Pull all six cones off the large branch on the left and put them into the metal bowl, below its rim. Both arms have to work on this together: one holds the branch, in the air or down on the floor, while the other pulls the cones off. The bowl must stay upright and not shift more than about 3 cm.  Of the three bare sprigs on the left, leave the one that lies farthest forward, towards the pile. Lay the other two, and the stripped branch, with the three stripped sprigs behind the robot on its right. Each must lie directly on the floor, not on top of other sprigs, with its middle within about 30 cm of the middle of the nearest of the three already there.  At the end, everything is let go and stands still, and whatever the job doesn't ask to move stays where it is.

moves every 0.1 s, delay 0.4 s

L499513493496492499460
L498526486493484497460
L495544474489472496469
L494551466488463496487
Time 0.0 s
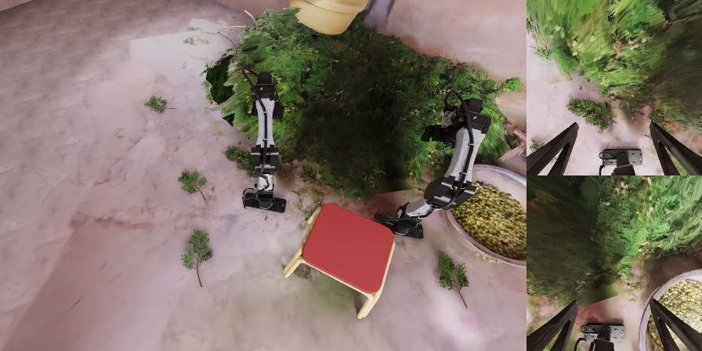C557 R670716435511587547598498481092 L501717472513588545597498476092

L492558461489456497494
L490560462491452498500
L488562461493451500500
L487561461495451502500
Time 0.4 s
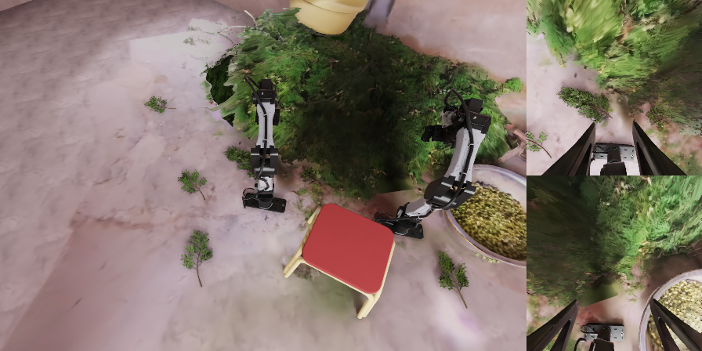C557 R670716435511587547598498481092 L501729466509593536599494492043

L488559465498455503500
L488556470500459504500
L490544480502470504500
L492533488502479503500
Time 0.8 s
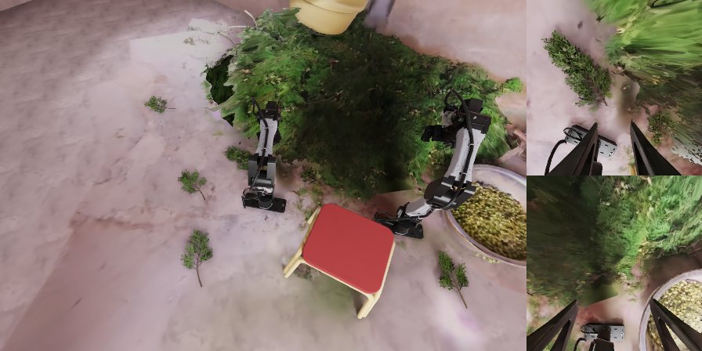C557 R670716435511587547598498481092 L499751453496597523594495534040

L494516496503487503500
L496506499503493502500
L497500501503496502500
L498499501502498502500
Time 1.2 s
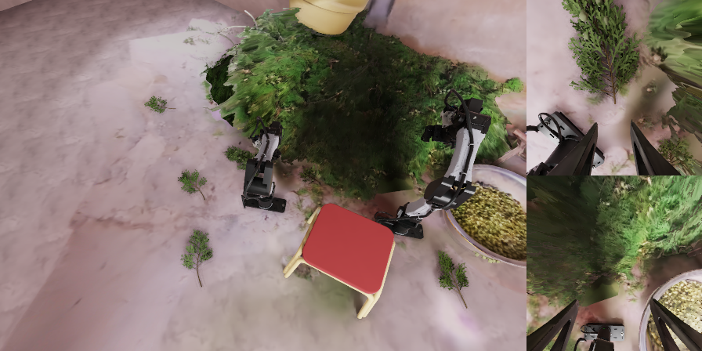C557 R670716435511587547598498481092 L497770443486598516576500565040

L498499501
L498499501
hold
hold
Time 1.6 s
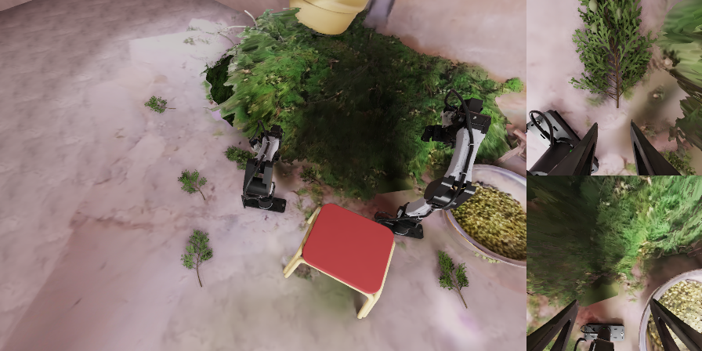C557 R670716435511587547598498481092 L496773443484598515571500570040

hold
hold
hold
L501513502500500499494
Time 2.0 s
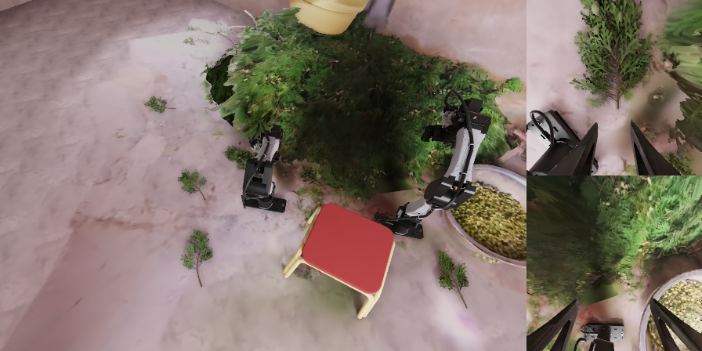C557 R670716435511587547598498481092 L496773443483597516570501571040

L501526504500500499494
L501535502
L500539500496499500500
L500532498496499500500
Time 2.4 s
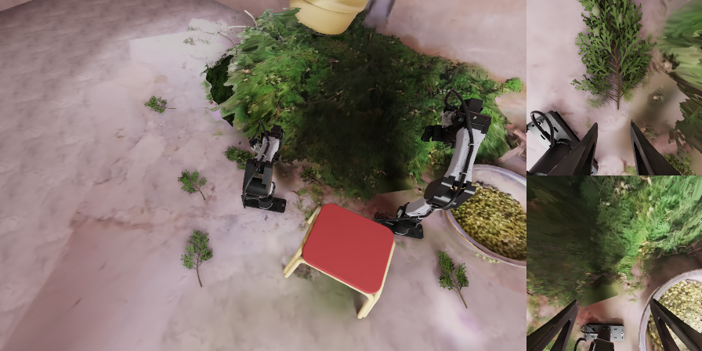C557 R670716435511587547598498481092 L496773443482597518570500571038

L499526495496499500500
L499518496
L500514496
L500508497
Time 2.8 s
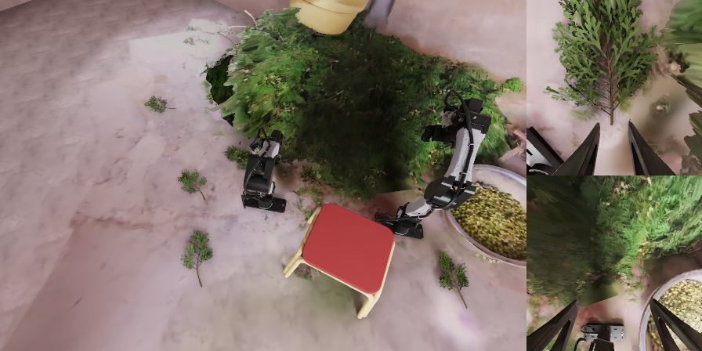C557 R670716435511587547598498481092 L497784446483597520570498571034

L500505498
L500503499
L500502498
L500502498
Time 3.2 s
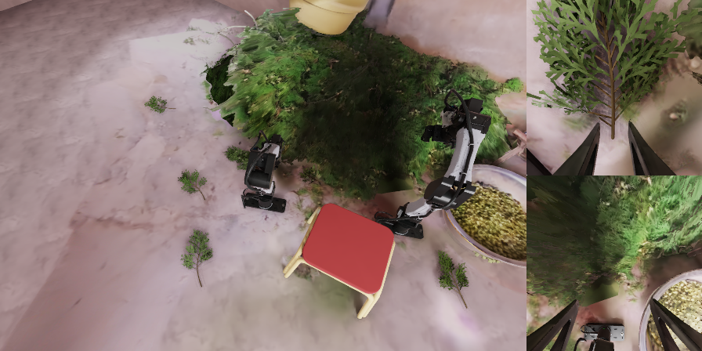C557 R670716435511587547598498481092 L496789445482597518570499571034

L500502498
L500502498
hold
hold
hold
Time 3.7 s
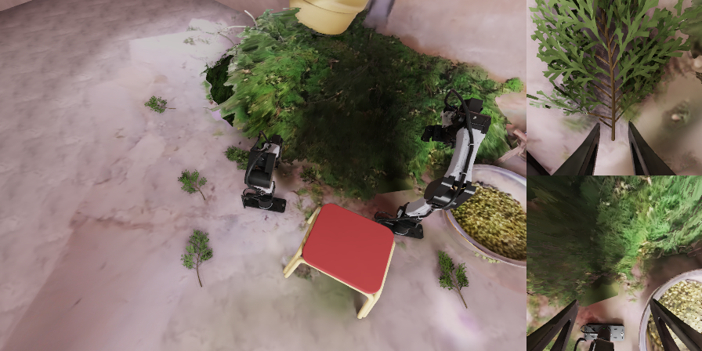C557 R670716435511587547598498481092 L496790445482597518570500572034

hold
L501500500500500500465
L501500500500500500465
L500500500500500500489
L500500500500500500493
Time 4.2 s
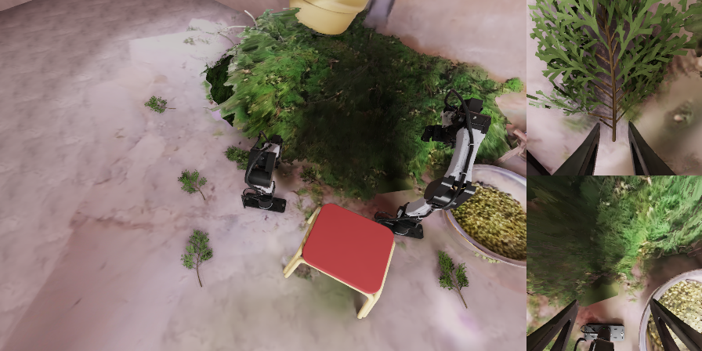C557 R670716435511587547598498481092 L496790445482597517570500572034

L500500500500501500493
L500500500500501500493
L500491500
L501482500
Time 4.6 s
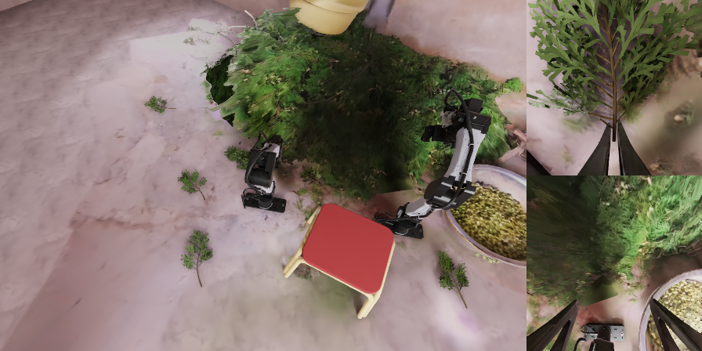C557 R670716435511587547598498481092 L496790445482597517569500572007

L508465502503503501493
L517450509509505502493
L532442516518510504493
L541442517524513506493
L548445512527516505493
L552445510530518503493
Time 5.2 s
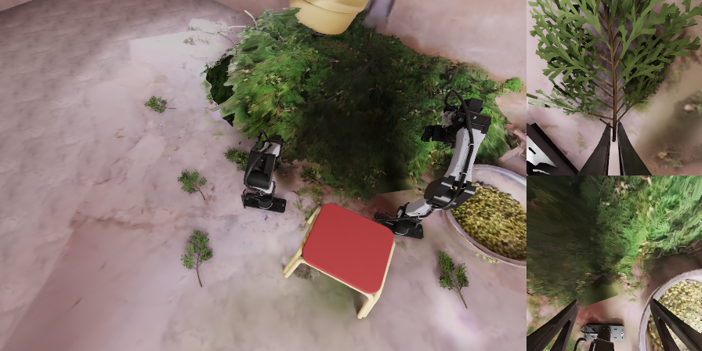C557 R670716435511587547598498481092 L497786440481598511572506569007

L558447507530522501493
L563448505529526500493
L567455501524529502493
L569460498519532504493
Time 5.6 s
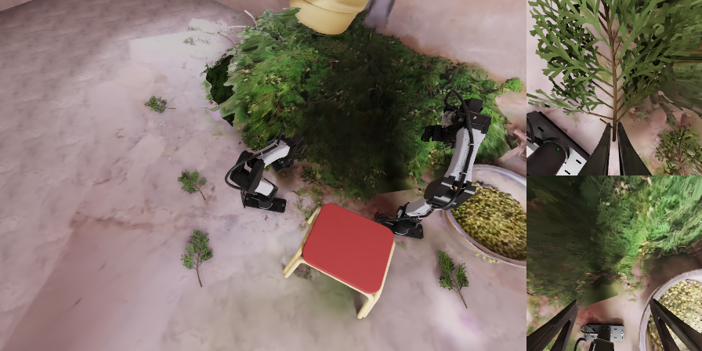C557 R670716435511587547598498481092 L513772440483594530588500548007

L572466495515535507493
L576471494513539509493
L579477492511541511493
L579482491510543514493
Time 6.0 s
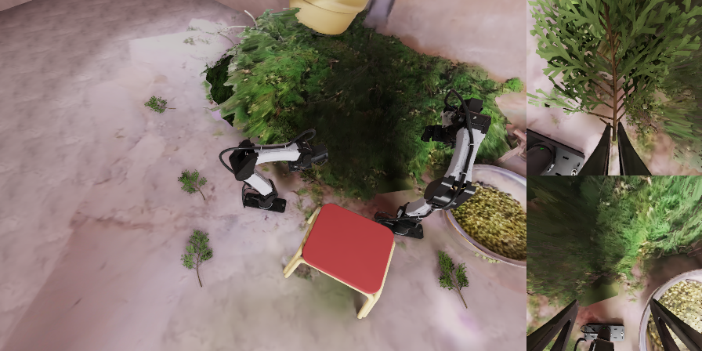C557 R670716435511587547598498481092 L535761435497586551599495513007

R500506498499508505460 L581487491509544515493
R500512496497516511460 L582491490508544515493
R500522492495530519462 L582496490506544515493
R500528489494541525480 L583499490505544514493
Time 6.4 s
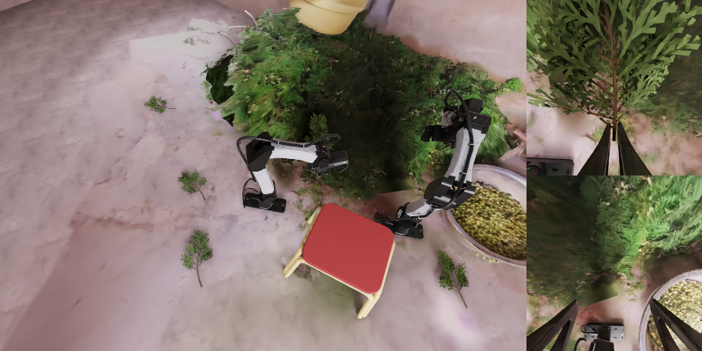C557 R670716435511587547598498481092 L559758430512583555596504473007

R500533487493550529491 L583503492504543511493
R499533486492555530500 L583506493503542508493
R498532486492557529500 L582508495502539506493
R498531486492559528500 L582510496502538503493
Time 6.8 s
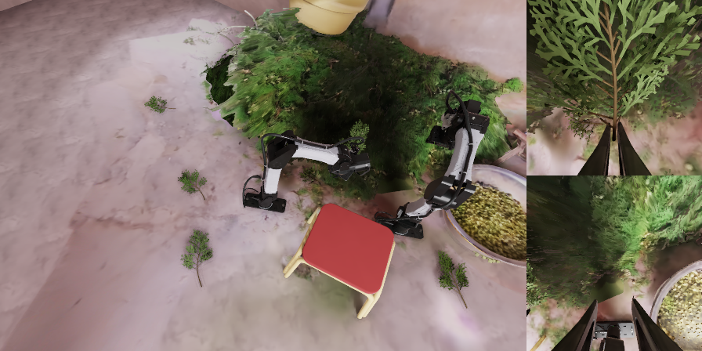C557 R670720434509590542594507466038 L585760427521584550575519436007

R497531489492553524500 L571507501501532500493
R497530492493548520500 L558504503501526499493
R498526498496535514500 L538495504501517497493
R499522501498524509500 L525488503501510496493
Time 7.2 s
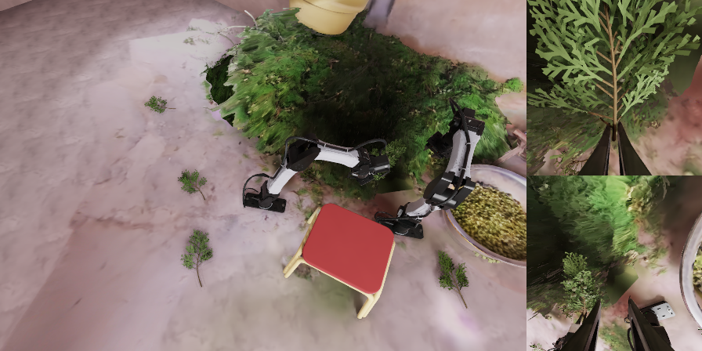C557 R671731430503595531566521428033 L607766424529587541545525414007

R500512501499514505500 L515483503501505495493
R500505500500509503500 L514482504501502494493
R500500501501505502500 L511484505501501495493
R500500501501504501500 L511484506501501495493
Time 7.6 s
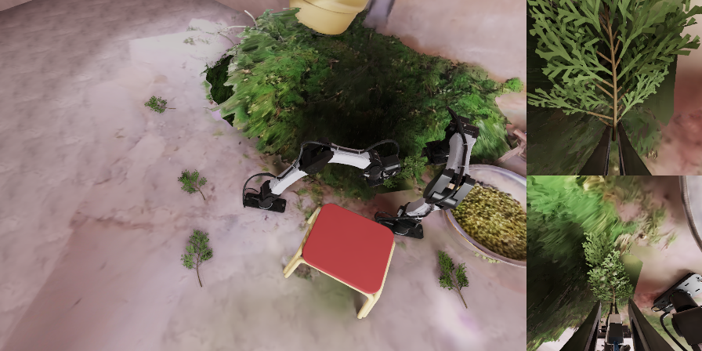C557 R670742427496598521522522405033 L624774423535589530519525405007

R500500501501503501500 L509487505501500495493
L505492503501500497493
L502496501
L502496500
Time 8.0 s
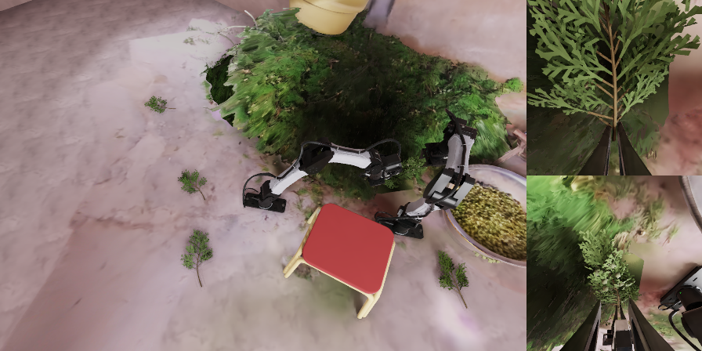C557 R670745427494598520511521403033 L626772423537588528515525404007

L502496500
L501497500
hold
hold
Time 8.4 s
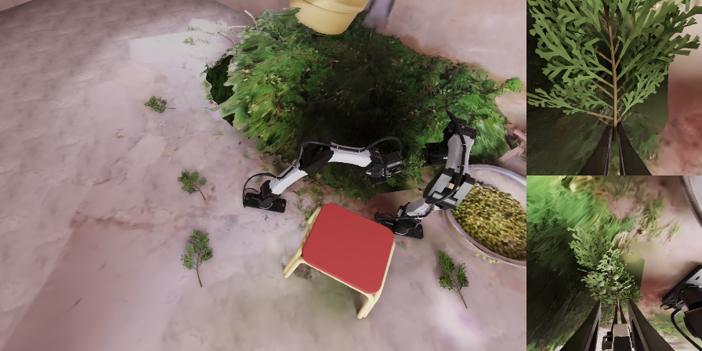C557 R670745427494598521509521403033 L627770424539587529515525404007

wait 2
R502505501
R503511502
R501518503
R499521504
R498522504
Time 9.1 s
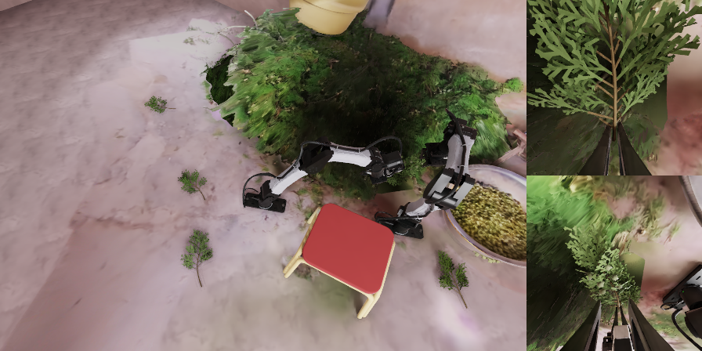C557 R670745427494598521508522403033 L628770424540587529515525404007

R497521504
R497518503
R497515503
R496512503
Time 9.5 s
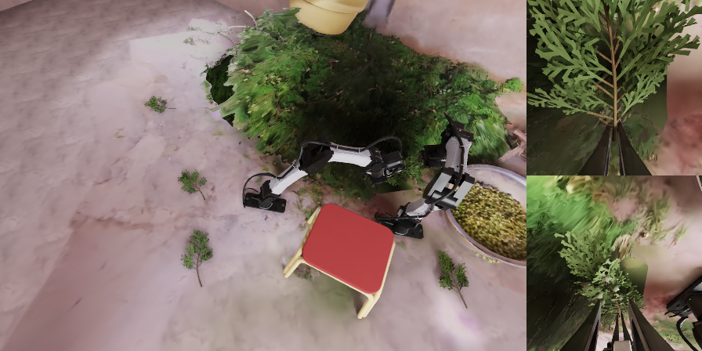C557 R672751428495597523508523403033 L628770424540587529515525404007

R496510502
R496507502
R497505501
R497504502498499500467
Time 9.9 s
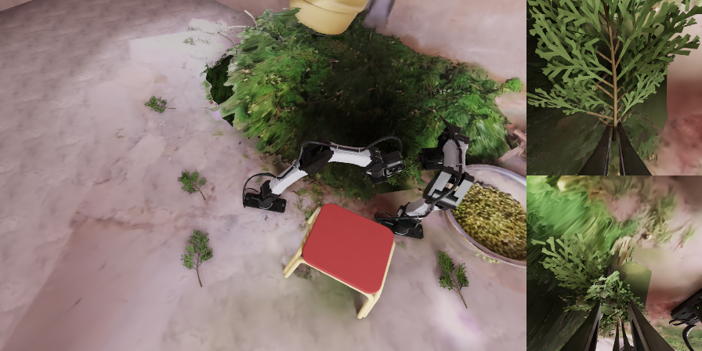C557 R672756429495597523507523403033 L628770424540587529515525404007

R498504501498498500467
R497504500498498500487
R497504500498498500487
R498500499498498500487
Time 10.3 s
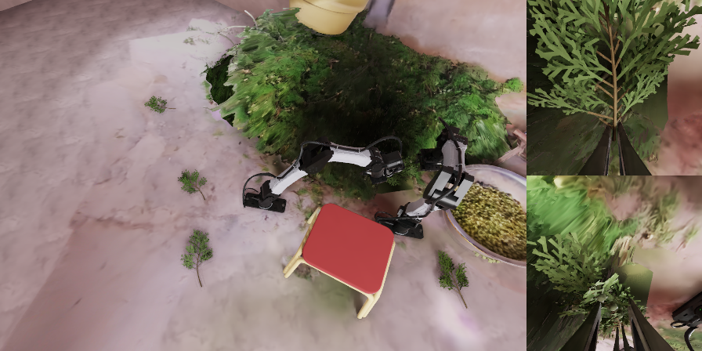C557 R671757430495597523507524403023 L628770424540587529515525404007

R498495498
R501483494
R505471491
R520466483501500498490
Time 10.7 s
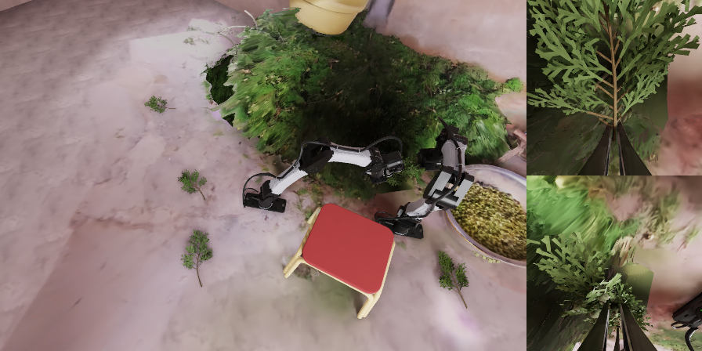C557 R671757430495597523507523403013 L628770424540587529515525404007

R538465479504500495490
R554471471504500492490
R561476466504498491490
R564484463501502493490
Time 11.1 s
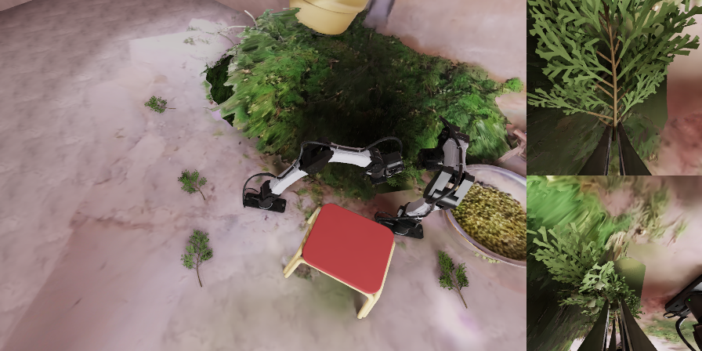C557 R671754426493598518507519402013 L628770424540587529515525404007

R564491462498506495490
R564498461495515499490
R565501459492523502490
R561509462491525502490
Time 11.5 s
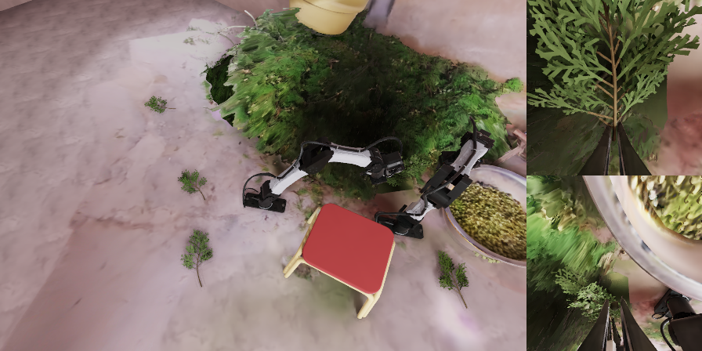C557 R688747415500598520499520402013 L628770424540587529515525404007

R557517465491525502490
R543533474493518501490
R536544484495512498490
R520547490496507499490
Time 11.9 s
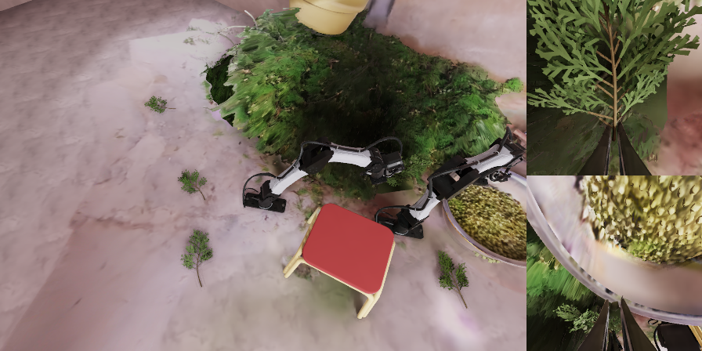C557 R707748404501599516482516403013 L628770424540587529515525404007

R510546491496504502490
R506531490497503502490
R504519490498503501490
R504508491498502500520
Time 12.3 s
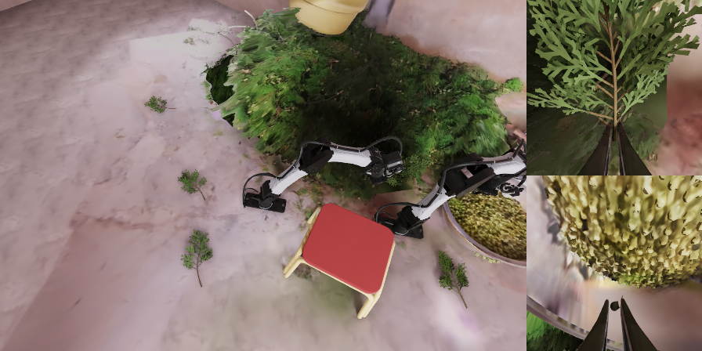C557 R723760397502599510463510408013 L628770424540587529515525404007

R504504492498502500520
R497484491498502500516
R490466489
R484443492499501497500
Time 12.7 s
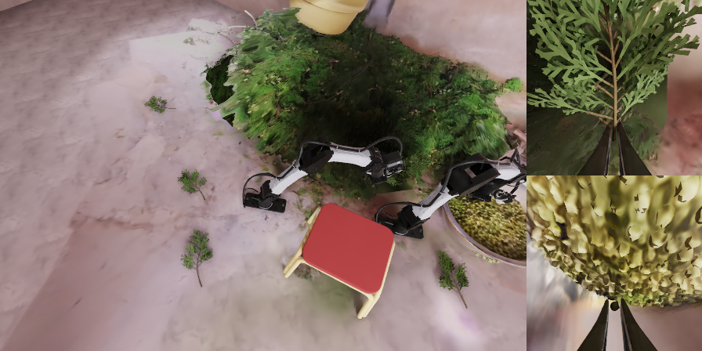C557 R724770396501600509461508408015 L628770424540587529515525404007

R485424496502500492500
R474432513507496489500
R463449530511491489500
R448467545512486493500
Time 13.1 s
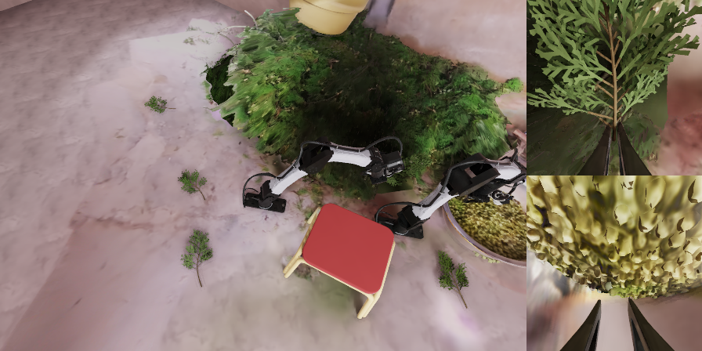C557 R719768394494600507461504408033 L628770424540587529515525404007

R439479550513483497500
R437488553509479501500
R438492554506475502500
R445499552503475502500
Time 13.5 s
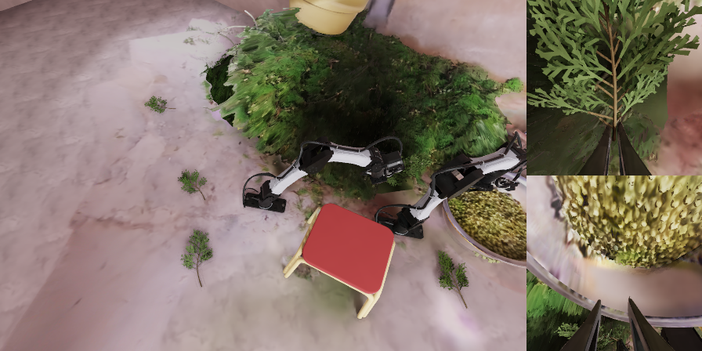C557 R710748400503599512469513406033 L628770424540587529515525404007

R450504547502478502500
R468512534502487501500
R482520522500495502500
R493516509
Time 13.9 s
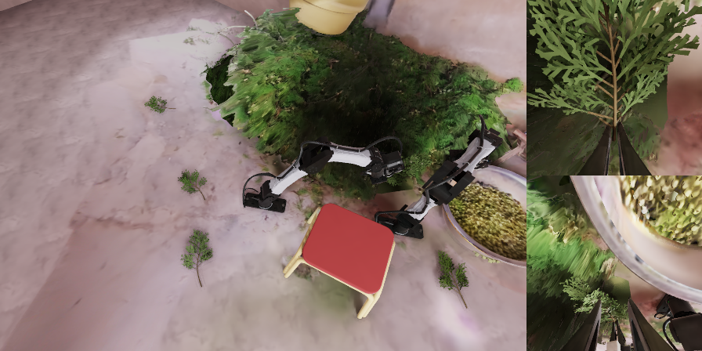C557 R689745419499598520498520402033 L628770424540587529515525404007

R497508503
R500502501
hold
hold
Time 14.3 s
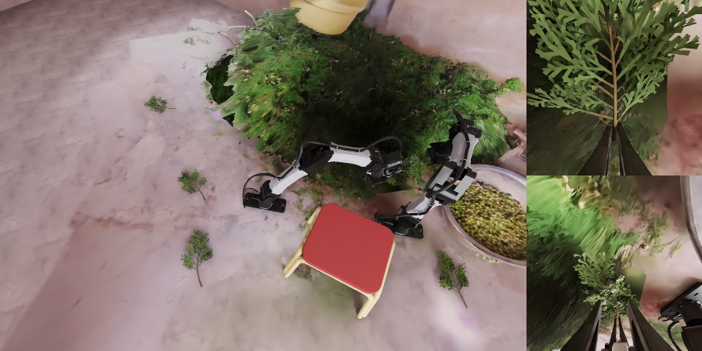C557 R678749430495597522515522404033 L628770424540587529515525404007

hold
hold
hold
R500505502
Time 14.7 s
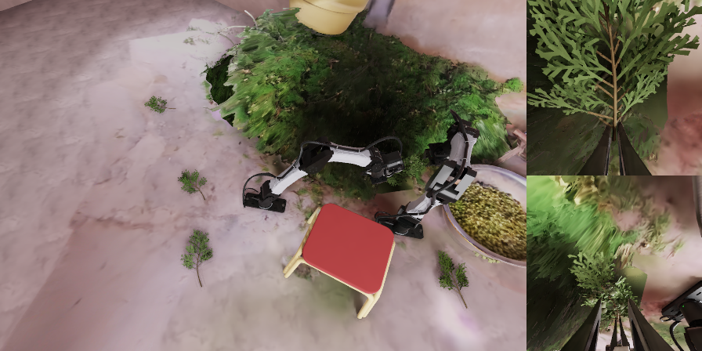C557 R677750431494598521513522403033 L628770424540587529515525404008

R499511504
R498514504
R498514503
R499511502
R499509501
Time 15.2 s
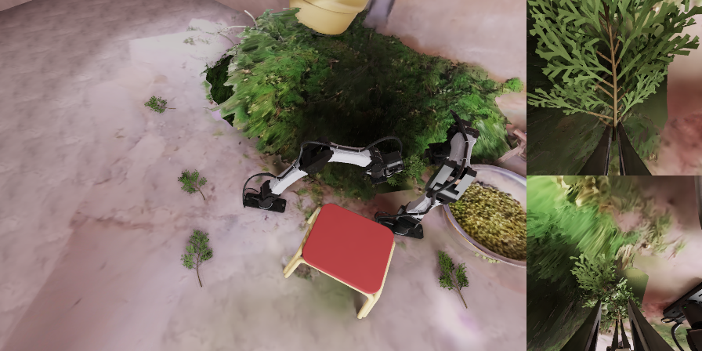C557 R678751432494597522513522403033 L628770424540587529515525404008

R500505500
R500502499
R500501500500500500467
R500501500500500499467
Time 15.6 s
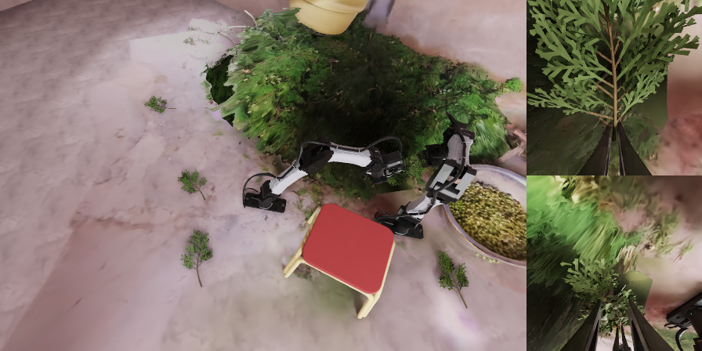C557 R677755433494597522513522403033 L628770424540587529515525404008

R500501499499500499487
R500501499500500500487
R500495498500500500487
R500490497
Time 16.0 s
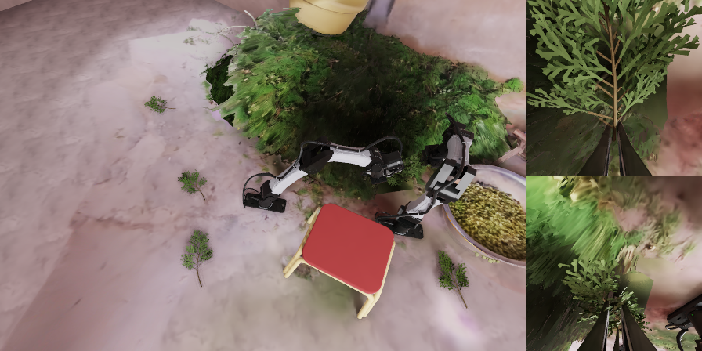C557 R677756433494597522513523403013 L628770424540587529515525404008

R504477490
R509464485501500499490
R526464472502502496490
R543468464505503492490
R555477453504506492490
R560483449502507492490
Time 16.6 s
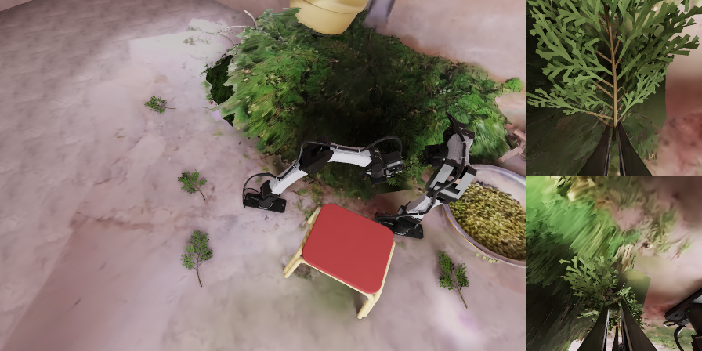C557 R677755432494598520513521403013 L628770423540587528515524404008

R566490453498514495490
R570497458494521498490
R571508464491526502490
R569514464490529503490
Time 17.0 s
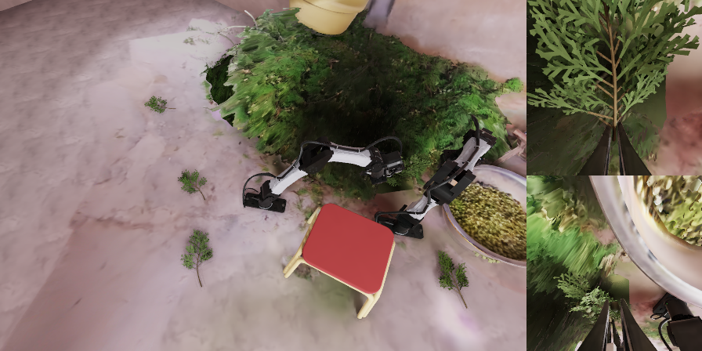C557 R688748419497598519503519402013 L628770424540587528515524404008

R555530474492522501490
R542544482494516499490
R526548489496508499490
R514550489497505502490
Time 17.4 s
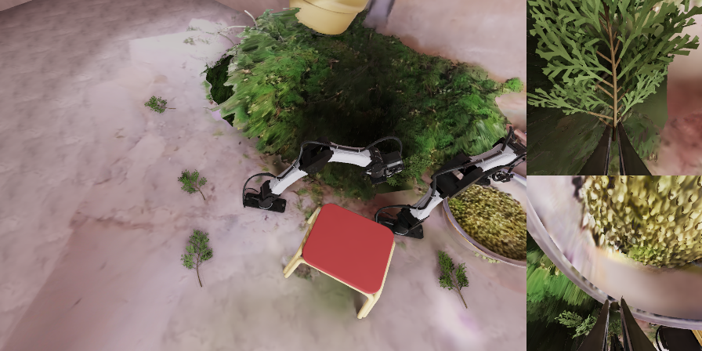C557 R713750403500599514476513404013 L628770424540587529515525404008

R507534490497503502490
R503520491497502501490
R503508492498502500520
R504503493498502500520
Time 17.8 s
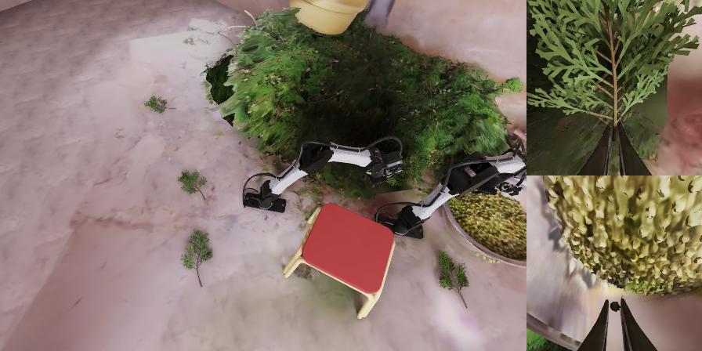C557 R726764399502600509462510408013 L628770424540587529515525404008

R496486489498502500516
R488469486
R480447484499501498500
R481427485501500492500
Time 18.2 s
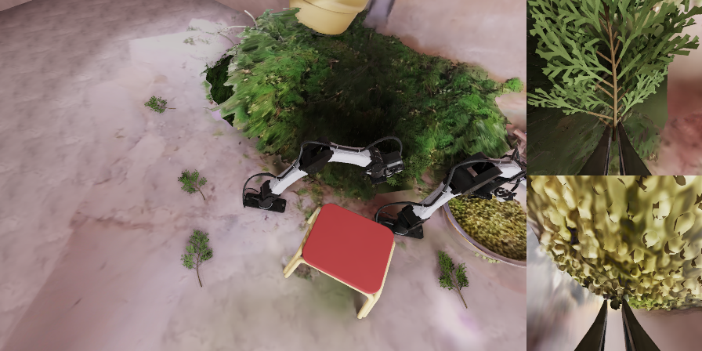C557 R727771399501600509461508408024 L628770424540587529515525404008

R475430502506494488500
R466445517509488488500
R454463533512481491500
R444475544513476494500
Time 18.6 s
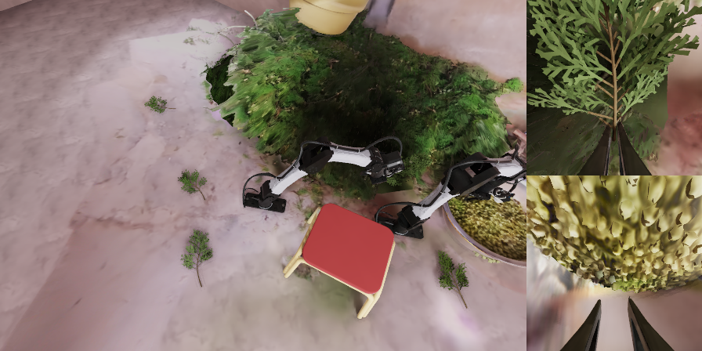C557 R719764396493600506460503408032 L628770424540587529515525404008

R434487543511474498500
R430494539508474499500
R428499534505475500500
R429501531504477500500
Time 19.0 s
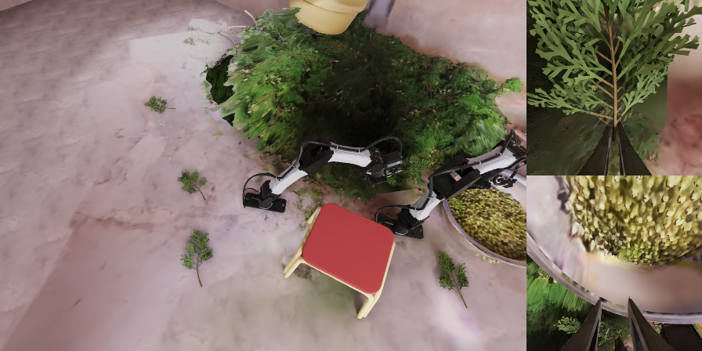C557 R707747401504599513473514405032 L628770424540587529515525404008

R437506529503481500500
R444510526502485501500
R464515519501493501500
R481517513
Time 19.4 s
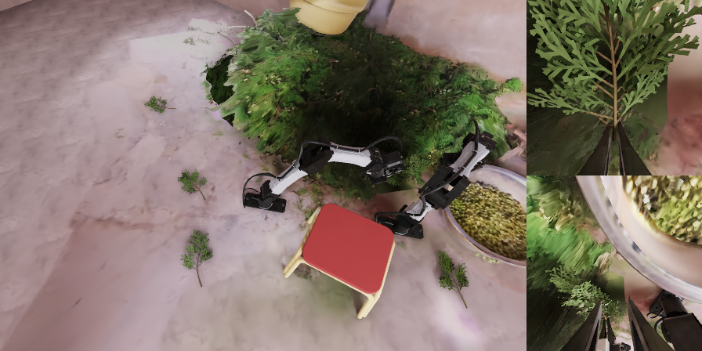C557 R683747416499598520506520402032 L628770424540587529515525404008

R494511505
R499504501500503499500
hold
R503498500
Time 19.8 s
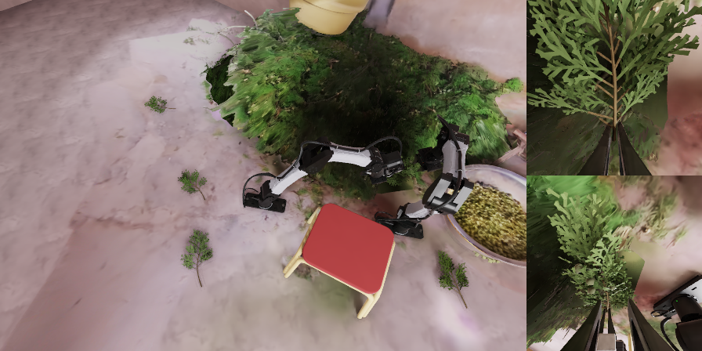C557 R665751425493597521526522406032 L628770424540587529515525404008

R503498500
R503498500
R502498500
R501498499
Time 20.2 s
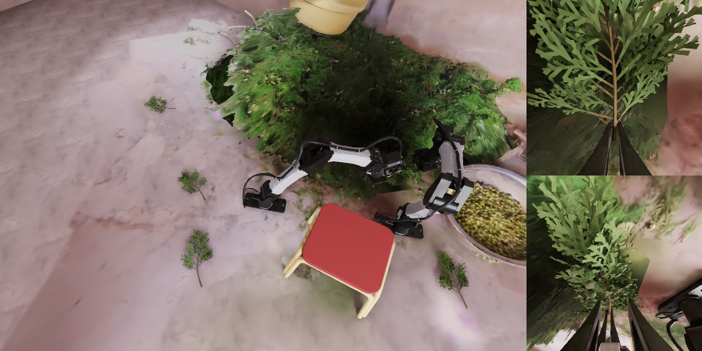C557 R664754426492597521524522405033 L628770424540587529515525404008

R501498500
hold
hold
hold
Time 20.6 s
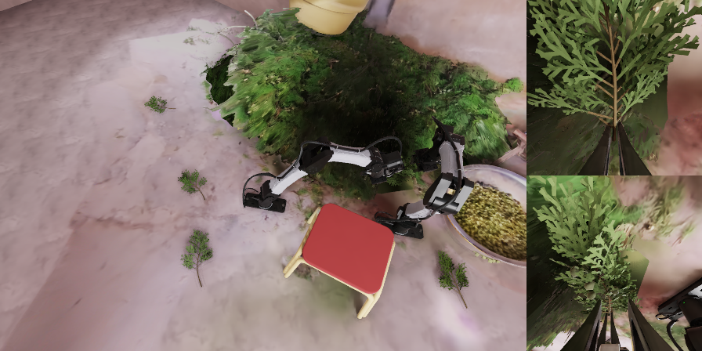C557 R664754426494598521523522405033 L628770424540587529515525404008

R500506501
R500513503
R498517501
R498517501
R498513500
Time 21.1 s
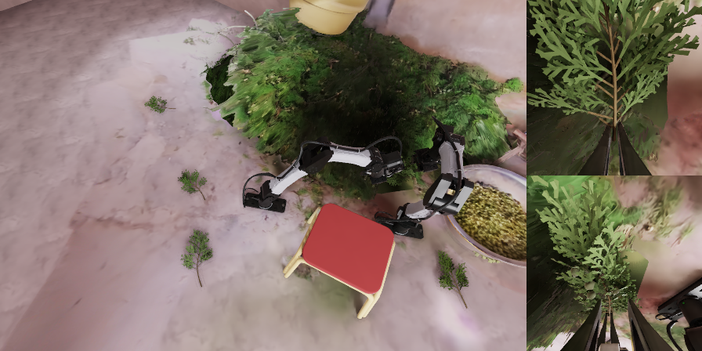C557 R664753426494598521523522405033 L628770424540587529515525404008

R499510500
R499507499
R499505499
R499505499498500501467
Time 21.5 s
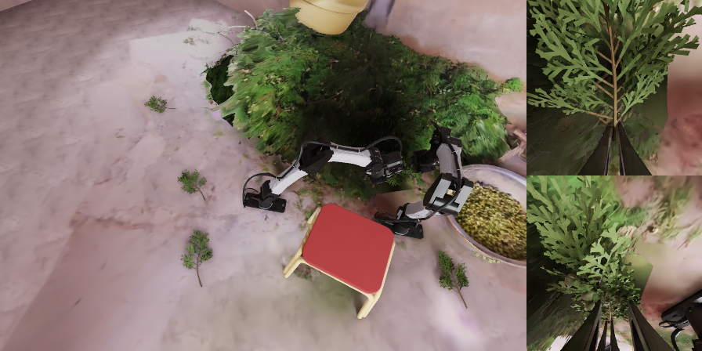C557 R664758428495597523524523406033 L628770424540587529515525404008

R499504500498500501467
R499504500498500501488
R499504500499500501488
R499499498499500501488
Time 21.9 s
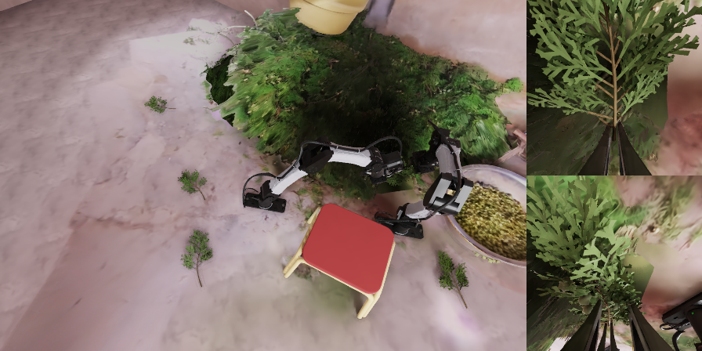C557 R664759428495597523524523406022 L628770424540587529515525404008

R500494497
R503482493
R507469491
R525464485501503499490
R543464484504505497490
R559470478504507496490
R566476475503506496490
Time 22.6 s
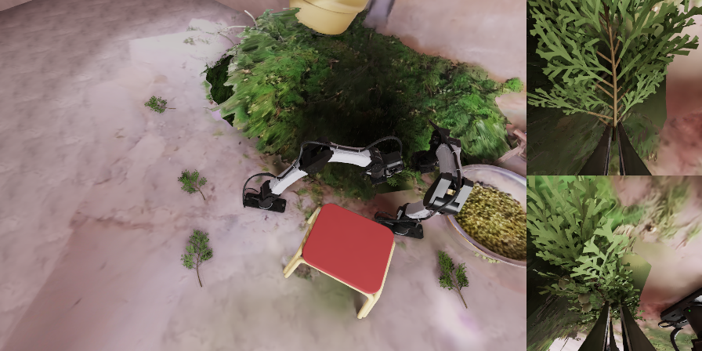C557 R664757426495598520523520405012 L628770423540587529515525404008

R568483471501508498490
R566487468500510499490
R562493461498518501490
R560498457495524502490
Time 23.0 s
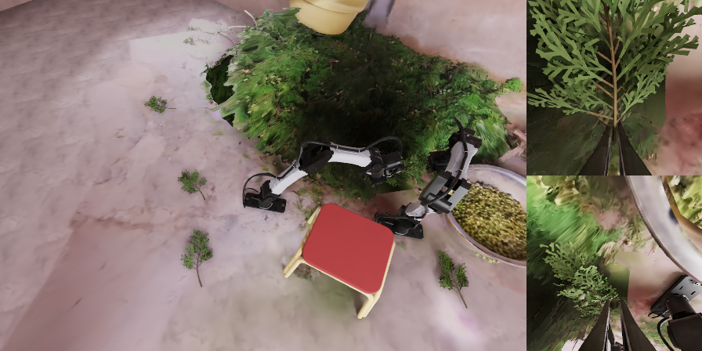C557 R679749417499598519510519402012 L628770423540587529515525404008

R555507457494527503490
R553514459493527503490
R541531471494520502490
R535543483496513499490
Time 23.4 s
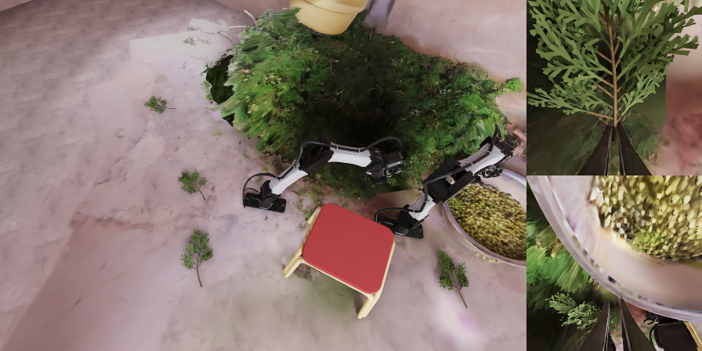C557 R702747405502599516488516402012 L628770424540587529515525404008

R519547491498506500490
R509547492498504503490
R504531493499502503490
R502518493499502502490
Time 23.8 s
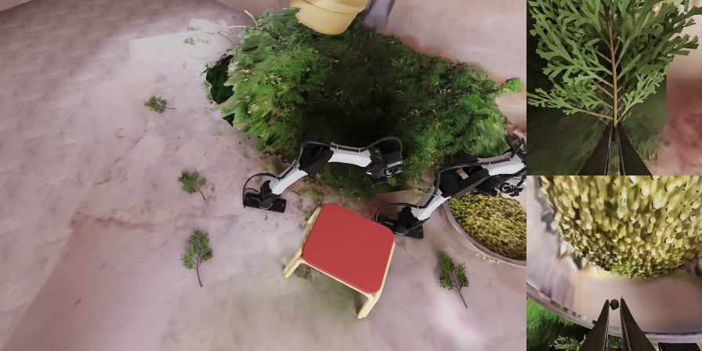C557 R719756394502600509464509407012 L628770424540587529515525404008

R501507494500502501521
R502503495500501500521
R497484496500501500516
R492466496
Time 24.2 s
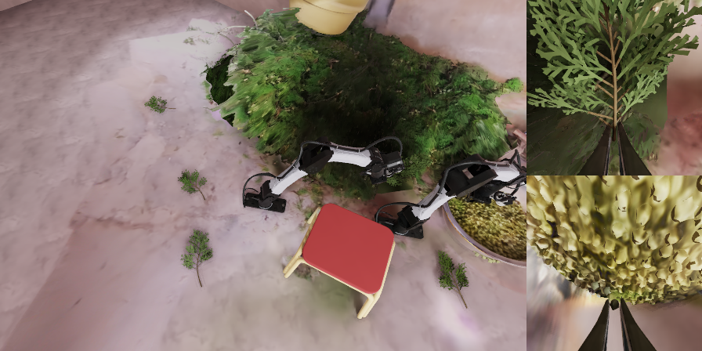C557 R722770393501600508461508408012 L628770424540587529515525404008

R488444500501500498500
R490426506503498493500
R478432521507488490500
R465448535510479489500
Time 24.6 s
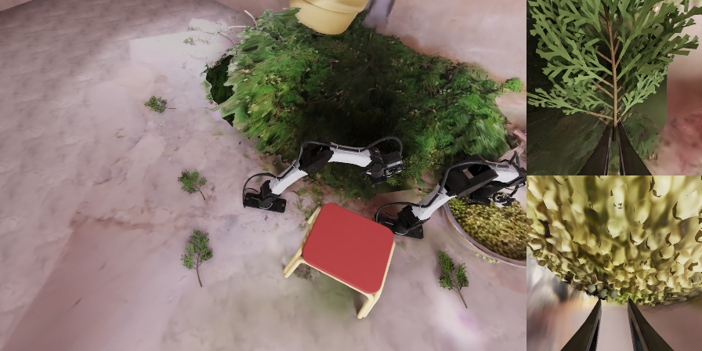C557 R721770392498600507461506408032 L628770424540587529515525404008

R451465546513470491500
R444474549514466493500
R440483552511467497500
R440488555508469499500
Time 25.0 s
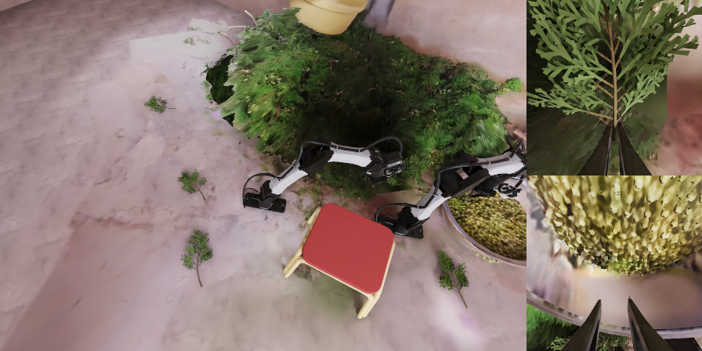C557 R714753395500600508466507406032 L628770424540587529515525404008

R441491556505472501500
R443493555504476502500
R451496551503481501500
R459499550503485501500
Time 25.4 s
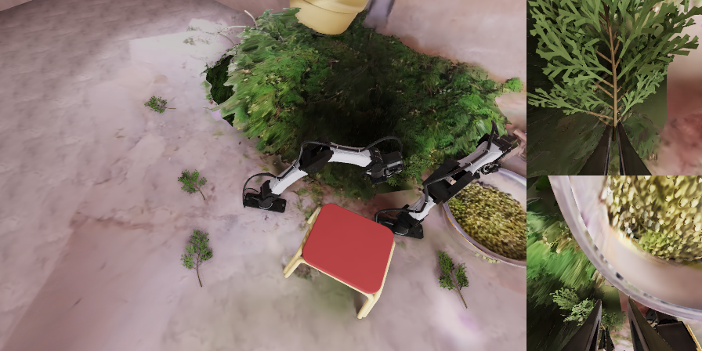C557 R697745412503598518503518402032 L628770424540587529515525404008

R474505537503493501500
R486509525503498501500
R495506511
R497505502
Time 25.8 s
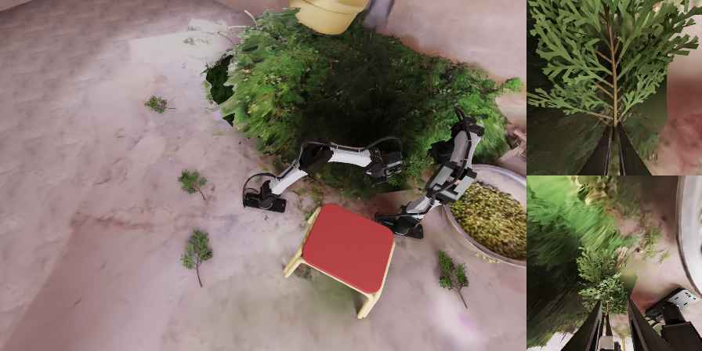C557 R679745428497598519531519407032 L628770424540587529515525404008

R499502500
hold
hold
R498507501
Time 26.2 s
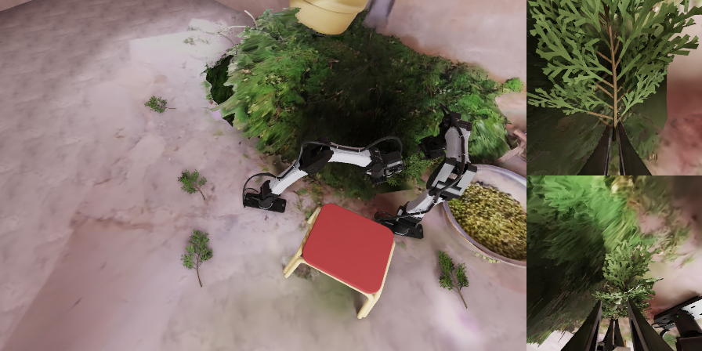C557 R672748439495598522538522410032 L628770424540587529515525404008

R497514502
R496516501
R496513501
R498509501
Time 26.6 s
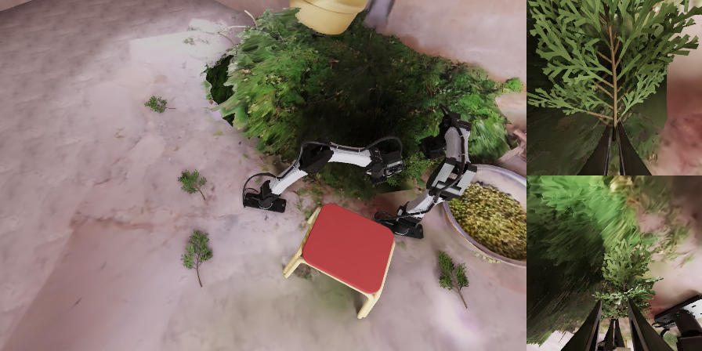C557 R672749439495598522537522410032 L628770424540587529515525404008

R498506501
R499503501
hold
R499501500500500500468
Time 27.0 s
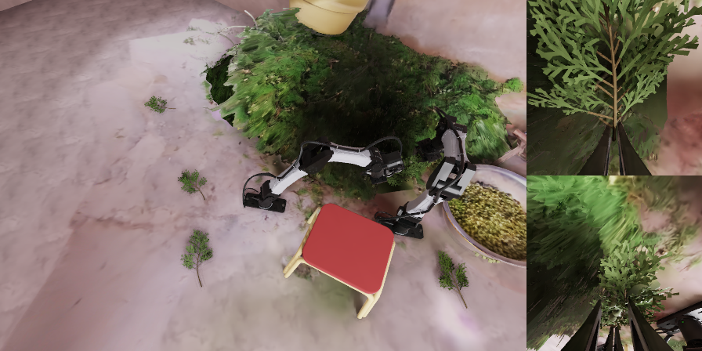C557 R671754439495598521537522410032 L628770424540587529515525404008

R499501500500500500468
R500501498499500500488
R500501498499500500488
R500496497499500500488
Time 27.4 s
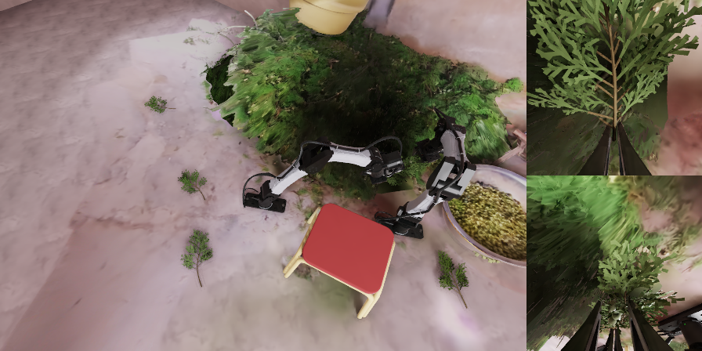C557 R671755440495597522537522410023 L628770424540587529515525404008

R500492496
R504479492500501500490
R507467487
R520466475502506499490 L500500503
R536468469506511498490
R547474456506515497490
R552478451507516496490 L500501498
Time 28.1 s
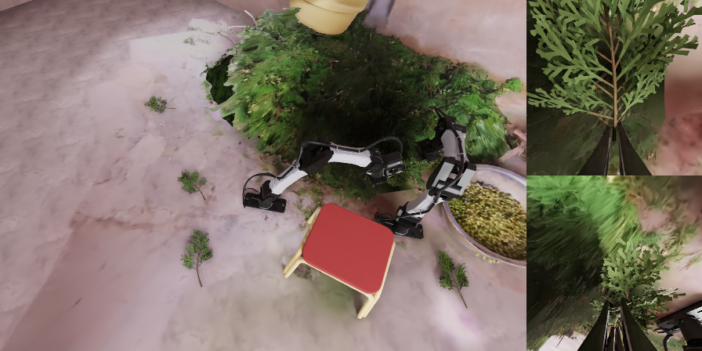C557 R671753438494598518536519409013 L628770423540587529515525404008

R553485448505518497490 L500501498
R551491446502519498490 L500502498
R550496445498523501490 L500501498
R551500445495527503490 L500502498
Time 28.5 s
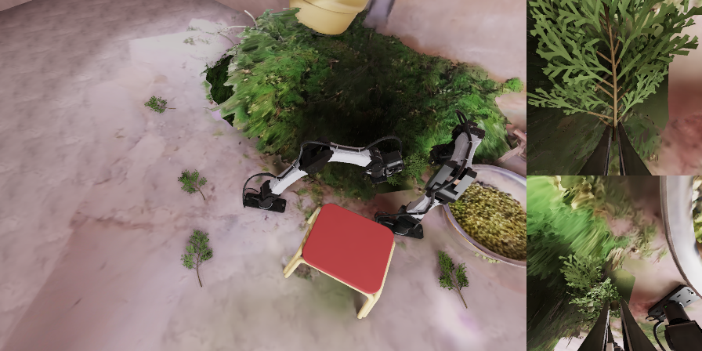C557 R683748424498598517519518403013 L628769424540587530516525405008

R551508451494528503490 L500501498
R550513454493527502490 L500501498
R540528468494519500490 L500501498
R536541481496512497490 L500501498
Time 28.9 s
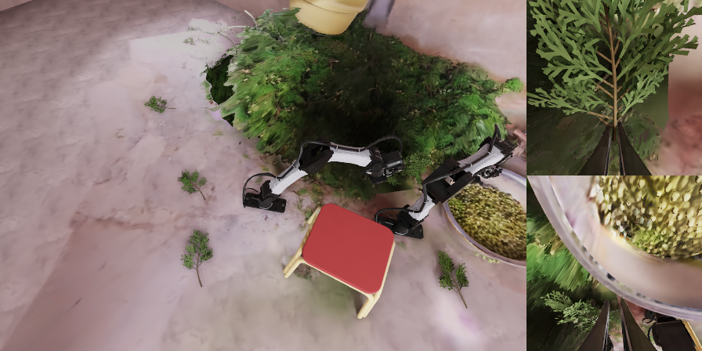C557 R699747406502599517494517402013 L628769424540587530516525405008

R521547490498506499490 L500501498
R511546493498504502490
R506530494499503502490
R503516495
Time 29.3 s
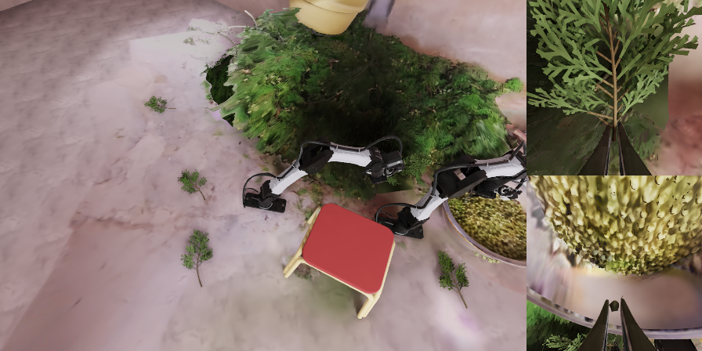C557 R715754391500600509465509407013 L628769424540587530516525405008

R503506495500502499520
R504502496500501499520
R501482499500501499516
R498463502
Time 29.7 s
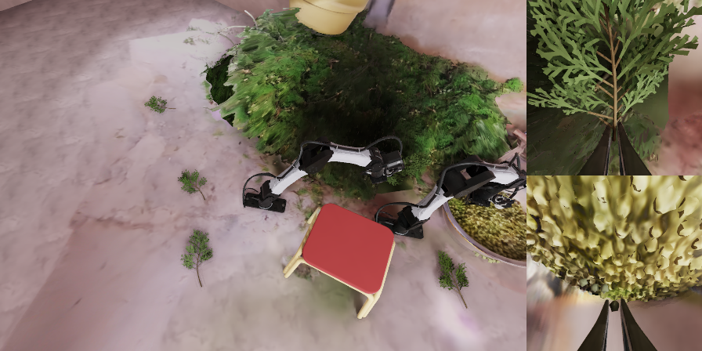C557 R720770389500600508461507408013 L628769424540587530516525405008

R496441509501500496500
R498426516502498492500
R482434530507487489500
R469448539511478487500
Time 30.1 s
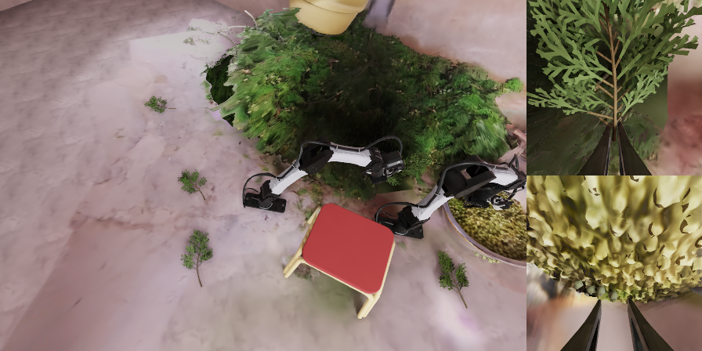C557 R719771389499600507461506408032 L628769424540587529516525404008

R452464547513470489500
R443473550514466492500
R436485551511467496500
R434491549508470499500
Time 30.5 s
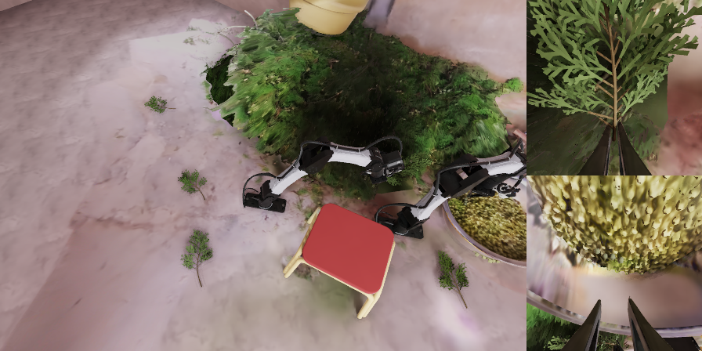C557 R713753395499600508467507406033 L628769424540587529516525404008

R435495549505474500500
R437495548505478501500
R443499544504483501500
R449503539503486501500
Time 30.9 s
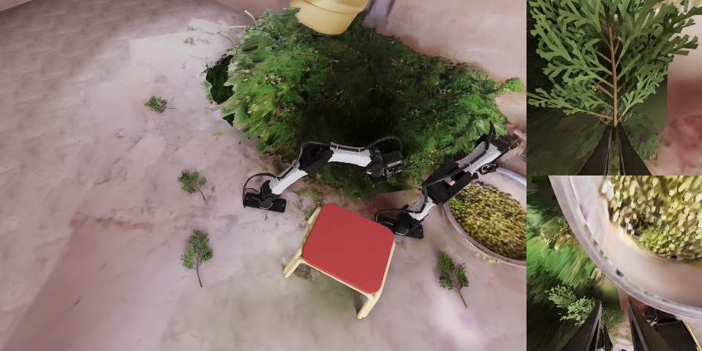C557 R694746412502598518504517402033 L628769424540587529516525404008

R467511528502493501500
R482518520
R494513509
R498505503
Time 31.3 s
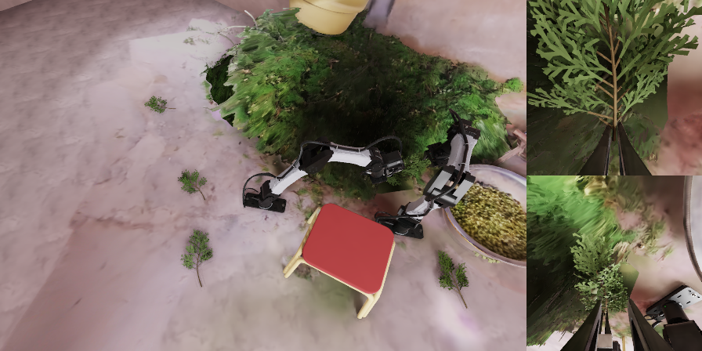C557 R673746429496598521534521408033 L628769424540587529516525404008

R501499501
R502498502
R502498502
R502498502
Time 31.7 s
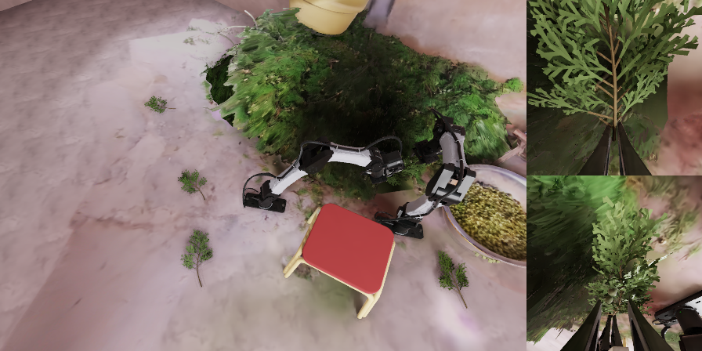C557 R666751435494598521538522410033 L628769424540587529516525404008

R501498501
R501498501
R501498501
hold
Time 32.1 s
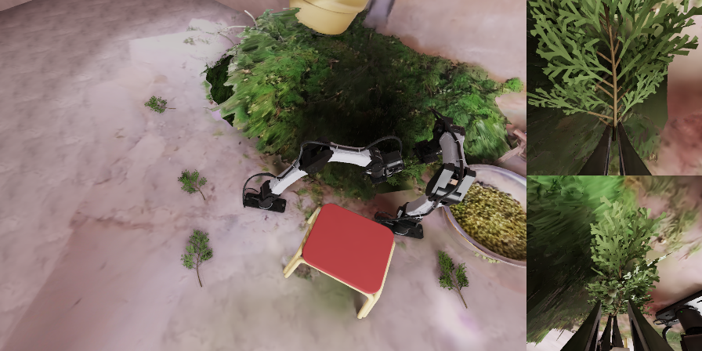C557 R666751435494598521537522409033 L628769424540587529516525404008

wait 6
R499505503
R498511505
R497516503
R496520498497500501500
R497517498497500501500
R497515497497500501500
R498511497497500501500
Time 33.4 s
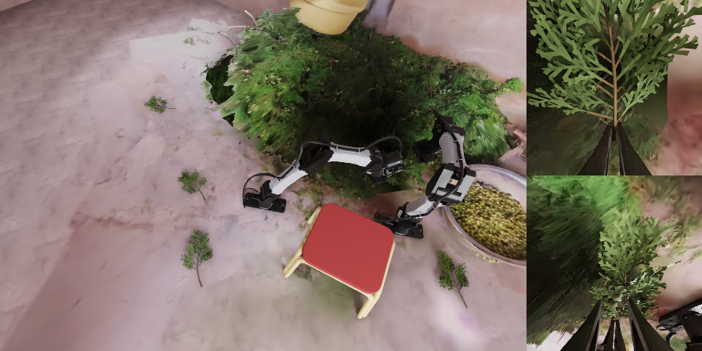C557 R666751437496597524537524410033 L628769424540587529516525404008

R497509496497500501500
R498508497497500501467
R498508497497500501467
R498507497497500501488
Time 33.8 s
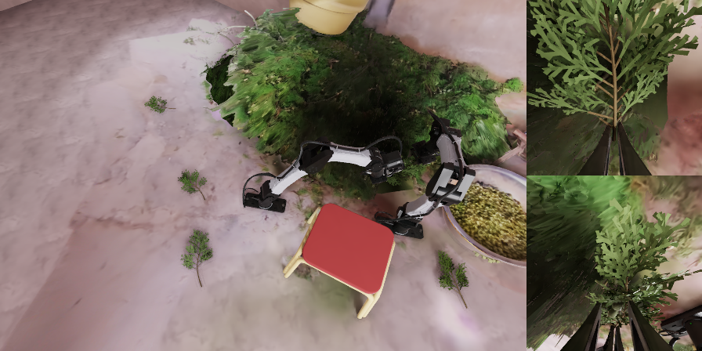C557 R666755438496597524537524410033 L628769424540587529516525404008

R497507497497500501488
R498502496497500501488
R499496495
R503483490
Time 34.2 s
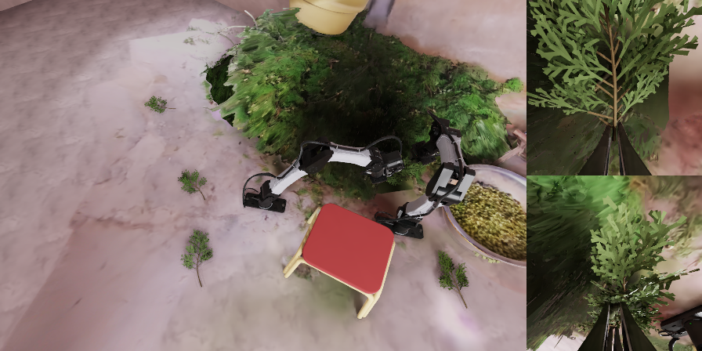C557 R666755438496597524537524410013 L628769424540587530516525405008

R507470487499502501490
R523466478502506501490 L501500502
R541468471505511499490 L501500503
R555473461506514498490 L500500503
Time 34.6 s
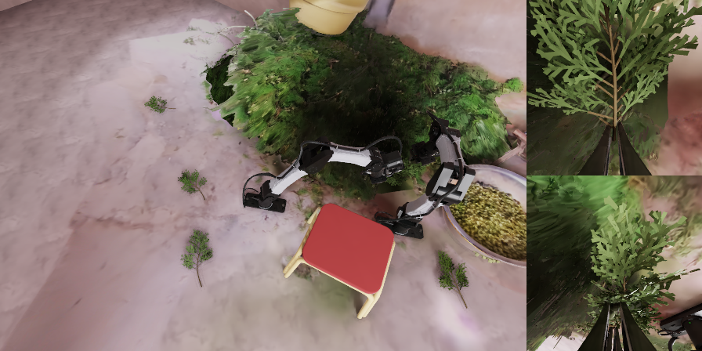C557 R666756437496598522537521410013 L627770424540587529515525404008

R559477457506514498490 L500500503
R559483453504516498490 L499500502
R557486451502517499490 L500500502
R552493446499522501490
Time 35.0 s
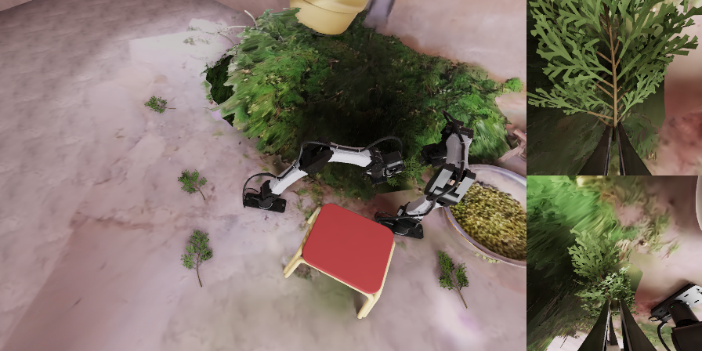C557 R675750427497598517524517405013 L628770423540587528514525404008

R550499443496526503490
R545507444494527504490
R543512447493527503490
R535530463494519502490
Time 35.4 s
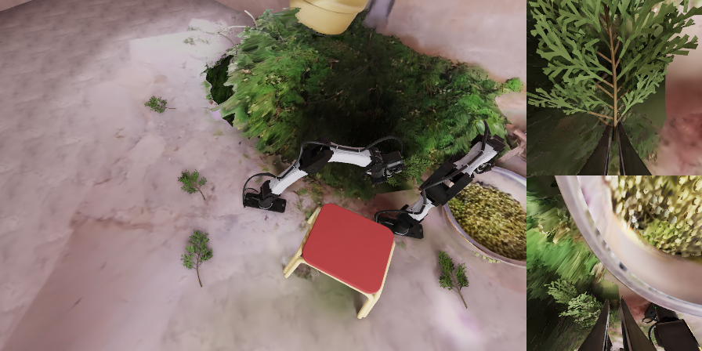C557 R696747408503599517498517401013 L628769424540587529515525404008

R530544477496512500490
R517550489498505501490
R508549492498503503490
R504532494499502502490
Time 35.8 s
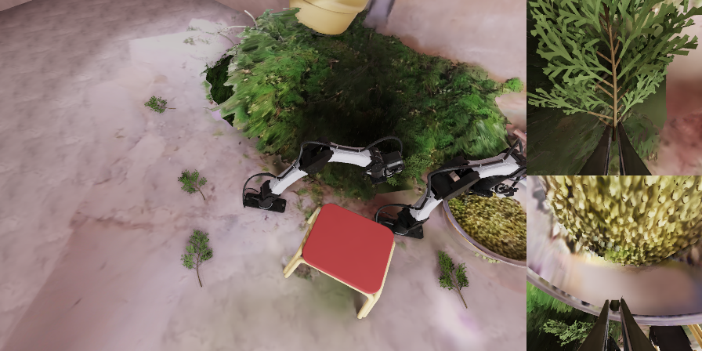C557 R711752390501599510467510406013 L628769424540587529515525404008

R501518494
R500507494499502501521
R501503495500501501521
R500483501500501501516
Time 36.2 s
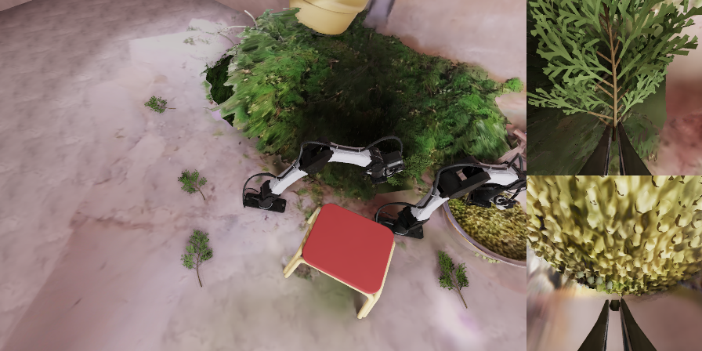C557 R718766387503600508461509408013 L628769424541587529515525404008

R499464507
R499442518501499497500
R499431526503496494500
R480442537507485492500
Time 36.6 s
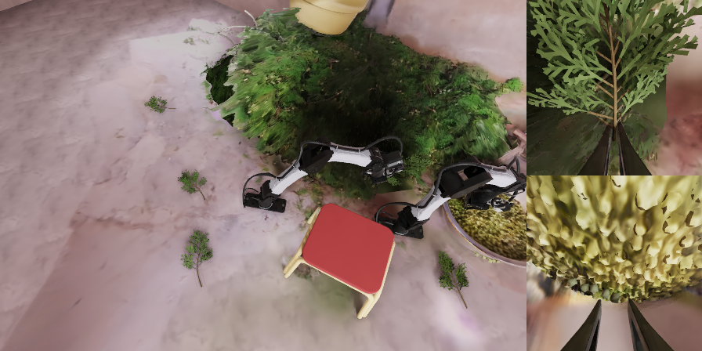C557 R717770386501600508461507408032 L628769424541587529515525404008

R464454545511476490500
R445467550513469491500
R435475552514466493500
R428488548510469498500
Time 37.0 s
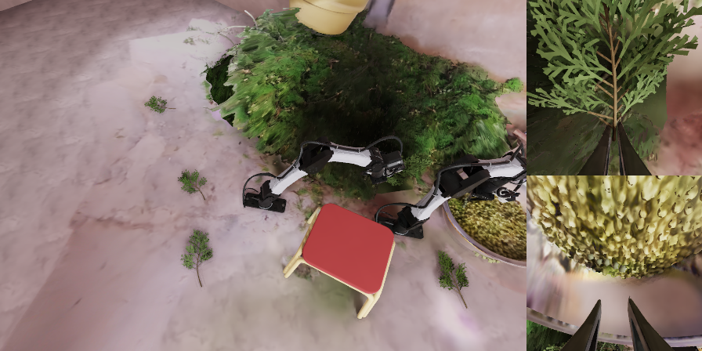C557 R715756392498600507464506407032 L628769424540587529515525404008

R426495546507473501500
R426499544504477502500
R428500543503481502500
R434503539503485501500
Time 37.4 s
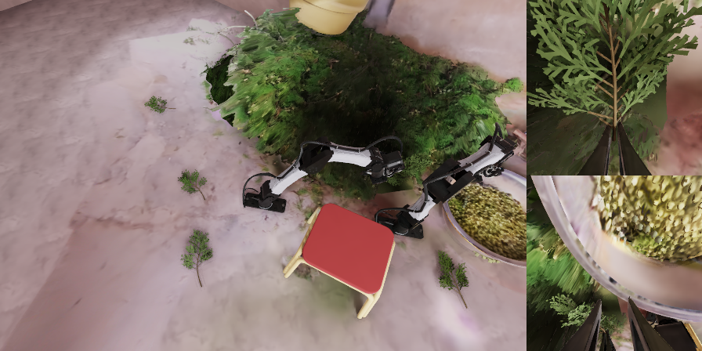C557 R701746407505599516492516402032 L628769424540587529515525404008

R441506535502489501500
R462513524501496501500
R480520516
R494517506498503500500
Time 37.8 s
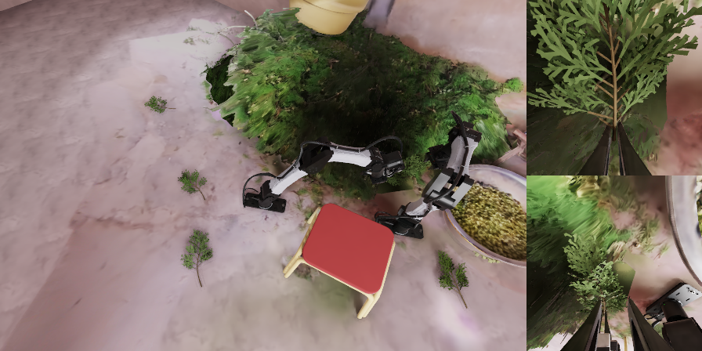C557 R675746424498598520527520406032 L628769424540587529515525404008

R498508500498503500500
hold
hold
hold
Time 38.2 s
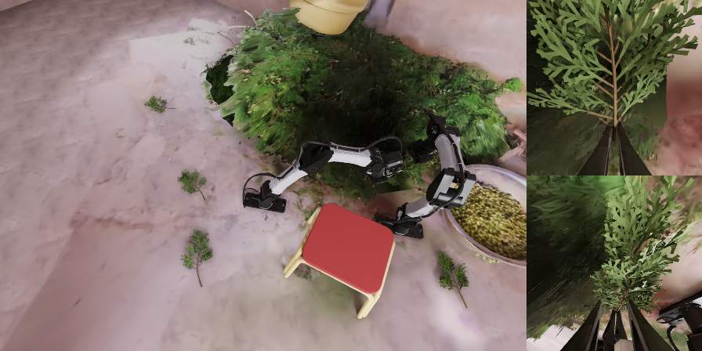C557 R659751435494597523539523411032 L628769424540587529515525404008

R500506501
R499513502
R499515502
R499514502
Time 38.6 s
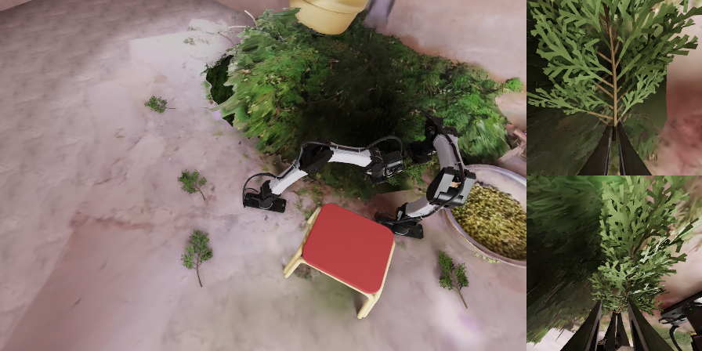C557 R659752435495598522537522410032 L628769424540587529515525404008

R499510502
R499509501
R500505500
R500503500
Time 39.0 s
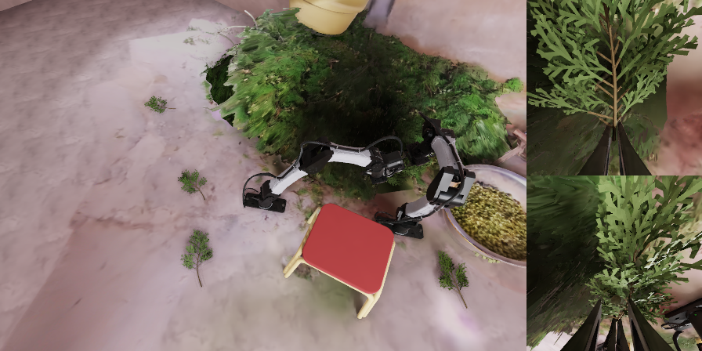C557 R659756436495597522537522410032 L628769424540587529515525404008

R500502500499500500467
R500502500499500500467
R500501500499499500487
R500501500500499500487
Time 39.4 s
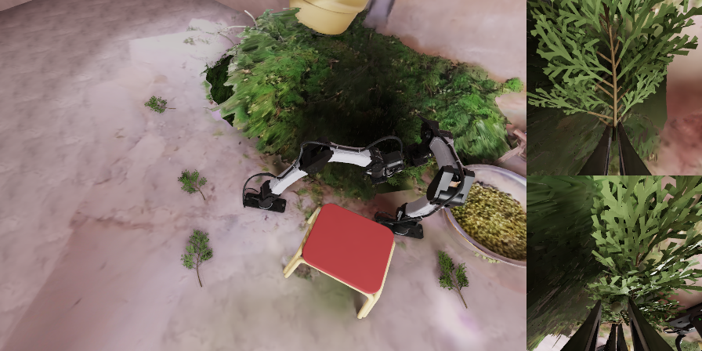C557 R658758437495597522537522410032 L628769424540587529515525404008

R500496499500499500487
R500492498
R503480494500500500490
R507467491
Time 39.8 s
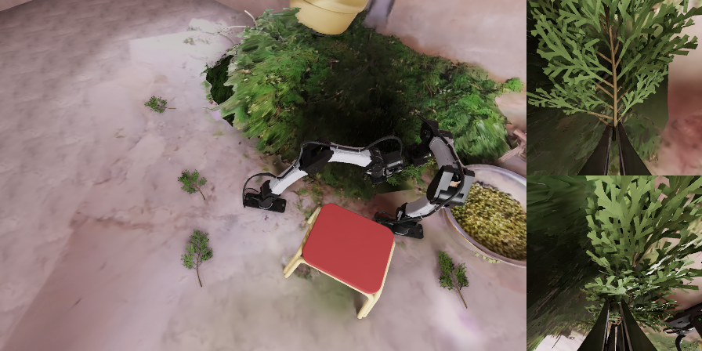C557 R659758437495598522536522409013 L628770424540587530516525405008

R522463483502504500490
R538464480505508499490
R553471471506511499490
R559476467507511498490
R562480464506511498490
R561481464505510498490
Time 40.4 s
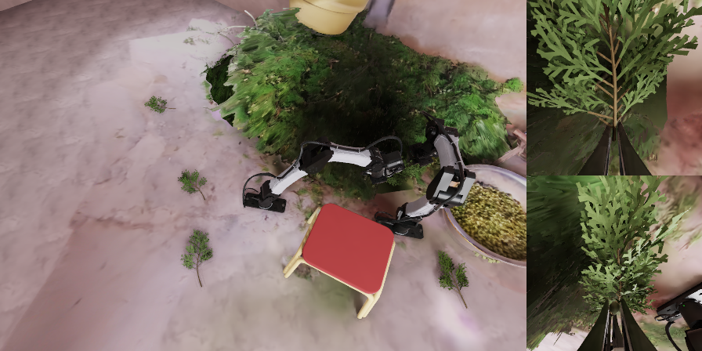C557 R661753432495598517534517408013 L628770424540587529515525404008

R556485459503512499490
R551492454500515501490
R543497446497521503490
R540499442496525503490
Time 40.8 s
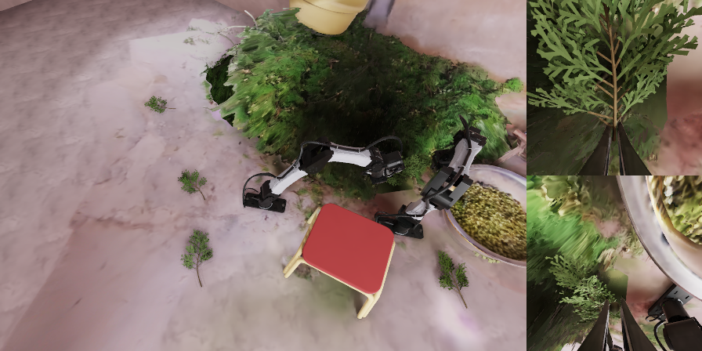C557 R684748417501598518511518402013 L628770424540587529515525404008

R536507445495525503490
R535514449494523502490
R528531465495515501490
R525545479497509499490
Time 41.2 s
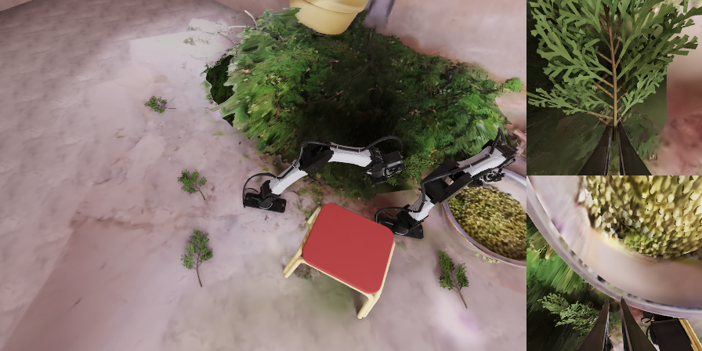C557 R700747402502599515489515402013 L628770424540587529515525404008

R513550490498504502490
R507546494499502503490
R503530495
R501517494
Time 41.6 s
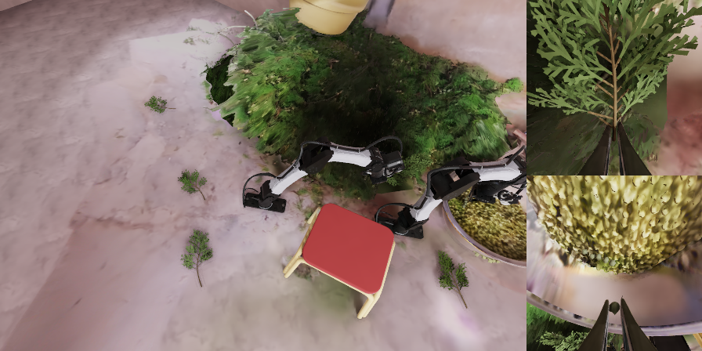C557 R713755385503600509462510408013 L628770424540587529515525404008

R500507495500501501520
R501503496500501500520
R502483504500501500516
R503465512
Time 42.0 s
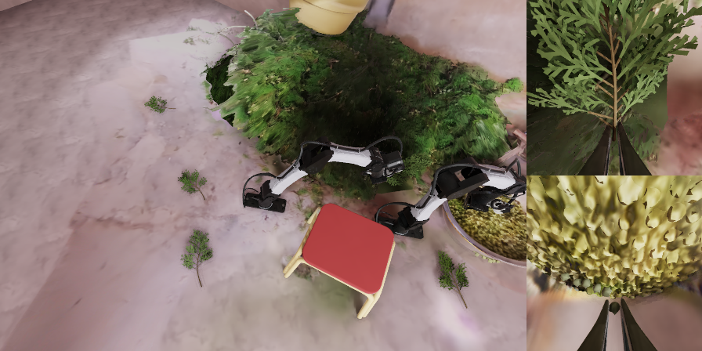C557 R716769384502600508461508408013 L628770424540587529515525404008

R505443523501499498540
R507432533502498496540
R488444542506489496538
R470460547509481496520
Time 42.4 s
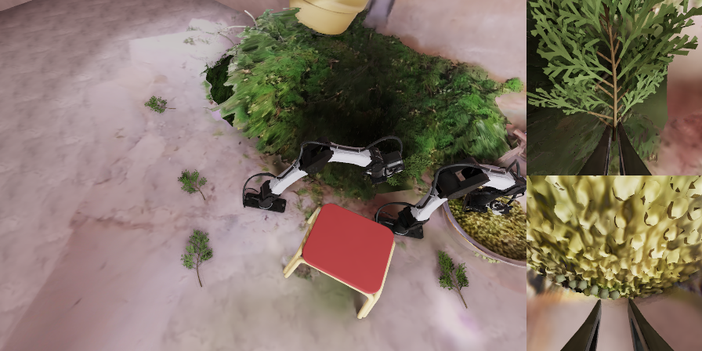C557 R715769384499600507460506409032 L628770424540587529515525404008

R450471553511473498509
R443470557514469497500
R442474562512467498500
R443480564508467501500
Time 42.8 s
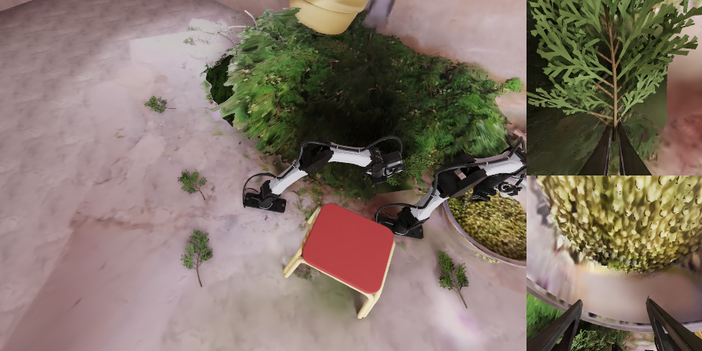C557 R713752395499600508469507405086 L628770424540587529515525404008

R449486562505470502500
R457488560505474501500
R471501543503485502500
R481510529503493502500
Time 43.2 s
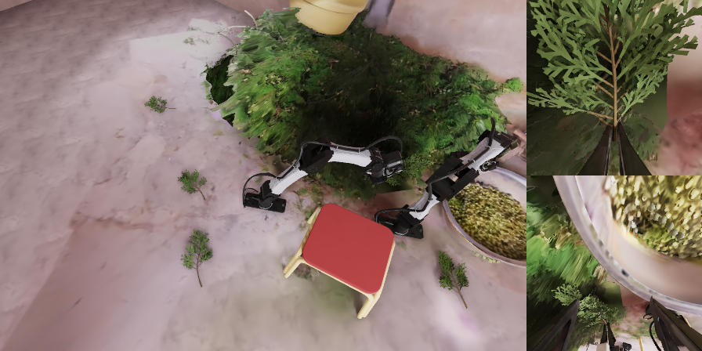C557 R695745415498599515504515401091 L628770424540587529515525404008

R492507515503499501500
R494504505
R497500502
R498499502
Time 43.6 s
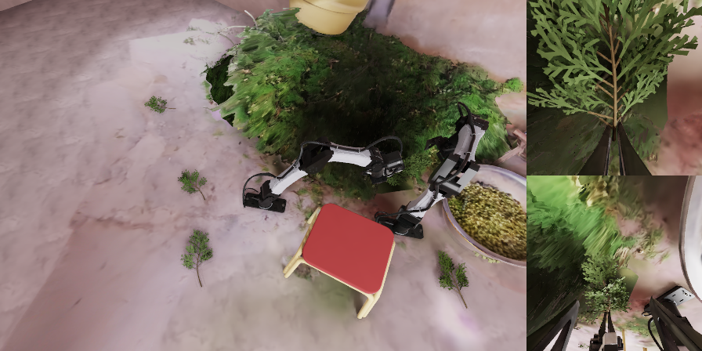C557 R681744433493599515532517407091 L628770424540587529515525404008

R498499502
R498499502
R498499502
R498499502
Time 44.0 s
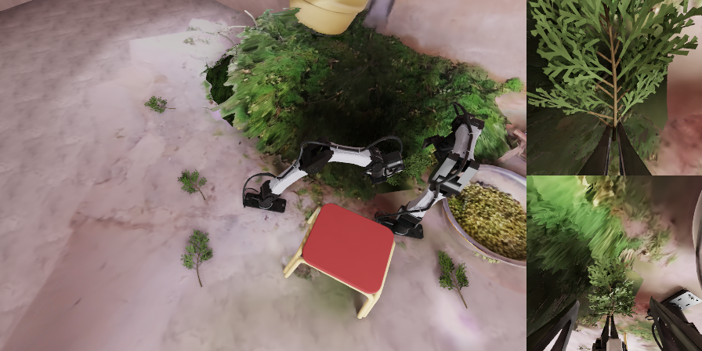C557 R680746435493598516532518407091 L628770424540587529515525404008

R498499501
hold
hold
hold
hold
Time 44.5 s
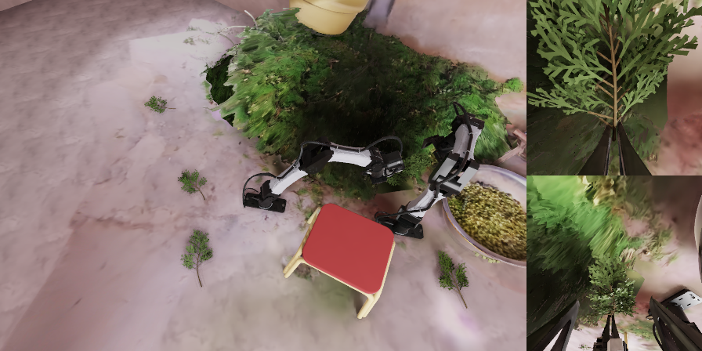C557 R680746435492598517532518407091 L628770424540587529515525404008

R505507503503502493500
R510515507505503486500
R511522505505505482500
R513523501504507479500
R513519497501507484500
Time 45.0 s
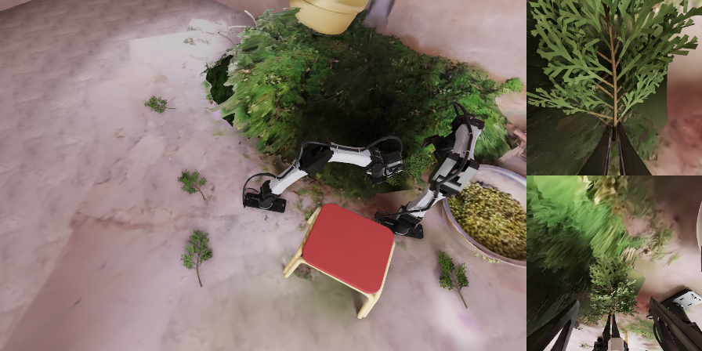C557 R680746435491598517532519407091 L628770424540587529515525404008

R511516494498505490500
R510508493498504494500
R507503494499503495500
R505500495499502496500
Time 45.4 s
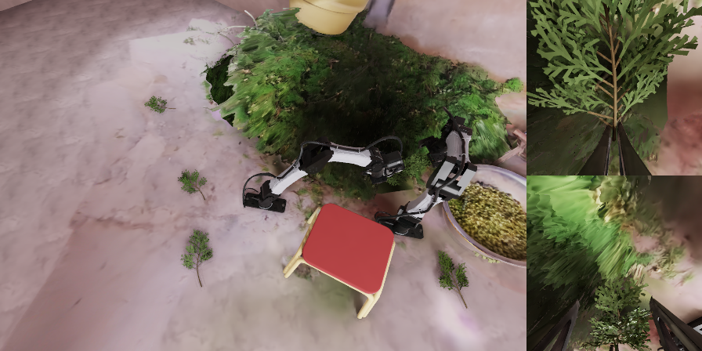C557 R682754441507596527533523409091 L628770424540587529515525404008

R505499495499502496500
R505498496499501496500
R505498496499501496500
R503498496500501497500
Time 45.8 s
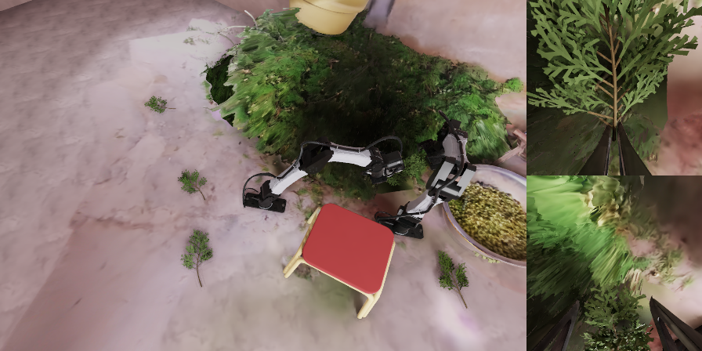C557 R683758441511596526532521407091 L628770424540587529515525404008

R502498497
R501497499
hold
hold
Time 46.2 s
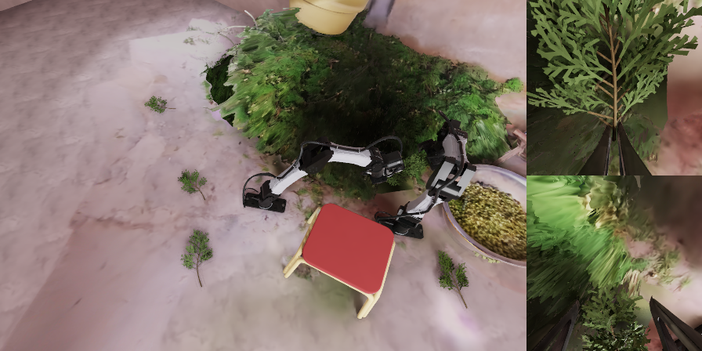C557 R684758440513596524531519407091 L628770424540587529515525404008

hold
hold
R500499501500500500460
R500500500500500500460
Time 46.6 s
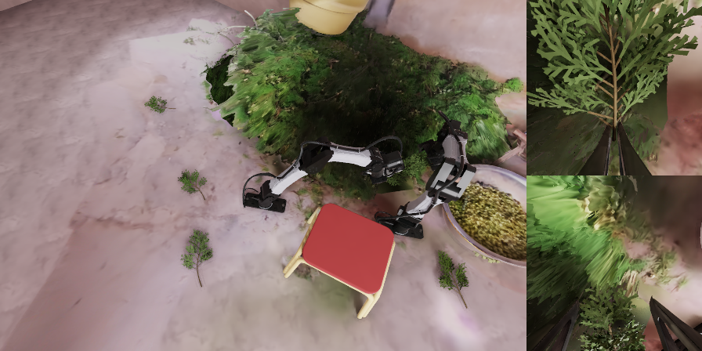C557 R685757439515596524531519407091 L628770424540587529515525404008

R500500500500500500460
R500500499500500500460
R500500499500500500460
R500500500500500500460
hold
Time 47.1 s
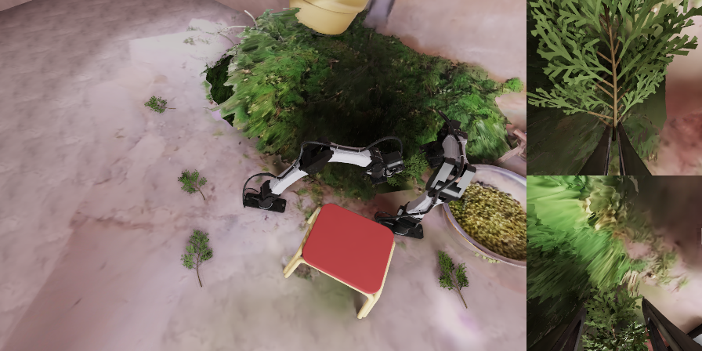C557 R685757439515596525531519407070 L628770424540587529515525404008

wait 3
L499500501500499500519
L499500501500499500519
L500500501500500500514
hold
hold
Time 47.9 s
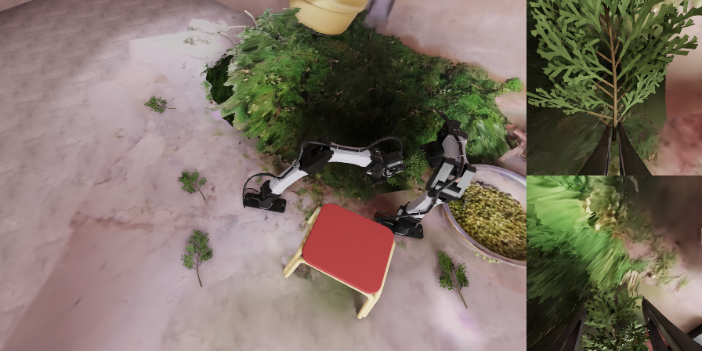C557 R685757439515596525531519407070 L628770424540587529515525404009

hold
L496494496
L493487494
L479478493498501502514
L467469492497500503514
R508490491500502499490 L448472498494498507507
R516480482500505498490 L432485504490496511500
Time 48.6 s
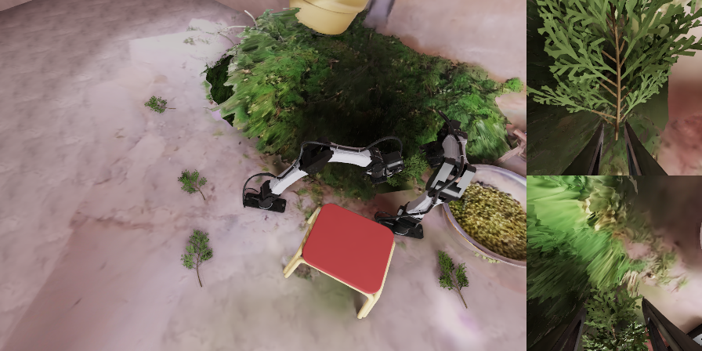C557 R685757439515596525531519407070 L628769424540587530517525405025

R528463468500508496490 L422500511487493514500
R539448462502510493490 L419508513485491515500
R544443455503510490490 L418509509484489514500
R544446450502510489490 L418507507484488513500
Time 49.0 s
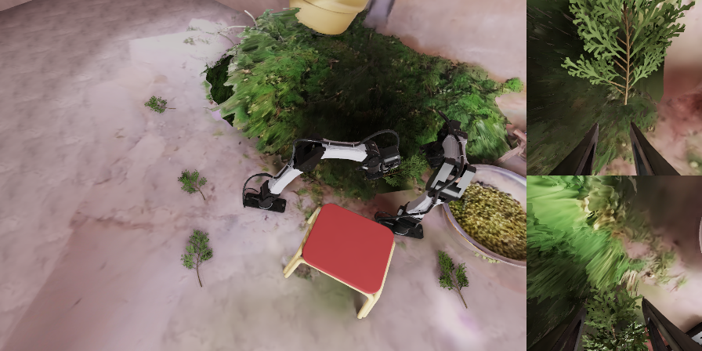C557 R685757438515596523530518406070 L616760424534589529516525405039

R543453444499508489490 L418506505483486512500
R542457441497507489490 L418506505483484510500
R539462437494504489490 L418506503484481509500
R537466434493503488490 L418506501484479509500
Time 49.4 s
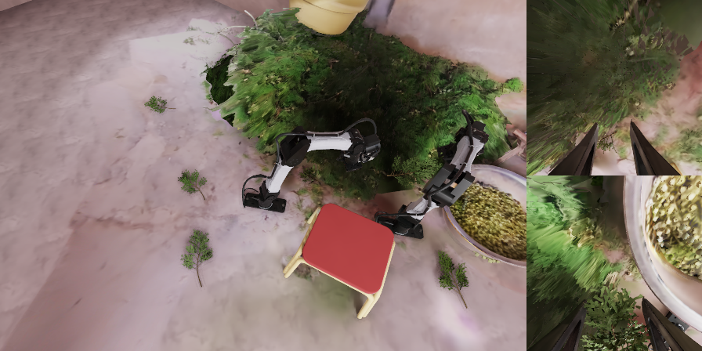C557 R696743423522596520516517403070 L589759432516596521525517405039

R532472430490500489490 L419505499484476507500
R528476427487498490490 L420506499484473506500
R519484424485495493490 L420506496486469504500
R513490423483493496490 L421505493487466503500
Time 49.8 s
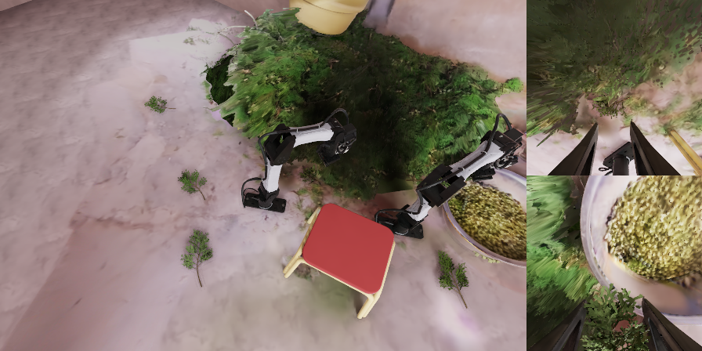C557 R708732404531594515504515401070 L565758437503599511540509409039

R501500423485494502490 L422504489488462502500
R494505425486494506490 L423503487490458501500
R485514428491498510490 L426503483492454500500
R480521431495500513490 L428502480494452500500
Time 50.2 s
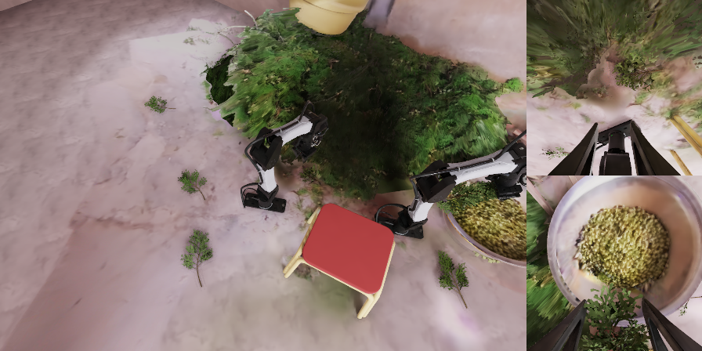C557 R717725379541591502496505400070 L537757441495600498567502425039

R472527434500503515490 L432501474496450500500
R468533437504505515490 L436501471498449500500
R464537440508508514490 L442500465499449501500
R462538442510509512490 L447499462500449502500
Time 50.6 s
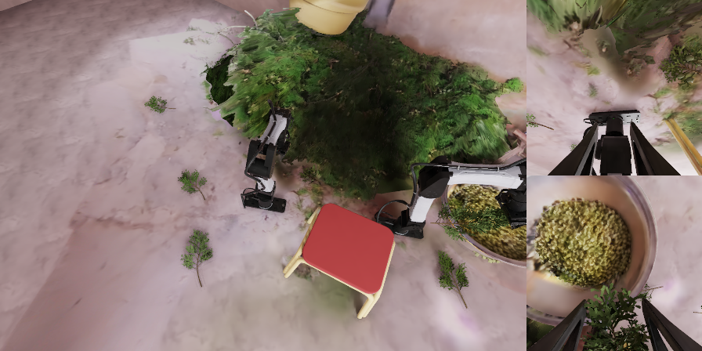C557 R714727348535593486489489401070 L506755441498599489597499474039

R462538446511509509490 L453498455500449503500
R463538450511509507490 L458496451500449503500
R473534463509505504490 L465493446500449504500
R482530474507503502490 L469490445501449505500
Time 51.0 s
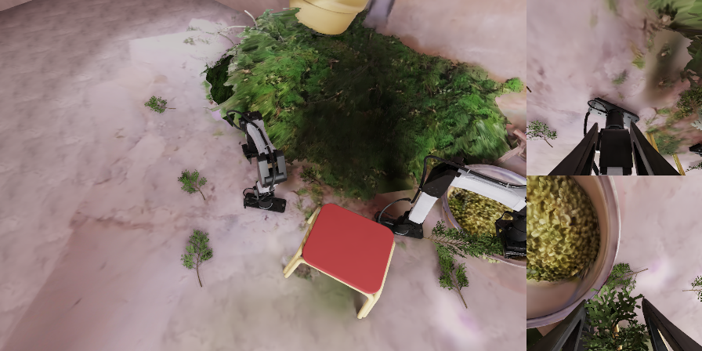C557 R701736324519597484475489404070 L482753434503600493593500538039

R493520488506499500490 L476484442501450507500
R498512495504498499490 L480481439501450508500
R501509499504497499490 L489478436499450509500
R502508500504498499490 L496476433499450510500
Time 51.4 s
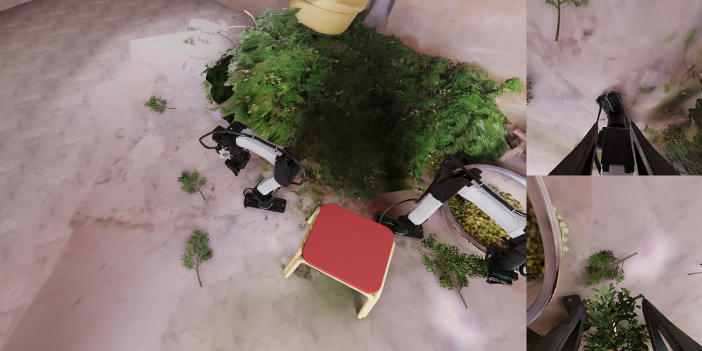C557 R689746308509599490462494408070 L465750417500600498551502586039

R501507500503499499490 L503473431497452511500
R501507500503499499490 L508471431497453512500
R501506500503499500490 L508478438496461512500
R501504499 L506486445496467511500
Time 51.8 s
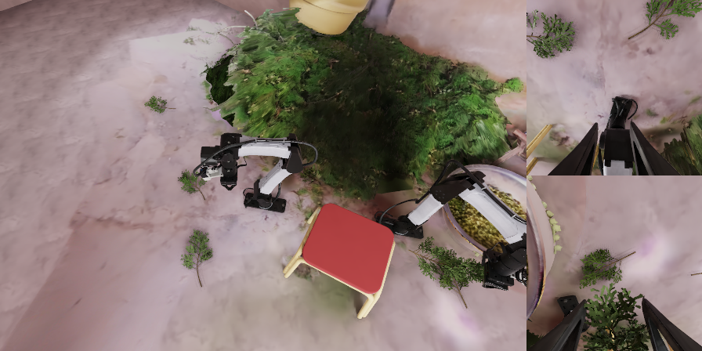C557 R687749306509599491462496408070 L458743395489599496488503599039

R501502499 L504501465499480507500
L501510481501489504500
L499513495503496502500
L499515503505499500500
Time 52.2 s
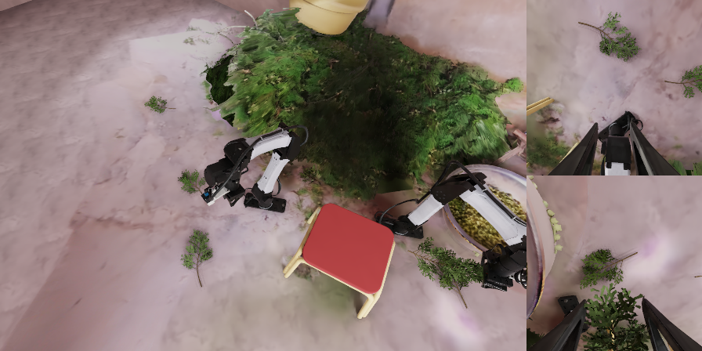C557 R687750306510599494462498407070 L460733371480596480437503577039

L499512505505500500500
L498510505505501500500
L498510505505501500500
L498510505505501500500
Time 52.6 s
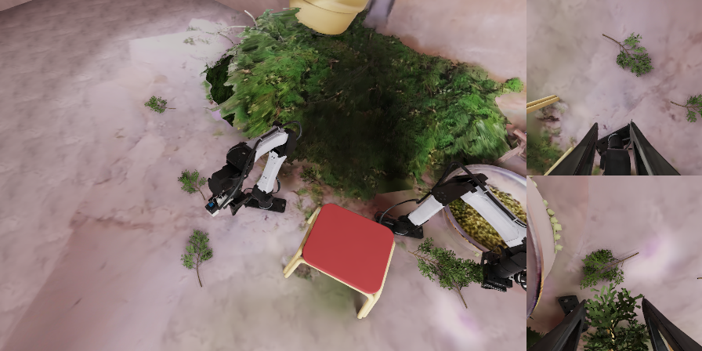C557 R688751306510599495463499407070 L461733363478594472426502567039

L499509504504501499500
L499506502
L499503501
L499502500
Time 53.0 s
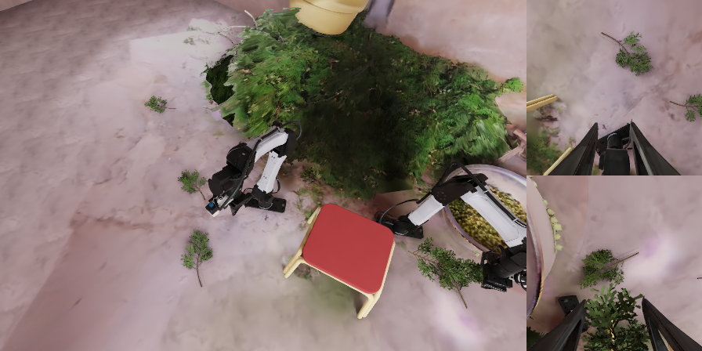C557 R688751306510599495463499407070 L461734363477594474426501567039

hold
hold
hold
hold
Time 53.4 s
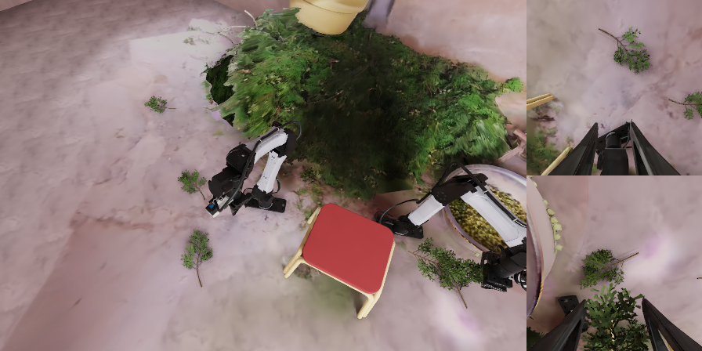C557 R688751306510599495463499407070 L461735364477594476426499567039

hold
R502498492504511499490 L493505508502509496500
R504495484507521498490 L486510516504518492500
R509495474513538497490 L476518528506532486500
R512495470517550495490 L470522536507542482500
R515498470518559495490 L467525540505549479500
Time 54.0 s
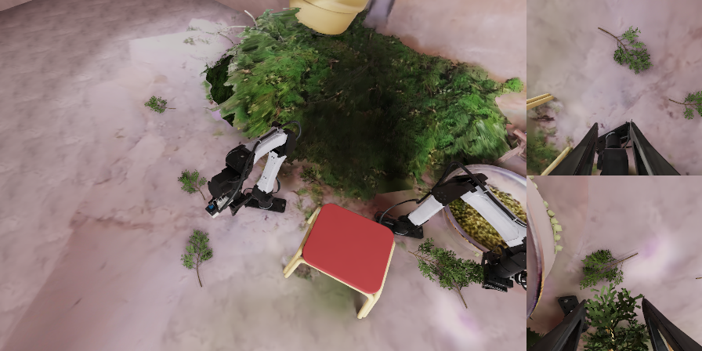C557 R688750305510599494462499407070 L461736364478595477427499568039

R516499474519563495490 L465525541503552479500
R517502479520566495490 L464523542501554480500
R518504481521567496490 L462521542499554481500
R519507483522568498490 L459520543497554485500
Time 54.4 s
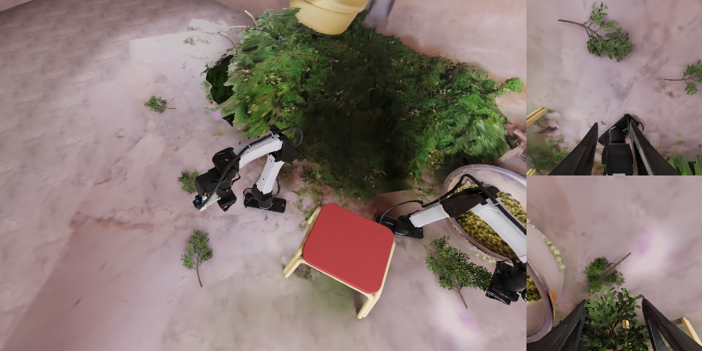C557 R690748295511599502433509427070 L452742374487599493454501589039

R520510484523568499490 L457521544495554487500
R521513486524567500490 L456521544494553489500
R521516487525567501490 L454521544493552492500
R524522487523565504490 L458523539493545495500
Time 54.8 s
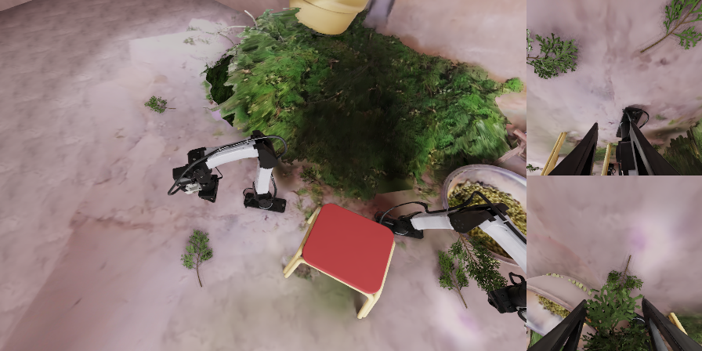C557 R693749286518598510403520483070 L439753391511599500511499599039

R527527487521563507490 L462525533494539498500
R534539487512555513490 L472522520495527500500
R540548490506547520490 L480518510496518501500
R538558496499534525490 L487507503497510502500
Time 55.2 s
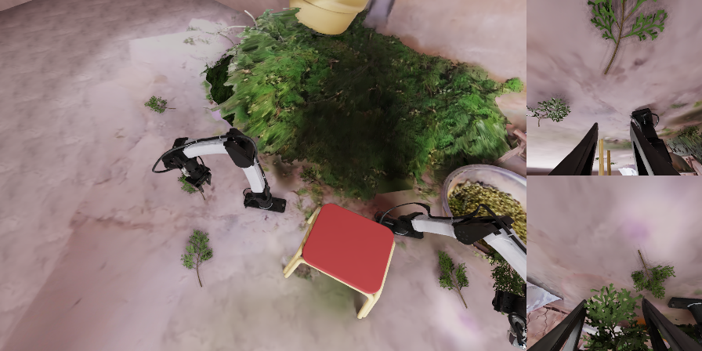C557 R698754280525595517413514548070 L427763408523596487562496578039

R531565497493525527490 L492501500497507501500
R514560496491517522490 L494499499498505501500
R500557500494511518490 L494499499498504501500
R492545502498507513490 L495498500498503501500
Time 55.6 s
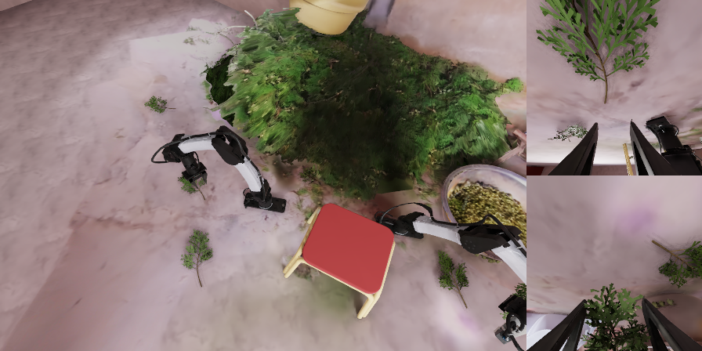C557 R708766275521597514447499585070 L420772416521595478580496559039

R490535502499505509490 L495498500498503501500
R493522504500503506490 L495498501498502502500
R494514505500502504490 L494498501
R495510505501501504490 L496498500
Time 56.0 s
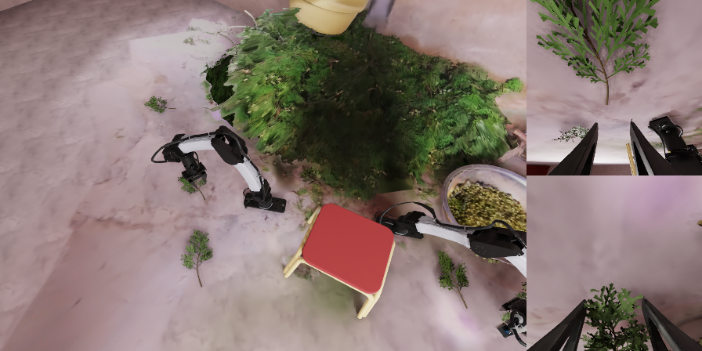C557 R716784274505600505460498592070 L420773415520595477582496557039

R496509505501501504490 L497498500
R497508504500501503490
R497508503
R496507504501500503490
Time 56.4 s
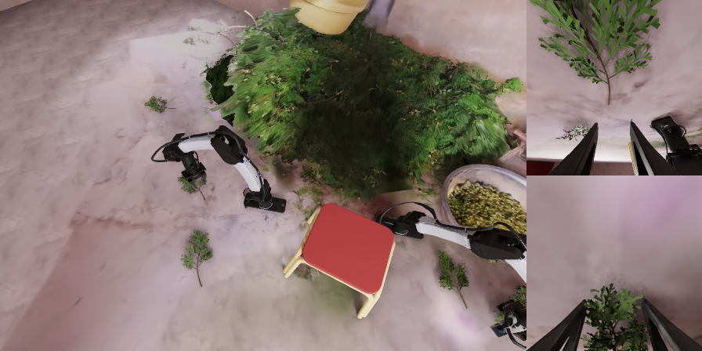C557 R715788274502600504463497593070 L419773416519595475583498555039

R498504502
R500502501
R501502501
hold
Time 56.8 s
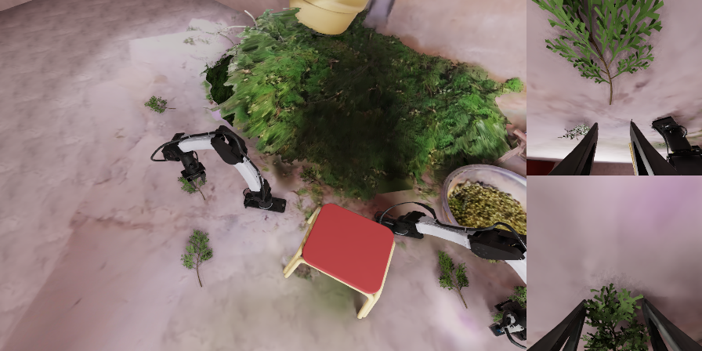C557 R714790274500600504464496593070 L418772415518595475583499555039

hold
hold
hold
hold
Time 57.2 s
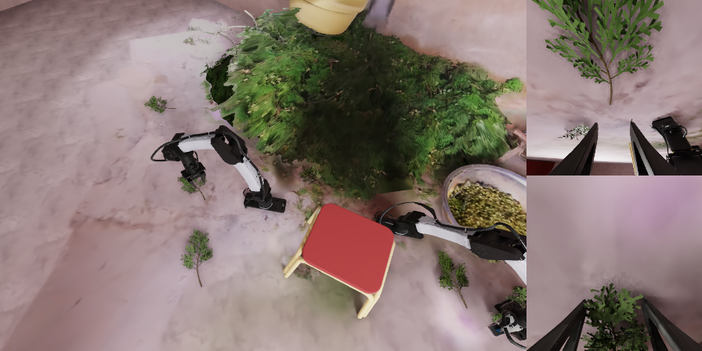C557 R714791274499600504464496593070 L418772415518595475583499555039

hold
R501500500500500500522 L500513498
R501500500500500500522 L499526496
R501500500500500500519 L503537493500501497500
L510543490499501494500
R499494499 L511536491499501494500
R499488499 L511528491499500495500
R500474498 L510520492499500496500
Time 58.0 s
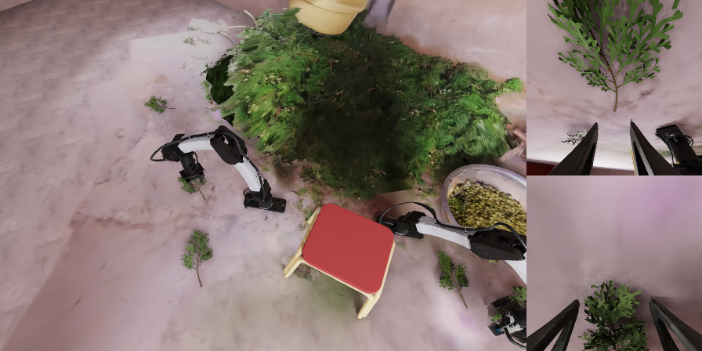C557 R714791274499600504463496593090 L415774416513596476583502555039

R501462496 L510517492499500496500
R503458495497500498500 L511512492499499496500
R502460495497500498500 L511509492499499496500
R502472496 L510506492499499496500
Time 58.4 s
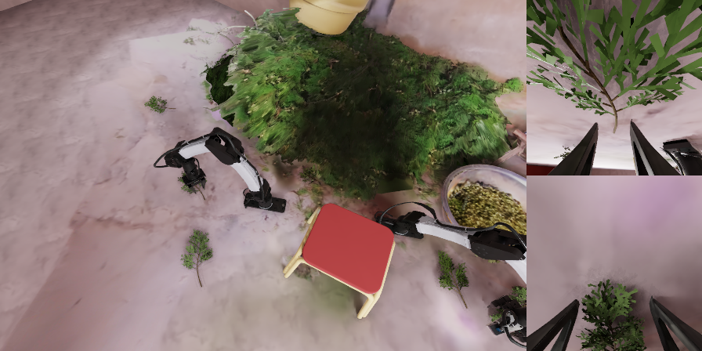C557 R713789275498600506463494593091 L415786416515596476584501554039

R502484496 L509506492499499496500
R500493498 L509506492499499496500
R499494499 L509506492499499497500
R500494499 L508504494
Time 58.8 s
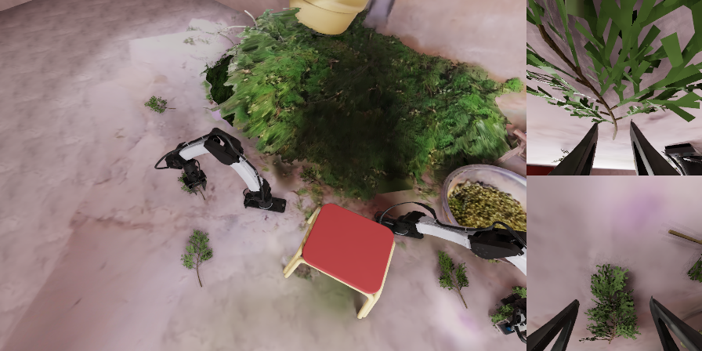C557 R714778275498600505463494593091 L416788416515596476585500553039

R500494499 L505502497
R500495498
R499497499
R499498499
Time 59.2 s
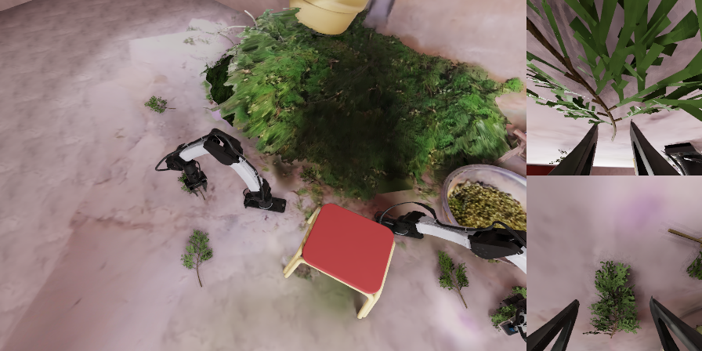C557 R714776274499600504463496593091 L417789415517595475584499554039

R499498499
R499498499
R499498499
R500498499
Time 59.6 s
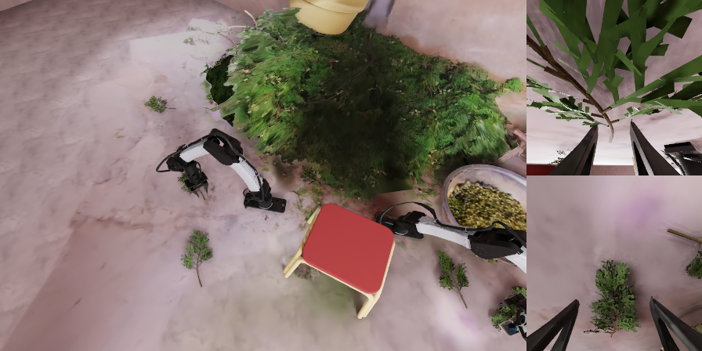C557 R714776274499600504463496593091 L418790414518595475584498554039

R500498499
R499498499
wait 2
L499499500500500500460
L499499500500500500460
L499499500500500500485
L499499500500500500493
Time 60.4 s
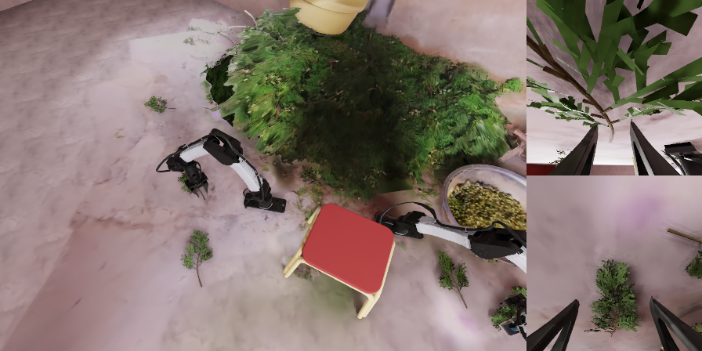C557 R714775274499600504463496593091 L418790414518595475584498554039

L499499500500500500493
L499499501500500500493
R498491514501493501460 L499489501
R496483527501485503460 L499478501
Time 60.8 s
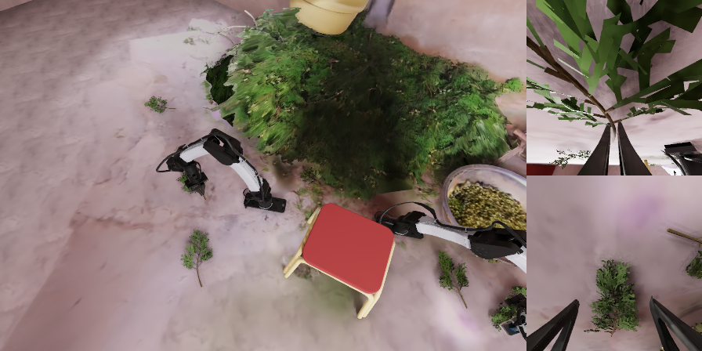C557 R714775274499600504463496593091 L418790414518595475584498554008

R492468547500472505460 L508462508500498502493
R493455559499462505476 L513451516501496505493
R491450566497455504487 L531452528500493506493
R489452566497451503500 L546461541500491506493
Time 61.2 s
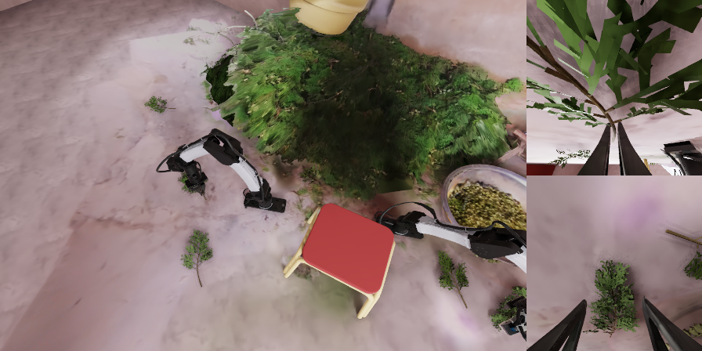C557 R713775276498600505461495592062 L419789414520594474584497554008

R485460568497448504500 L563473545499490504493
R485465568497445505500 L574481543499489501493
R484471570497441505500 L578486540499490500493
R484475571497438505500 L580487538499492501493
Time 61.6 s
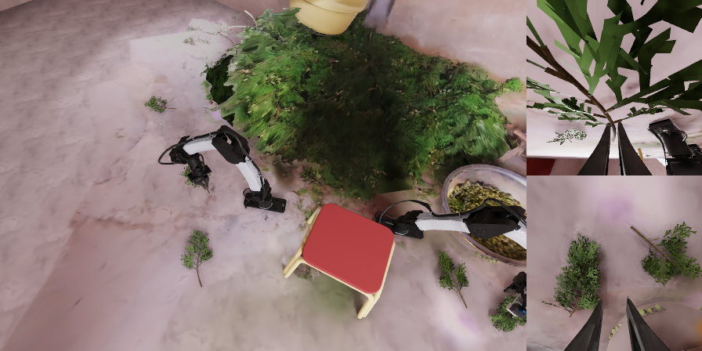C557 R712763292492600503436492576028 L425778415521594473583497555008

R482482571497436505500 L583489533499494501493
R481487569497434505500 L584490530499496501493
R480493566497433506500 L586491523499498500493
R480497563497433507500 L587493518499499500493
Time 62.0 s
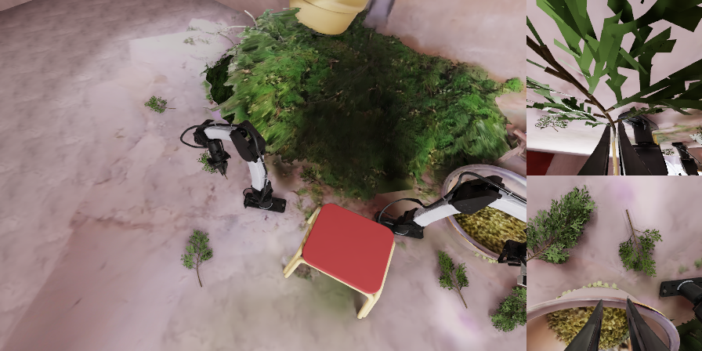C557 R709748319490599493403492523028 L449768431517594470583502555008

R479501559497433507500 L589493509499501500493
R478504557497434507500 L589494503498502500493
R477506553497434506500 L589494493498502500493
R477507551497434506500 L588494487498502500493
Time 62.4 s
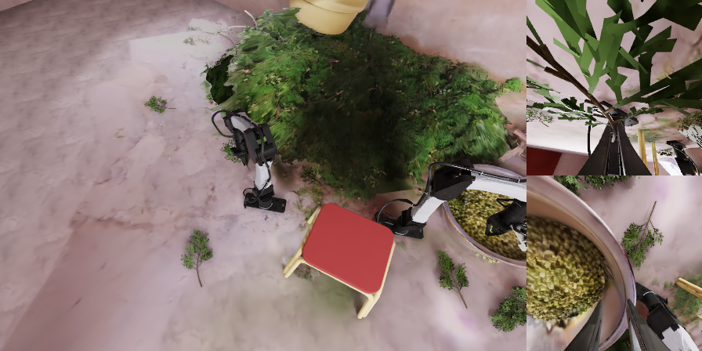C557 R704742345496599484411489456028 L476765441512594469588505547008

R476508548496434506500 L587493480498502500493
R475508546495434507500 L586492478499502500493
R472509543495435507500 L586492477501501499493
R471509541494435506500 L586494474501500499493
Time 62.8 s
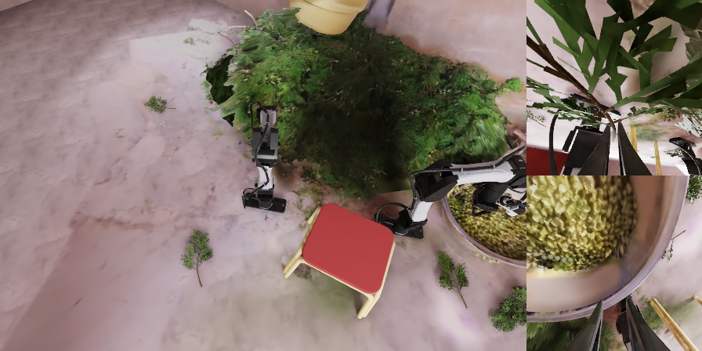C557 R697742366505598481462485409028 L505763443505594468594507533008

R469509538493435506500 L584495470500498498493
R467509535493435505500 L583496467500497498493
R465509531492436504500 L581496464500495497493
R463508529492436504500 L580497461501493497493
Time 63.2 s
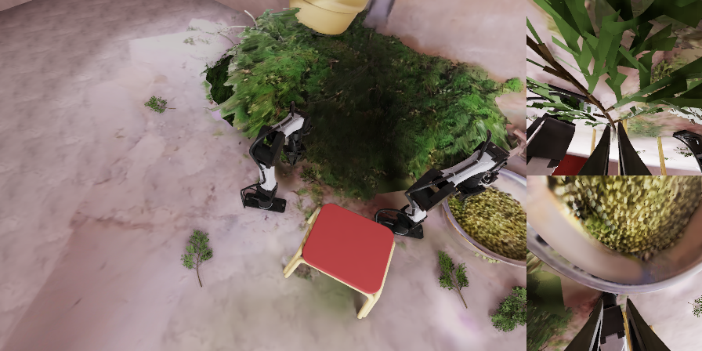C557 R689743383514598485532481407028 L532761435500595469598507519008

R462507526491436503500 L568497465500492497493
R460507523491436502500 L557497470499491498493
R459507519490436501500 L534499481498492499493
R457506516490436500500 L519500489498493500493
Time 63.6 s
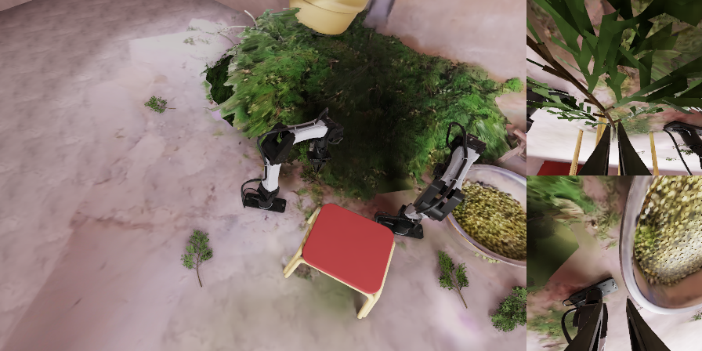C557 R677744397520598492585478453028 L558760425502596473599502513008

R456506512490436499500 L508500494498495501493
R455506510490436498500 L507500495498497500493
R454506506490436497500 L507500495
R453505504490436495500 L507500495
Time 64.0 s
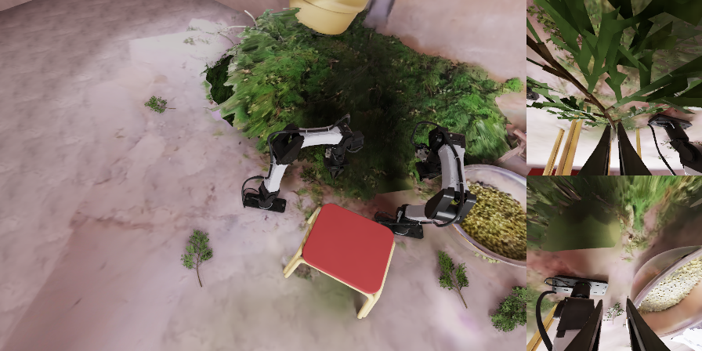C557 R664745405523597499597477512028 L574760417506597476599498516008

R451505501490436494500 L507500495
R450503500491436493500 L504500496
R447501498493436492500 L502500498
R444498498494436492500
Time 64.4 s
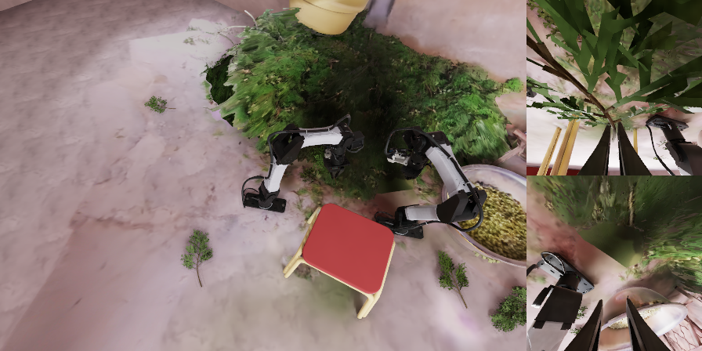C557 R646745408522597510557478579028 L574760417506597476598498520008

R441497496496436491500
R438497494498437490500
R433496492500437490500
R429496490502437489500
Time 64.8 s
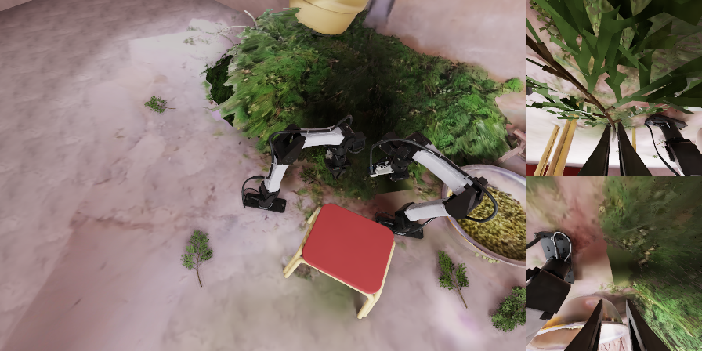C557 R629746406520596517490485598028 L576760415507596474598499520008

R425496488505438488500
R422497486508439487500
R430503490509448489500
R440508495509457490500
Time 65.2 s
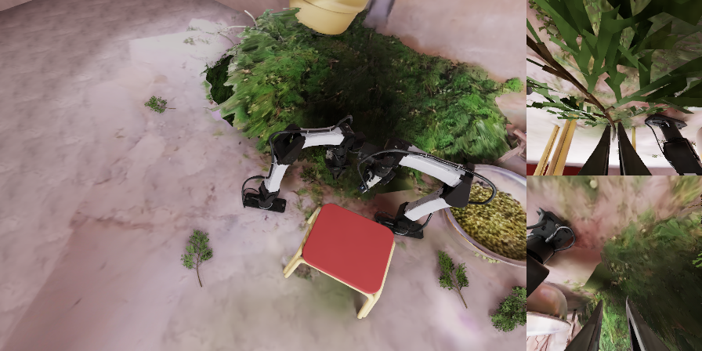C557 R612745403515595526434490575028 L576760415507596474598499520008

R463514503506471491500
R478518507504482493500
R490514506502490495500
R498513503500494494500
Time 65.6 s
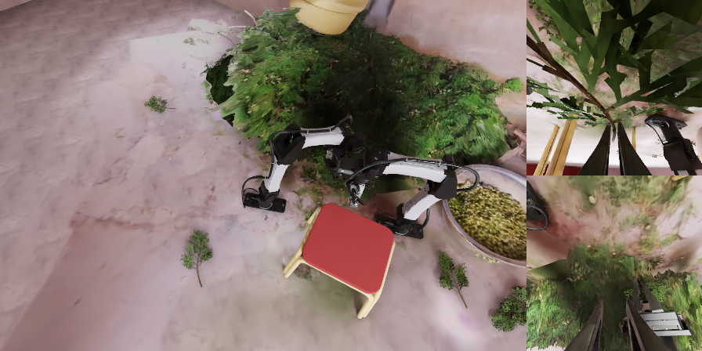C557 R588744399503592539402495520028 L576760415507596474598499520008

R500512501499496495500
R499511500499498496500
R499511500499499496500
R499511500499499497500
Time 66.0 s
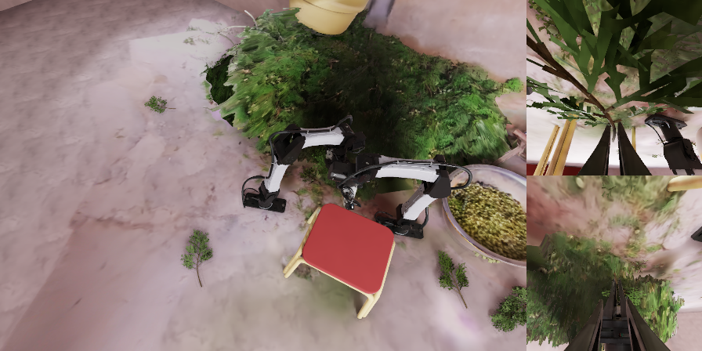C557 R578747400496590544400498496028 L576760415507596474598499520008

R500509500499499497500
R500506500
R500503500
hold
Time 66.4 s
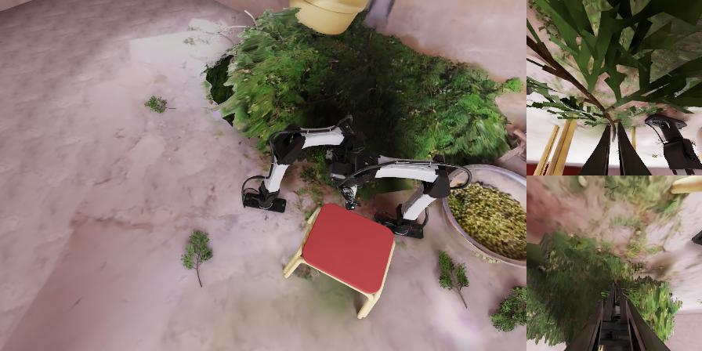C557 R578748400497590544400500494028 L576760415507596474598499520008

hold
hold
hold
R499509504
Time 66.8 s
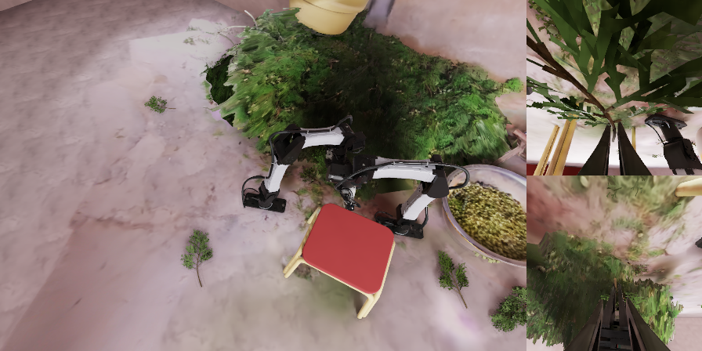C557 R578750400499590544400502493028 L576760415507596474598499520008

R498518508
R500525512
R501528513
R501524510
R501519506499498498500
R501510501
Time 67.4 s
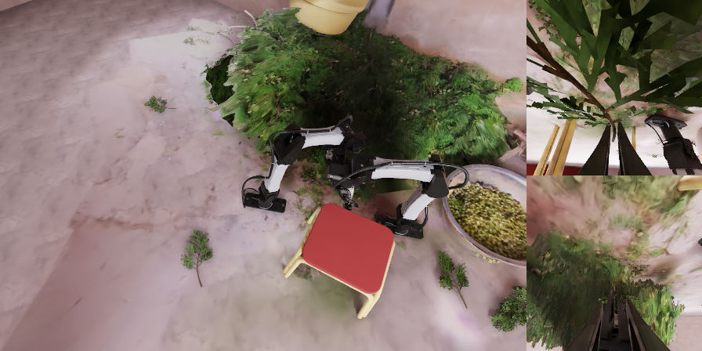C557 R577753403498590544400500494028 L576760415507596474598499520008

R501504499
hold
hold
hold
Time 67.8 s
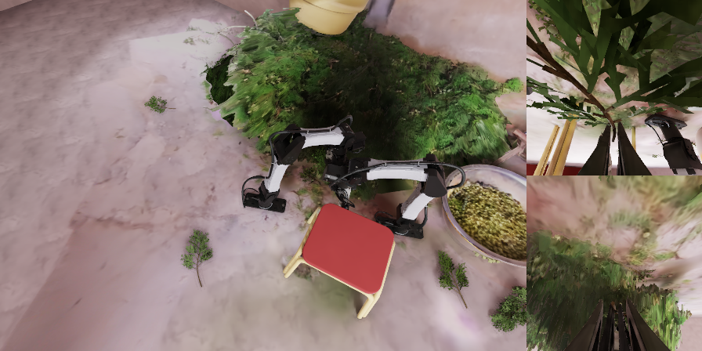C557 R577761407499589545400502494028 L576760415507596474598499520008

R499500499499500500472
R499500499499500500472
R499500499499500500492
R499500499499500501493
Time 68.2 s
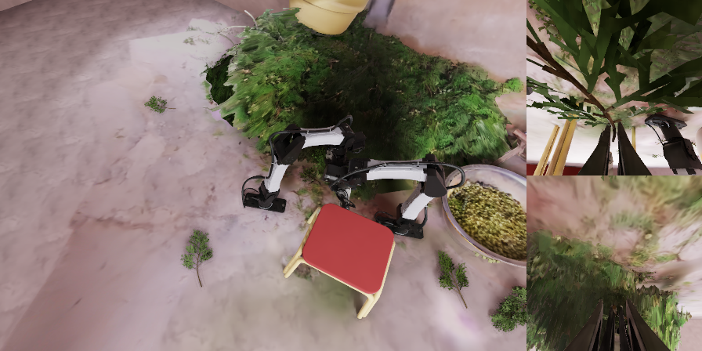C557 R578762407499590544400502493028 L576760415507596474598499520008

R499500500499501501493
R500500500500501500493
hold
hold
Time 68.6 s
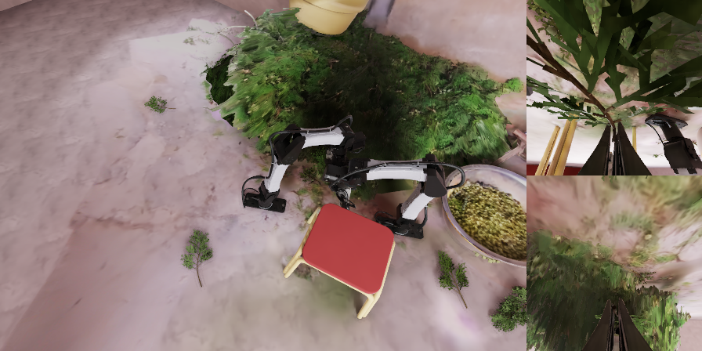C557 R578762407499590544400503492008 L576760415507596474598498519008

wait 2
L500500500500499501519
L500500500500499501519
L500500500500500500513
R499497501
R499496501
R499496501
R499496501 L498493502
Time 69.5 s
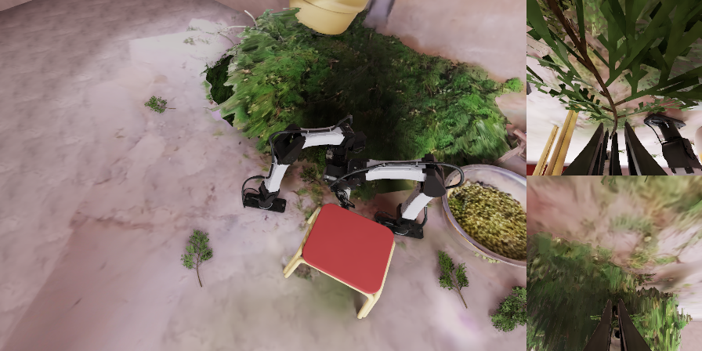C557 R577763406499590543400503493007 L576760416507596474598498521025

R499496501 L497485504
R499496501 L489475511500502500512
R499497501 L481471517500503499512
R515495503502503499494 L462477528501504498506
R531493504503507496494 L447481533502506495500
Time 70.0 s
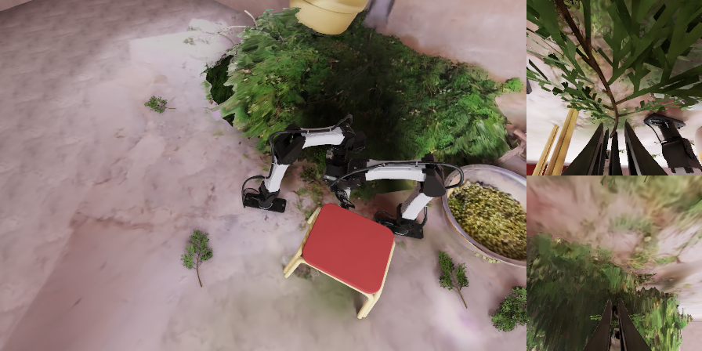C557 R577763406499590543400503493007 L576759415507596474598499521025

R557490506505513493494 L431486534503507494500
R574490508507519492494 L423493531503508496500
R583489510508524492494 L420501528504507497500
R584488511509528494494 L419505526504506498500
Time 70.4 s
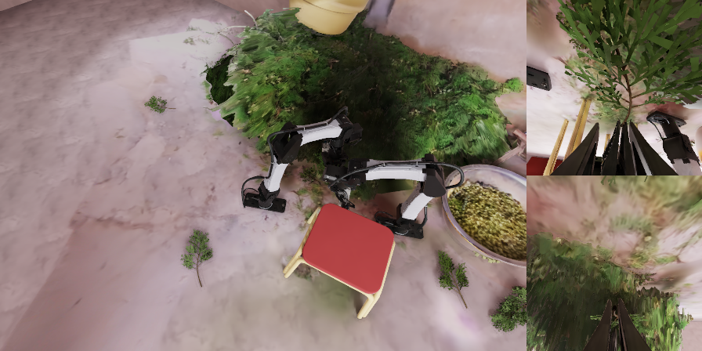C557 R579762406500590543400503494007 L569752421504596473598502521037

R584489510509533495494 L417506521505505498500
R585491508509536496494 L417506519506504499500
R584492505509542497494 L417507512506502500500
R585492502508546497494 L416509507505501502500
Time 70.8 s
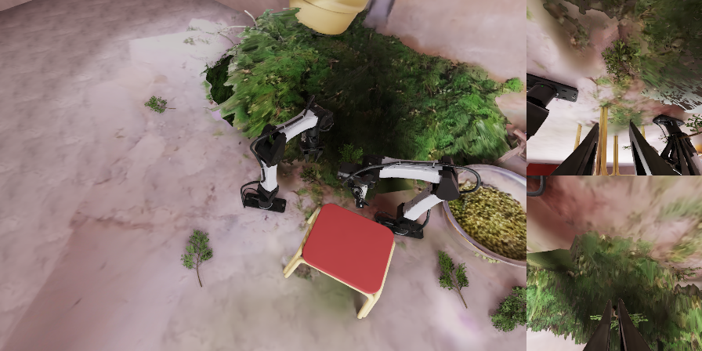C557 R602757408518588545402512514007 L545749433509596475597497523037

R583493497508552499494 L416510498503500503500
R582494492508555499494 L416511492502500503500
R577494484508558500494 L418511481500500502500
R572494479508558501494 L421511473498500501500
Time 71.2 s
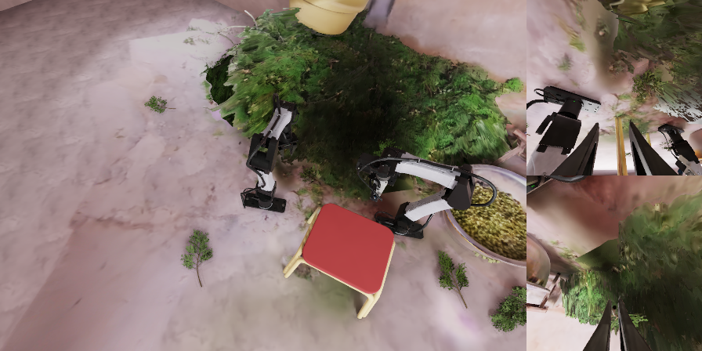C557 R626753410536584541414514548007 L521750441513597480595494529037

R565493474510559502494 L427511462496500500500
R559491470512558502494 L432511454494500498500
R551490464514558502494 L439512445493500495500
R545491459514558502494 L444513438493500492500
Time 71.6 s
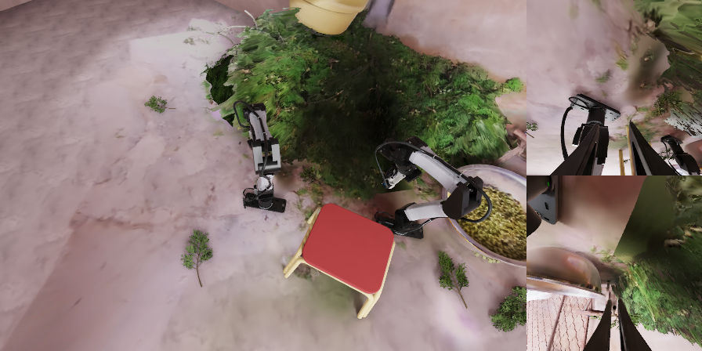C557 R656749408556582513468507594007 L489753442513598485590495544037

R536492454515558502494 L452512432495501491500
R530494452516558501494 L457511430496501490500
R522495449516558500494 L462508428499502492500
R517496448516558499494 L463506427501503494500
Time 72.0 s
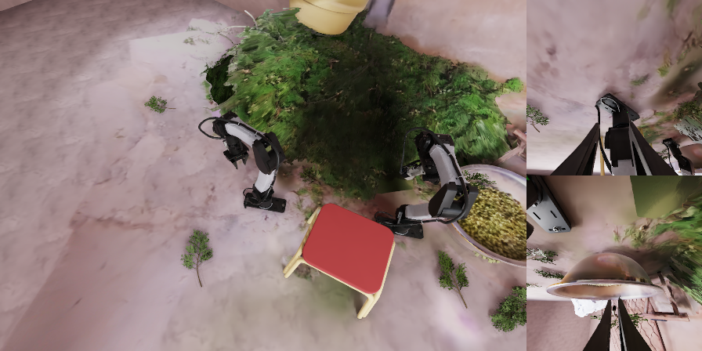C557 R677746398554583483537495593007 L465756428517597483582495557037

R510498447516558499494 L466505425503504496500
R505500447516558499494 L470505423503505497500
R500504448515558499494 L474505421503506499500
R497507449515558499494 L477505420503507500500
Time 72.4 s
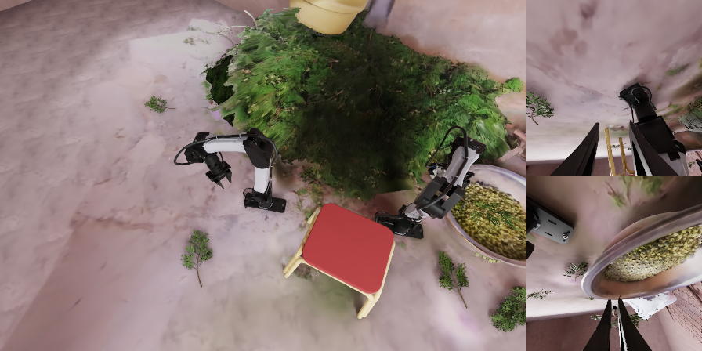C557 R689743380537586465587482546007 L451760405531593482574489566037

R493511449514559499494 L480505420502509501500
R491514449514559498494 L482505420502511502500
R489519447513559499494 L485505419501513503500
R489523446513559499494 L486504419500514504500
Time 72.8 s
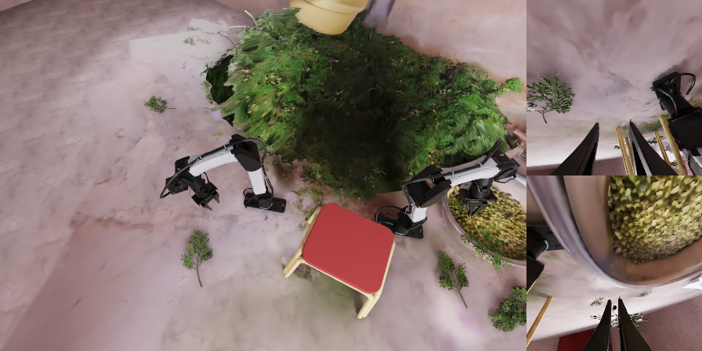C557 R692741359512591460594477477007 L440762380533593487570485569037

R486530444512557502494 L488505419498515504500
R484535443512555503494 L488505419497516504500
R482541444511551505494 L491509427496516502500
R481544445510547505494 L493512434496516502500
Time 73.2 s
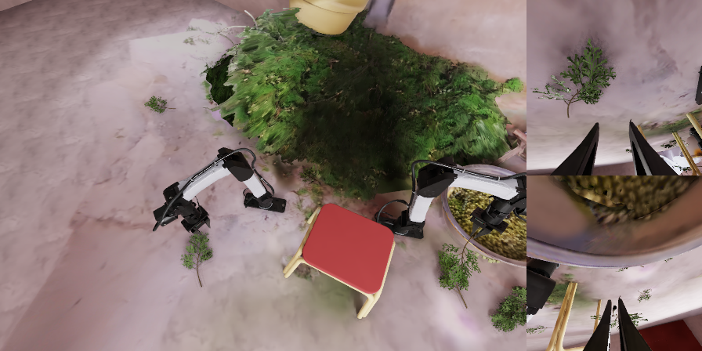C557 R687745338487595471557483419007 L432764353528595486573488567037

R479547447508542506494 L496517456498513500500
R477549447507539506494 L499519472499510499500
R479552453505533505494 L501513487500507499500
R482554459503528505494 L503507494501504499500
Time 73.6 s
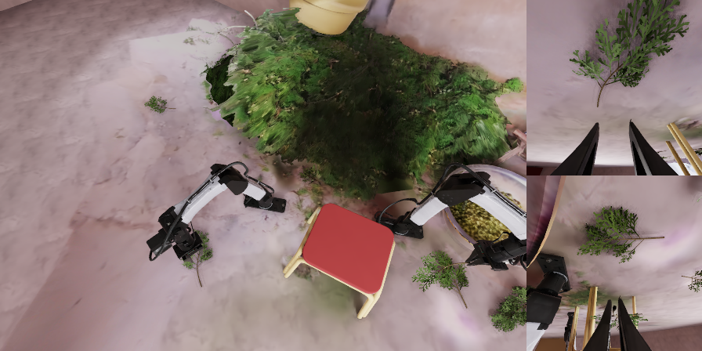C557 R680756316468595495500495400007 L427767327519596479581497559037

R489551475502519503494 L506504497
R495548486502512502494 L506504497
R499537497502506500494 L505504498
R499531504503503500494 L505504498
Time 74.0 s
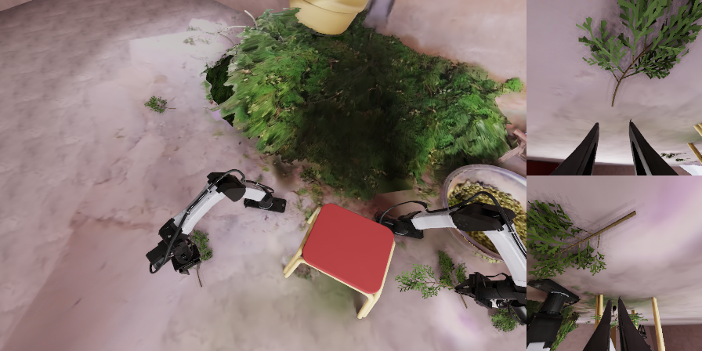C557 R673771299463592514463499407007 L425772318516596475585500552037

R498521509504502500494 L504504499
R497515511505502501494 L503504499
R497512511505502501494 L502503500
R498512510505502501494 L501502501
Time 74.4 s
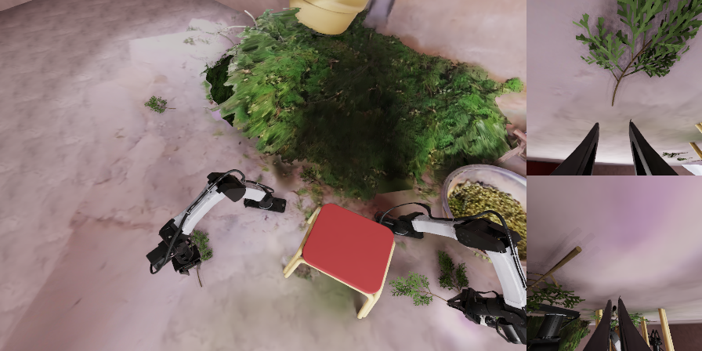C557 R670786289464592518449496414007 L426772317516596475586499551037

R498512510505501501494
R498512510505501500494
R498509508504501500494
R499505505
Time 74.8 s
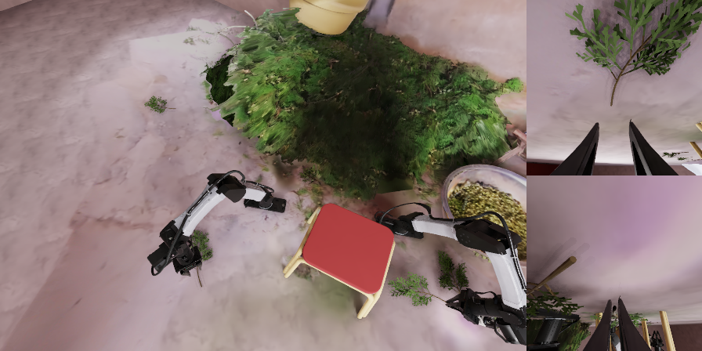C557 R670788289464592517448496415007 L426772317516596476586498551037

R500502502
hold
hold
hold
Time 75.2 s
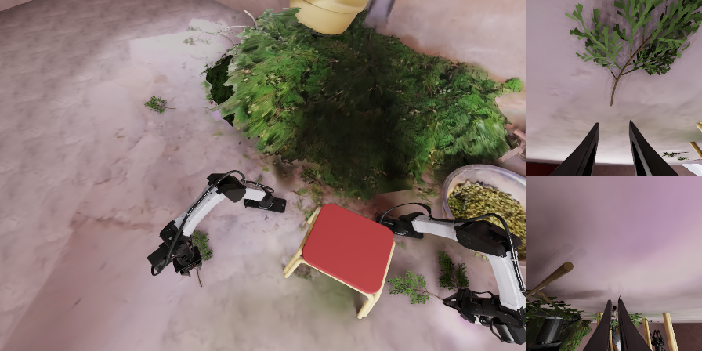C557 R669790291463591521448498415007 L426772317516596476586498551037

hold
hold
R500500500500500500534 L500513498
R500501500500500500534 L500525496
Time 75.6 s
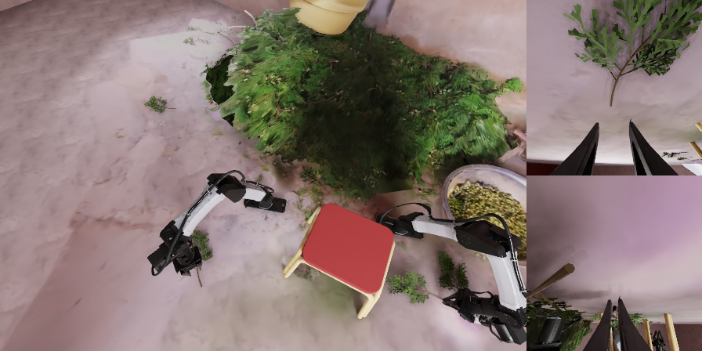C557 R670790292463591522447499415007 L427773317517596476586498551037

R500501500500500500522 L502535495
L504538494501501499500
R500494500 L504531496
R500487500 L503524498
R500474499 L501515499
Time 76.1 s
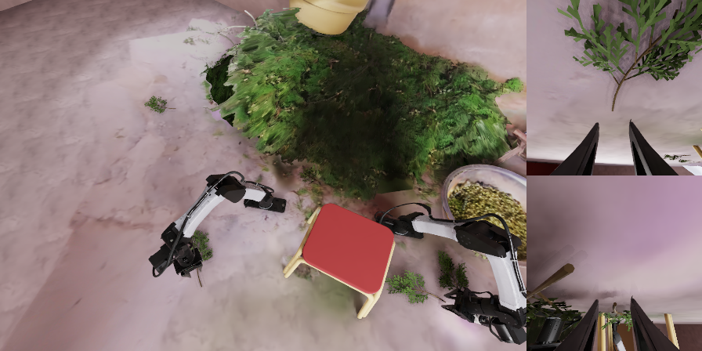C557 R670790292464591522447499415039 L426778316516596475586499551037

R502462496 L500511499
R504456491496500498500 L501506499
R504454490494500497500 L501503499
R504464491493500497500
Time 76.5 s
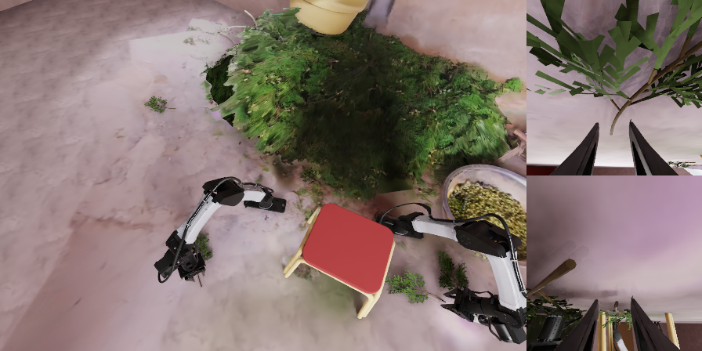C557 R669790293463590523447500415040 L427787315516596476586498550037

R504473492493500497500
R504480494494500497500
R503482495494500498500
R503483494494500497500
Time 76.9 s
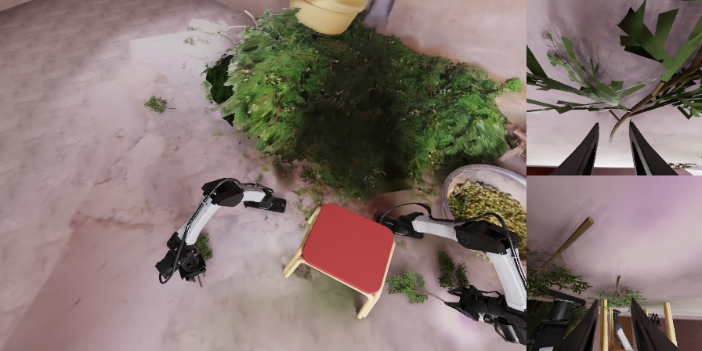C557 R669781294461588527447503415040 L427790315517596476587498550037

R503483494494500497500
R503485495495499498500
R502490497497499499500
R501497499
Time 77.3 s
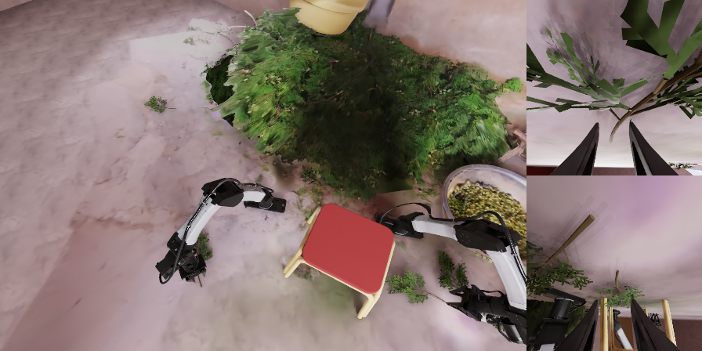C557 R669779293462589526447502415040 L427790315516596476587498550037

hold
hold
hold
L499500501500500500474
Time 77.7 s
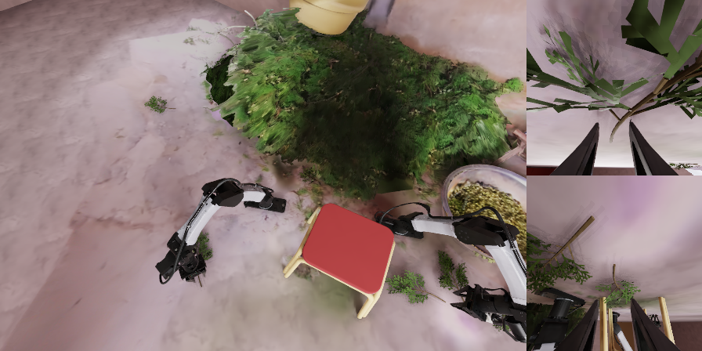C557 R669775292464591522447499415040 L427790315516596476587498550037

L499500501500500500474
L500500500500500500484
L500500500
L499500500500500500491
L500501500500500500492
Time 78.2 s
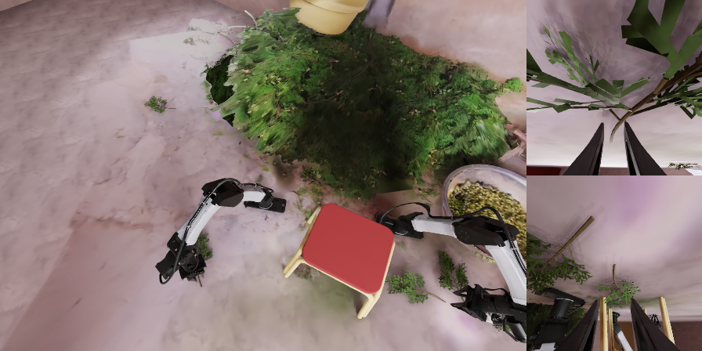C557 R669775292464591521447499415040 L427790315516596476587498550024

L500500500500500500493
L500500500500500500493
R505492512501494498488 L500490501
R510484524502488495488 L500479501
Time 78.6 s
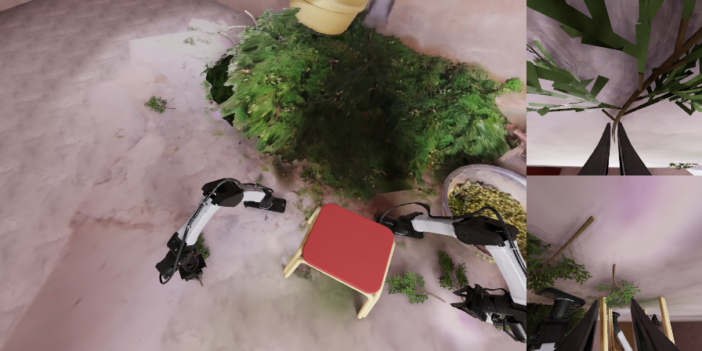C557 R669775292464591521447499415040 L427790315516596476587498550007

R517470544502478492494 L500464512500498500493
R523461557502470489500 L498448520499496501493
R526459565502463487500 L497442538497493504493
R525461567502459486500 L493439553494491506493
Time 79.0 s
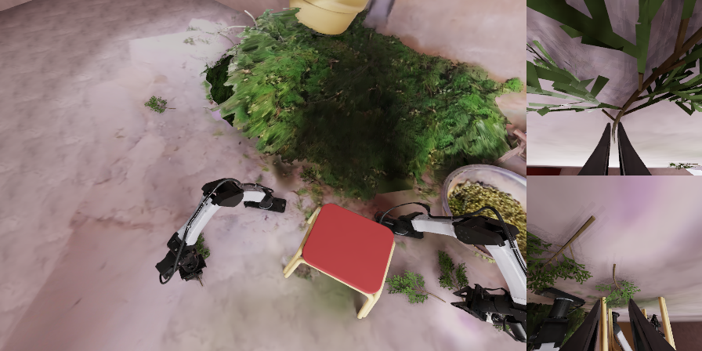C557 R670774293464591521449499414031 L428790315517596476587497550007

R523467570501454486500 L499448570495490505493
R522471572501450486500 L506461578497489502493
R519477574501446487500 L511470580497490501493
R517482574501443488500 L512472579496491502493
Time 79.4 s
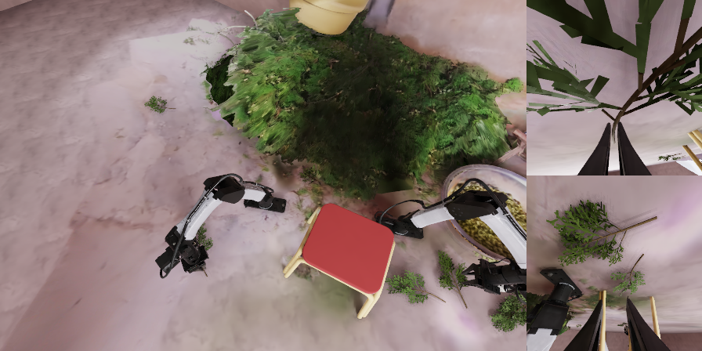C557 R678760310470595508478501402028 L431782325524596483585488552007

R513489573502440491500 L514472579495493503493
R510494573502439494500 L515473579495495504493
R504500571502438497500 L518476579496498506493
R499503569501438500500 L520478579496499507493
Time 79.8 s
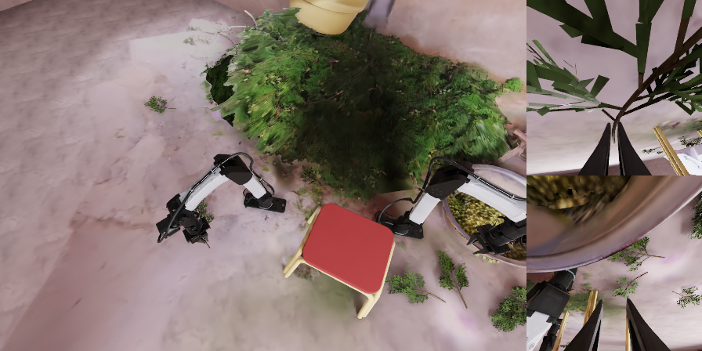C557 R685748331485598492525496403028 L433773348527595483582486555007

R492507565499438503500 L525480578497502509493
R488509563498438504500 L527482578498503510493
R481511559496438505500 L533483576500506511493
R476511555494439505500 L537485574502507512493
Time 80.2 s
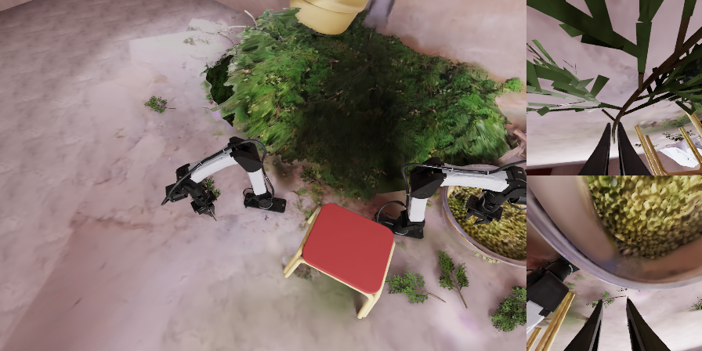C557 R690742359507599487585487449028 L440766378528593478584487553007

R470511549492439504500 L544486570505508512493
R466511544490440502500 L549486566507508511493
R461510537490440500500 L558487559510509510493
R458510532490440498500 L564488554511509508493
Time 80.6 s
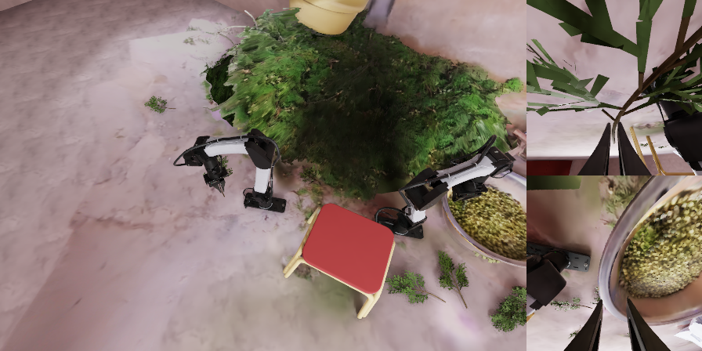C557 R687742379514599493599486508028 L447762401520594472591493541007

R454509526490440496500 L571489542512508505493
R452508522491440494500 L575490534512507502493
R448507515492440493500 L580491521510506499493
R446507510493440493500 L583492512509505497493
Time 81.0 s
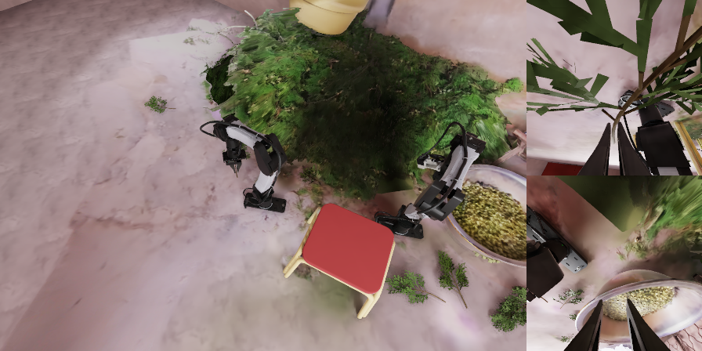C557 R673744398516599499563490577028 L465758427502597475599503516007

R442506504494440492500 L584493501506503495493
R440505500495441491500 L584492494505502494493
R437505494496442490500 L583493487502499493493
R435504492496443489500 L584493485501497493493
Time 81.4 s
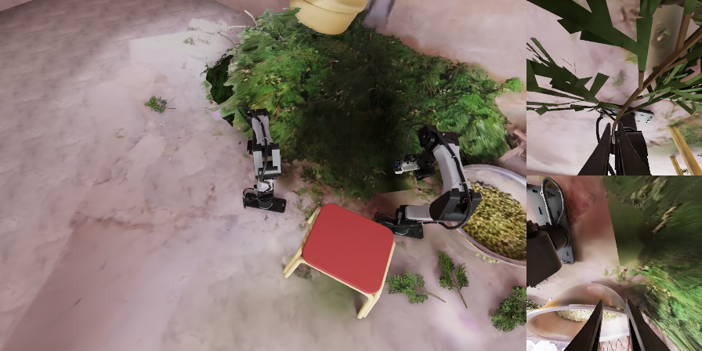C557 R654745407519598507496493600028 L491756439495599485600504494007

R431501490499447489500 L583494480499494494493
R428498489502450490500 L583495475497492495493
R426498488506456491500 L581497471496488496493
R425499487508462493500 L581497468495486496493
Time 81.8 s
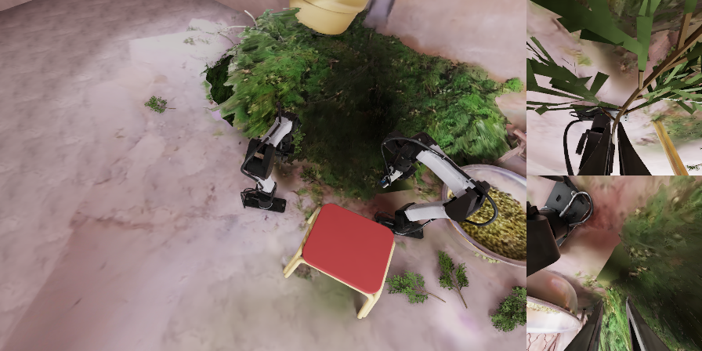C557 R632745406516597517432498573028 L518757436496599485598501479007

R423499489510469495500 L580497466495483496493
R423499490512475497500 L579497464495481496493
R433505496512482499500 L568496468496482497493
R443512502511487500500 L556495472496483497493
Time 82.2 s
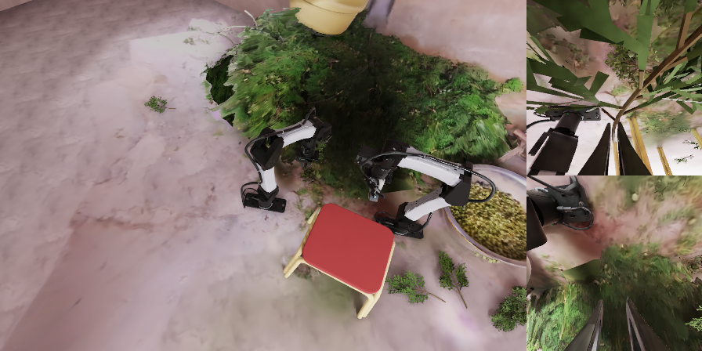C557 R607745400512596525403506524028 L544760427497598481598499478007

R466517509509492499500 L536492484498487497493
R481520511507495498500 L520490491499491497493
R494515509505497497500 L511488497500494497493
R501514506503498495500 L509488498501497496493
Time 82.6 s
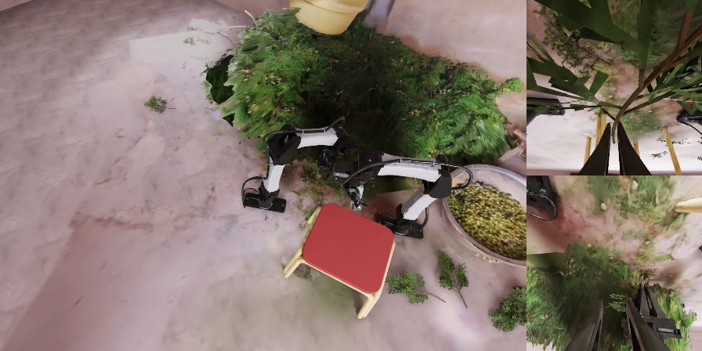C557 R583745396504593536400505497028 L567763416500597476599498490007

R502512505502499495500 L509489498501498496493
R502511504502499495500 L508489498501499496493
R502511504502499495500 L506491498501499497493
R501511503502499495500 L504493499
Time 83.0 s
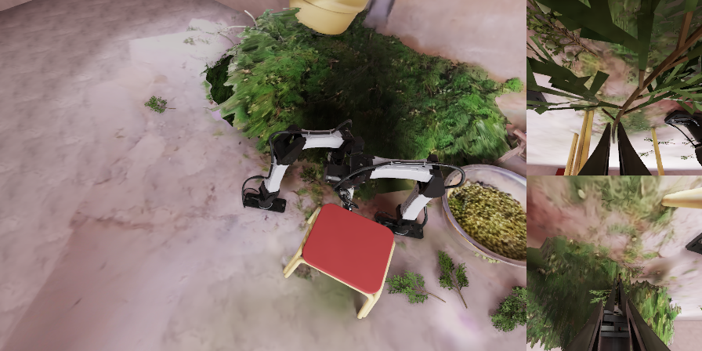C557 R575748397499591541400502493028 L572763414501597475600499498007

R501509503502499496500 L502495500
R501506502 L500496500
R501502502 L499498500
L499498500
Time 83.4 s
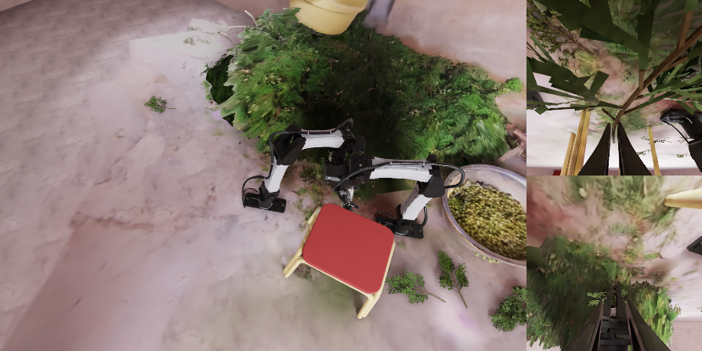C557 R575749398500591541400503492028 L574762413503597475600496500007

L499498500
hold
hold
hold
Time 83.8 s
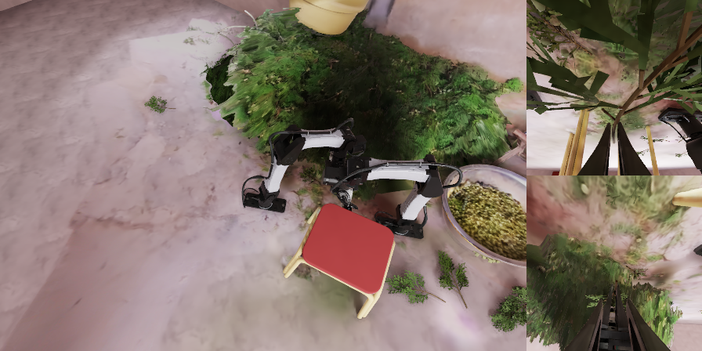C557 R576751399502590543401506491028 L575761413504597475600496500007

hold
hold
hold
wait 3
R499508504
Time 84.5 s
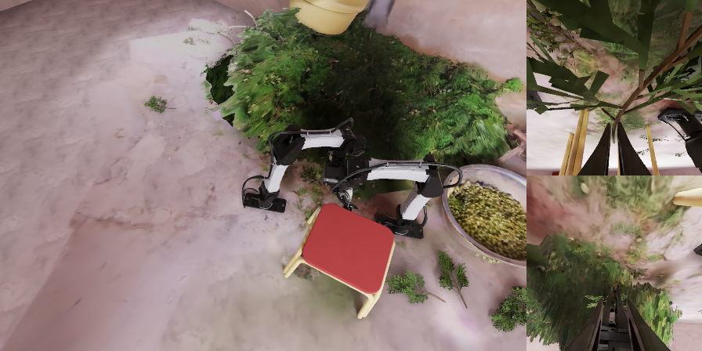C557 R576751399502590543401506491028 L575761413505597476600495500007

R498516509
R499523514
R501526517
R502522514
R504517509
R503508505
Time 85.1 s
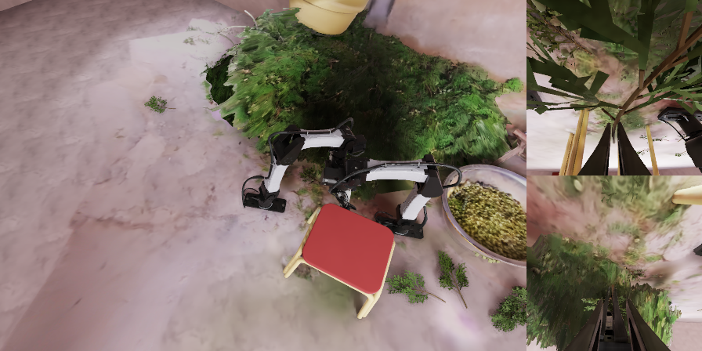C557 R574754400500590543401505491028 L575761413505597476600495500007

R502503502
hold
hold
hold
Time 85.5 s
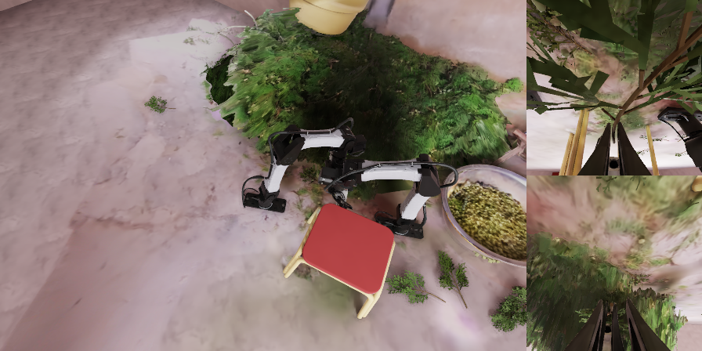C557 R574762404502590543401506491028 L575761413505597476600495500007

R500500501499500501471
R501500501499500501472
R500500500499500501492
R500500500499500500493
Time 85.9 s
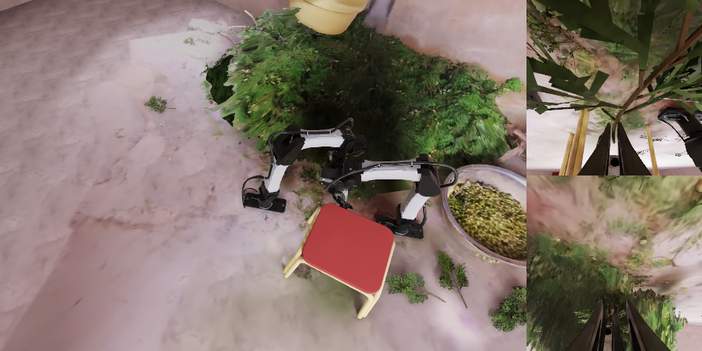C557 R575762404502590543401506491028 L575761413505597476600495500007

R500500500499500500493
R500500500499500500493
hold
hold
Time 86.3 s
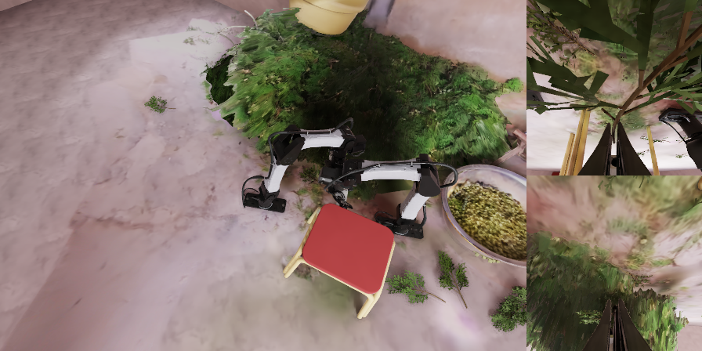C557 R575762405502590543401506491008 L574761413504597476600496500007

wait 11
L500500498499501500519
L500500498499501500519
L500500499500500500514
L499501504
R500498501 L498501505503499501500
R500498501 L498502505503499501500
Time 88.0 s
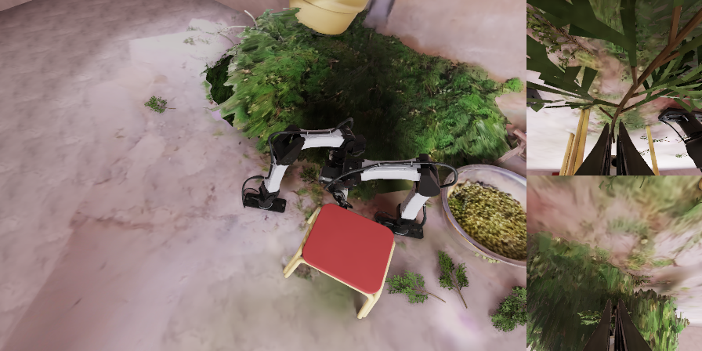C557 R575762405502591542401506490007 L574761413505597475600495500018

L498493507
R499498501 L497485509
R499498501 L492473517503499501514
R499498501 L488466524505499499514
R515497502502502498494 L475471536509498499507
R532495503503502494494 L464477543512499499500
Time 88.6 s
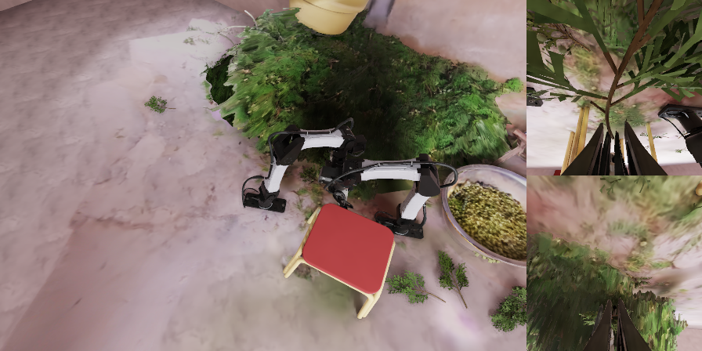C557 R575763404502591541401507490007 L574760412505596474600495499025

R557492503504505490494 L455483548514498500500
R576488505505508488494 L449490549515499503500
R584486509506513489494 L444497548514498506500
R585487510506516490494 L443499547515498508500
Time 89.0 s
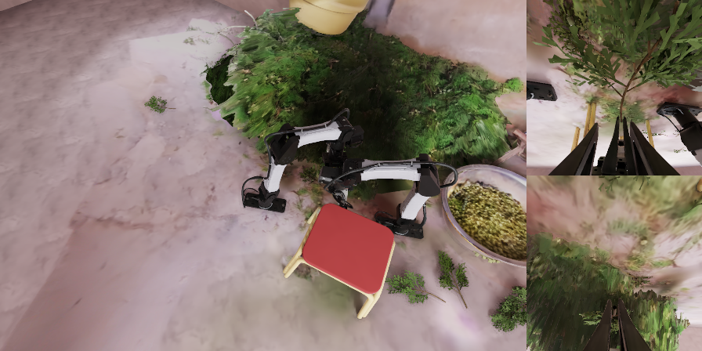C557 R576762405503591542401507491007 L569750418505597477600495501039

R586489510505523492494 L442499546515497509500
R586490509505527494494 L442498545515497509500
R585490506505535496494 L448499539513498510500
R585490503505540498494 L456500533511498510500
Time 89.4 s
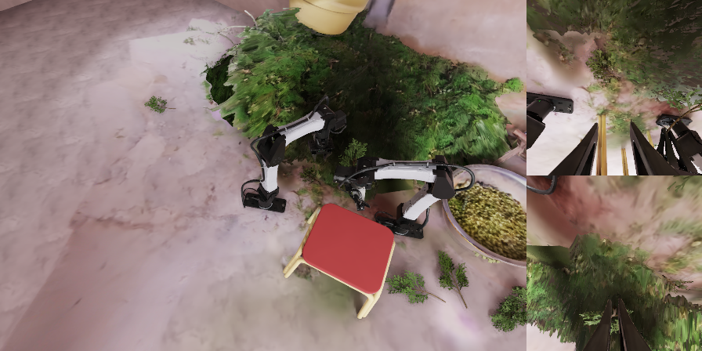C557 R599758406520588543402521501007 L555745433509599492599491506039

R583491498507548500494 L472502521507500508500
R582491493508552501494 L483504512504501506500
R577491487509556502494 L490505506502501505500
R573492482510557503494 L492505504501500504500
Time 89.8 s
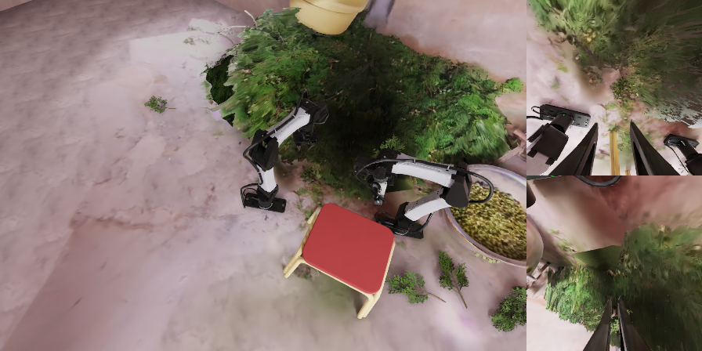C557 R627754409539584536410527535007 L539742446505600507599495512039

R565491475511558504494 L493504504500500504500
R559489472512558504494 L493504504500499504500
R551488466513558504494 L495504503500499503500
R545490460514558505494 L497504502
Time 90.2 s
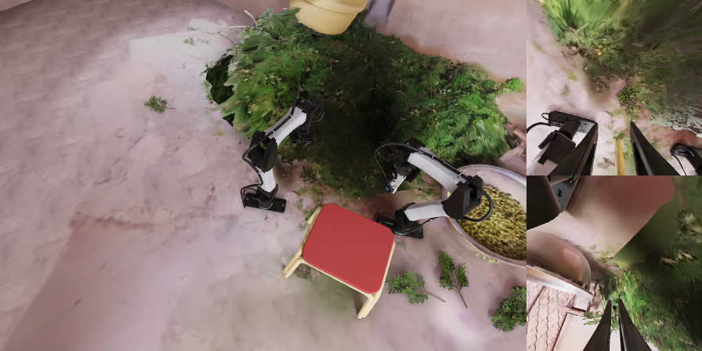C557 R654750407554583513448520583007 L535742450502599512599497510039

R537493454514558505494 L498503501
R532493451515558505494 L500502501
R524494447515558504494 L500502500
R519495445516558503494 L501502500
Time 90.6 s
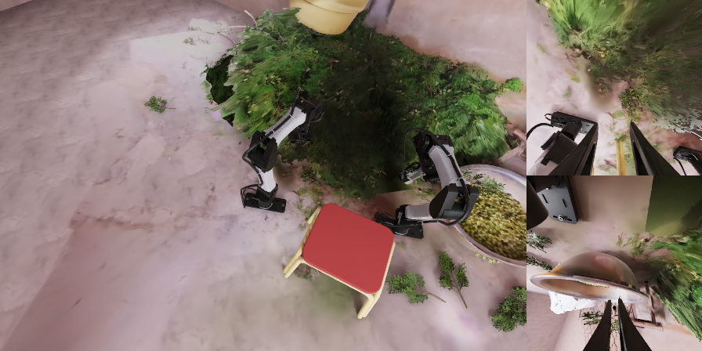C557 R675746398552584486515507599007 L533742450500599513599499511039

R512498443515557502494 L501502500
R508499442515556501494
R503502439515555499494
R500503438515554498494
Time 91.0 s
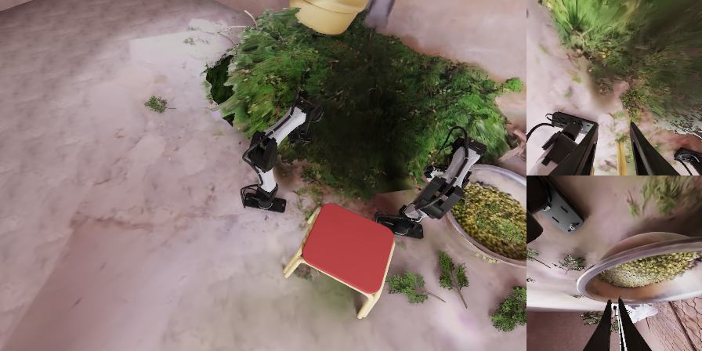C557 R688743380534588467576495565007 L533743450499599513599500511039

R498507436514552495494
R498510435514549494494
R494516434512544494494
R494519433511538494494
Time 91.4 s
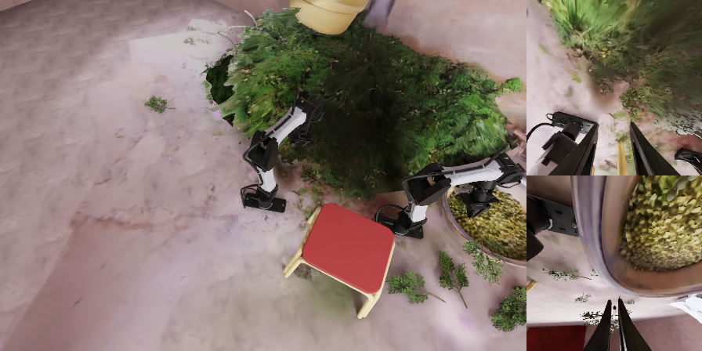C557 R691742356509593463600491500007 L533743451498599512599500511039

R492525435509530495494
R492528435507524496494
R490534438506516499494
R490538438504510501494
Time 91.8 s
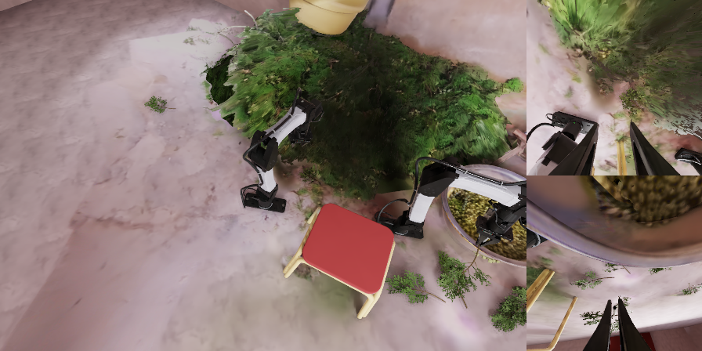C557 R689745330493596471581488443007 L533743451498599512599500511039

R490544441502501506494
R489547442501496509494
R489550449500491513494
R487552454498489515494
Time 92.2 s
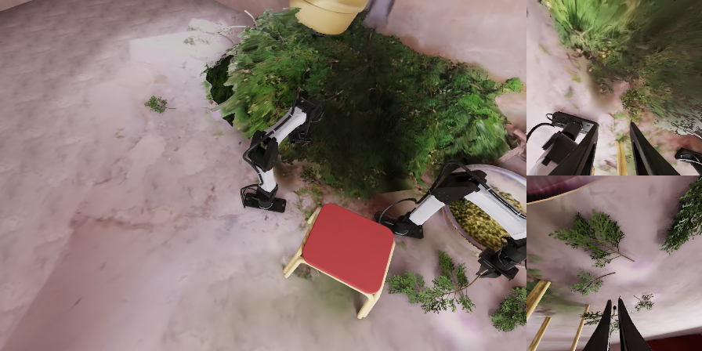C557 R685756306487597479558490419007 L533743451498599512599500511039

R489549470499489513494
R489546484500491510494
R489538498503494508494
R489532505504496506494
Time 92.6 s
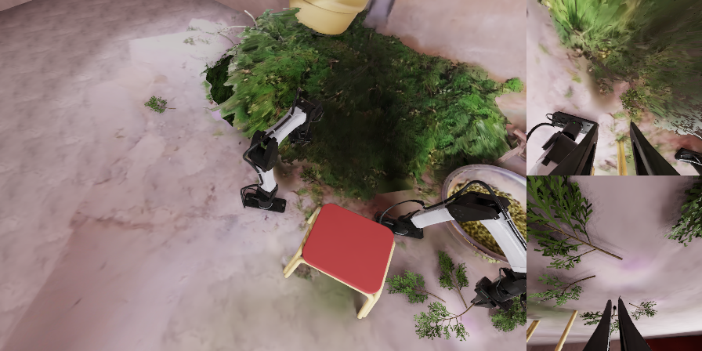C557 R683773286479595478558494419007 L533743451498599512599500511039

R491521506504497504494
R492513506503498503494
R493509505503498503494
R493508505503498502494
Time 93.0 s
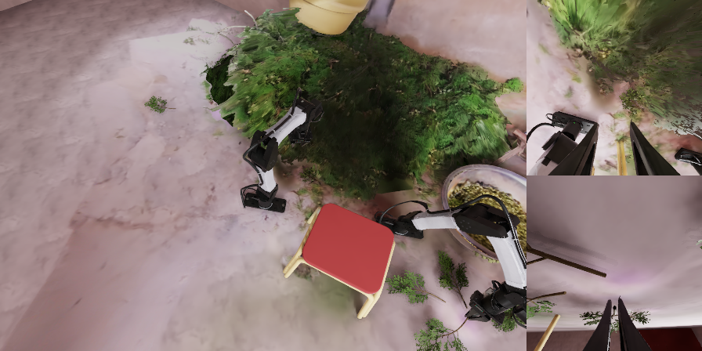C557 R682786279474593474563496423007 L533743451498599512599500511039

R493508506503498502534
R493508506503498502534
R495507505503499502522
R497504503
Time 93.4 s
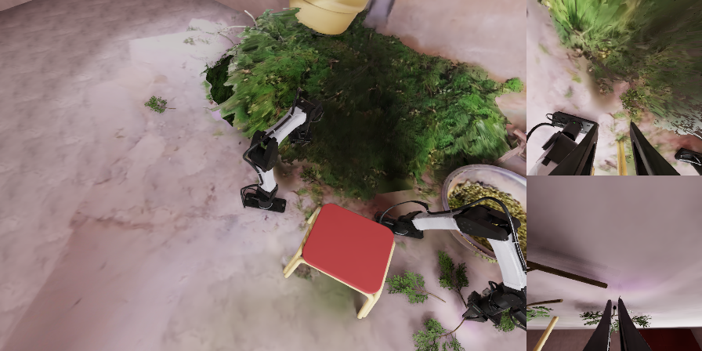C557 R682789279473593474564497423007 L533743451498599512599500511039

R499497502
R499489502
R501475500
R502462497
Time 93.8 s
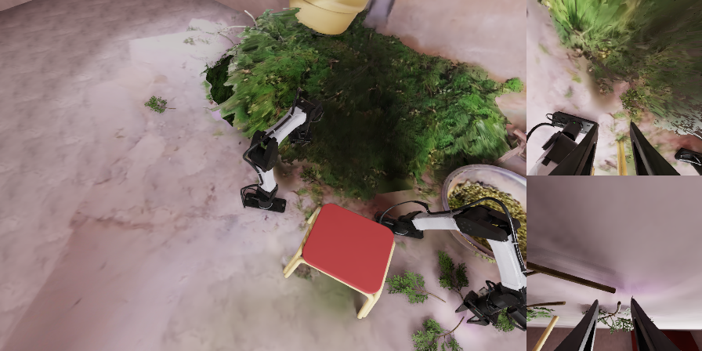C557 R680790280472593475565500424040 L533743451498599512599500511039

R506453491495500497500
R507448490494500496500
R506457491493500495500
R506469491493500495500
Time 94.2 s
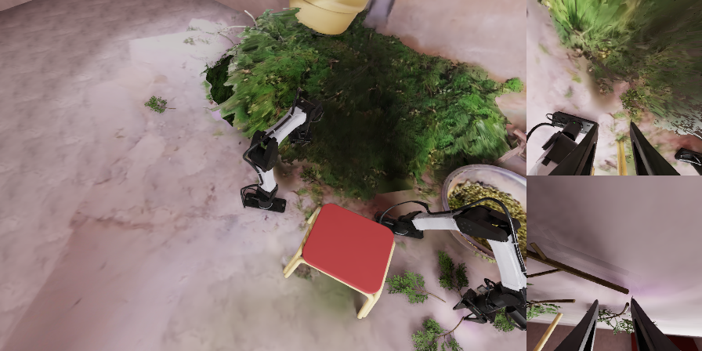C557 R679789282469593480565506424040 L533743451498599512599500511039

R505479494495500496500
R505482494496500497500
R505483495496500497500
R504483495496501497500
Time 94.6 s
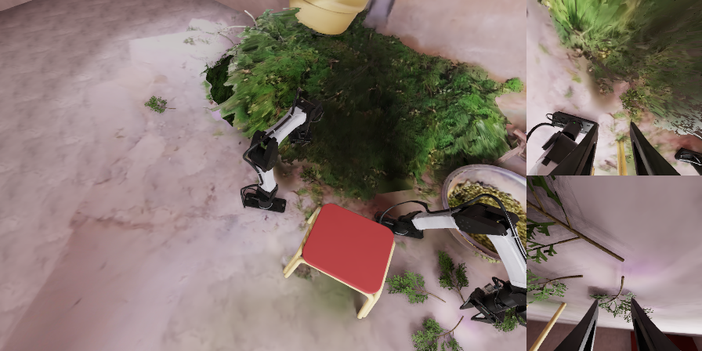C557 R679780281469593479565505425040 L533743451498599512599500511039

R503486496496501497500
R503489497497501497500
R502494499
R501498500
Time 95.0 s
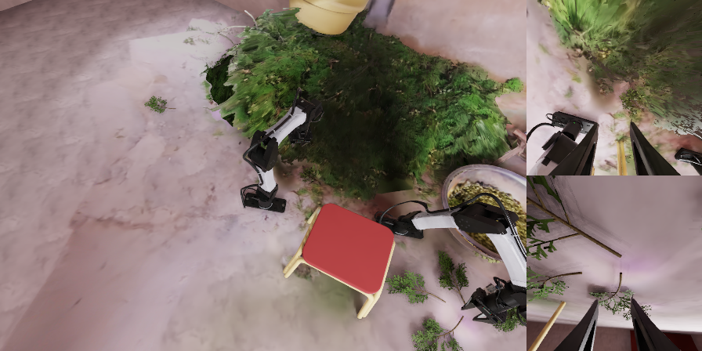C557 R679778281470593478566504425040 L533743451498599512599500511039

hold
hold
hold
hold
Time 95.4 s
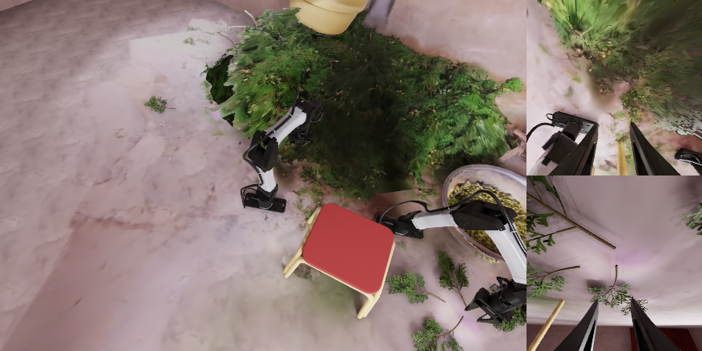C557 R680775280472593475566500425040 L533743451498599512599500511039

hold
hold
hold
hold
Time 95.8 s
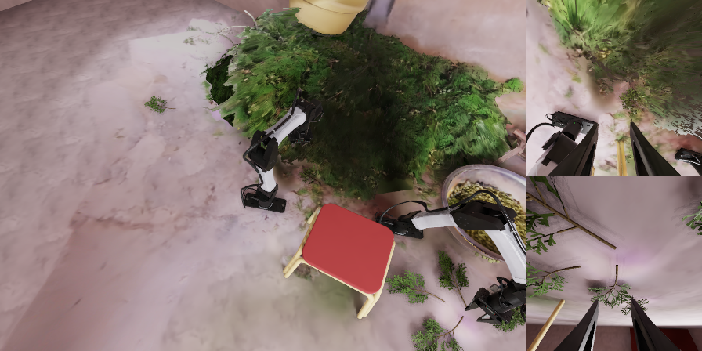C557 R680775280471593475566500424040 L533743451498599512599500511039

hold
hold
hold
hold
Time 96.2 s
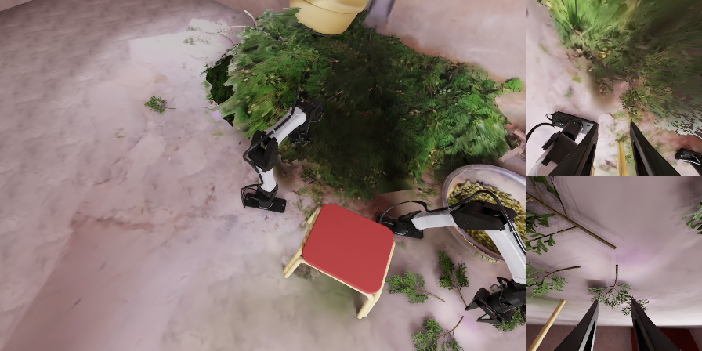C557 R680775280472593475565500424040 L533743451498599512599500511039

hold
hold
hold
hold
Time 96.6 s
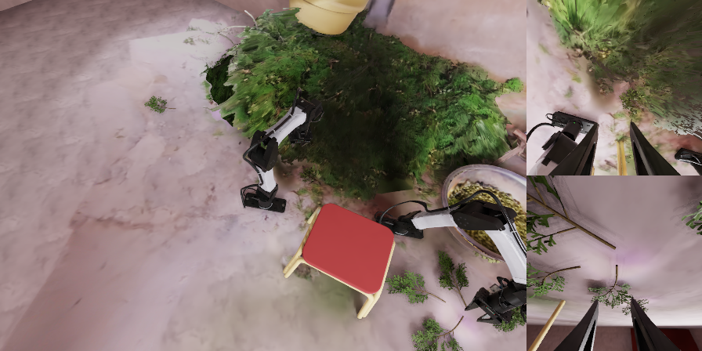C557 R680775280472593475565500424040 L533743451498599512599500511039

done
